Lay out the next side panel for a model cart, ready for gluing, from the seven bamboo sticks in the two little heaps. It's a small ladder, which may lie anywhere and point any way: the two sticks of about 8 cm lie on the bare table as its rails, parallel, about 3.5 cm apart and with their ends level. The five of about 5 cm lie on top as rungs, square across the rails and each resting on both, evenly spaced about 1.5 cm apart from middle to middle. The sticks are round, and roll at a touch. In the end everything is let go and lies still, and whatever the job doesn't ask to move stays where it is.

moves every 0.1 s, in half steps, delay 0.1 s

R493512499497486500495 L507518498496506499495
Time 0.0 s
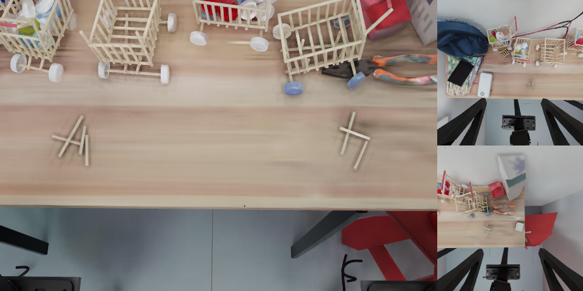C570 R590605321501590543600499499092 L412602320500589546600501499092

R486526498492470501495 L514536496488512498495
R473544498489460501494 L525562492486516498494
R464556499490456502494 L532572493487518500494
R463554500493460502494 L534566494490518499494
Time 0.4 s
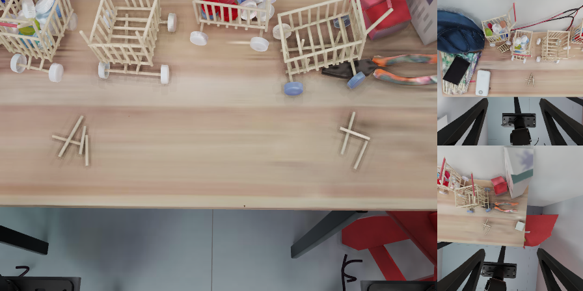C570 R589610320498592538600499509085 L413610319502592539600500496086

R462548505496460502494 L532558496496516502494
R457542508502460501494 L531556495500514503494
R456544505502460501494 L532560493499514504494
R455548504500460500494 L531564495497512503494
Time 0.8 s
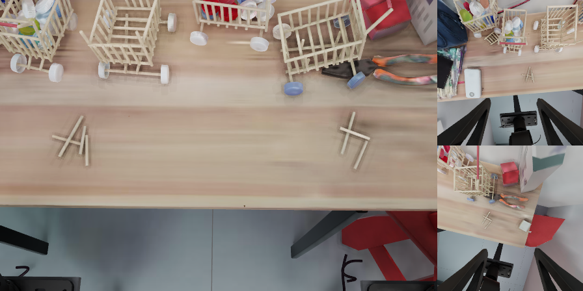C570 R584620320492595531597500526077 L419623317506595531599498488077

R456544505503460500494 L530566499497512503494
R456542505503462500494 L525566498499510504494
R458544503502462501494 L525566498498508506494
R458544503502460501494 L525566498498508506494
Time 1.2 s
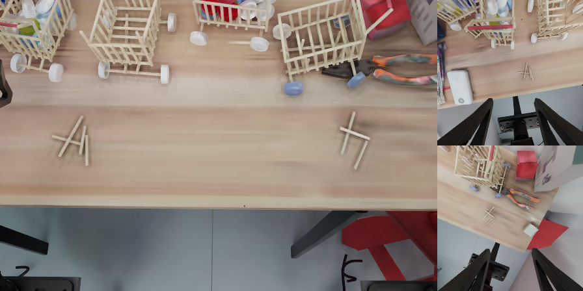C570 R579629319488596525591500542068 L425636316508597524598497479069

R458546503502462501494 L526564501499506504494
R455550504500462500494 L525570498496506505494
R455554504499460502494 L527574499495506506494
R458554503497462500494 L527574499493508505494
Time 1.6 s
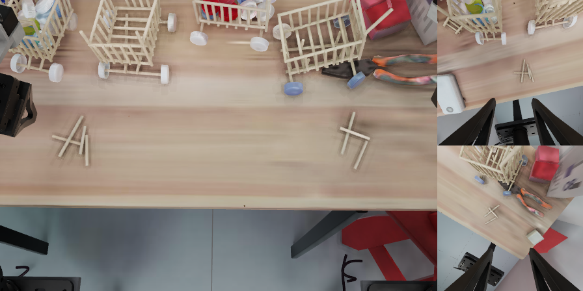C570 R574637319486597521582499557060 L430647314508598520596498474060

R456564502496458499494 L524574499492508506494
R451572503494454498494 L521570500489510507494
R461556503496464499494 L514548502492506506494
R462558502497464497494 L517540499492508506494
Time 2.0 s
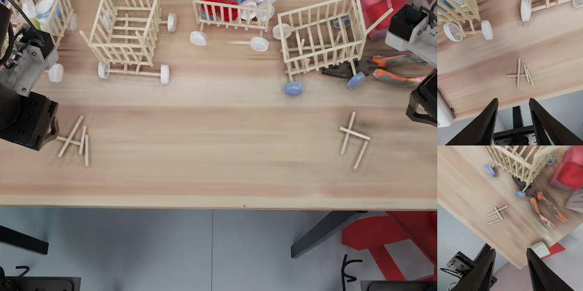C570 R568647319484598514569501572051 L434659313507599514595498467052

R463558503498462496494 L521534494491508508494
R467554498498466496494 L519532490491508508494
R470552498497462495494 L510532488492502506494
R477544499498460493494 L502528488495498506494
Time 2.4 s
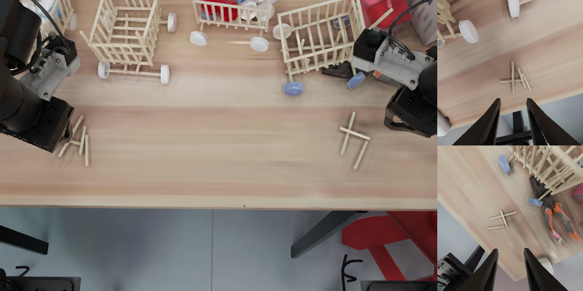C570 R562656319484598509556502583042 L438663313506599511593498462043

R483534499498466493494 L498522490496498505494
R483534496496468492494 L499518492496498505494
R482530493496470492494 L496516492496498505494
R481530492496472492494 L495514490495498503494
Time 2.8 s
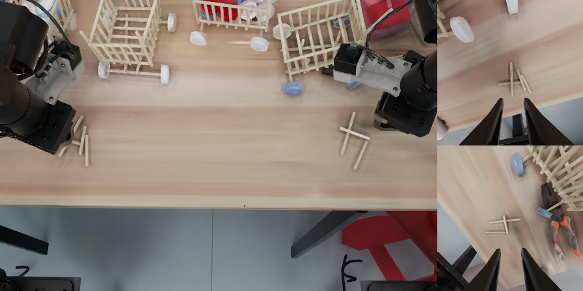C570 R559661320485599507543500590034 L439665313506599511593499462035

R485528490495476490494 L495516488493498505494
R493520489495484493494 L495512488493498505494
R496520489495488496494 L495512488493498505494
R496520489495492496494 L495510488493498505494
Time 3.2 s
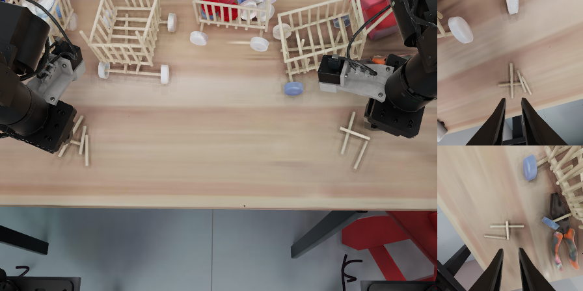C570 R556664320487599506534499594025 L439666314506599511593499462026

R495524488495494496495 L495510488493498505494
R498524487495496496500 L495510488493498505494
R499524489494496498500 L495508488495498503494
R501518490494498498500 L495508488496498505494
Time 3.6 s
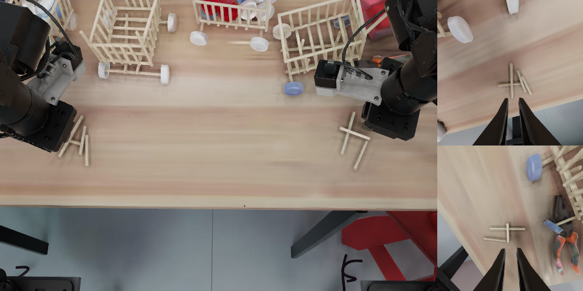C570 R556666320487599506532499595020 L439666314506599511593498462018

R501514490494498498500 L495508488495498503494
R502510488494498498500 L495508488493498505500
R502508486494498498500 L495506488496498505500
R502510486494498498500 L495506488495498503500
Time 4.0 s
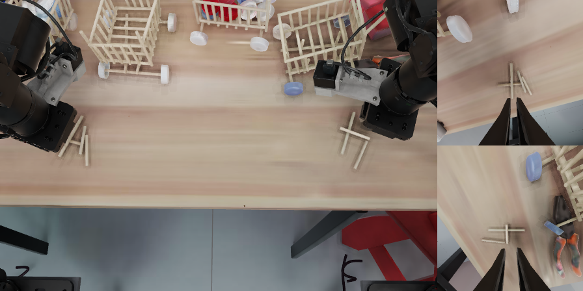C570 R555666320487599506532499595020 L439667314506599511593498463012

R502510486494498498500 L496506489496498505500
R502508486494498498500 L495506488495500503500
R502508486494498498500 L495506488495500503500
R502508486494498498500 L495506488493500505500
R502508486494498498500 L495506488493500505500
R502508486494498498500 L495506488495500503500
R502508486494498498500 L495506488495500503500
R502506488494498498500 L495506488493500505500
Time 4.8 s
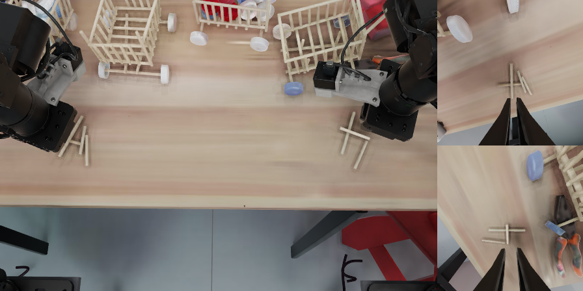C570 R556667320487599505532499595020 L439667314506599511593498463012

R501504490 L495506488495500503500
R501504493 L495506488495500503500
R501502493 L495506488496500505500
R501502493 L495506488493500505500
R501502493 L495506488493500505500
R501502493 L495506488495500503500
R501502493 L495506488493500505500
R501502493 L495506488493500505500
R502502494 L495506488495500503500
R502502494 L495506488495500503500
R502502494 L495506488495500503500
R501500496 L495506488493500505500
R501500496 L495506488493500505500
R501508493 L497514497495498503500
R501516493 L501520508496498505500
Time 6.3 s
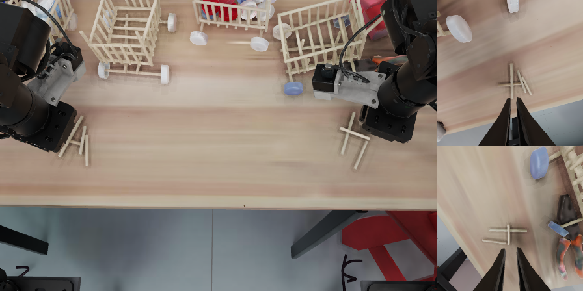C570 R555668319487599504531500595020 L439667313506599511593498463012

R500520494 L503524515496498505500
R497518500 L505520522
R497510510 L503510521
R497508513506500500500 L506502524
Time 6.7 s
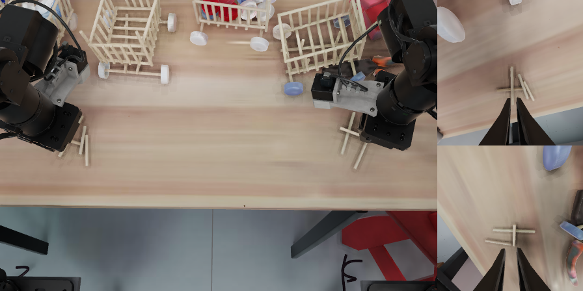C570 R556671316488599501531503595020 L439671314505600507593498463012

R497508513506500500500 L506498526
R497508510 L506498526
R497508510 L506502524
R497508510 L506502521
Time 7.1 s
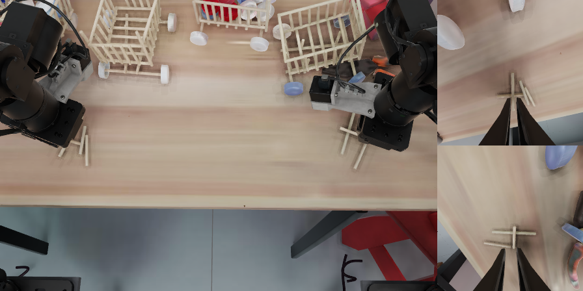C570 R556672316489599501531503595020 L439672316505600508593498463012

R498510512 L504502517
R498510512 L503502515
R497506513 L502498513
R497502513507500501500 L501498511
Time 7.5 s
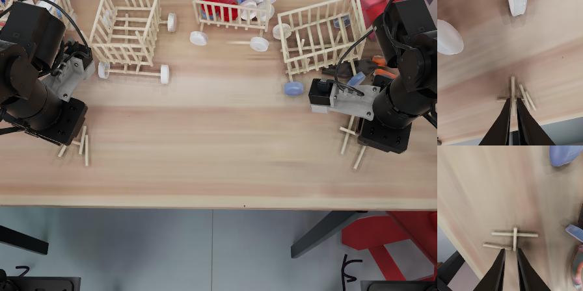C570 R556673316489599500531503595020 L440674318505600508593498463012

R497500513507500501500 L501498508
R497500513 L501498508
R497498513 L500498506
R497498513 L500496506
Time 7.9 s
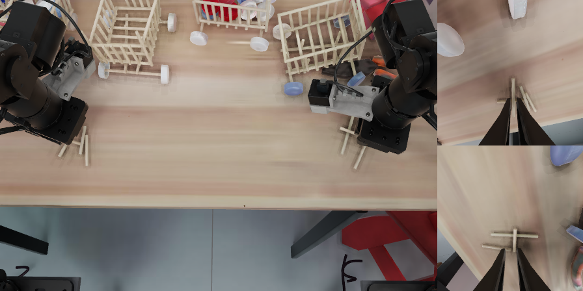C570 R556674316489599501530502595020 L440674318505599509593499463012

R497498513 L500496506
R498498512 L500496506
R498498512 L500496506
R498498512 L500496506
R498498512 L500496506
R497498510 L502498504
R497498510
R499498507
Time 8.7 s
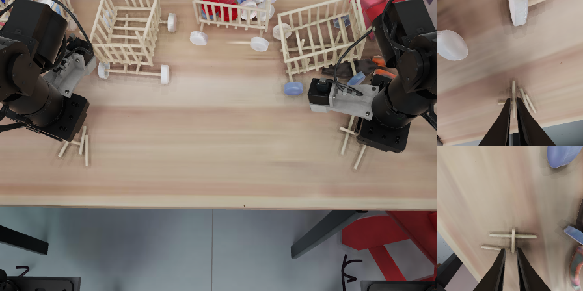C570 R556674317489599502530501595020 L440673319504599510593500463012

R498498506
R499498504
R499498504
R499498504
R499498504
R499498504
R499498504
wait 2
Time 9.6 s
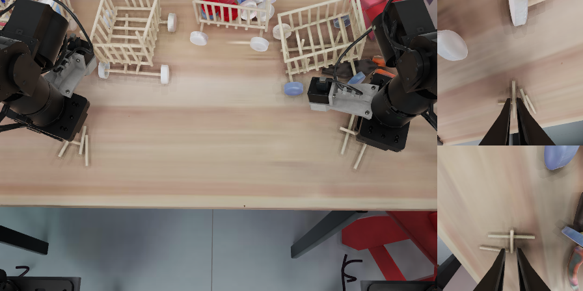C570 R555674318489599503530500595020 L440673319504599510593500464012

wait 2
R499502502 L498504499
R499504502 L497508497
R499508502 L497510497
R500512500 L497512497
R498516499 L497516497
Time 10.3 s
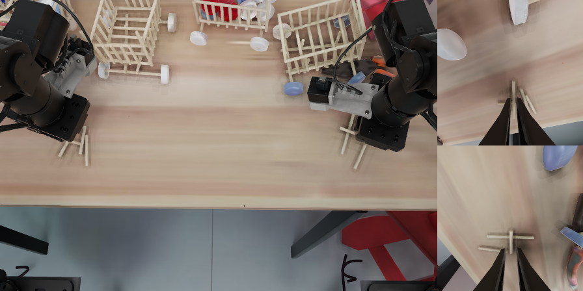C570 R555674318489599504530500595020 L440674319504600509593500464012

R498518499 L498518496
R498518499 L497520495
R500516500 L497520495
R500512500 L496520492
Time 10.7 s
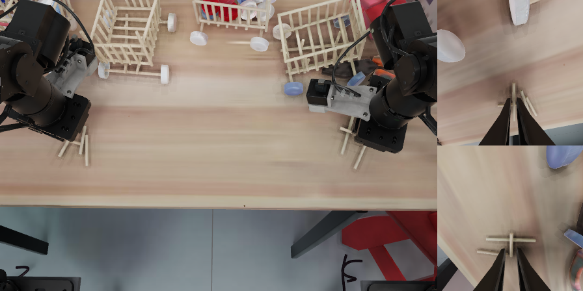C570 R555676318489599504530500595020 L440675320504600509593500464012

R501508498 L496516492
R500508497 L495514490
R501506496 L495514490
R500506497 L495512490
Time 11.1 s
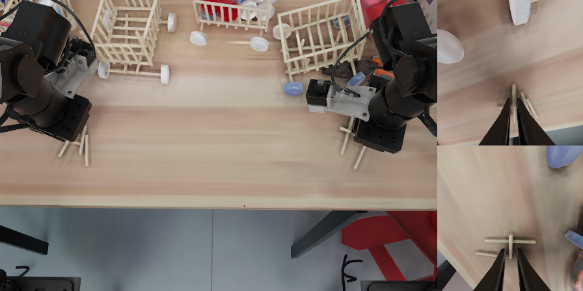C570 R555676318489599504530499595020 L440675320504599509593500464012

R500506497 L495512490
R500506497 L495512490
R500506497 L495512490
R500506497 L495512490
R500506497 L495512490
R500504497 L496510492
R501504498 L498504499
hold
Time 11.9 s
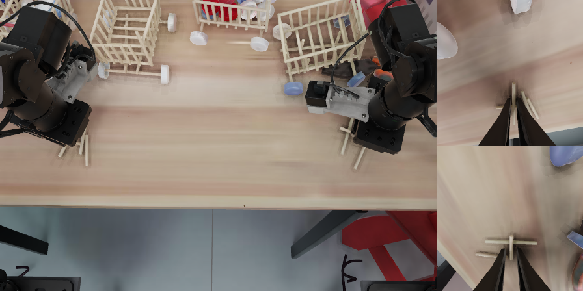C570 R555677318489599503530500595020 L440677318504600508593500464012

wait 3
L499502502
R501502498 L498504499
L498504499
hold
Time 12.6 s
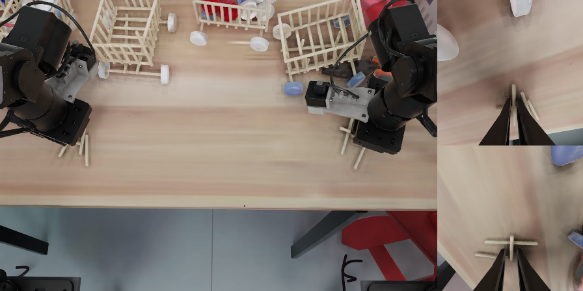C570 R555677318489599503530500595020 L440677319504600509593500464012

hold
hold
R500502500
R500504500 L500504497
L500504497
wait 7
R500504500500498500495 L498504499500502500495
R500504500500498500495 L498504499498502499495
R500504497499500502494 L498504499499502502495
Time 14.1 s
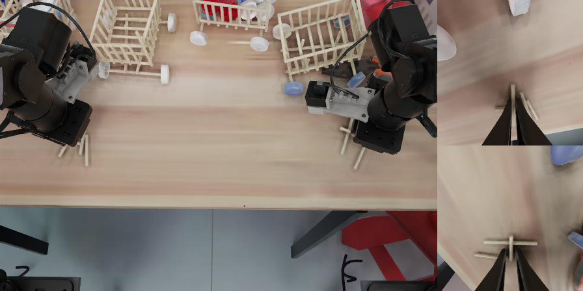C570 R555677318489599504530500595017 L440677319505599509593499463006

R498504496497500500494 L497504500
R500502494496500502495 L497504500
R498502493496500502495 L496504499
R498504493496498502495 L496504499500500503507
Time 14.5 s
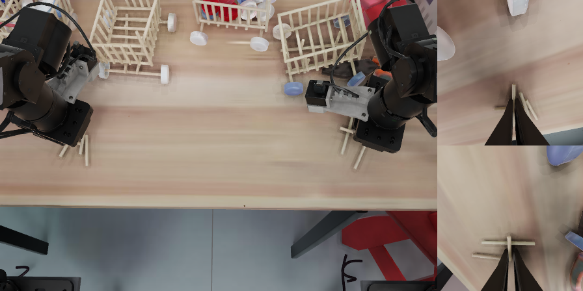C570 R556677319490599505530498595008 L440677319505599509593498463004

R498502493496500502495 L496504499
R498502490495500503500 L496504499
R498502490495498503500 L496504499
R498502490495498503500 L494504500
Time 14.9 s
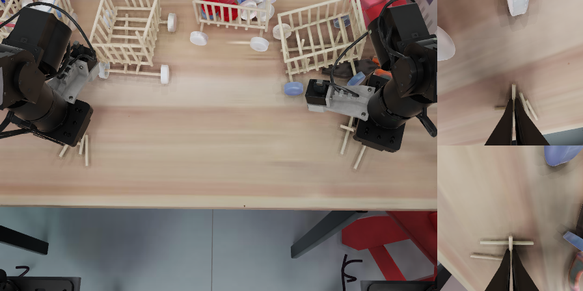C570 R556677319490599506530498595004 L440677319505599509593498463004

R494478498502498504507 L498478509507500501500
R490454505509498508500 L500452516514500499500
R499450507507486504500 L518440507514486499500
R510444506504474498500 L533430499514468496500
R522452505500466494500 L557438483508458496500
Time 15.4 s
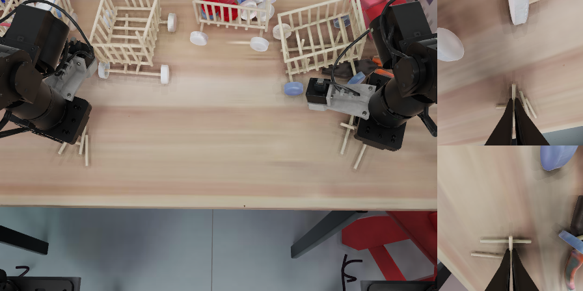C570 R556676320490599507528496596004 L441674319505599513594500466004

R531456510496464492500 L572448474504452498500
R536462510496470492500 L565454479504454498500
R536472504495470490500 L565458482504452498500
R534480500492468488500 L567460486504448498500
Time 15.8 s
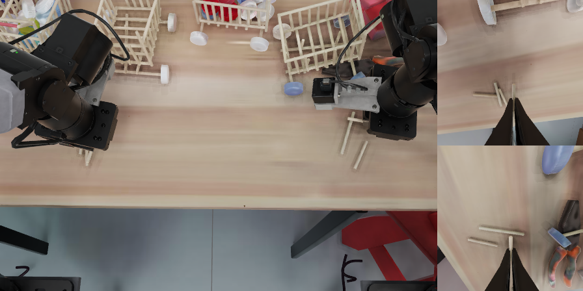C570 R558672322491599507513495599004 L452670315503599514598499481004

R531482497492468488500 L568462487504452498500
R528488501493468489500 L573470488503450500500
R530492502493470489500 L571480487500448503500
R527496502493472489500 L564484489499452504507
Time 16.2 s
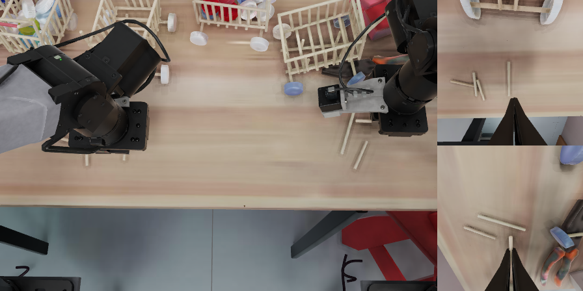C570 R562673322495600503498496600004 L465667312502599516600498499001

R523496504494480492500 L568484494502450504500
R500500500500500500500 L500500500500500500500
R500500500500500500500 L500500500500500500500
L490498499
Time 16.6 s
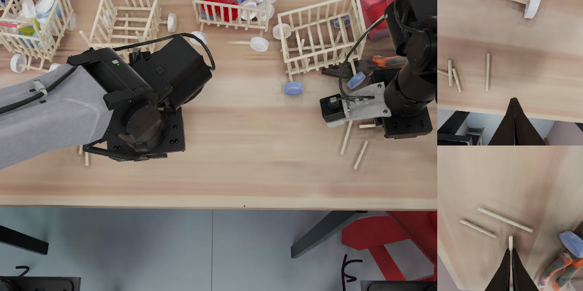C570 R563675322498600501490499599004 L473669310499599514599500511000

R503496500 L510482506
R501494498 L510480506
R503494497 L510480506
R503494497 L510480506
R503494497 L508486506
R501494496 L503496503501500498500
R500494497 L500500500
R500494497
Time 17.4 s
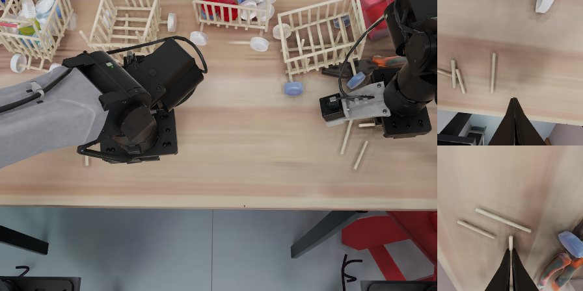C570 R563676322498600502490498599004 L472670310498599514599500511000

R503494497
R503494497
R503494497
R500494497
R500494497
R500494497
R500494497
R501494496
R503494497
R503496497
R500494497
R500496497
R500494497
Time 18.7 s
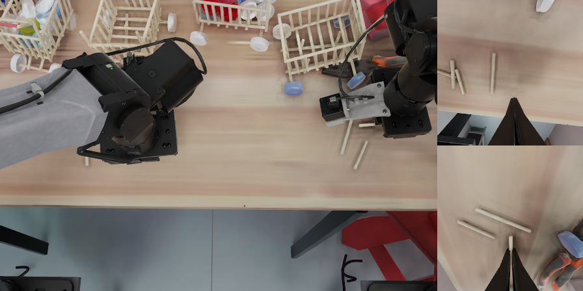C570 R563676322498600502490498599004 L472671310498599514599500511000

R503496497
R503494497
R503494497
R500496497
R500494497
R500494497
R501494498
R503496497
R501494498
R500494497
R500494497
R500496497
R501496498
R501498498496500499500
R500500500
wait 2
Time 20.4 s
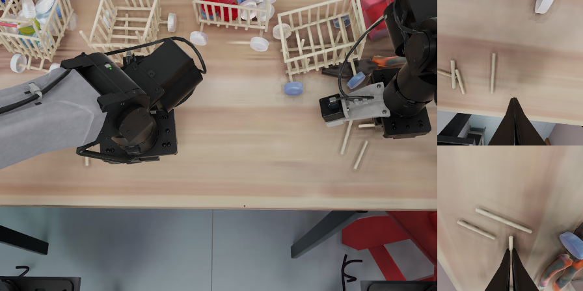C570 R563676322498600501490499600004 L472670310499599514599500511000

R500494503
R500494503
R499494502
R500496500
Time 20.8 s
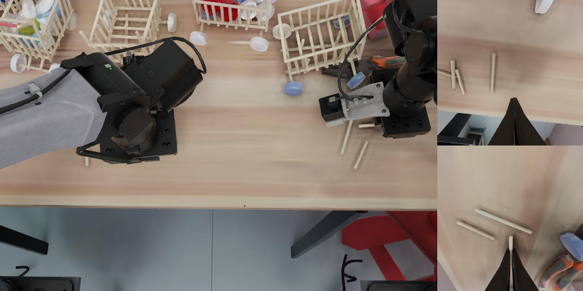C570 R563676322498600500490499600004 L472670310499599514599500511000

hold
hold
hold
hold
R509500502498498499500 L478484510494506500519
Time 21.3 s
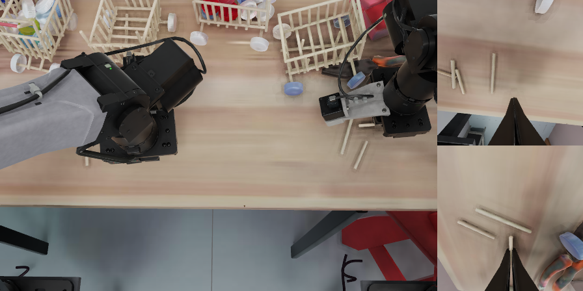C570 R563676322498600500490500600004 L472670310499599514599500511000

R517502504 L459468518489512501519
R523502507500494497500 L448456524487514500511
R522504505 L461472524486520498500
R515506504 L479496516483526496500
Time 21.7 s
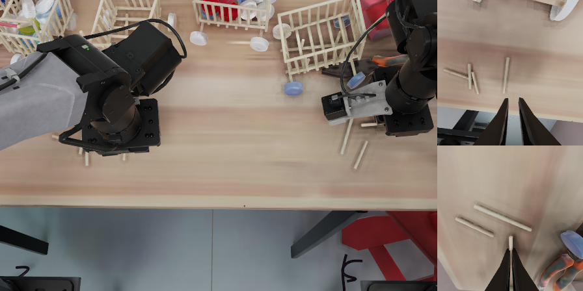C570 R565676323499600499490501599004 L465667312498600509600501509019

R507504504 L492518506481528497500
R506504502 L495528506481526497500
R505502504 L502524507486520498500
R505502504 L504522508491514498500
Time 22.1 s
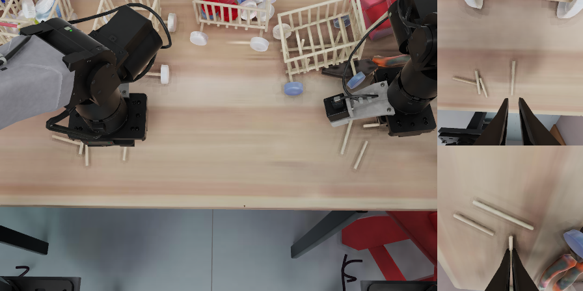C570 R566677322499600499488501599004 L462669313499600502600501499019

R505502504 L504520511497508497500
R505502504 L504518511497506497500
R505502504 L502522513
R505502504 L502528513
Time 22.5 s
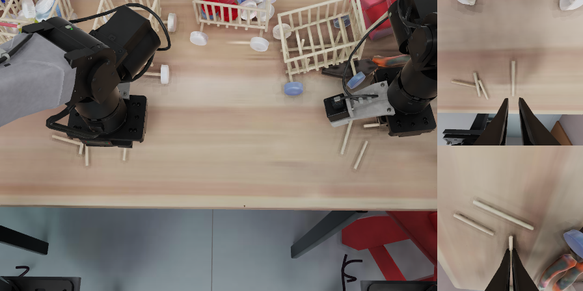C570 R566677322499600499488501599004 L461670312499600501600501495019

R505502504 L504530511
R503502503 L504532511
L502532510
L502530510
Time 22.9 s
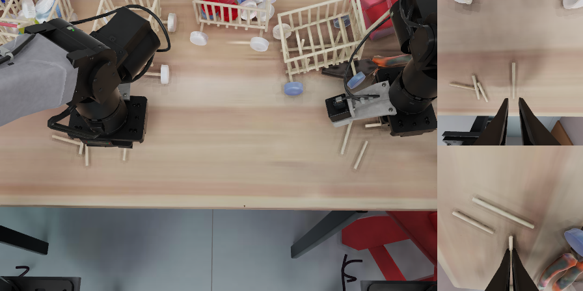C570 R566677323500600499487501599004 L461671313499600500600501495019

L502526510
L504522508
L505520510
L504520508
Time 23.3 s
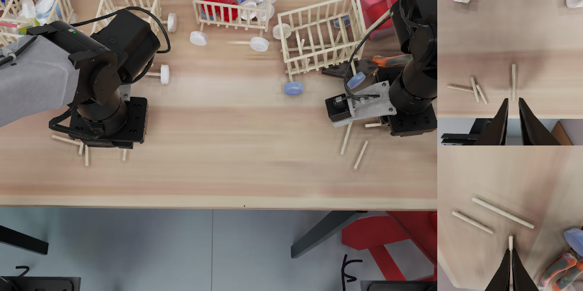C570 R566677323500600499487501599004 L461672313499600501600501495019

L504520508
L504520508
L504520508
L504520508
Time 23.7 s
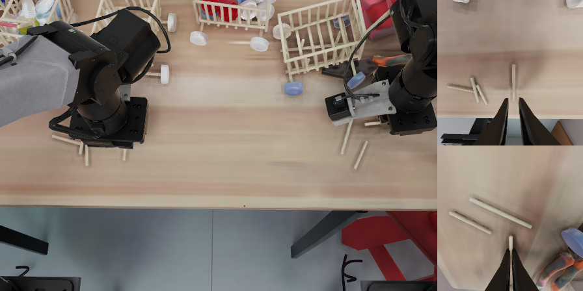C570 R566677323500600500487500599004 L461672313499600500600501495019

R501502496 L504520508
L503516505
L503508505
L503502503
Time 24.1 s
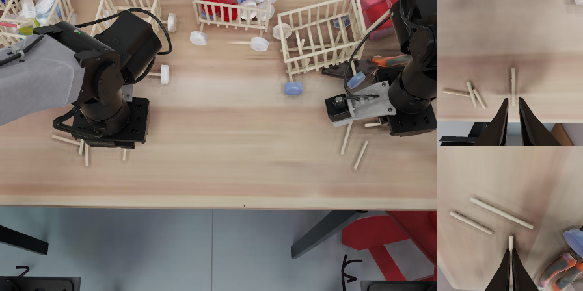C570 R566677323500600500487500599004 L461674314499600499600500494019

hold
hold
hold
R500498500500500500514
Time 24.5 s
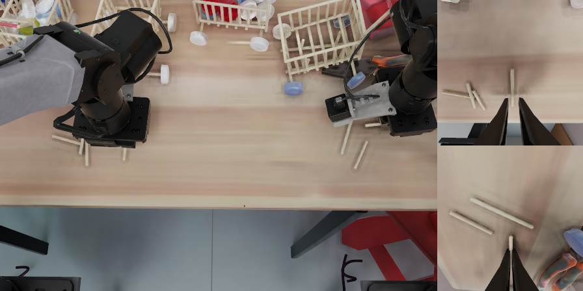C570 R566677323500600499487500599004 L462674314500600500600500494019

R500500500500500500513
R500498500500500500508
hold
hold
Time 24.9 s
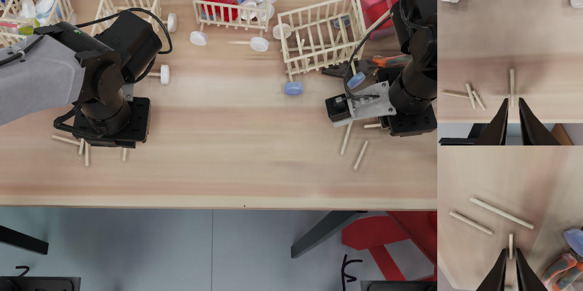C570 R566677323500600499487500599016 L462675314500600500600500494019

hold
R498470509507500501500 L499504502
R497440516516500503500 L499506502
R497440516516500503500 L497506500
R494446508510516503500 L498508499
R490466494500532503500 L498508499
R479476485496546502500 L499510502
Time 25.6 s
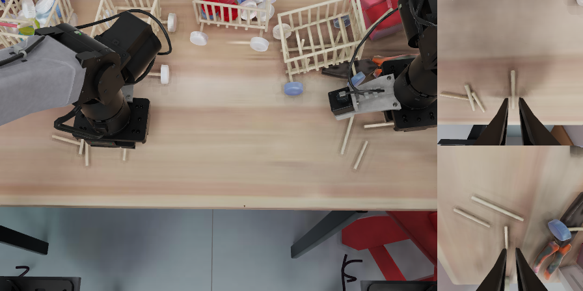C570 R566672324499600506490494599016 L461676314500600499600500494019

R469478481496552502500 L500510500
R460478476496556502500 L500508500
R455478472496558502500 L500504500
R456478471496560502500
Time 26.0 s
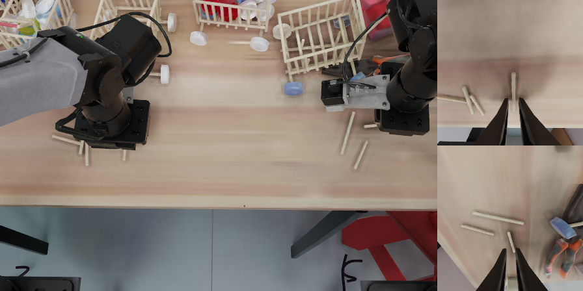C570 R563672322499600503513497599016 L461677314500600499600500494019

R458482469494562500500
R458484467494562500500
R458486467493562499500
R463486469496562499500
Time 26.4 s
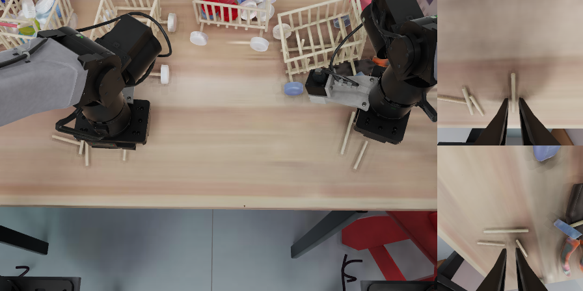C570 R556672319499600501538499592016 L461677314500600500600500494019

R469488471497562500500
R481488476497562500500
R490488478498562499500
R493486481498560499500
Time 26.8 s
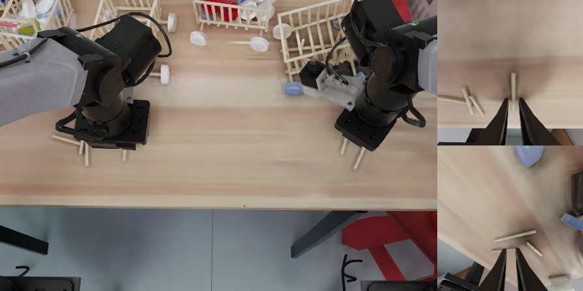C570 R552672316500600500563500578016 L461677314500600500600500494019

R494486479498560499500
R495486478498558499500
R495486475498558499500
R496486471498558499500
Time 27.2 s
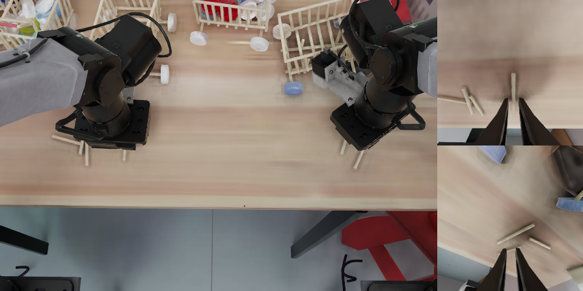C570 R552672315500600500582500558016 L461677314500600500600500494019

R495488469500558500500
R496488468498558499500
R495488469500558500500
R494488474500558500500
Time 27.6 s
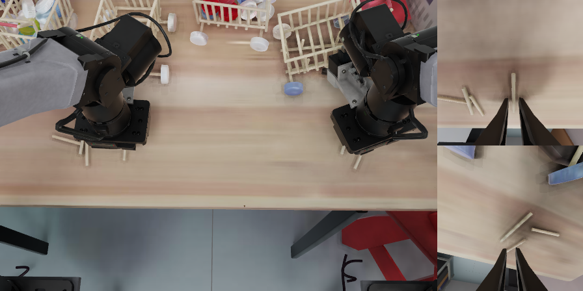C570 R552672312500600500594500534016 L461677314500600499600500494019

R495488478500558500500
R493488486500558500500
R494488492500558500500
R494488498500558500500
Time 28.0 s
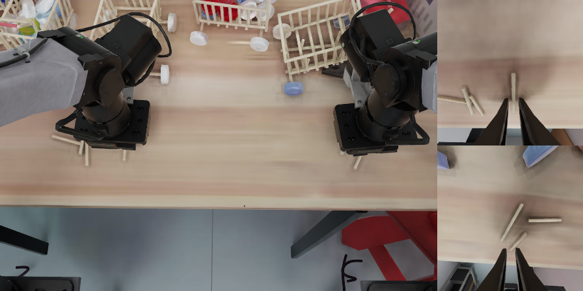C570 R552671311500600500600500507016 L461677314500600499600500494019

R495488503500558500500
R486496504500556500500
R480502504500552500500
R480504504500540500500
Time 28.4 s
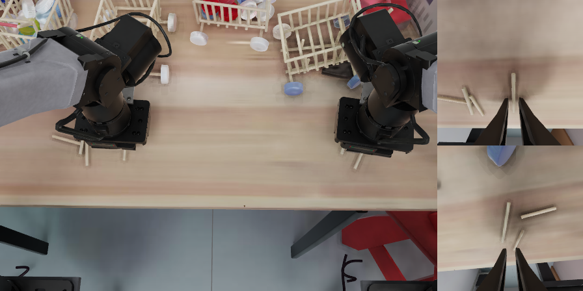C570 R552671310500600500598500481016 L461677314500600499600500494019

R480506512500526500500
R480504517502514501500
R479504522504508501500
R478502529506504502500
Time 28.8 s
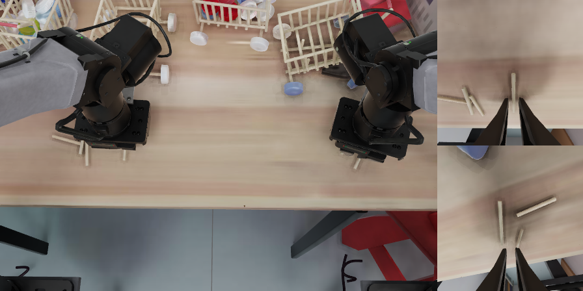C570 R552674309501600496595498468016 L461677314500600499600500494019

R477500533507504504500
R477500530507502504500
R481500526507502504500
R481496523507502504500
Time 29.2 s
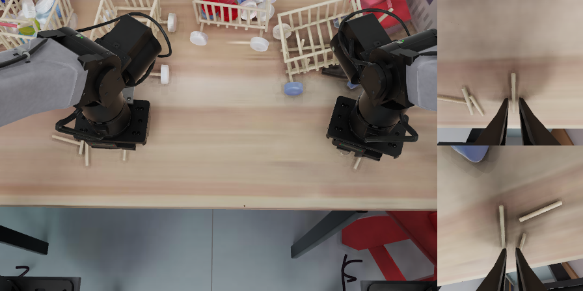C570 R551675311501600496595497467016 L461677314500600499600500494019

R483496520507502504500
R483494517506502502500
R483494517506502502500
R484494515
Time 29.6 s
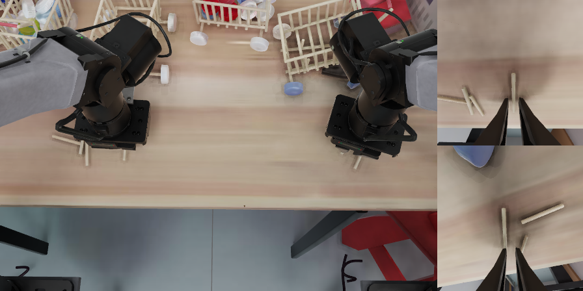C570 R551676311501600497594498467016 L461677314500600499600500494019

R484494515
R484494515
R484494515
R484494515
R484494515
R490494512
R495498506
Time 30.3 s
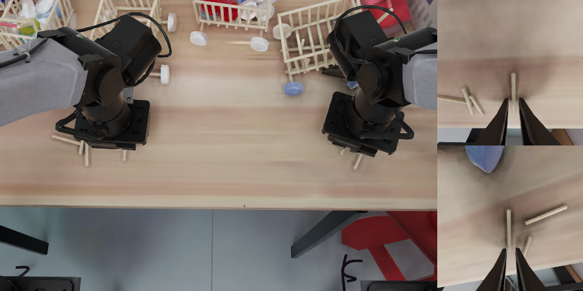C570 R550675313500600499594499467016 L461677314500600499600500494019

hold
hold
hold
L500500500500498500495
L500500500500498500495
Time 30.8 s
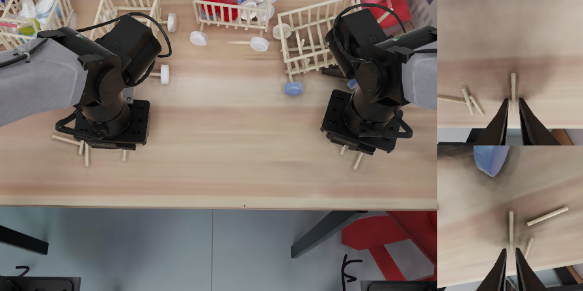C570 R549675313500600500594500466016 L461677314500600499600500494018

L500500500500498500494
L500500500500498500495
L500500500500498500495
L500500500500498500495
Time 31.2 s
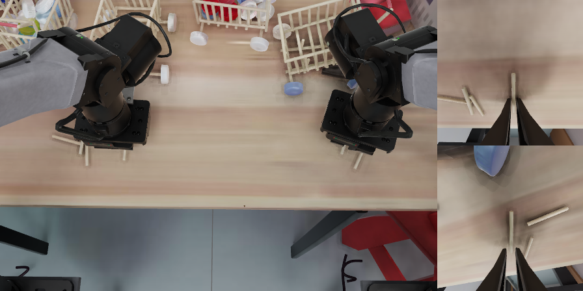C570 R549675313500600500594500466016 L461677314500600499600500494009

L500500500500500500495
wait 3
L500500500500500500507
R502502501 L505474507508498496500
R502506501 L508448515514498493500
R503510503 L525436508512484492500
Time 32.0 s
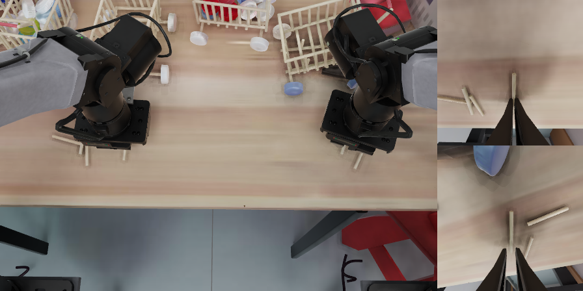C570 R549675313500600499594500466016 L461677314500600500600500494004

R503510503 L541426498508470494500
R504510501 L564434489504460495500
R504512498 L582446478500456497500
R505510497 L570460476498460499500
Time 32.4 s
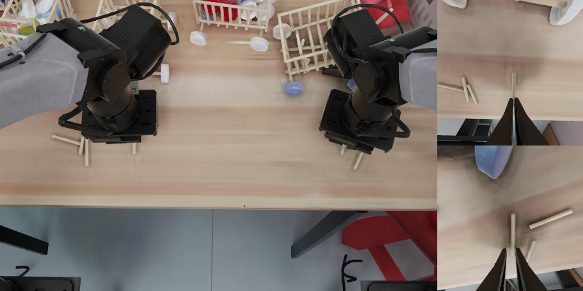C570 R549676314500600500594500466016 L468670314503600503600497506004

R507510495 L567476473496458502500
R506508492 L569486472493456505500
R506508492 L570488473493460505500
R508508491 L569488474495456503500
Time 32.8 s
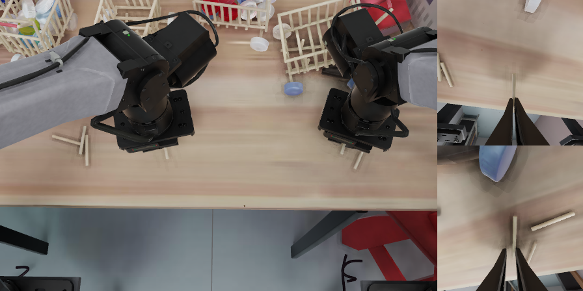C570 R549676315499600501594501466016 L480668311503600503597497523004

R508508491 L563490475495450503500
R508508491 L552502479493446505500
R508508491 L544514479493446505500
R508508491 L524510484493460505500
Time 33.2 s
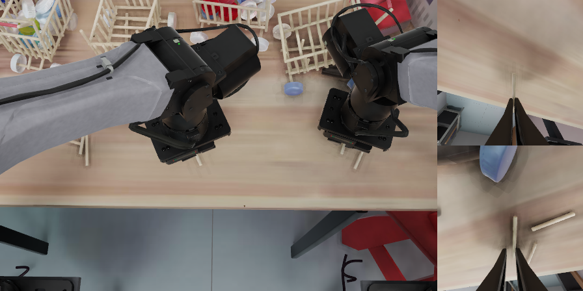C570 R548676315499600501594501466016 L490669308502600501590498543004

R508508491 L519510487497466503500
R508506491 L523506491500468500500
R505504494 L522502493500476500500
R504502495 L525506495501486498500
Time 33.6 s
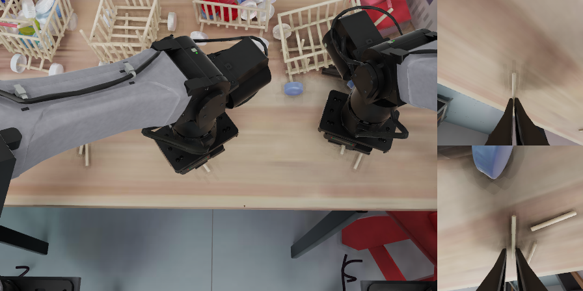C570 R549677314500600500594500466016 L491672306499600498582502558004

R502502494 L524506499503492497500
R502502494 L526502501504496495500
R504502495 L524502499
R504502495 L523504498
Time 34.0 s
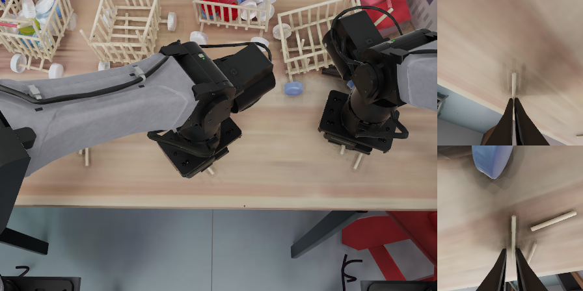C570 R549677314500600500594500466016 L493674306499600498579502562004

R504502495 L518508497
R502502494 L517510496
R504502495 L514508496
R504502495 L512510495
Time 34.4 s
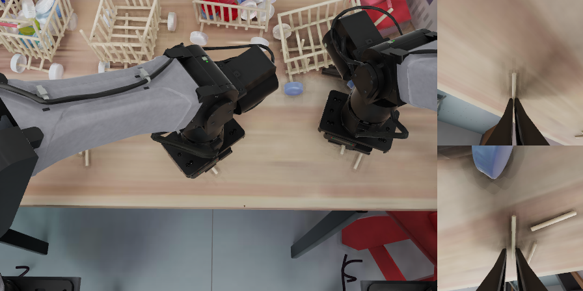C570 R549677314500600500594500466016 L494675307500600499578501562004

R504502495 L508508494
R504502495 L506506492
R504502495 L505504491
R502502494 L505502491
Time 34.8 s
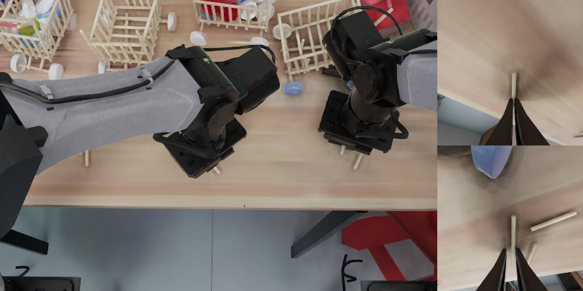C570 R549677314500600500594500466016 L495676307501600500578500562004

R501502496 L503502490
R503500497 L504502493
R503500497 L502502494
L501502493
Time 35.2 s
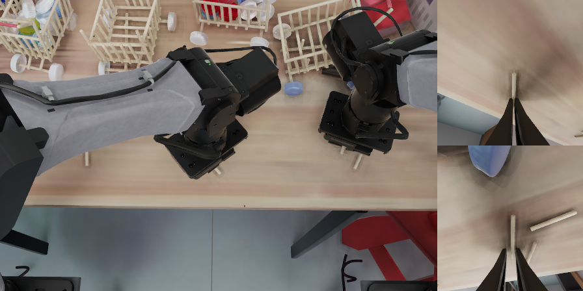C570 R549677314500600500594500466016 L495676307501600500578500562004

L502502494
L502502494
L502502494
L502502494
L502502494
L501502496
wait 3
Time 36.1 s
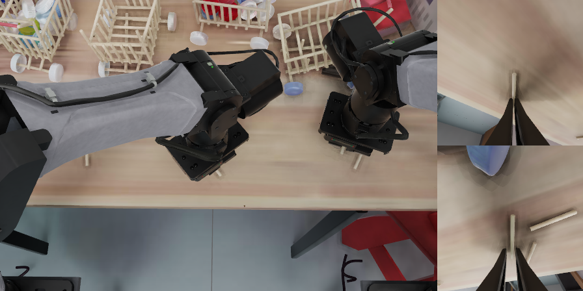C570 R549677314500600500594500467016 L495677306501600499579500562004

R501500498500498500495 L498498499499500502518
R501500498500500500495 L498500499499500502518
R501500498500500500495 L498500499499500502511
R498500499500500500495
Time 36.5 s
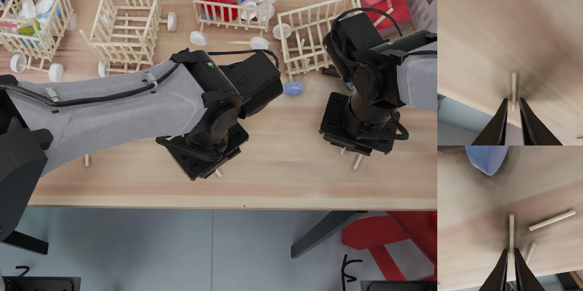C570 R549677314501600499594499467012 L495677306500600499579500562021

R497500500499500502495
R496500502500500503495
R493500502
R493500502
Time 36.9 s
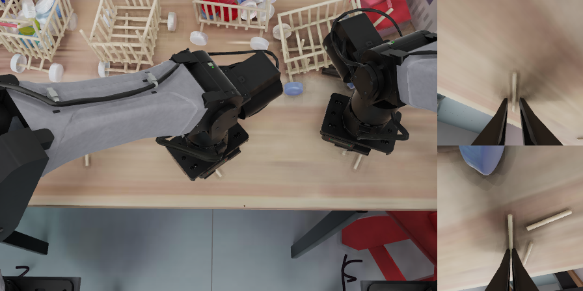C570 R550677313502600499594498467004 L495677306500600499579501562021

R493500502
R493500502
R489474509508500506507 L506466505505500494500
R486448517515500510500 L513436509510500488500
R486448517515500510500 L494424510511512491500
R487454515512500510500 L475416511512526492500
R492470509505502507500 L447424513511534496500
R493480505 L422442512510540501500
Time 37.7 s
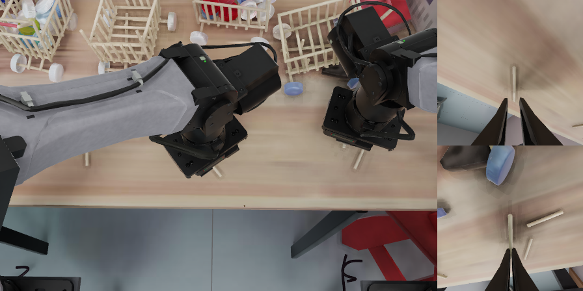C570 R549673315500600505594502467004 L495670306503600501582497557021

R493480505 L413464513506534505500
R484466491502488504500 L405474514506534508500
R474452478500478503500 L406476515508536506500
R471444473500472503500 L407476513509534505500
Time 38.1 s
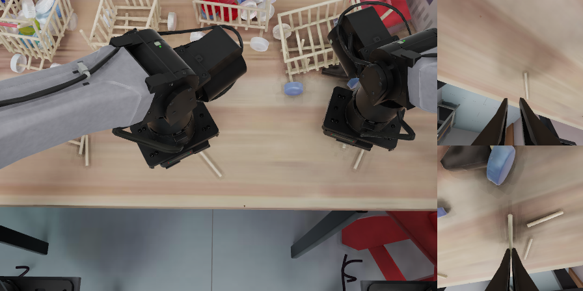C570 R549673315500600505595502469004 L484666306502600501589498545021

R455442470499466502500 L405476516510536503500
R444442473497464500500 L404478518512538505500
R443448478497466500500 L410482516512536505500
R440454484497466500500 L409486517512538505500
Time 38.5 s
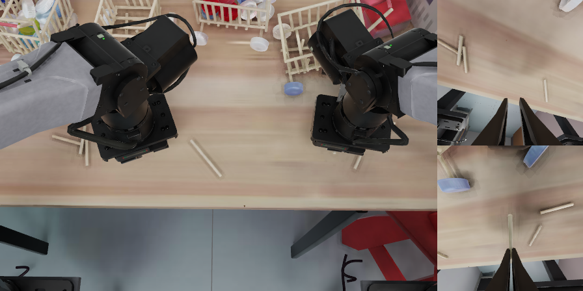C570 R542668311499600505599502486004 L470665308501600501594499533021

R439462488494466498500 L406488518512540505500
R442470491494470498500 L414490518512538505500
R433478493493464496500 L419490521513542503500
R427480490491460495500 L426492519514548502500
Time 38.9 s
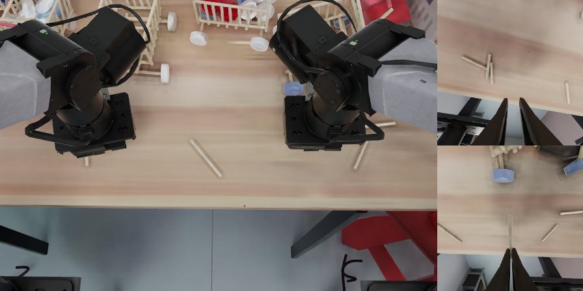C570 R532664310498600505600502503004 L457665309500600501598500520021

R446482493491468495500 L446492517514538502500
R441484489493466496500 L463502529517538499500
R438486484491462495500 L474512540518540497500
R446486486493470496500 L478512539517532499500
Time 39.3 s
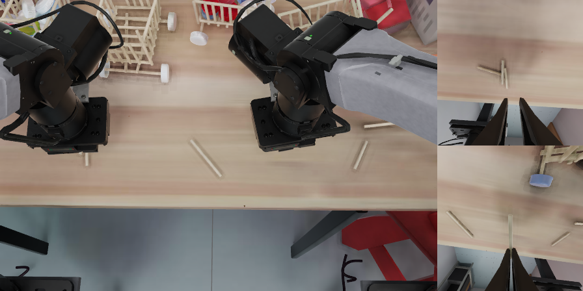C570 R522663310499600503598500521004 L449665309500600502600500503021

R448488487494464498500 L482514540517530499500
R458490488494462498500 L486518538517530499500
R457502492494456498500 L483524535514522499500
R455514491494452498500 L483526533511516499500
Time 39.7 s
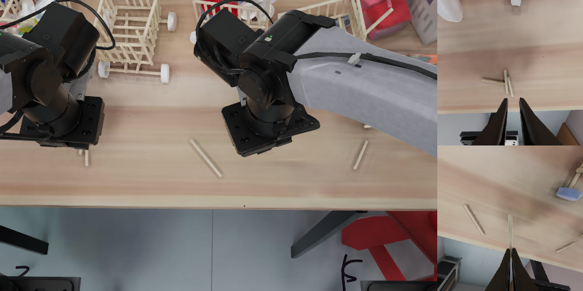C570 R513663310500600502592499538004 L447668312501600505600500490021

R472512492494466498500 L490516528511510499500
R474510499497470500500 L492514525511508499500
R472506502500472503500 L493512523511506499500
R472502505500476506500 L493512520510504498500
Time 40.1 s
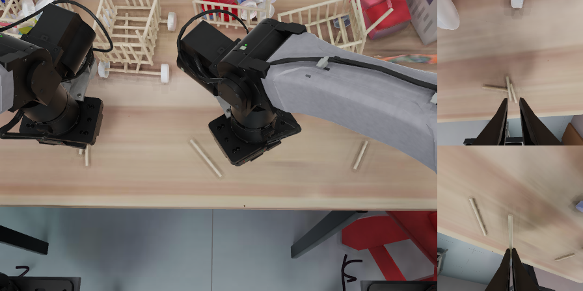C570 R511667308503600499584498554004 L446670314501600506599500486021

R468504507500484506500 L492514519508502499500
R468506510502492507500 L493512518508502499500
R469504508502496507500 L493510518508502499500
R469502508502496507500 L491510516508502499500
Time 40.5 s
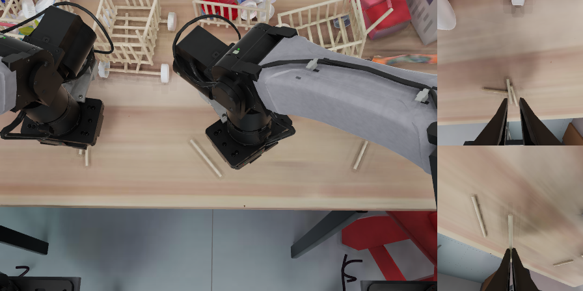C570 R510669308503600499580498560004 L446672314501600505599500486021

R471504507502498507500 L493510515510502498500
R474506506502498504500 L493510515508502499500
R475506505 L493506515508502499500
R478506505 L494504516508502499500
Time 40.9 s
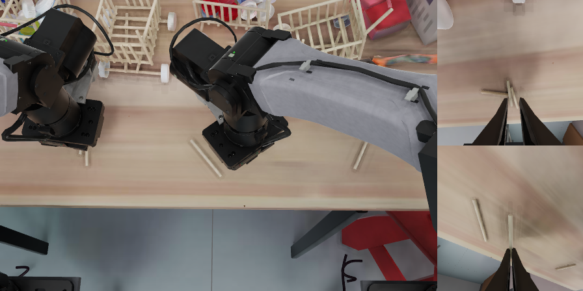C570 R509671308503600499580498560004 L446673314501600506599500486021

R479504506502500507500 L494502516508502499500
R479502506502500507500 L494502516508502499500
R482500503 L494502516508502499500
R486500501 L494502516510502498500
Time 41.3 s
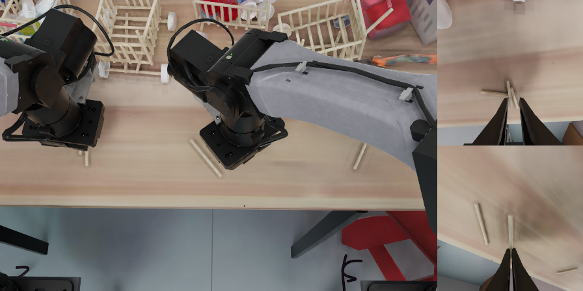C570 R508672309502600500579498561004 L445673314501600505599500486021

R487500500 L494502516510502498500
R488500498 L494500513508502499500
R490500499 L495498512507502498500
R490500499 L495498512506502500500
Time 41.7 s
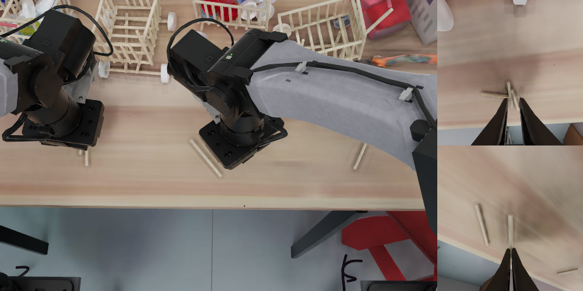C570 R507672309502600501579498561004 L445674315501600506599500486021

R490500499 L495498512506502500500
R490500499 L497498510506502500500
R490500499 L497498510506502500500
R490500499 L495498512507502498500
R490500499 L497498513507502498500
R490500499 L497498513507500498500
R490498499 L497498510506500500500
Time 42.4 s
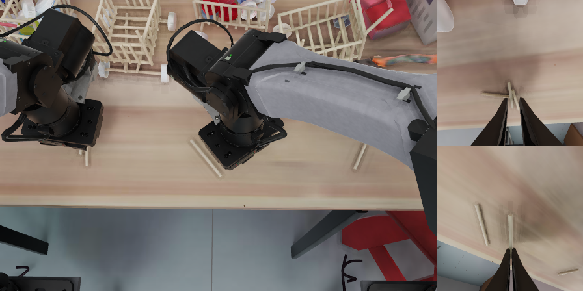C570 R507672309502600500579499561004 L445674315501600506599500485021

R492496501 L497498510506500500500
R493494502 L497498510506500500500
R495494503 L498498512507500498500
R495494503 L498498512507500498500
R495494503 L497498510506500500500
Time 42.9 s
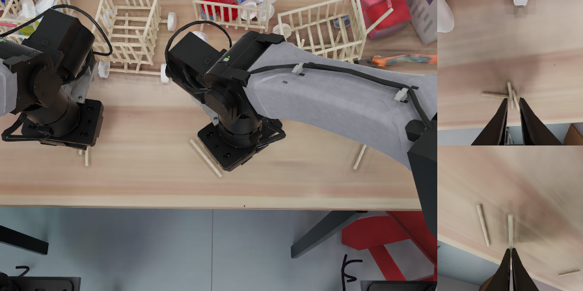C570 R507672309501600500579499561004 L445674315501600507599500485021

R495496503 L496498507
R495496503 L496498507
R495496503 L496498507
R495496503 L496498507
R495496503 L496498507
R495496503 L496498507
R495496503 L498498506
R496496502 L496500505
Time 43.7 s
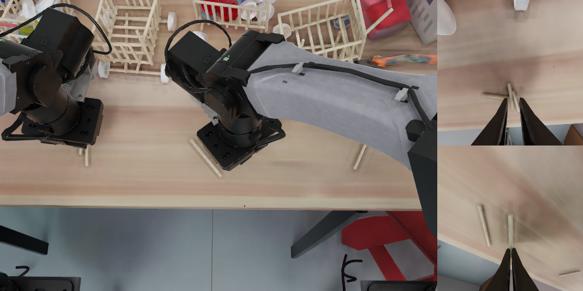C570 R506672309501600500579499561004 L445674316502600508599499486021

hold
hold
hold
hold
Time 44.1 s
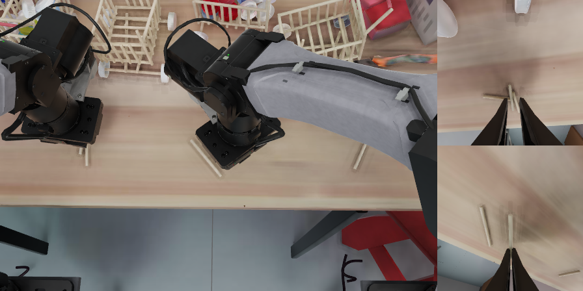C570 R506672309500600500579500561004 L445674316502600508599499485021

R498504499 L497500497502494501500
R496508499 L495502496502488501500
R494512500 L495504496503480500500
R492514501 L497506497503474500500
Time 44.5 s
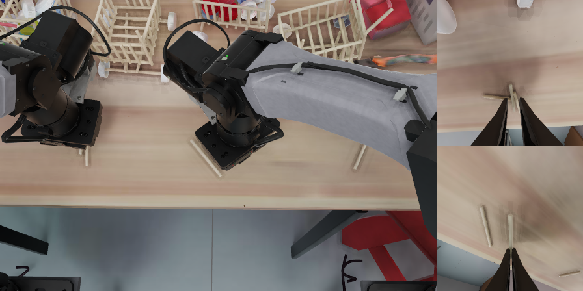C570 R506672309501600500579499561004 L444675315501600508599500487021

R492514504 L499504502503478500500
R490512502 L500502506504484498500
R492512504 L502502504504490498500
R493512502 L500500503503492500500
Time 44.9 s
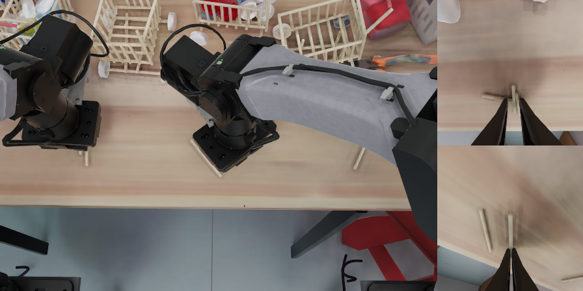C570 R505675309501600500579499562004 L444676315501600508600500494021

R496510502 L502498501503494500500
R499510502 L502498501502494501500
R500508500
R501508498
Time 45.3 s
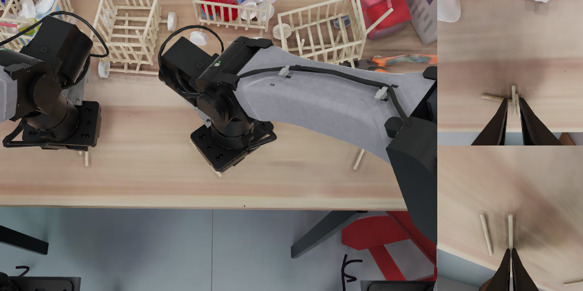C570 R504676310500600500579500562004 L444676315501600509600500495021

R503508497
R503506497
R504506498
R505506497
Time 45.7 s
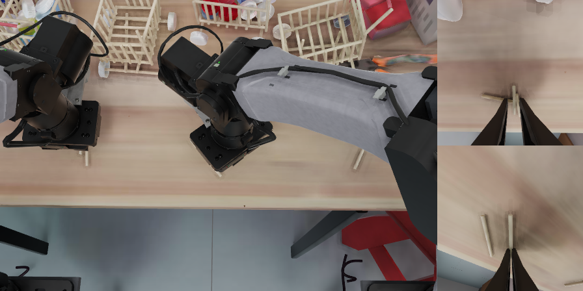C570 R504676310500600501579500562004 L444676315500600509600500497021

R505506497
R505506497
R505506497
R505506497
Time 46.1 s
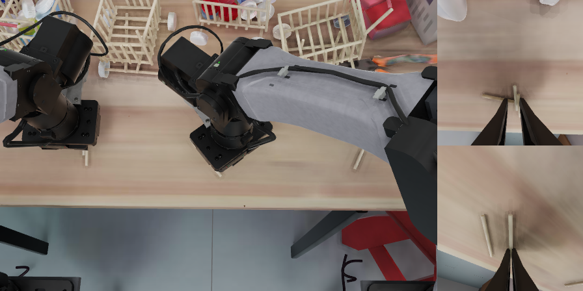C570 R504676310500600501579500562004 L443676315500600509600501498021

R505506497
R505506497
R507506495
R507506495
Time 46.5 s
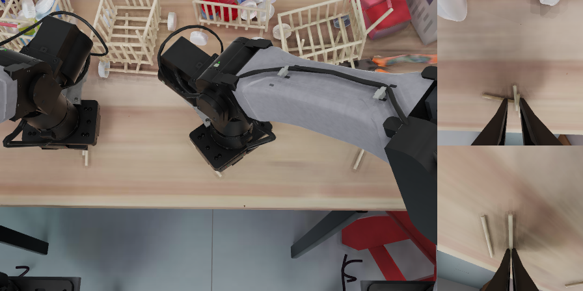C570 R503676310500600501579500561004 L443676315500600509600501498021

R507506495
R507506495
R507506495
R507506495
R507506495
R507506495
R505504497
hold
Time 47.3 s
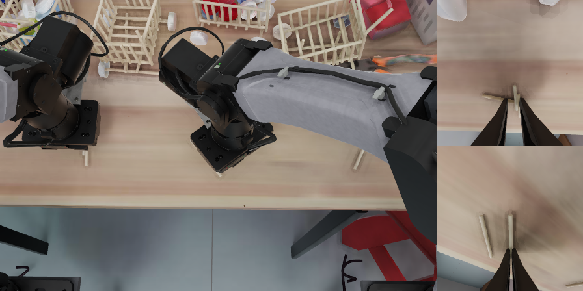C570 R504676309500600501579500561004 L443676315499600509600501498021

hold
hold
R501500498498498499518 L502498501500500497495
R501500498498498499518 L502498501500500497495
R501500498498498499511 L502498501500500497494
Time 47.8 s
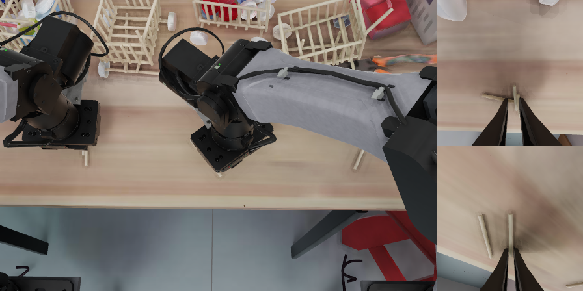C570 R504677309500600500579500561015 L443676315499600509600501498018

L502500501500500497494
L502500501500500497494
L502500501501500498495
L500500500498500499495
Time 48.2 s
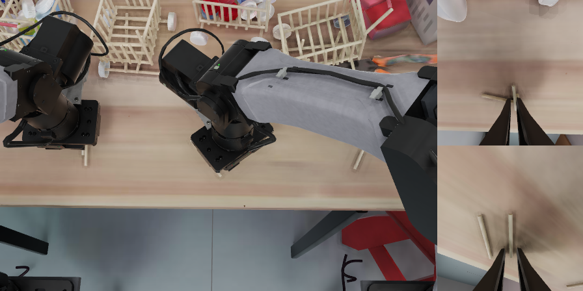C570 R504677309500600500579500561021 L444676315500600509600501498010

L500500500498500499495
hold
hold
hold
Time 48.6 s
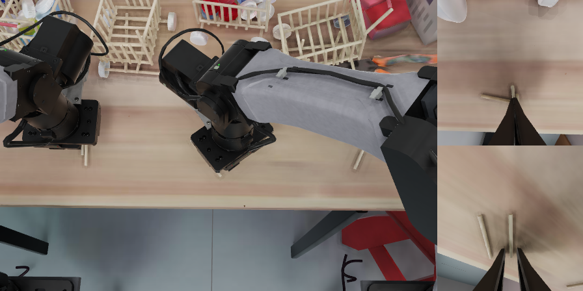C570 R504677309500600500579500561021 L444676315500600510600500498000

hold
R495466506506500505500 L505474510508500496500
R488436511511500512500 L507448516515500494500
R510426513509484511500 L507448516515500494500
R532418514509468511500 L502462510510500495500
R560428516508460506500 L498488496
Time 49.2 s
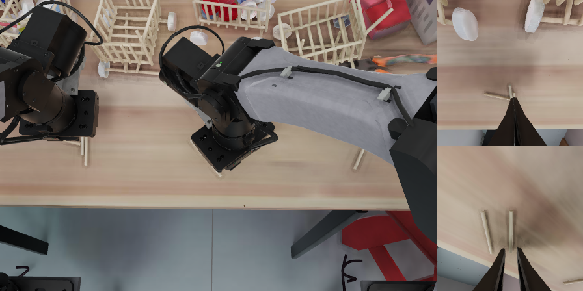C570 R504674309499600501577500564021 L445670319503598518600497498000

R585446514504460501500 L495502488493500502500
R600468509500462497500 L496502489
R603478506500462497500 L509486487496510502500
R600480506501460498500 L523470485497520503500
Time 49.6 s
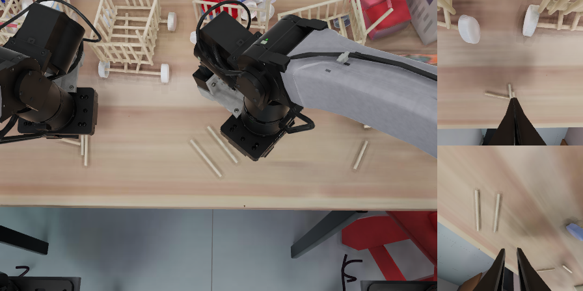C570 R515667312498600502564500577021 L445669319503598518600497498000

R599478508503460500500 L533456483499528504500
R570478504503468500500 L529460485500526503500
R570482504502468501500 L540466481499526504500
R577486505502466501500 L552474476496528505500
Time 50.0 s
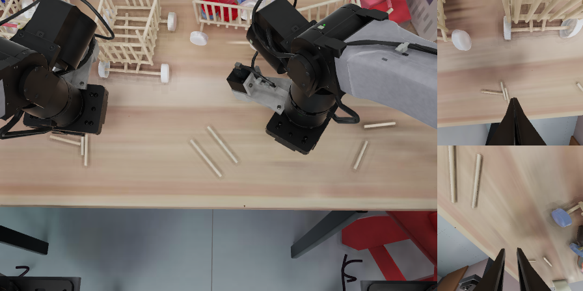C570 R528666314499600500551500586021 L450664318505598519599498486000

R597488506501464498500 L572472474496532505500
R573486504503472500500 L548482480496522505500
R568486503503468500500 L548492480495520506500
R575490501503466500500 L553502477492522509500
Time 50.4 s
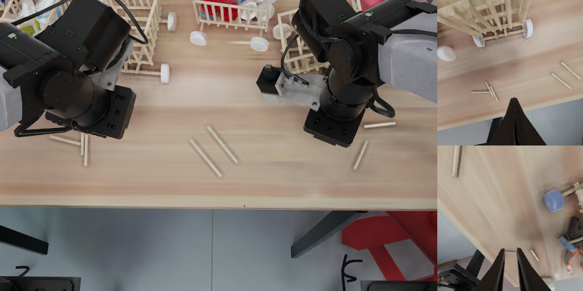C570 R540665315500600499539501592021 L461658316509597521596497472000

R594492504501464498500 L575502477495528509500
R575490501501472498500 L555502484496522507500
R558490499503468500500 L551504486496520507500
R552492497503464500500 L556508487498522509500
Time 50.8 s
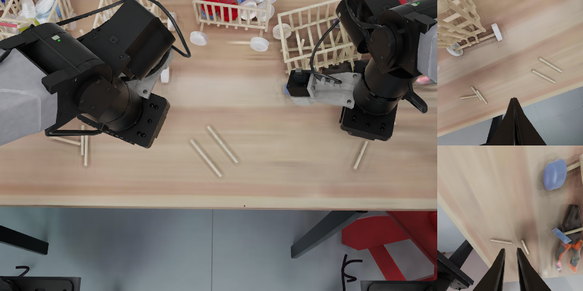C570 R551666317500600498526502597021 L473657314511598519591497459000

R561494496503462500500 L574510487498528509500
R549492497503472500500 L556510487498522509500
R540504505506466500500 L550512490499528507500
R532514514506462500500 L550514490499532507500
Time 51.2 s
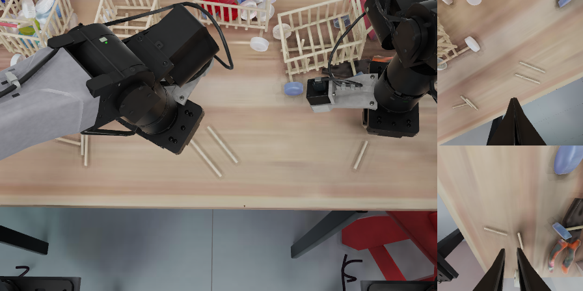C570 R558666318500600497510503599021 L484656312514598518585498447000

R528514513506470500500 L542516491499530507500
R526520522506470500500 L537528490499534504500
R523526522506470500500 L528538492500538503500
R520524520506478500500 L522534495500530503500
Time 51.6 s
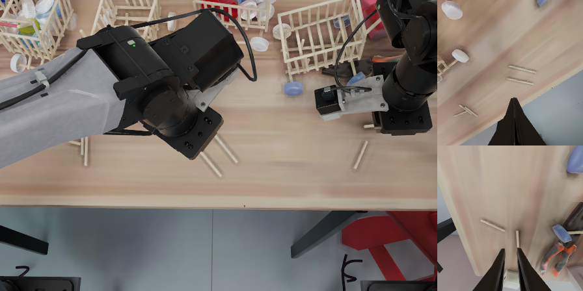C570 R561668319500600497494503600021 L490657311514598517577500436000

R519522518506488500500 L524540494500530500500
R515522516506494500500 L523544491500530500500
R515520513 L518540491500524500500
R515520510 L515544489496518502500
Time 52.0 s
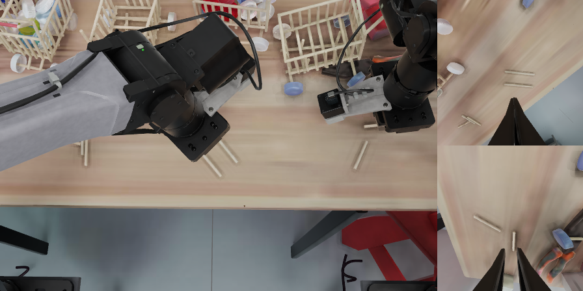C570 R562670321500600497487503599021 L493659312517597517567501426000

R513518509 L513542490496512502500
R513518506 L511540491496508502500
R513518506 L508542488496506502500
R513518506 L506542487495504503500
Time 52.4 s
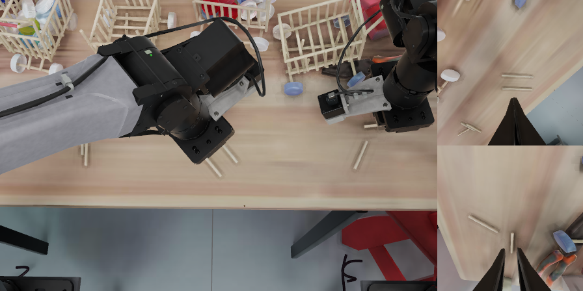C570 R563672322500600497486502599021 L495662312519597517564501423000

R512518505 L505542488495504503500
R513520503 L505542488495502503500
R512516502 L502540488495502503500
R510512503 L502538488495502503500
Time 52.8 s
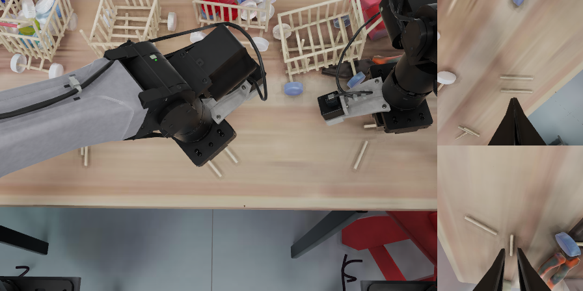C570 R563674322500600497485502599021 L495664312519597516563501423000

R510508503 L502536488495502503500
R510508503 L499532489495502503500
R510508503 L499532489495502503500
R512508502 L498530487495502503500
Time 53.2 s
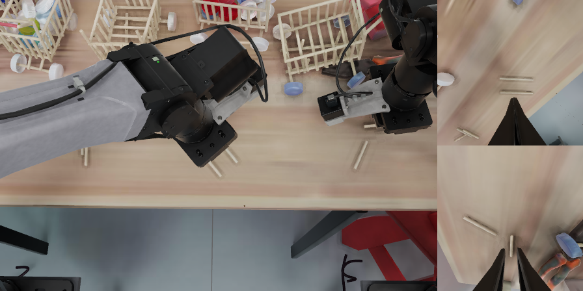C570 R563674322500600498485502599021 L496665312519597517563501423000

R510508503 L498530487495502503500
R510508503 L498530487495502503500
R510508503 L498528487495502503500
R512508502 L498528487495502503500
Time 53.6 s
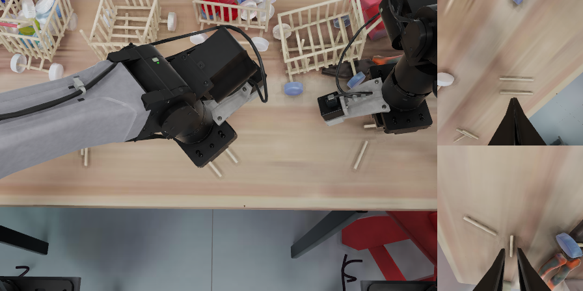C570 R563674322500600498485502599021 L496665312519597517563501423000

R510508503 L498528487495502503500
R510506503 L498528487495502503500
R507504504 L498528487495502503500
R509504502 L499524489495502503500
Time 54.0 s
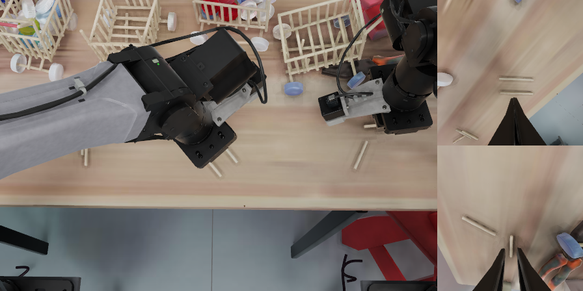C570 R563674322500600498486502599021 L495666312519597516563501423000

R509504502 L501516493
R509504502 L503506497
R509504502
R507504501
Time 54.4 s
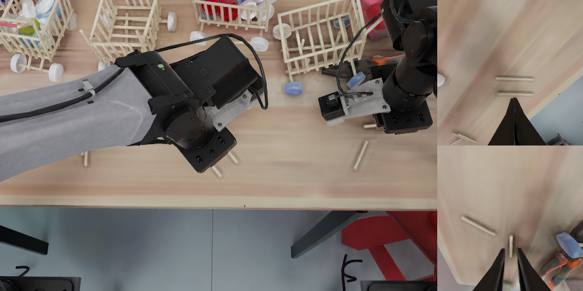C570 R563674323500600498486502599021 L495668311518597514563500422000

R507504501
R504502501
R504500501
R504500501
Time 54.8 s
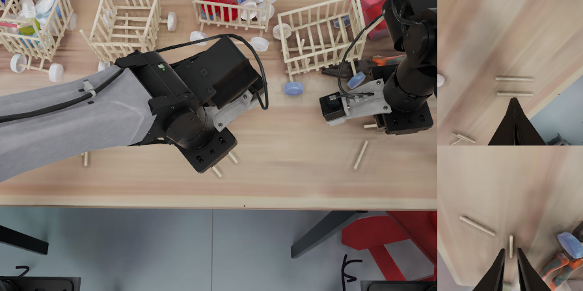C570 R564675323500600499487501599021 L495668310518597514563500422000

R504500501
R504500501
R504500501
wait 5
R500502500 L482496503500500500519
R500504500 L465494504500500500519
R500508500 L437486507500500500512
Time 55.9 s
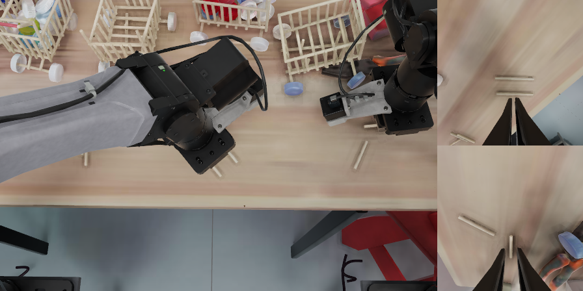C570 R564675323500600499487501599021 L494669310517598513562500422013

R500508500 L420470514
R500508500 L431456520508500494500
R500508500 L431452520509502492500
R500508503 L426458513507504495500
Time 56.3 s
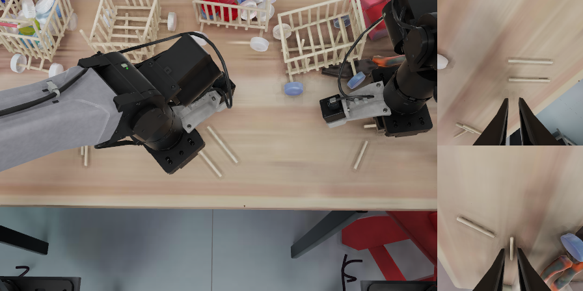C570 R564676322500600499487501599021 L484669310516598512563500423019

R500508503 L420466511
R500508500 L416464510
R500506500 L414466506
R501506498 L415468501
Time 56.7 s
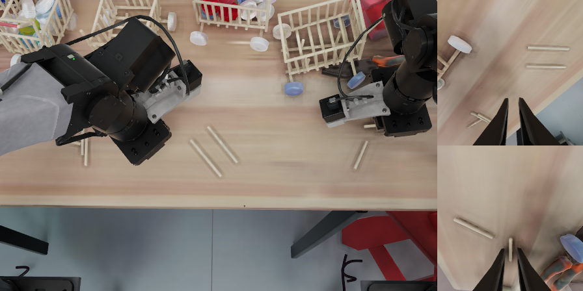C570 R564677323500600500487500599021 L472666313518597515564500423019

R500504500 L412468499
R500504500 L412470496500506500500
R501504498 L413472494497506500500
R501504498 L423474492497508500500
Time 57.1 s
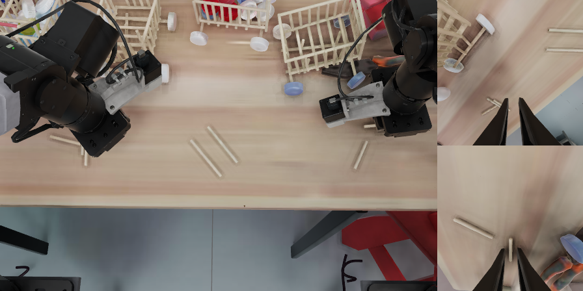C570 R564677323500600500487500599021 L459663315518597516565501424019

R500504497 L438476489498508499500
R498504499 L449478486498508499500
R498504499 L458478485498506499500
R498504499 L465480486
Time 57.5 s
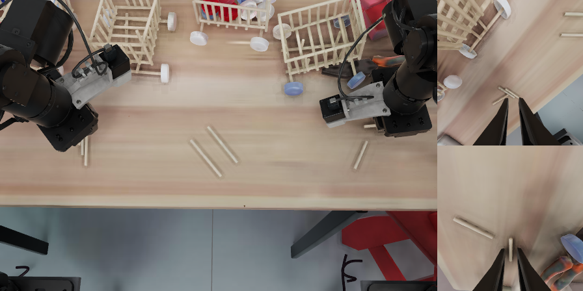C570 R564677323500600500487500599021 L450662316518597515564500423019

R498504499 L475482486
R498504499 L476482488
R498504499 L476480488
R498504499 L472480490
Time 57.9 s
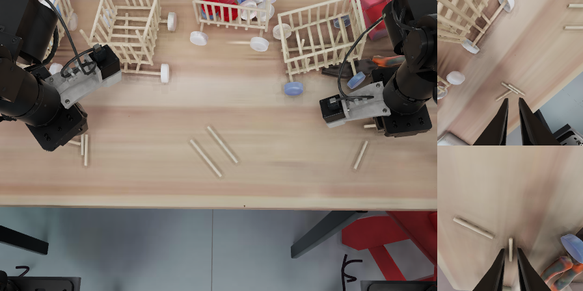C570 R564677323500600500487500599021 L447662316518597514563500422019

L474478491
L475480489
L483480489
L488480490
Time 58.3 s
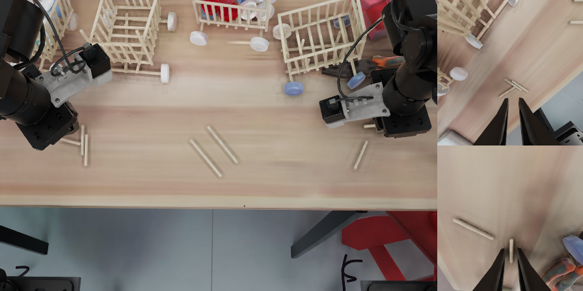C570 R564677322500600499487501599021 L444661316517597514563500422019

L491480489
L491480489
L492480491
L492480491
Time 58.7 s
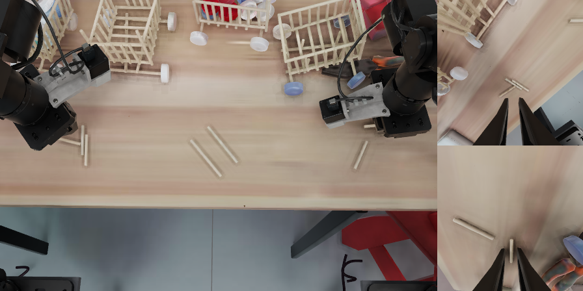C570 R564677322500600499487501599021 L443661316518597514562500422019

L492480491
L492480491
L492480491
L494484492
L495490496
L498496499
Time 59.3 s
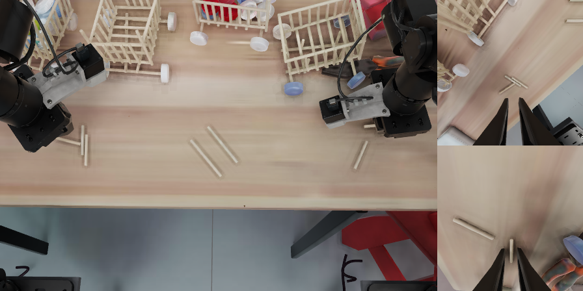C570 R564677322500600499487501599021 L443659315518597514562500422019

hold
L500496503
L500496503
L500496503
L500496503
L502496504
L500496506
L500496506
L500496506
L500496506
L500496506
L500496506
L502496504
R502500501500500500495 L500496503
R502500501500500500495
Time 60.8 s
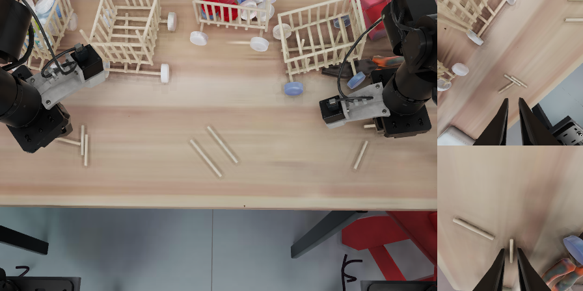C570 R564677322500600499487501599020 L442659314518597514562499422019

R500500500500500500494
R500500500500500500494
R500500500500500500494
R500500500500500500495
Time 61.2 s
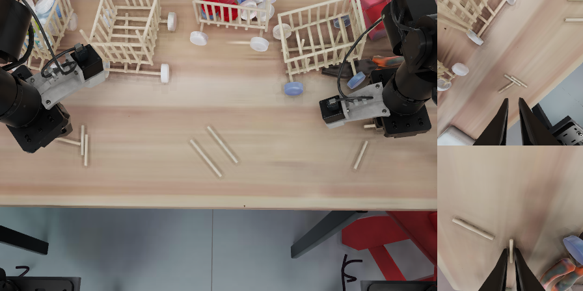C570 R564677323500600499487501599012 L442659314518597514562499422019

R500500500500500500495
R500500500500500500495
hold
hold
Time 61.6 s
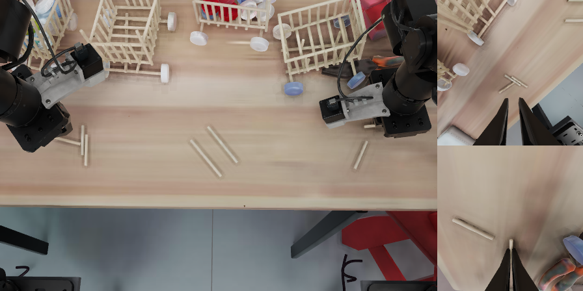C570 R564677323500600499487501599004 L442659314518597514562499422019

hold
R500500500500500500507
R498474509509500502500 L499506502499514504500
R497448516516500503500 L497510500498528506500
R479430509514492502500 L494520500495540509500
R464414499512486502500 L490534499491546511500
R442422482504482501500 L488544495490546512500
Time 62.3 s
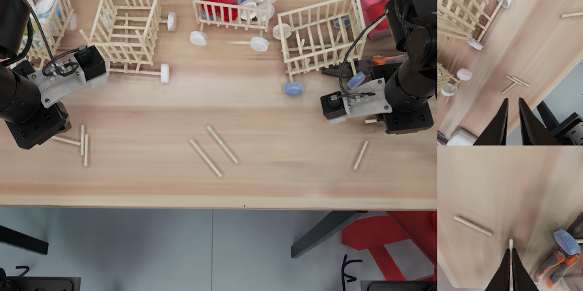C570 R563673324499600504486496599004 L442659315518597513552502415019

R427438462496480499500 L488542495490544512500
R435452456494484498500 L490536497494538510500
R435458456494488498500 L488536498494536510500
R434458460494490498500 L487536500495536512500
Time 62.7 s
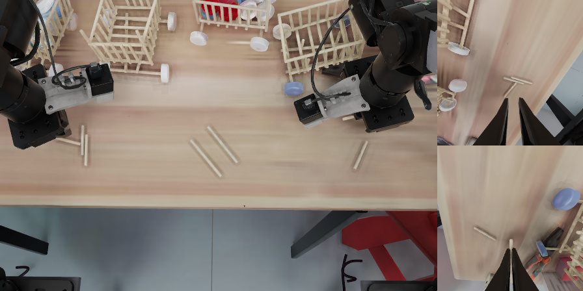C570 R551667322499600504473496596004 L441663315516598506534500406019

R433458464496490499500 L486536501495534512500
R429462463496490499500 L485534503498534514500
R430472459494492498500 L485532506498534514500
R434478460493492496500 L485530506500532516500
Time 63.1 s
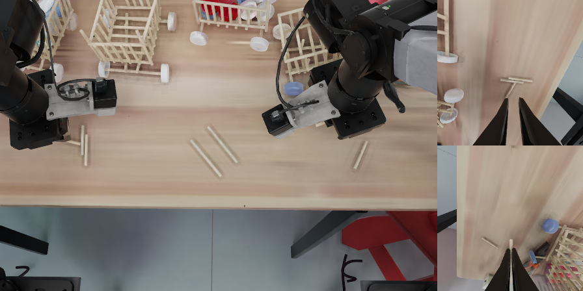C570 R539662318498600504465495593004 L441666314515599502518499402019

R433486462491492495500 L488526505500534516500
R433488462491492495500 L490520505500536516500
R436490464491492495500 L492518506500536516500
R433490462493490496500 L492516504500536516500
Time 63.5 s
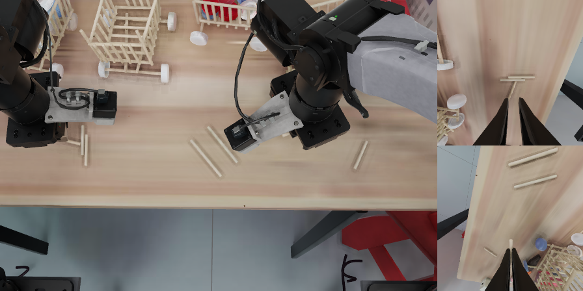C570 R526661313499600503457497590004 L439667315511599501504500400019

R432492463493490496500 L494518498499538517500
R436494464493490496500 L494518495497536516500
R439496467494488495500 L491526495499540517500
R443498468495486496500 L485532496497542519500
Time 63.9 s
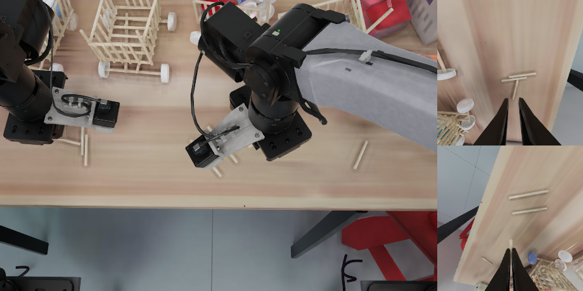C570 R514660310499600502450498587004 L439668316507600502488502401019

R454508471495484496500 L485536496497534516500
R465518473495482496500 L487540494496522515500
R481514482495488496500 L490536494495514512500
R483514489497488497500 L491538489494508510500
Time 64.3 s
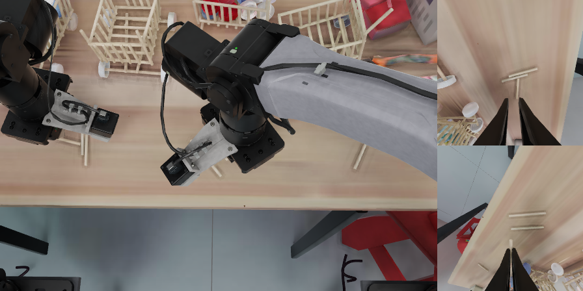C570 R506663306501600500443500582004 L438669317504600502475503403019

R480512493499486502500 L490538487494506510500
R480508496500486503500 L490536484494504510500
R479510498502490504500 L490536484492504509500
R479510498502492504500 L490536484492504509500
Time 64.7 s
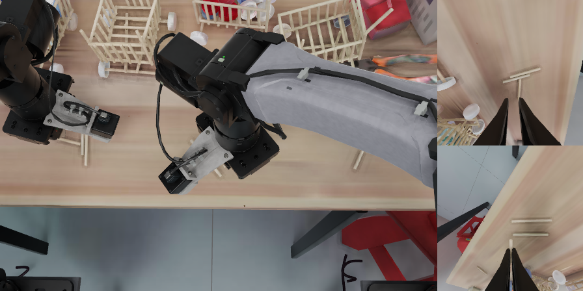C570 R505666305502600499440502580004 L438670318504600503473504404019

R481510497502494504500 L490536484492504509500
R484512497500494503500 L490534481492502509500
R485514496 L490532481492502509500
R488516495 L490532481492502509500
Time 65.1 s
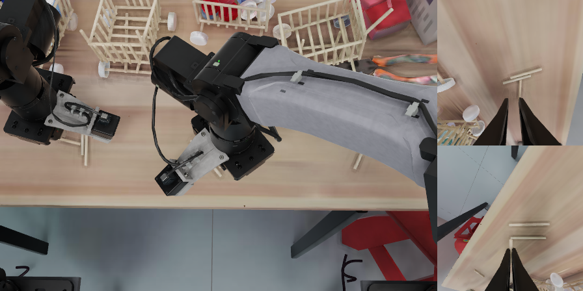C570 R504667305501600500440501580004 L438671318504600503473504404019

R490516494 L490530481492502509500
R492516494 L490530481492502509500
R495516493 L490530481492502509500
R498516490 L490530481492502509500
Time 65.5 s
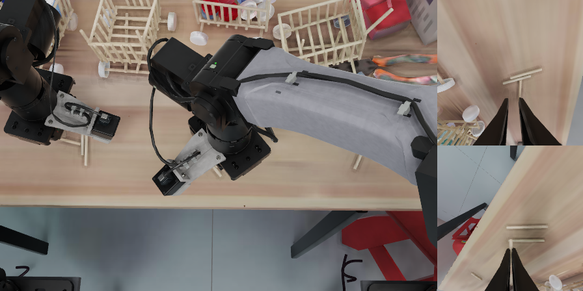C570 R502668305500600500439500579004 L438671318504600503473504404019

R501514490 L490530481492502509500
R502512488 L490530481492502509500
R502510488 L490528481492502509500
R502510488 L493524484492502509500
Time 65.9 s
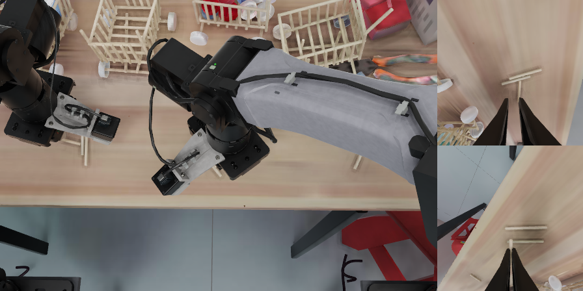C570 R502669306500600501439499579004 L437672317503600502473503404019

R502510488 L496514492498502506500
R501508490 L498508496
R499508492 L498506496
R499508492 L500506494
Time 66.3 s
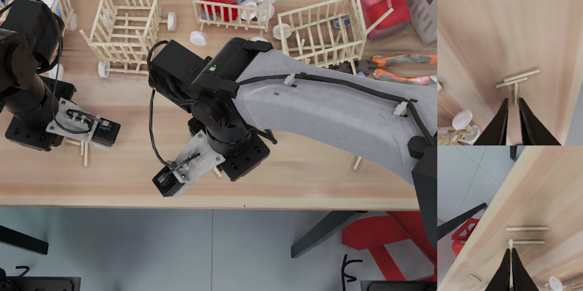C570 R502669305500600501439500579004 L437674316501600501472501404019

R501506493 L500506494
R500506494 L500506494
R500504494 L500504494
R500504494 L500504494
R500504494 L500504494
R500504494 L498504496
R500504494 L500504497
R501504496 L500504497
R501504496 L500504497
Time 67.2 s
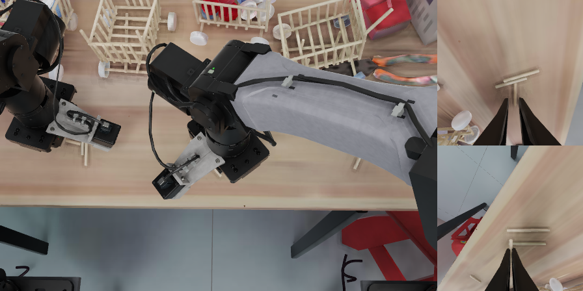C570 R502670305501600500438500579004 L437674316501600501472501404019

L500504497
L500504497
L501504496
L501502496
L500502497
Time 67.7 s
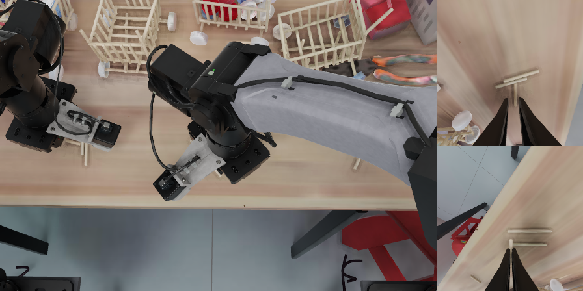C570 R502670304501600500438501578004 L437674316501600501472501404019

L500502497
hold
R497502500 L498506496
R494506500 L498510496
R494512500 L498514496497498500500
R493514502 L498514496
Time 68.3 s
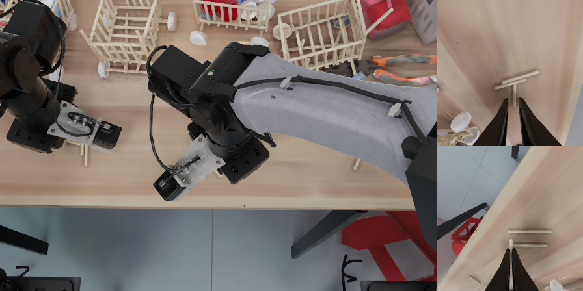C570 R502671304501600500438501578004 L437675315501600501471501404019

R493514502 L500514497
R493512502 L498512499
R494512500 L498510499
R494510500 L498506499
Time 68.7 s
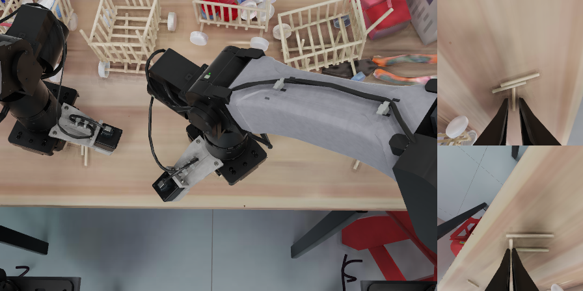C570 R502673305501600500438501578004 L437677315500600500471500404019

R496510499 L498504499
R496510499
R497506500
R497504500
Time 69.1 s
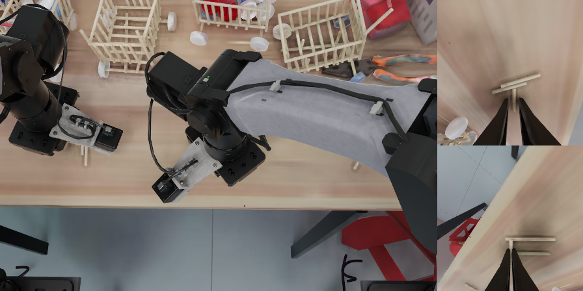C570 R501675305501600500438501578004 L437677315500600500471500404019

hold
hold
hold
hold
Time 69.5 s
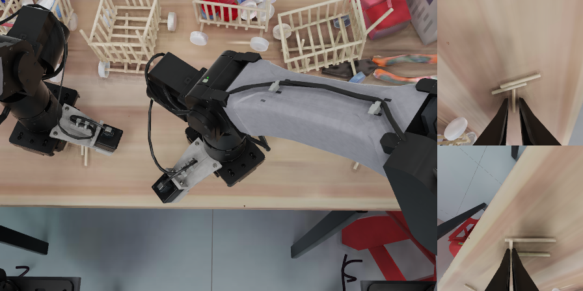C570 R501675305501600500438501578004 L437677315500600500471500404019

hold
L498502499
L498504499
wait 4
R500500500500502500518 L500502500500498500495
R499498502500502500518 L500504500500498500495
R499500502500502500511 L500504500500498500494
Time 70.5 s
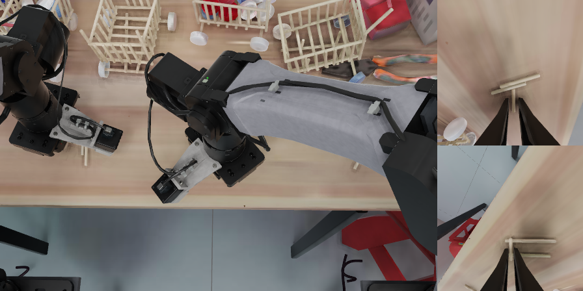C570 R501675305501600499438501578015 L437677315500600499472500404016

L500502503500498500495
L500502503500498500495
L502502504503498500495
R499496502 L502502507503500500495
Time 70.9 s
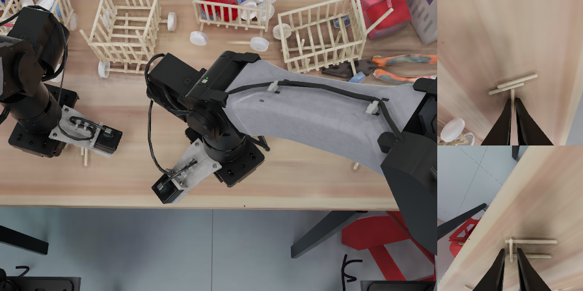C570 R501675304501600499438501578021 L436677314500600498472498404007

L502502510504500498495
L502502510
L502502510
L502502510
R492466506506500508500 L506478518513500498507
R487436510510500513500 L506450526520500496500
R501432508508516512500 L506452526520500496500
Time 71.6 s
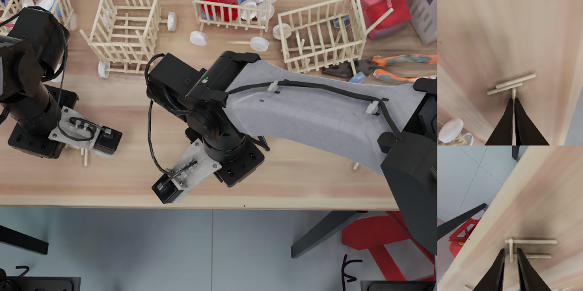C570 R501675304501600499438501578021 L436677314500600498472498404004

R512428508507532511500 L506456524517500496500
R537438503503546505500 L504468517513500498500
R561452496499554502500 L503476515510500498500
R583466495495558496500 L503476515510500498500
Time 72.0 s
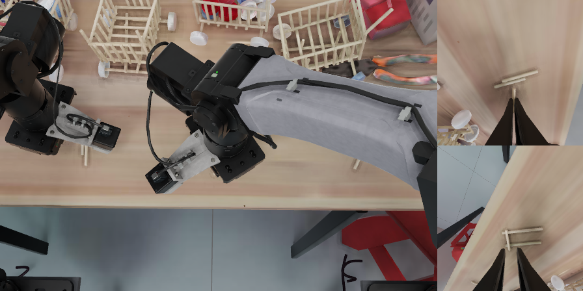C570 R501669305496600503448495585021 L437674315501600503472503404004

R597474493494560495500 L504476514510500498500
R595476494494560495500 L504476514510500498500
R593478492494558495500 L504476514508500499500
R590478493495558493500 L522454511507484498500
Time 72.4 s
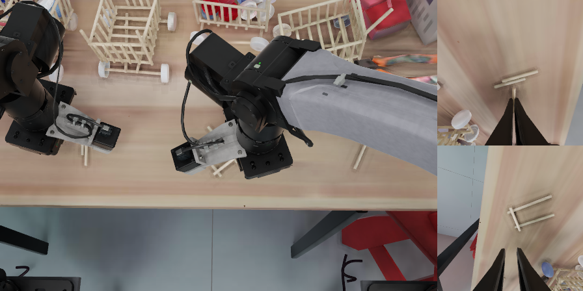C570 R513667306498600502473498596021 L437674315501600503472503404004

R589480491495558493500 L542432507505470497500
R583482489497554495500 L567426502503462497500
R577484489498550496500 L579430494503458497500
R569484490500544497500 L574444484498460499500
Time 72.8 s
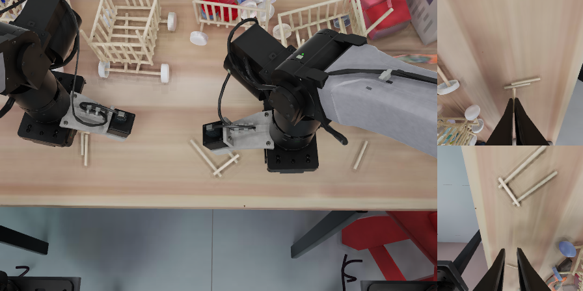C570 R523666306500600500500500600021 L444669317501600505481505402004

R565486492500540497500 L572454480496458499500
R565488492500540497500 L575460482494456500500
R563488493500540497500 L580468484494456500500
R563488493500540497500 L582478483493456502500
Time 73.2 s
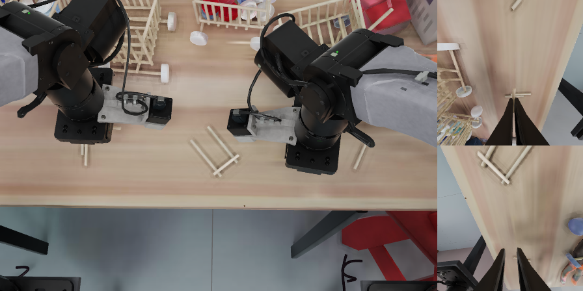C570 R532666306500600500519500598021 L458663315502600504497505400004

R563490493501540498500 L581480485493456502500
R563490491501538498500 L581480488494456500500
R562492492501540498500 L583482489494456500500
R559490495501540498500 L584484487494456500500
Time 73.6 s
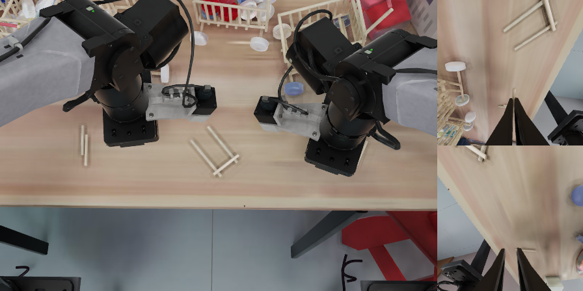C570 R540666306500600499538501593021 L472662313501600502514502401004

R559492495501538498500 L583486489494458500500
R558494494501544498500 L580490489496454502500
R555494491501548498500 L578490488497448500500
R539494491503552500500 L563502488497446500500
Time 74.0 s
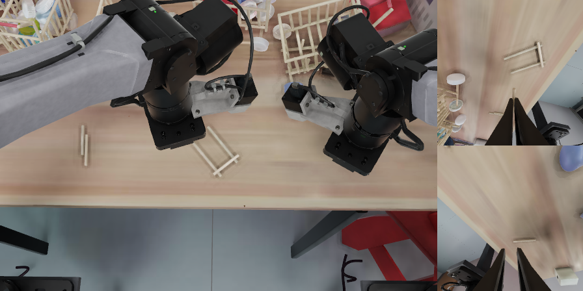C570 R547666306501600499555501583021 L485662313500600501532501405004

R525492492503556500500 L547514490497446500500
R515490494503558500500 L532518493497450500500
R511490496503560500500 L530518499498456499500
R511490496503560500500 L534512503501470496500
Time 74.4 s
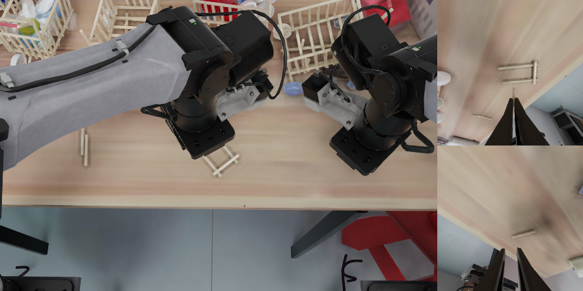C570 R550666305501600499574501567021 L491666310497600498554500416004

R511490496503562500500 L536508507504482493500
R511490496503562500500 L535506508505492491500
R511490496503562500500 L532506509505496491500
R513490498503562500500 L528506508504498493500
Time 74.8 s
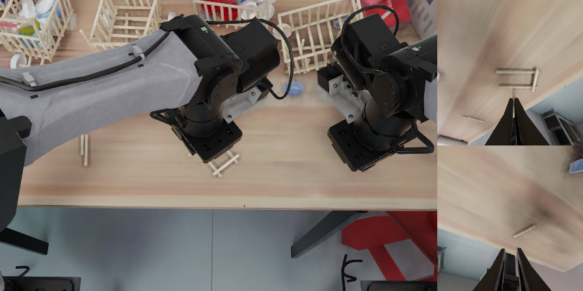C570 R550666305500600498589500545021 L493669310497600498561500421004

R514492496503562500500 L523508504502498494500
R513490498504564498500 L520508504
R513490498504564498500 L519506503
R513490498504564498500 L516504500
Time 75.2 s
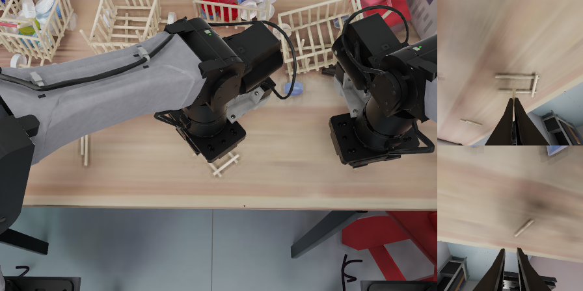C570 R550666305500600498598500518021 L494670311498600499562501422004

R513490498504562498500 L514502499
R513492498503562497500 L513502498
R513490498503562497500 L513502498
R520502507503560497500 L511502499
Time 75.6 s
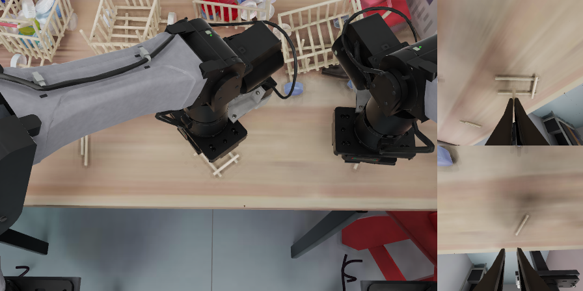C570 R550666305500600498600500490021 L495670311499600500562501422004

R530514515504558498500 L510502498
R528514516504544498500 L510502498
R527522515503536497500 L510502498
R521526515503532497500 L510502498
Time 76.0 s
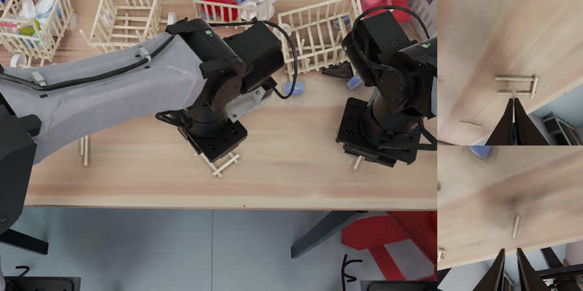C570 R552667307500600499594500466021 L495670311499600500562501422004

R519522511503526497500 L510502498
R519522511503518497500 L510502498
R518518510504510498500 L507500498
R518516510503508497500 L507500498
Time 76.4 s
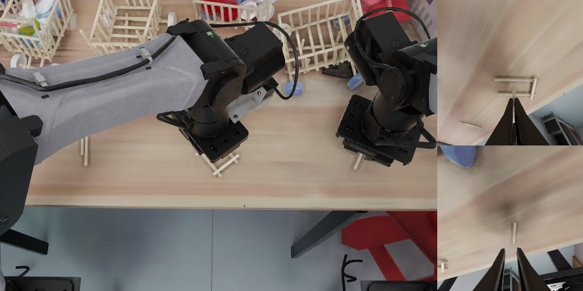C570 R553670308500600499590500457021 L495671311499600500562501422004

R518518507503506497500 L507500498
R515518507 L507500498
R515518504 L507500498
R516518503 L506500500
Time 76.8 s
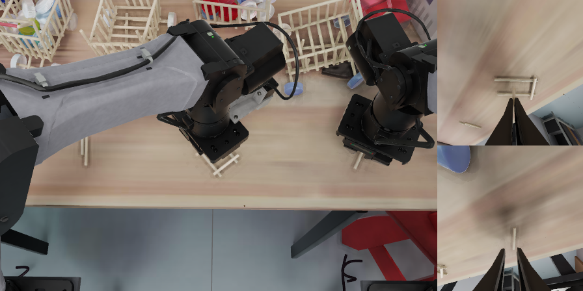C570 R554672309499600499590500456021 L495671311499600500562501422004

R514516502 L506498500
R514514502 L504498498
R514510502 L504498498
R514508502 L506498500
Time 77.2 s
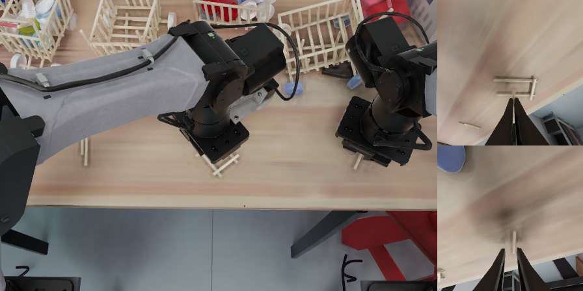C570 R554674309499600499590500455021 L496671311499600500562501422004

R514506502 L503498500
R514506499 L503498500
R514506499 L503498500
R514506499 L503498500
R514506499 L503498500
R514506499 L503498500
R515506497
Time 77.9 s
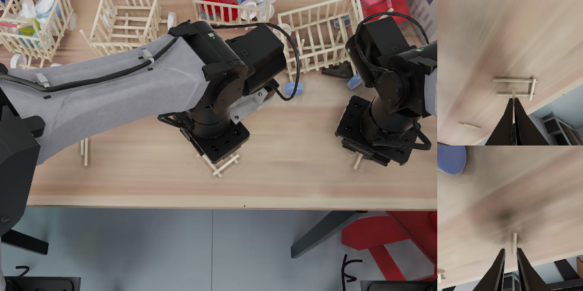C570 R554674310499600500589501455021 L496671311499600500562500422004

R513504498
R508502499
R506500502
R506500502
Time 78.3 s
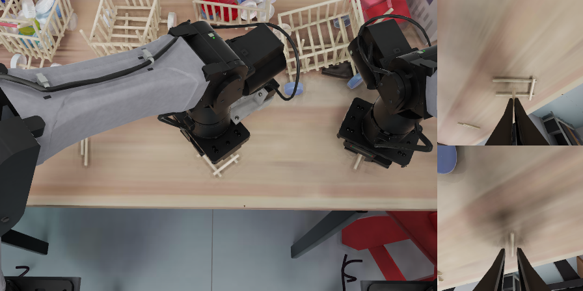C570 R555675309499600499589500454021 L496671311500600499562500422004

R504500501
R504498501
R504498501
R504500501
R504498501
R504500501
R504498501
R504500501
R504498501
R504498501
R504498501
R504498501
R506502500 L504502501
R506506500501498498500 L507504501
R506508500 L507510501500502500500
R504510501 L508516499
R502510504 L507518498500504500500
R502512504 L507518498
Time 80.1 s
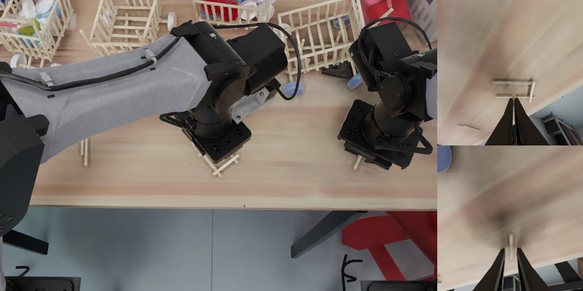C570 R555676309499600499589500454021 L497672311500600500562500422004

R503510503 L507518498
R503506503 L504520495
R503502503 L501520493
L499520492
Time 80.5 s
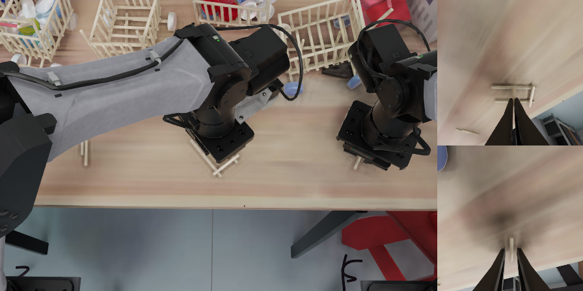C570 R555677309499600500589500454021 L498673312501600500562500421004

L496518492
L495516490499504504500
L493516489498504506500
L492516488498504506500
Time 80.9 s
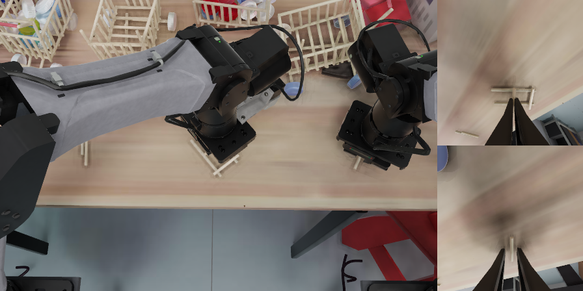C570 R555677309499600500589501454021 L499674312502600501562500421004

L491516489498504506500
L491514492499504504500
L491512492
L491512492
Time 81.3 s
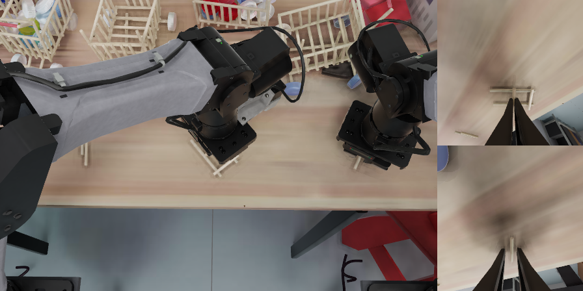C570 R555677309499600500589501455021 L499674312502600501561500421004

L489512491498504506500
L489514491498504506500
L489512491498504506500
L489512491498504506500
L489512491498504506500
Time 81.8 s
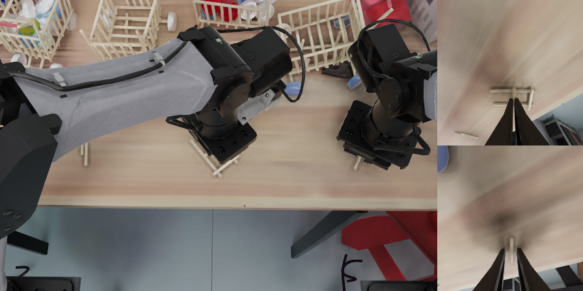C570 R555677309500600500589500455021 L499674312502600501561500421004

L489512491498504506500
L489512491498504506500
L489512491498502506500
L489510491
L491508492
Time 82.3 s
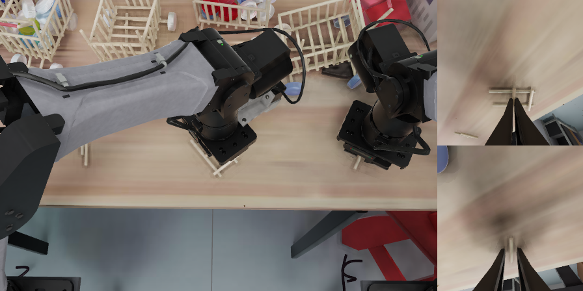C570 R556677309500600500589500455021 L499675312501600501561500421004

L491506495
L491506495
L491506495
L491506495
L491506495
L491506495
L493504496
L495502496
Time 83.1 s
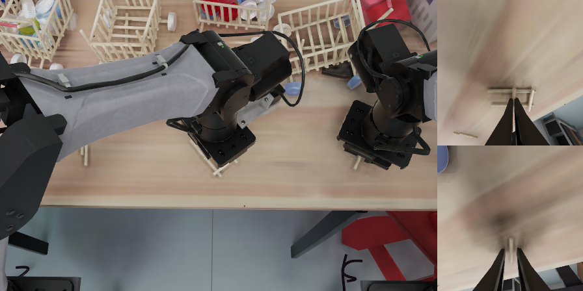C570 R556677309500600500589500455021 L498675311500600500561500421004

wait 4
L496500502
L495500503
L495500503
L495500503
L496498505
L496498505
L496498505
L496498505
L496498505
hold
hold
R500500500500498500495 L499498502500500500518
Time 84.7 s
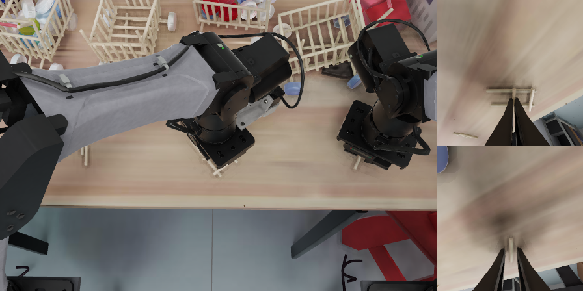C570 R556677309500600500589500455021 L498676311500600500560500420004

R500500500500498500495 L499498502500500500518
R500500500500498500494 L500498500500500500511
R500500500500498500494
R500500500500498500494
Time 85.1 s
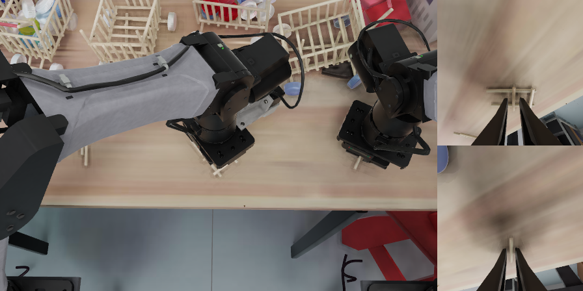C570 R556677309500600500589500455014 L498676311500600500560500420021

R500500500500498500495
R500500500500500500495
R500500500500500500495
hold
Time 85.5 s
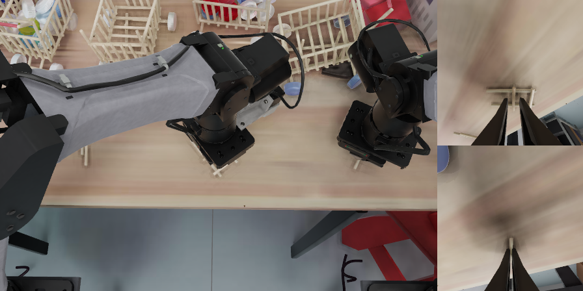C570 R556677309500600500590500456004 L498676311500600500560500420021

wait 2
R500500500500500500507
R496474507506500502500 L506468505505500494500
R494448516513500506500 L512438510509500487500
R494450516513500506500 L492430506509486487500
R494454513512500505500 L476424503508470488500
R496468507506500502500 L447434497505460491500
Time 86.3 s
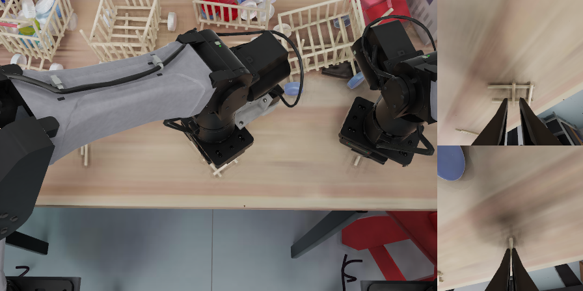C570 R555675311499600504590503456004 L497672310501600500561500421021

R497476503 L421454488501452496500
R497476503 L421472485498458499500
R497476503 L422476487500458497500
R497476503 L425476489501460496500
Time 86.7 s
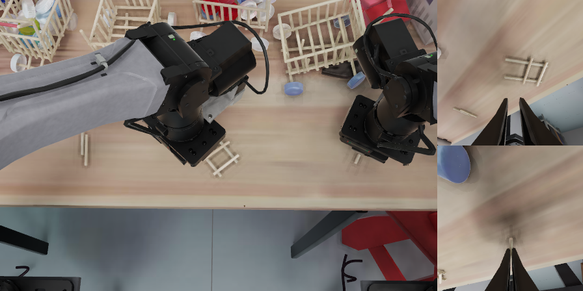C570 R555674311498600505590503456004 L486667308501600500574500433021

R496478505 L427476490501460496500
R483468499502506501500 L427476493504460495500
R468460491499510502500 L424480491504460495500
R461456488497514500500 L425484489503462497500
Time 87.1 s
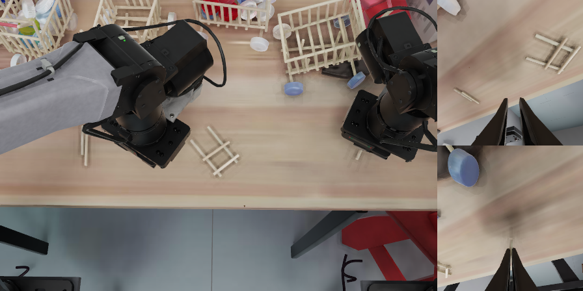C570 R555670312498600506589505455004 L474666306499600499585500447021

R441460486496518499500 L427486490503462497500
R429468485493522499500 L427488490503462497500
R424474485491522498500 L424490488503462497500
R422488487490524497500 L435490490503462497500
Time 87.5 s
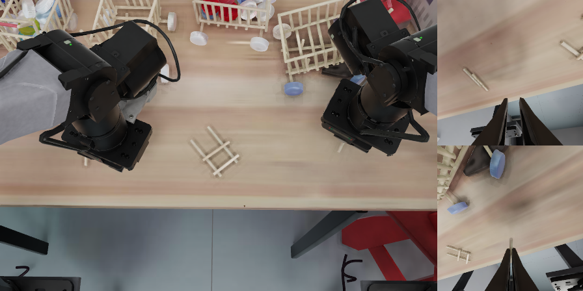C570 R544662312496600508587507452004 L461666304499600498593500463021

R421498485487526494500 L447490492505464497500
R418502485488528492500 L455494491505464497500
R445506487490524494500 L468494494505472497500
R445508487492524494500 L478500505505472497500
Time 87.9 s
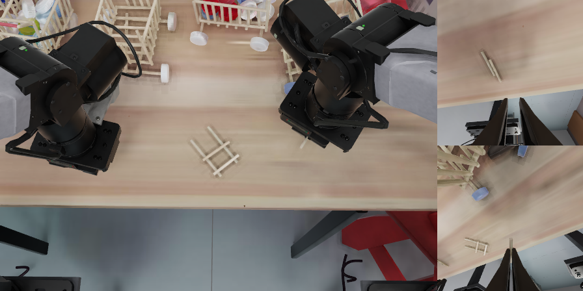C570 R530659312496600505584506445004 L452666302499600497598501478021

R441510486491524492500 L484506513505470497500
R420510490491522492500 L484514515505466497500
R438512487492518494500 L490512518507472495500
R442516488491520492500 L494514519508476496500
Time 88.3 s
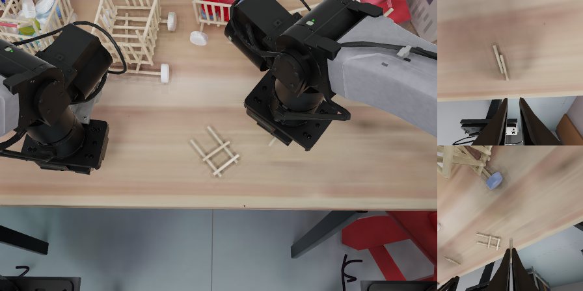C570 R519658312497600504579505439004 L449667302498600496599501490021

R441516489489522491500 L496516520507476495500
R420518492489522491500 L496520520505474497500
R441522486491516492500 L497516519505478497500
R446524486491520492500 L499516517507484495500
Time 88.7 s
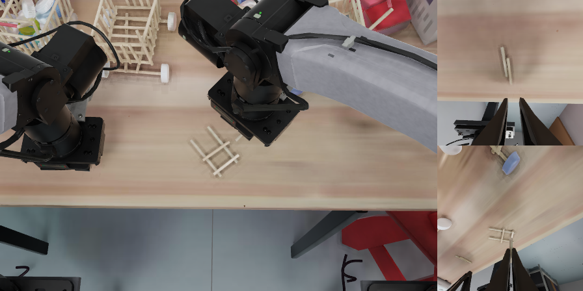C570 R508657313497600503575505434004 L447669303498600496600501498021

R447526489491524492500 L497518519508488496500
R452524491492520494500 L497516516507490495500
R461540490491520492500 L500516516505492497500
R474550491491522489500 L500516516505494497500
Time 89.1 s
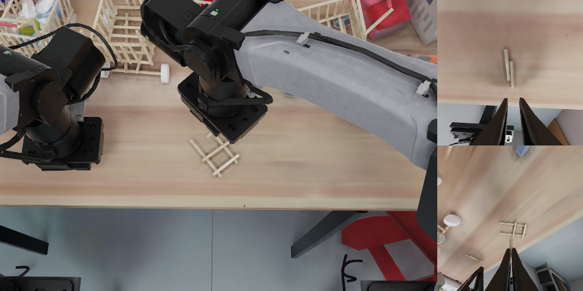C570 R499657314497600503569505428004 L446671304499600497600501502021

R481546494492520491500 L501514514505494497500
R482548493492518494500 L501514514505494497500
R482544493494516495500 L501512514507494495500
R483540496494512495500 L501510514507494495500
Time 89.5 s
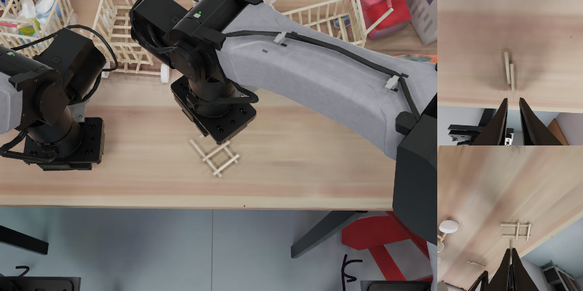C570 R497661315499600502563502423004 L446673304499600497600501502021

R480544499495508496500 L501510511505494497500
R480542499495506496500 L502510513505496497500
R481538497497504497500 L502510510505496497500
R480538499 L502508510505496497500
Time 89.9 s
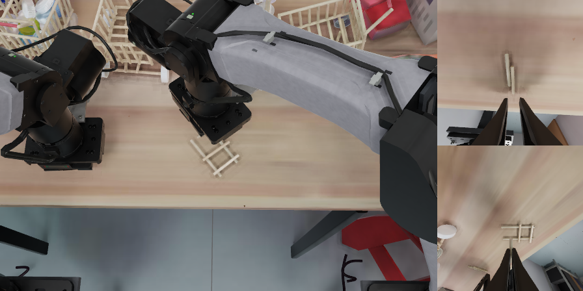C570 R496663316500600501561501421004 L446674304499600497600501502021

R483540499 L502506510505496497500
R482542500 L502504513505496497500
R480544499 L502504510505496497500
R482542500 L502504510505496497500
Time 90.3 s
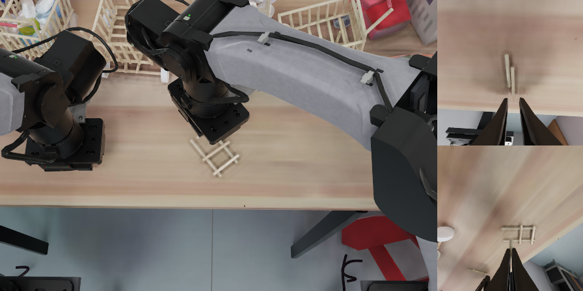C570 R496665316501600500561500421004 L446674304499600497600501502021

R483540499 L502504510505496497500
R484538497 L502504510505496497500
R485538496 L502504510505496497500
R487538494 L502502510505496497500
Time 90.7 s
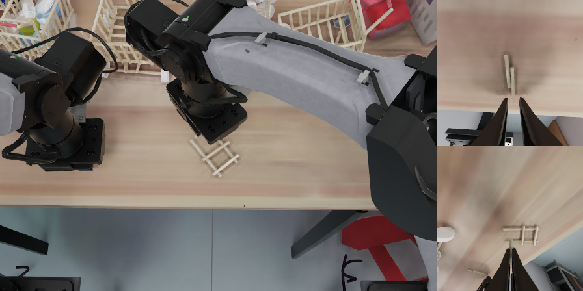C570 R495666317500600501561501421004 L446675305499600497600501503021

R488536492 L501500508504496498500
R488536492 L500498506
R488536492
R490536494
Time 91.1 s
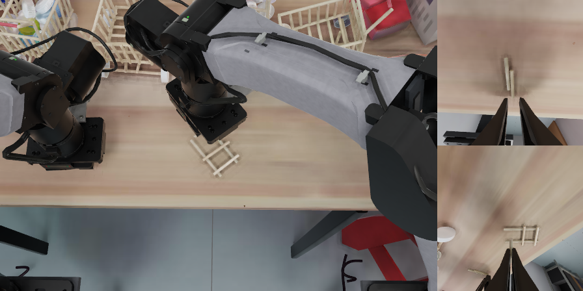C570 R495666317500600501561501421004 L446675305500600499600500503021

R488536492
R488536492
R488536492
R488536492
R490536494
R491532492
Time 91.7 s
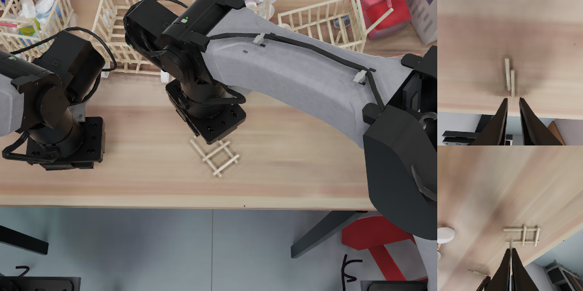C570 R494667317500600501560500420004 L446675305500600499600500504021

R494520492
R497510495
R498510493
R498510493
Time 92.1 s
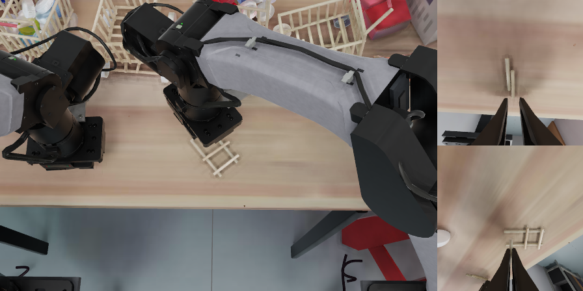C570 R493669317500600500560500420004 L446675305500600499600500504021

R498510493
R498510493
R498510493
R499510492
R500510494
R502510494
R504510495
R504510495
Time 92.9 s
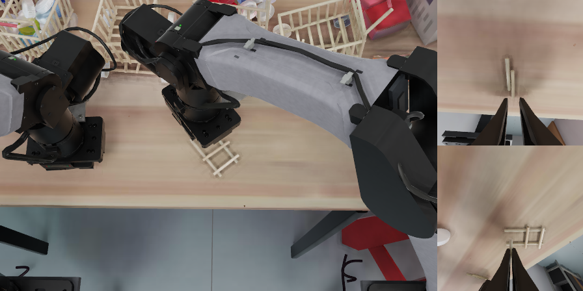C570 R493669316500600501560501420004 L446675305500600499600500504021

R504510495
R504510495
R504510495
R504510495
R504510495
R504508495
R504506495
R503502497
hold
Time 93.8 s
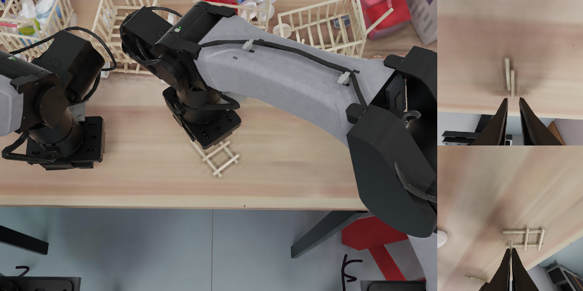C570 R493670316501600500560500420004 L446675306500600499600500504021

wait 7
R497502500 L500504503
R497506500 L499506504
R496512502500498500500 L498510506500498500500
R496516502 L498512506
R496518502500496500500 L497516503
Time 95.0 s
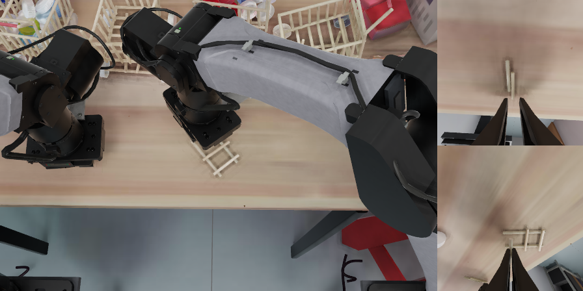C570 R493671316501600500560500420004 L446675306500600500600500505021

R494518500500494500500 L498518499
R494516500500492500500 L498518496
R494514500500492500500 L498518493
R496514502500492500500 L496518489493500502500
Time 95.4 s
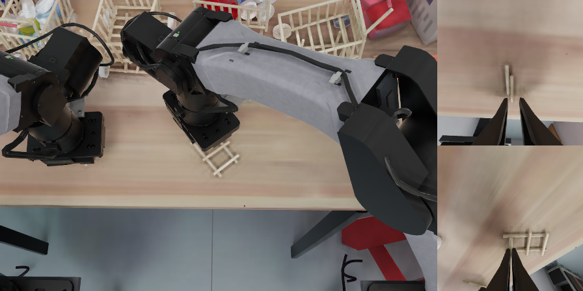C570 R493673316501600500560499420004 L447675308501600502600499506021

R497514500500492500500 L496518489493500502500
R497510500500492500500 L496518489493500502500
R498508499500494500500 L496518489493500502500
R497504500500494500500 L495518488493500502500
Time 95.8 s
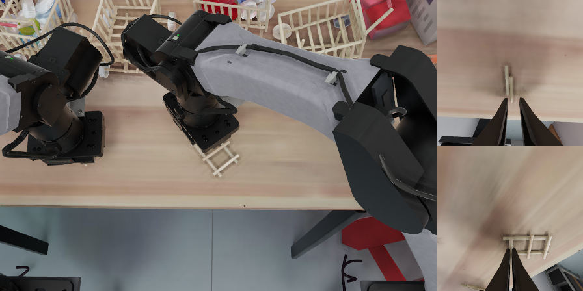C570 R493675316501600500560499420004 L447675308502600503600498506021

R498504499500494500500 L495518488492500504500
R498504499500494500500 L495518488492500504500
R498504499500494500500 L496518489492500504500
R497502500500494500500 L496518489492500504500
R497502500500494500500 L496518489492500504500
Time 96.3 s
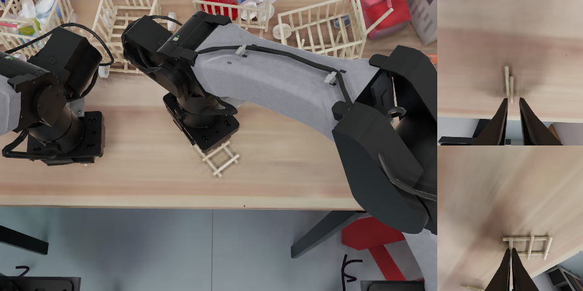C570 R493675316501600500560499420004 L447675308501600503600498506021

R497502500500494500500 L496518489492500504500
R497502500500494500500 L496516489493500502500
R497502500500494500500 L496514489493500502500
R497502500500494500500 L498508493
L498506493
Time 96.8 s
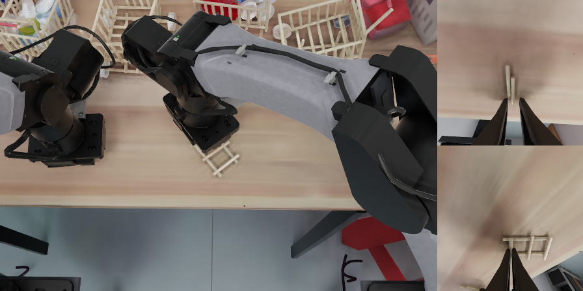C570 R493675316501600500561499421004 L446676307501600501600499506021

L500506494
L500506494
R497496500 L500506494
R497496500 L500506494
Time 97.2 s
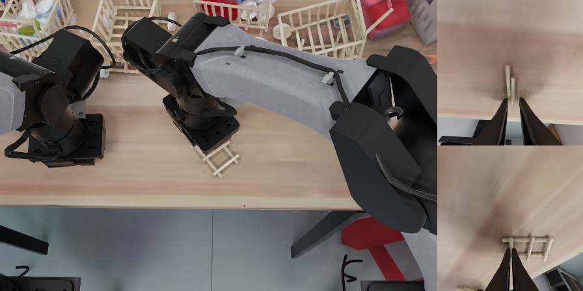C570 R493676316501600500562499422004 L446676307500600500600500506021

R497496500 L500506494
R497496503 L500504494
R497496503 L500502494
R497496503 L500502497
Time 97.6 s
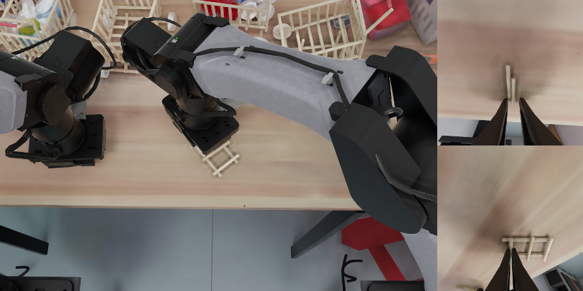C570 R493676316501600500563499422004 L446677307500600500600500506021

R497496503 L500502497
R497496503 L500502497
R497496503 L500502497
R497496503 L500502497
R497496503
R499496502
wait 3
R500500500500500500518 L500500500500500500495
R500498500500500500518 L500500500500500500495
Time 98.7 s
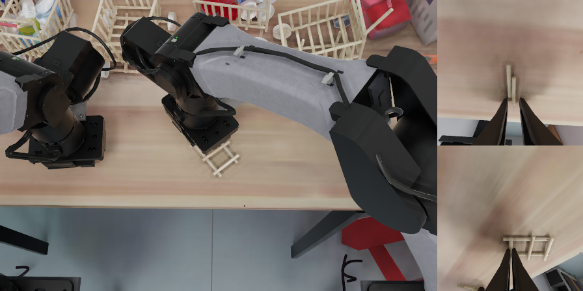C570 R493675316501600500563499422007 L446677307500600499600500506020

R500498500500500500511 L500500500500500500494
L500500500500500500494
L500500500500500500494
L500500500500500500495
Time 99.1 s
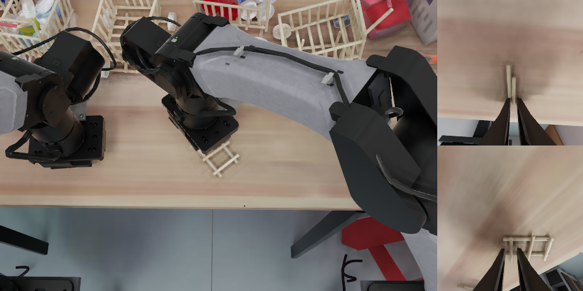C570 R493675316501600500563499422021 L446677307500600499600500506012

L500500500500500500495
L500500500500500500495
hold
hold
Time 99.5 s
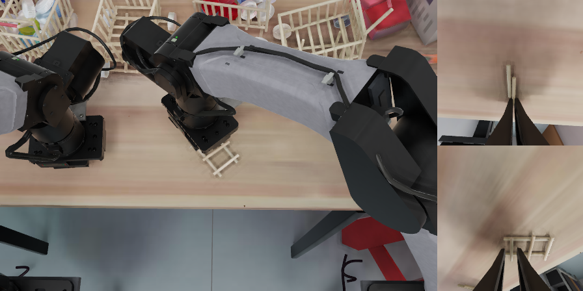C570 R492675316501600500563499422021 L446677307500600499600500506004

hold
L500500500502500501507
R496470505505500507500 L502474507508500496500
R489440509510500513500 L507448514516500493500
R508420499508486512500 L507448514515500494500
R529402491508474509500 L505456510512500495500
R532414487505476507500 L502474504
R560436472500474497539 L503480503
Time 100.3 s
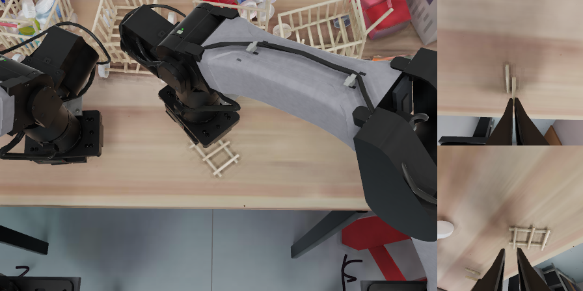C570 R492667317495600504567506426021 L446673308502600505600497506004

R582462459495472490539 L503480503
R600470453493470489520 L502480504
R605462460495468493500 L502480504
R605458469498468496500 L503480503
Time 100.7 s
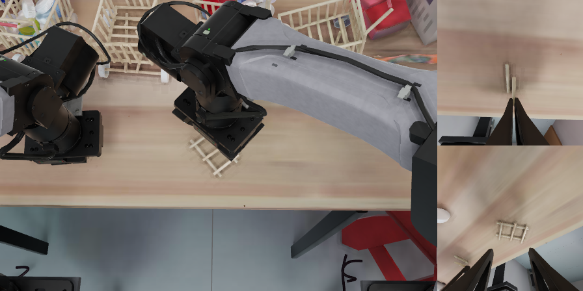C570 R500662312497600503577504437059 L446673308502600505600497506004

R604462467498468496500 L502478504
R607470467497466495500 L514468502503510500500
R608474468495466493500 L524456499502522501500
R604478473495466493500 L533448499502528501500
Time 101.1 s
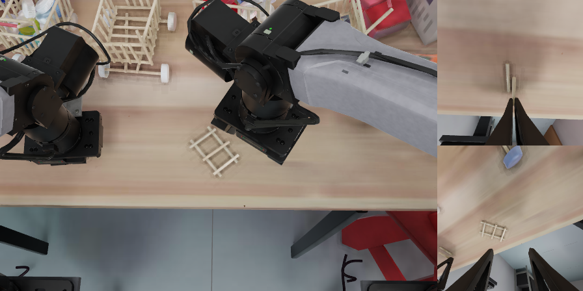C570 R514656308498600503586504449059 L447673308502600504600498505004

R604482476495466493500 L551446499502536501500
R606484477494464495500 L563452491499540502500
R602488479494464495500 L564458489497538503500
R602490482495464496500 L568468487496538505500
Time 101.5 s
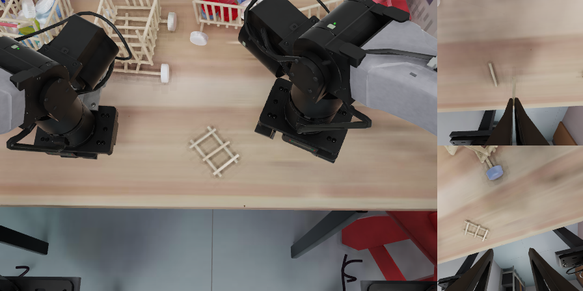C570 R528654307499600502593502462059 L454667308503600505599497490004

R604492483497460497500 L570476486495538506500
R595494484497464497500 L567478486495536506500
R593496487497460497500 L574478490496538505500
R588500488497456497500 L580478489496538505500
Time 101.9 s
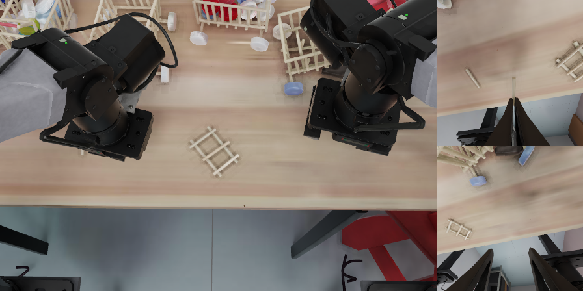C570 R541652308499600502597501477059 L466665307502600502596498473004

R577502487497462497500 L569482490496534505500
R563502485496460499500 L573484488496536505500
R550502485496458499500 L574486487496538505500
R541504482496464499500 L568488487496536505500
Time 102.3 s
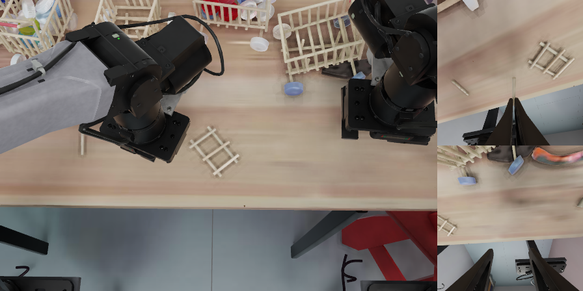C570 R551652309500600501600500494059 L477664307501600501591499458004

R530504481496476499500 L564490486497540503500
R519502477497486500500 L557490488497544503500
R515500479497492500500 L553502490497550503500
R515500479 L549512489499552502500
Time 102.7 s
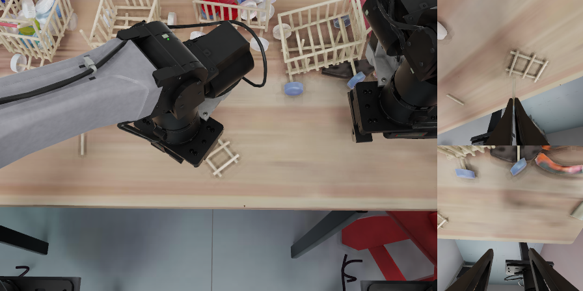C570 R554653309500600501600500506059 L488664307501600500582500442004

R514500480 L529510488497540503500
R514500480 L526510494500536500500
R514500480 L533506499503534497500
R511500483 L531502500504528495500
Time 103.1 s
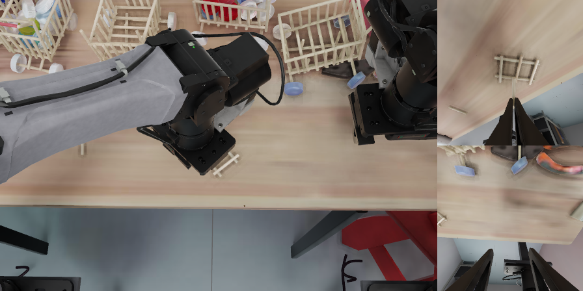C570 R555653308500600500600500508059 L490668305498600498571500429004

R508500488 L534504500504520495500
R502500494 L533504502504514495500
L531502503504510495500
L530502502504508495500
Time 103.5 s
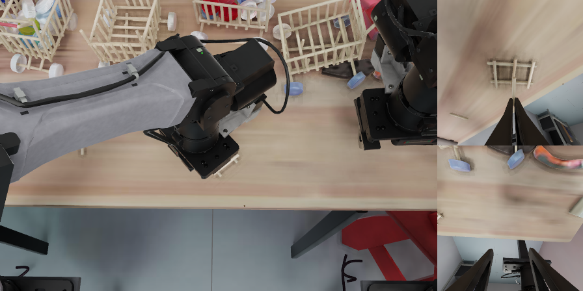C570 R556653307501600500600500507059 L492671305497600497566500425004

L529502503505508494500
L529502503505508494500
L526504501504508495500
L521506500503508497500
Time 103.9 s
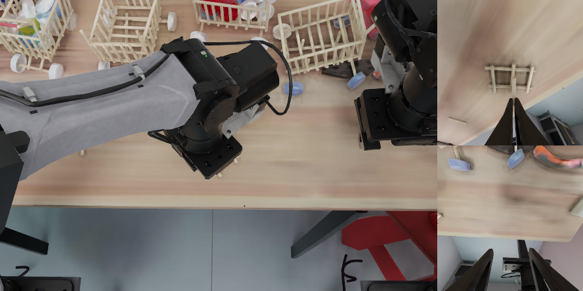C570 R556653307501600500600499507059 L493672305498600498565500424004

L520508498503508497500
L518504497503508497500
L517502496501508498500
L514500493501508498500
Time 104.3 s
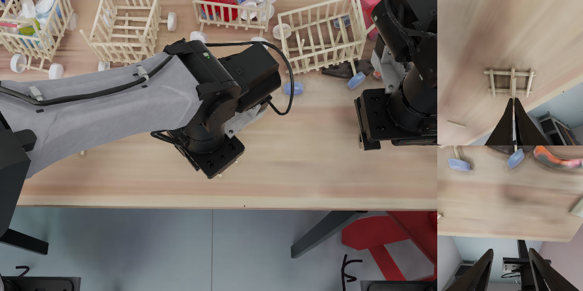C570 R556653307501600500600499507059 L494673306499600499565500424004

L514500493500508500500
L514500493501508498500
L514498493501508498500
L514498493501508498500
L512498495501506498500
L512498492501506498500
L514498493501508498500
L512498492501508498500
L512498492500508500500
L512498492500508500500
L512498492500508500500
L512498492500508500500
L512498492501508498500
L510498495
L508496499
L506496502
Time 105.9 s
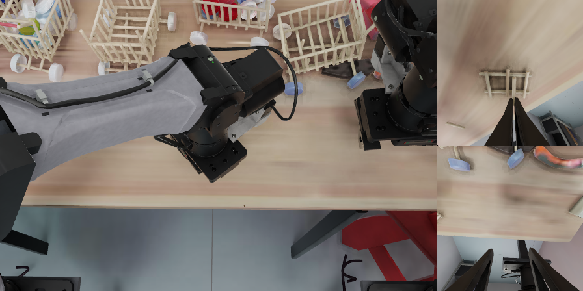C570 R556653307501600500600499507059 L495674305499600499563500422004

L506496502
L506496502
L506496502
L506496502
L506496502
L506496502
L509498502
L512502502501502498500
L512506502
L510510503500504500500
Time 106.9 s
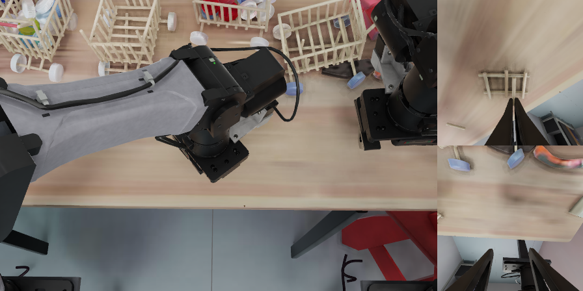C570 R556653307501600500600499507059 L496673305500600499562500422004

L506512502
L503512503
L502508501
L502506501
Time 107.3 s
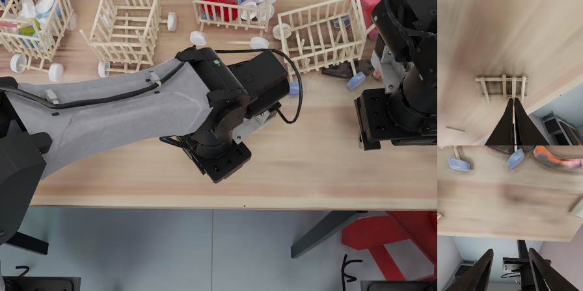C570 R556653307501600500600499507059 L497675305499600499561500421004

L500506500
L498506499
L498506499
L498506499
L498506499
L498506499
L498506499
L498504499
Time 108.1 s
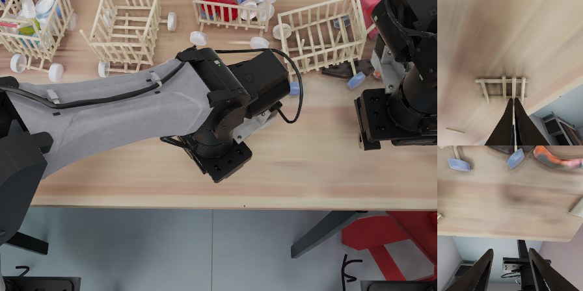C570 R556653307501600500600499507059 L497675305500600499561500421004

hold
hold
hold
L498500499500500500514
L498500499500500500506
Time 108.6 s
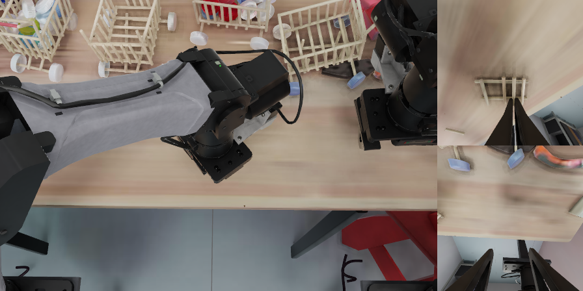C570 R556653307501600500600499507059 L497675305499600499561500421006

hold
hold
hold
hold
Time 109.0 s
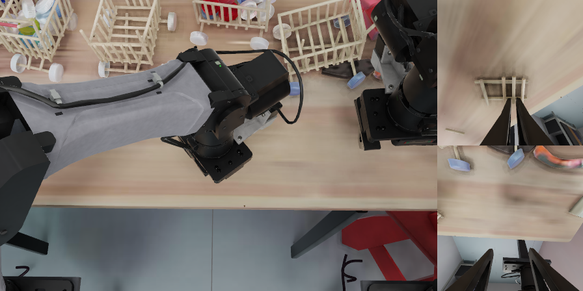C570 R556653307501600500600499507059 L497675305500600499561500421010

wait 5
L505470504505500494500
L511440509510500488500
L491432508509484489500
L469426508505470491500
L437440507501458496510
L408460503496454502510
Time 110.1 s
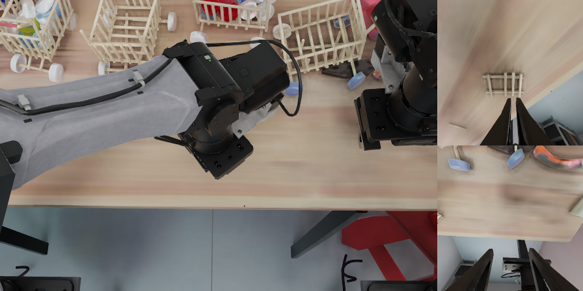C570 R556653307501600500600499507059 L497669306505600503564499423012

L402476504493456505506
L404478505495456503500
L407476505496458502500
L410478505496460502500
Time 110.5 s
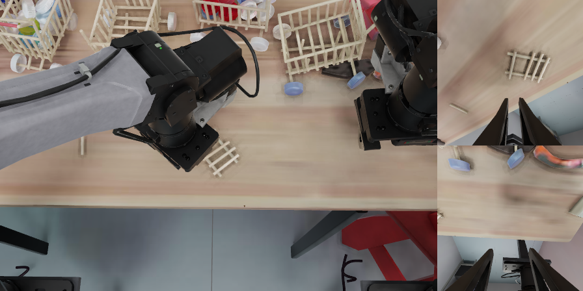C570 R556653307501600500600499507059 L484667307502600502577499436019

L407478508497458500500
L405482504496458502500
L408484500496460502500
L408484500497460503500
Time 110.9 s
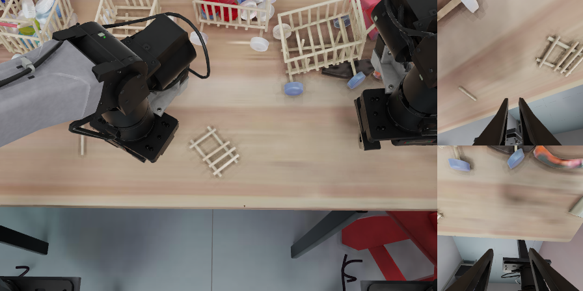C570 R556653307501600500600499507059 L470666309501600501588499452019

L406486499497460503500
L409488499497462503500
L413490497497456503500
L419492497497452500500
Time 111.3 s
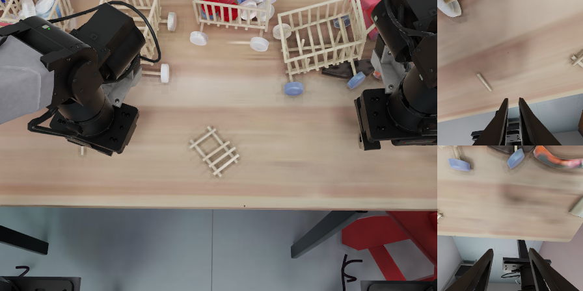C570 R556653307501600500600499507059 L457666310500600500595500468019

L434504504497450500500
L449512514500448500500
L471510512500462500500
L480514517503466500500
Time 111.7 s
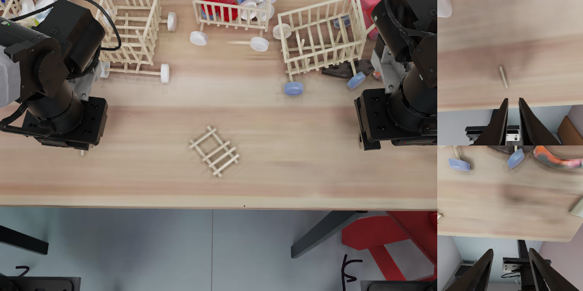C570 R556653307501600500600499507059 L448667311500600499599500489019

L482520519501466498500
L483520514500472500500
L484520513500478500500
L487518512500486500500
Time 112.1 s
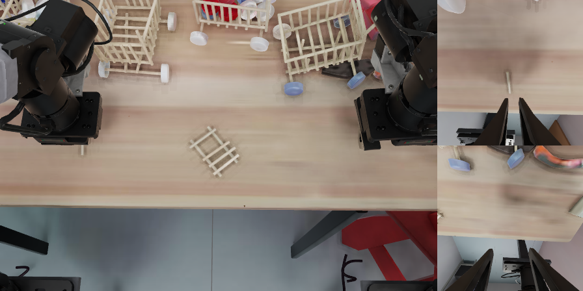C570 R556653307501600500600499507059 L446669313500600499600500500019

L487516512500488500500
L487516512500490500500
L488516511500490500500
L488512508500492500500
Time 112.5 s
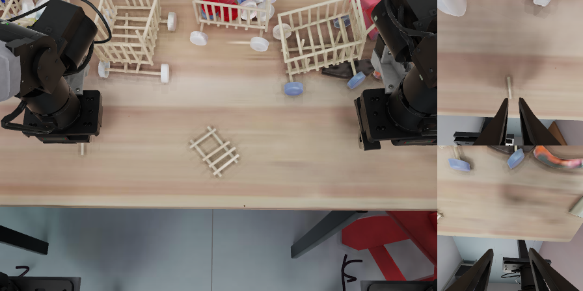C570 R556653307501600500600499507059 L445672315500600500600500502019

L489514507500492500500
L489514507500492500500
L489514507497492500500
L489514504497492500500
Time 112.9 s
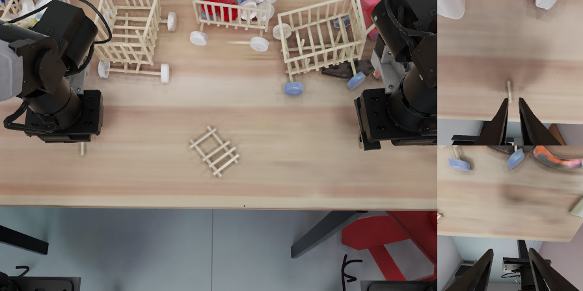C570 R556653307501600500600499507059 L445673315500600500600500503019

L489510504500492500500
L492504504500494500500
L490504502500494500500
L490502502500494500500
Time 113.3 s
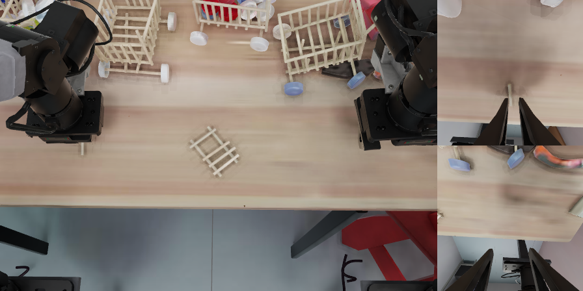C570 R556653307501600500600499507059 L445675316500600500600500503019

L490502502500494500500
L490502502500494500500
L490502499498494499500
L490502499497494500500
L490502499497494500500
L490502499499494502500
L490502499499494502500
L490502499499494502500
L490502499497494500500
L490502499497494500500
L490502499497494500500
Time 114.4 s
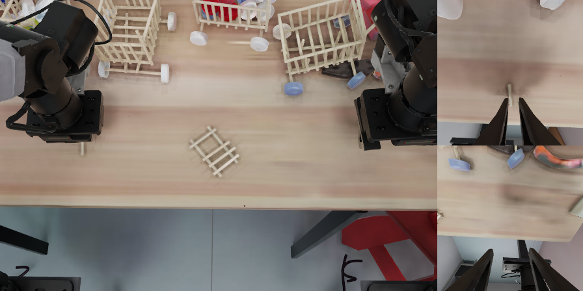C570 R556653307501600500600499507059 L445675316500600500600500503019

L493502499
L493502499
L493500499
L493500499
L493500499
L493500499
L493500499
L494500498
hold
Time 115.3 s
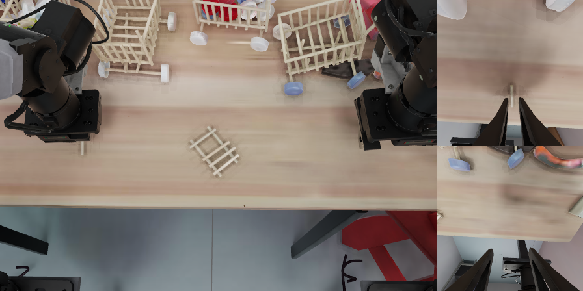C570 R556653307501600500600499507059 L444675316500600500600500505019

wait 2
L498502499
L497506497
L497510497
L498510499
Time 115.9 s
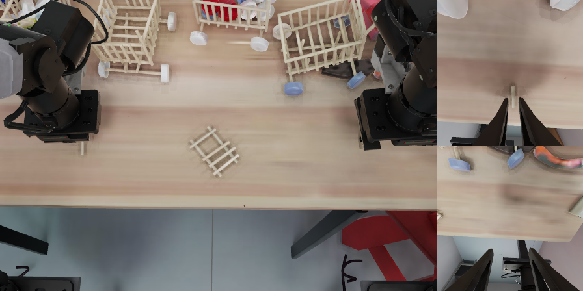C570 R556653307501600500600499507059 L444675316500600499600500505019

L498512499
L500514500
L500512500
L500508503
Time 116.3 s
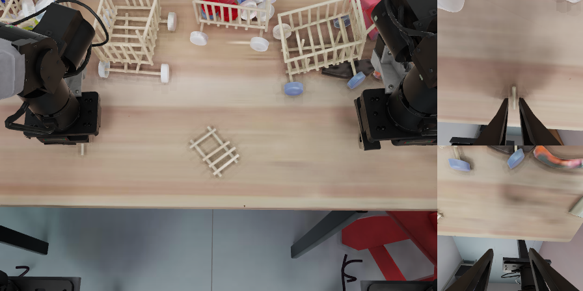C570 R556653307501600500600499507059 L443676315500600498600501505019

L502504504
L502504504
L502504504
L502504504
L500504503
L502504504
L502504501
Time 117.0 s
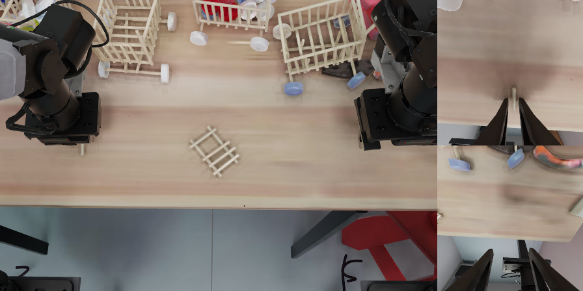C570 R556653307501600500600499507059 L443677316500600498600500505019

hold
hold
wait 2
L502504501
hold
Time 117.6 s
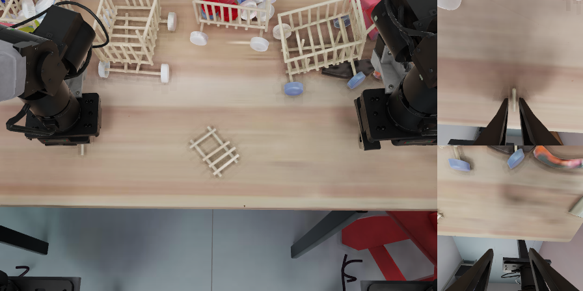C570 R556653307501600500600499507059 L443677316500600499600500506019

hold
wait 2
L502502501503500500495
L502502501503500500495
L502502501503500500494
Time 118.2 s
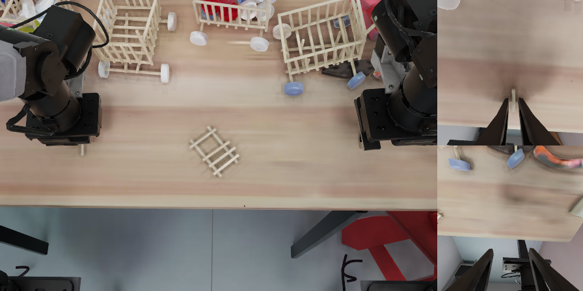C570 R556653307501600500600499507059 L444677316501600499600500506017

L497502500502500501494
L497502500502500501495
L494502500502500504495
L494502500502500504495
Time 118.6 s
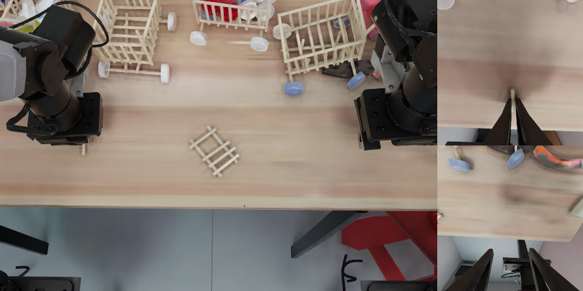C570 R556653307501600500600499507059 L445677316502600499600498506007

L492502501502500504495
L490502499
L490502499
L490502499
L494476508509500502507
L497450516516500500500
L512434502514516502500
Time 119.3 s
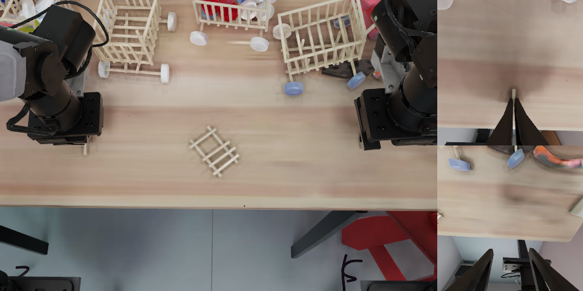C570 R556653307501600500600499507059 L445677316503600499600497506004

L529422488512530502500
L553430474503542505500
L574440471500548506500
L565452476500542506500
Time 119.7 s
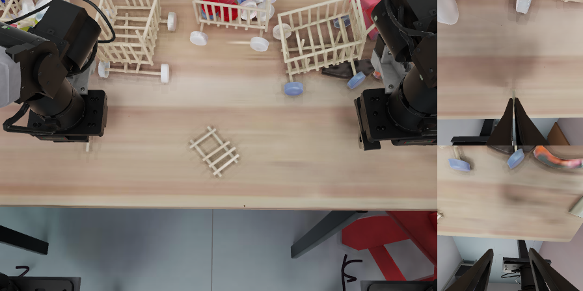C570 R556653307501600500600499507059 L450670314503600503600497495004

L564460483500538506500
L569464490498538506500
L568470494498538506500
L574478497496540507500
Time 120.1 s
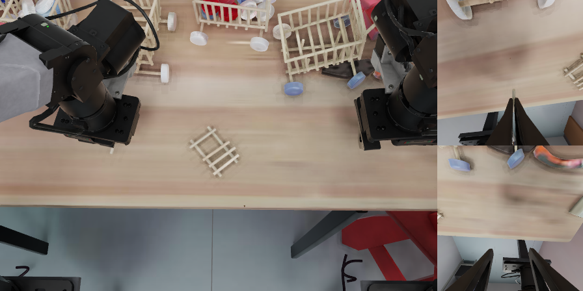C570 R556653307501600500600500507059 L462665312503600503597497477004

L573482494495540509500
L569482496496538507500
L574484497498540506500
L575486495495542506500
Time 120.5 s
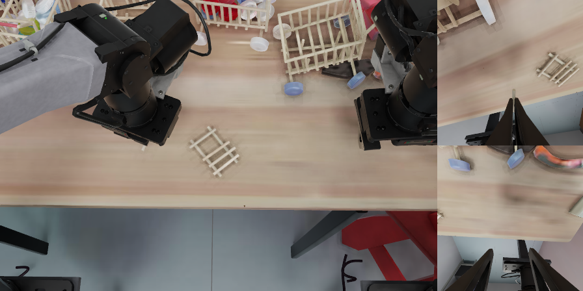C570 R556653307501600500600500507059 L474664313502600501592498460004

L569488496495538506500
L566492493498544506500
L560492491498548506500
L553502493499554504500
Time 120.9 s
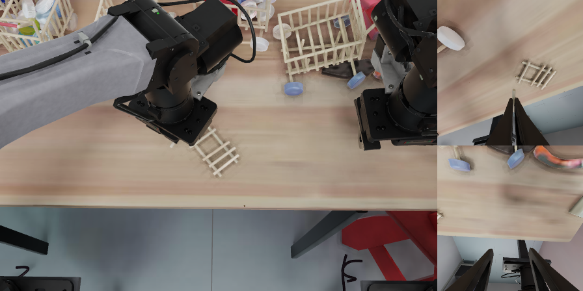C570 R556653307501600500600500507059 L486664313501600500584499445004

L545514496499554504500
L525512495499542504500
L524510499500538503500
L529508503503536500500
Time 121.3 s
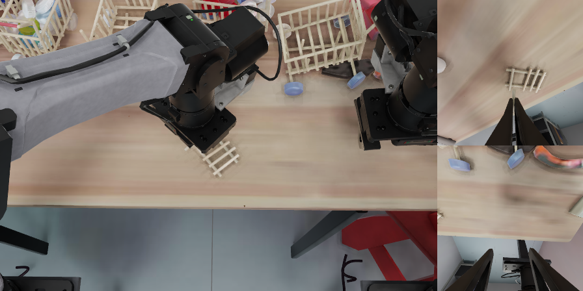C570 R556653307501600500600500507059 L491668312499600497571499430004

L529502506504530498500
L529506506504524498500
L528504508504518498500
L528502508505514497500
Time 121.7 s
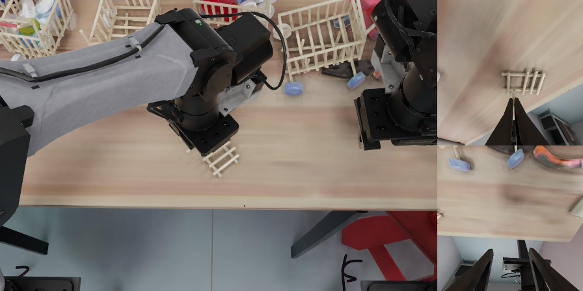C570 R556653307501600500600500507059 L492670312498600496564499423004

L528502508505512497500
L526502506505510497500
L525506505504510498500
L523506504504510498500
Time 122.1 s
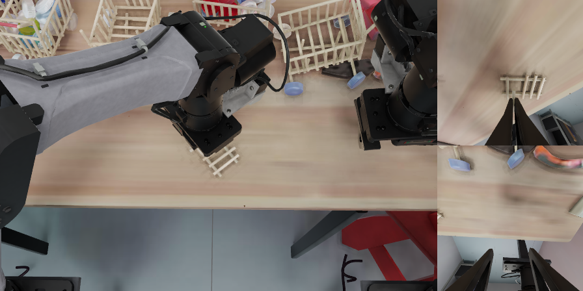C570 R556653307501600500600500507059 L493672313498600497563499423004

L521506502504510498500
L519504503504508498500
L517502501504508498500
L516502500504508498500
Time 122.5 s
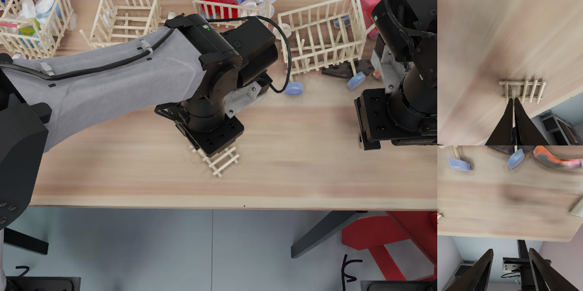C570 R556653307501600500600500507059 L494673313499600497563499422004

L514500499503508500500
L513500498503508500500
L511500496502508501500
L511500496502508501500
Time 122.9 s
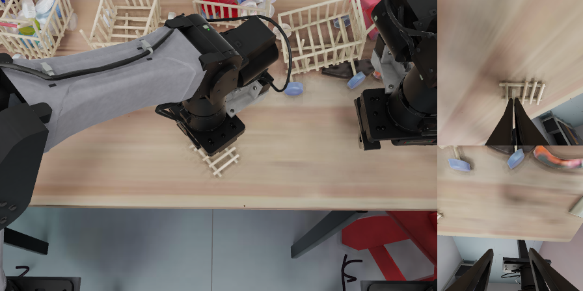C570 R556653307501600500600500507059 L494673314500600498563499422004

L510500495502508501500
L510500495502508501500
L510500498502508501500
L510500495502508501500
L510500495502508501500
L510500495502508501500
L510500495502508501500
L510500495502508501500
L510500498502508501500
L506500502502506501500
L503498505
L503494505
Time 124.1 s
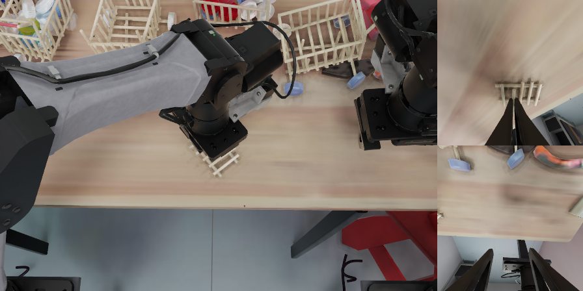C570 R556653307501600500600500507059 L495674312499600498561499420004

L505494507
L503494505
L503494505
L505494507
L505494507
L505494507
L505494507
L505494507
L505494504
L503494503
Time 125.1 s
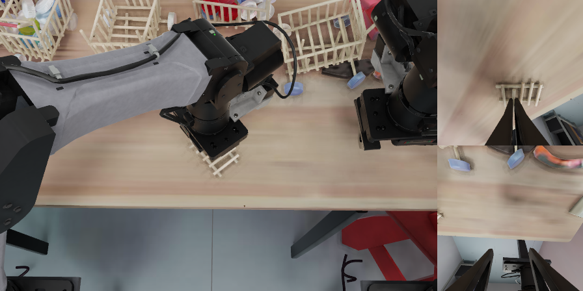C570 R556653307501600500600500507059 L495674313499600499560500420004

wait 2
L500500500
L499504502
L499508502
L500510503500498500500
L500512503
L500514503
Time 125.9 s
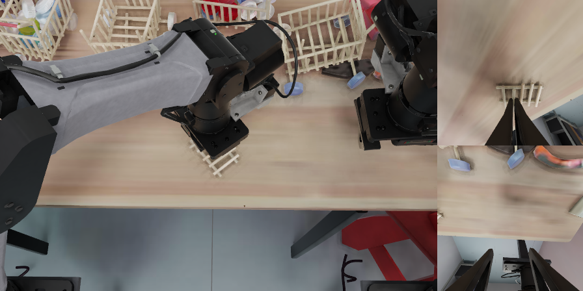C570 R556653307501600500600500507059 L496674313499600499560500420004

L499510502
L499508502
L497508500
L496508499
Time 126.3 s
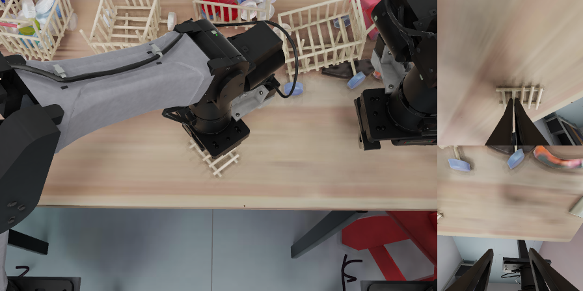C570 R556653307501600500600500507059 L496675314499600499560500420004

L496508499
L496508499
L496508499
L496508499
L494508498
L496506499
L494506498
L494506498
L494506498
L494506498
L494506498
L494506498
L494506498
L494506498
L494504498
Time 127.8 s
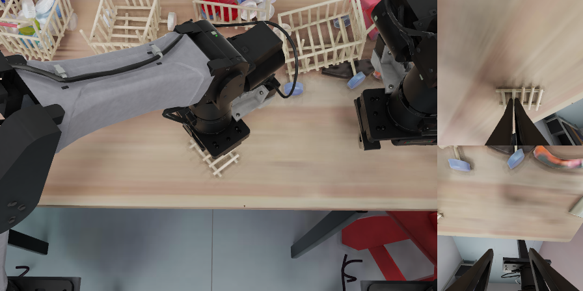C570 R556653307501600500600500507059 L496675314499600499560500420004

L497502497
hold
hold
hold
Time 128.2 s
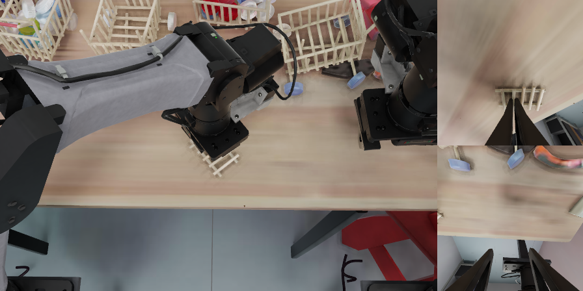C570 R556653307501600500600500507059 L496676313499600499560500420004

L499500502500498500514
L499500502500498500507
hold
hold
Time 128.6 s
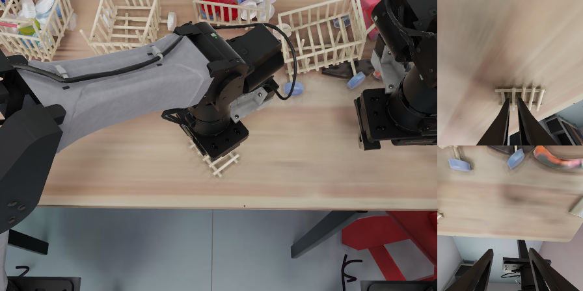C570 R556653307501600500600500507059 L496676313499600499560500420013

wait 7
L506470505505500494500
L513440509510500488500
L501400496505500494500
L489362482500500500500
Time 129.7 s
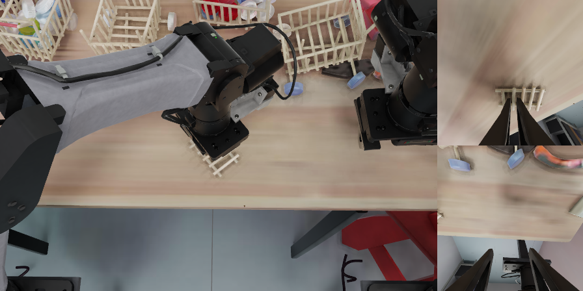C570 R556653307501600500600500507059 L496675313499600499560500420012

L481356470499500502540
L469372456499500502540
L463414451497502503530
L469442456497502503510
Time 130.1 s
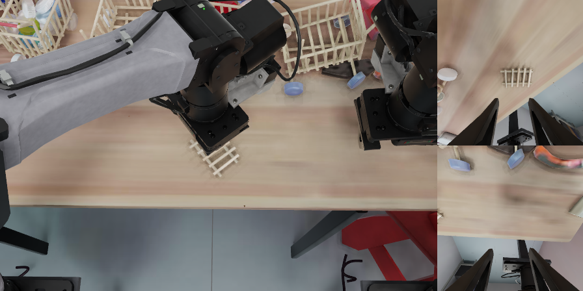C570 R556653307501600500600500507059 L495659312500600500561500421053

L477462465497502503505
L481472473
L486472480
L490470484
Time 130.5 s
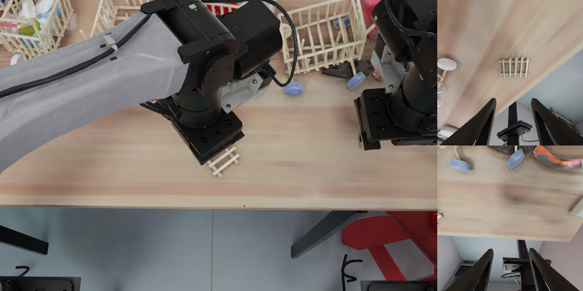C570 R556653307501600500600500507059 L493657308498600499561500421060

L490470484
L492470485
L492470485
L492470485
L492470485
L492470485
L492472488
L494482492
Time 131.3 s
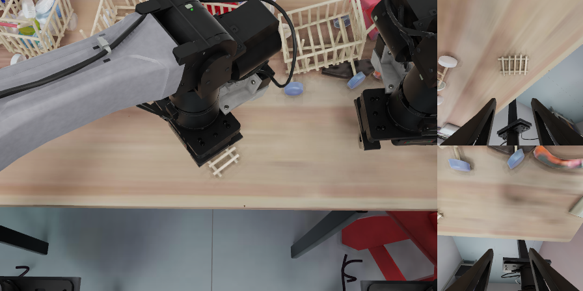C570 R556653307501600500600500507059 L492654307499600499561500420060

L495494496
hold
hold
hold
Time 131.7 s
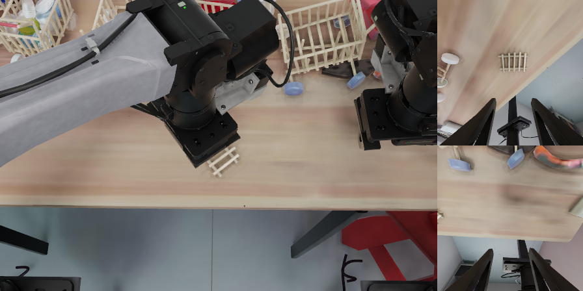C570 R556653307501600500600500507059 L491653306499600499560500420060

hold
hold
hold
hold
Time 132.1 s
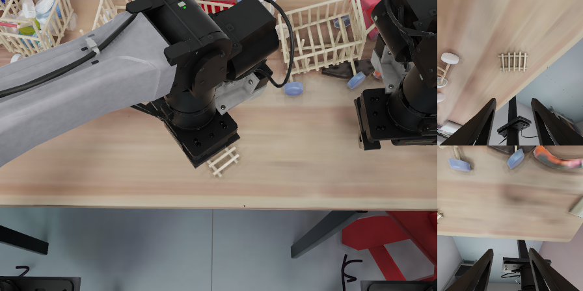C570 R556653307501600500600500507059 L491653306499600499560500420060

hold
hold
hold
hold
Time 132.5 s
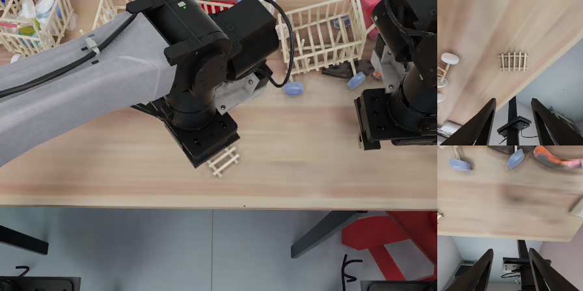C570 R556653307501600500600500507059 L491653306499600499560500420060

hold
hold
hold
hold
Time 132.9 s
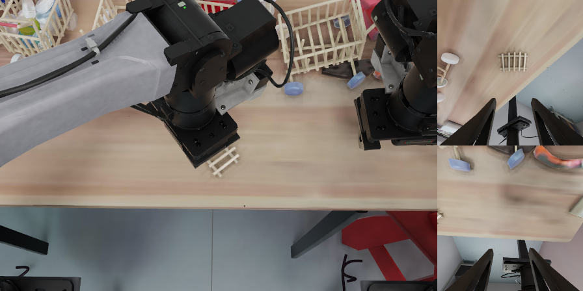C570 R556653307501600500600500507059 L491653306499600499560500420060

done
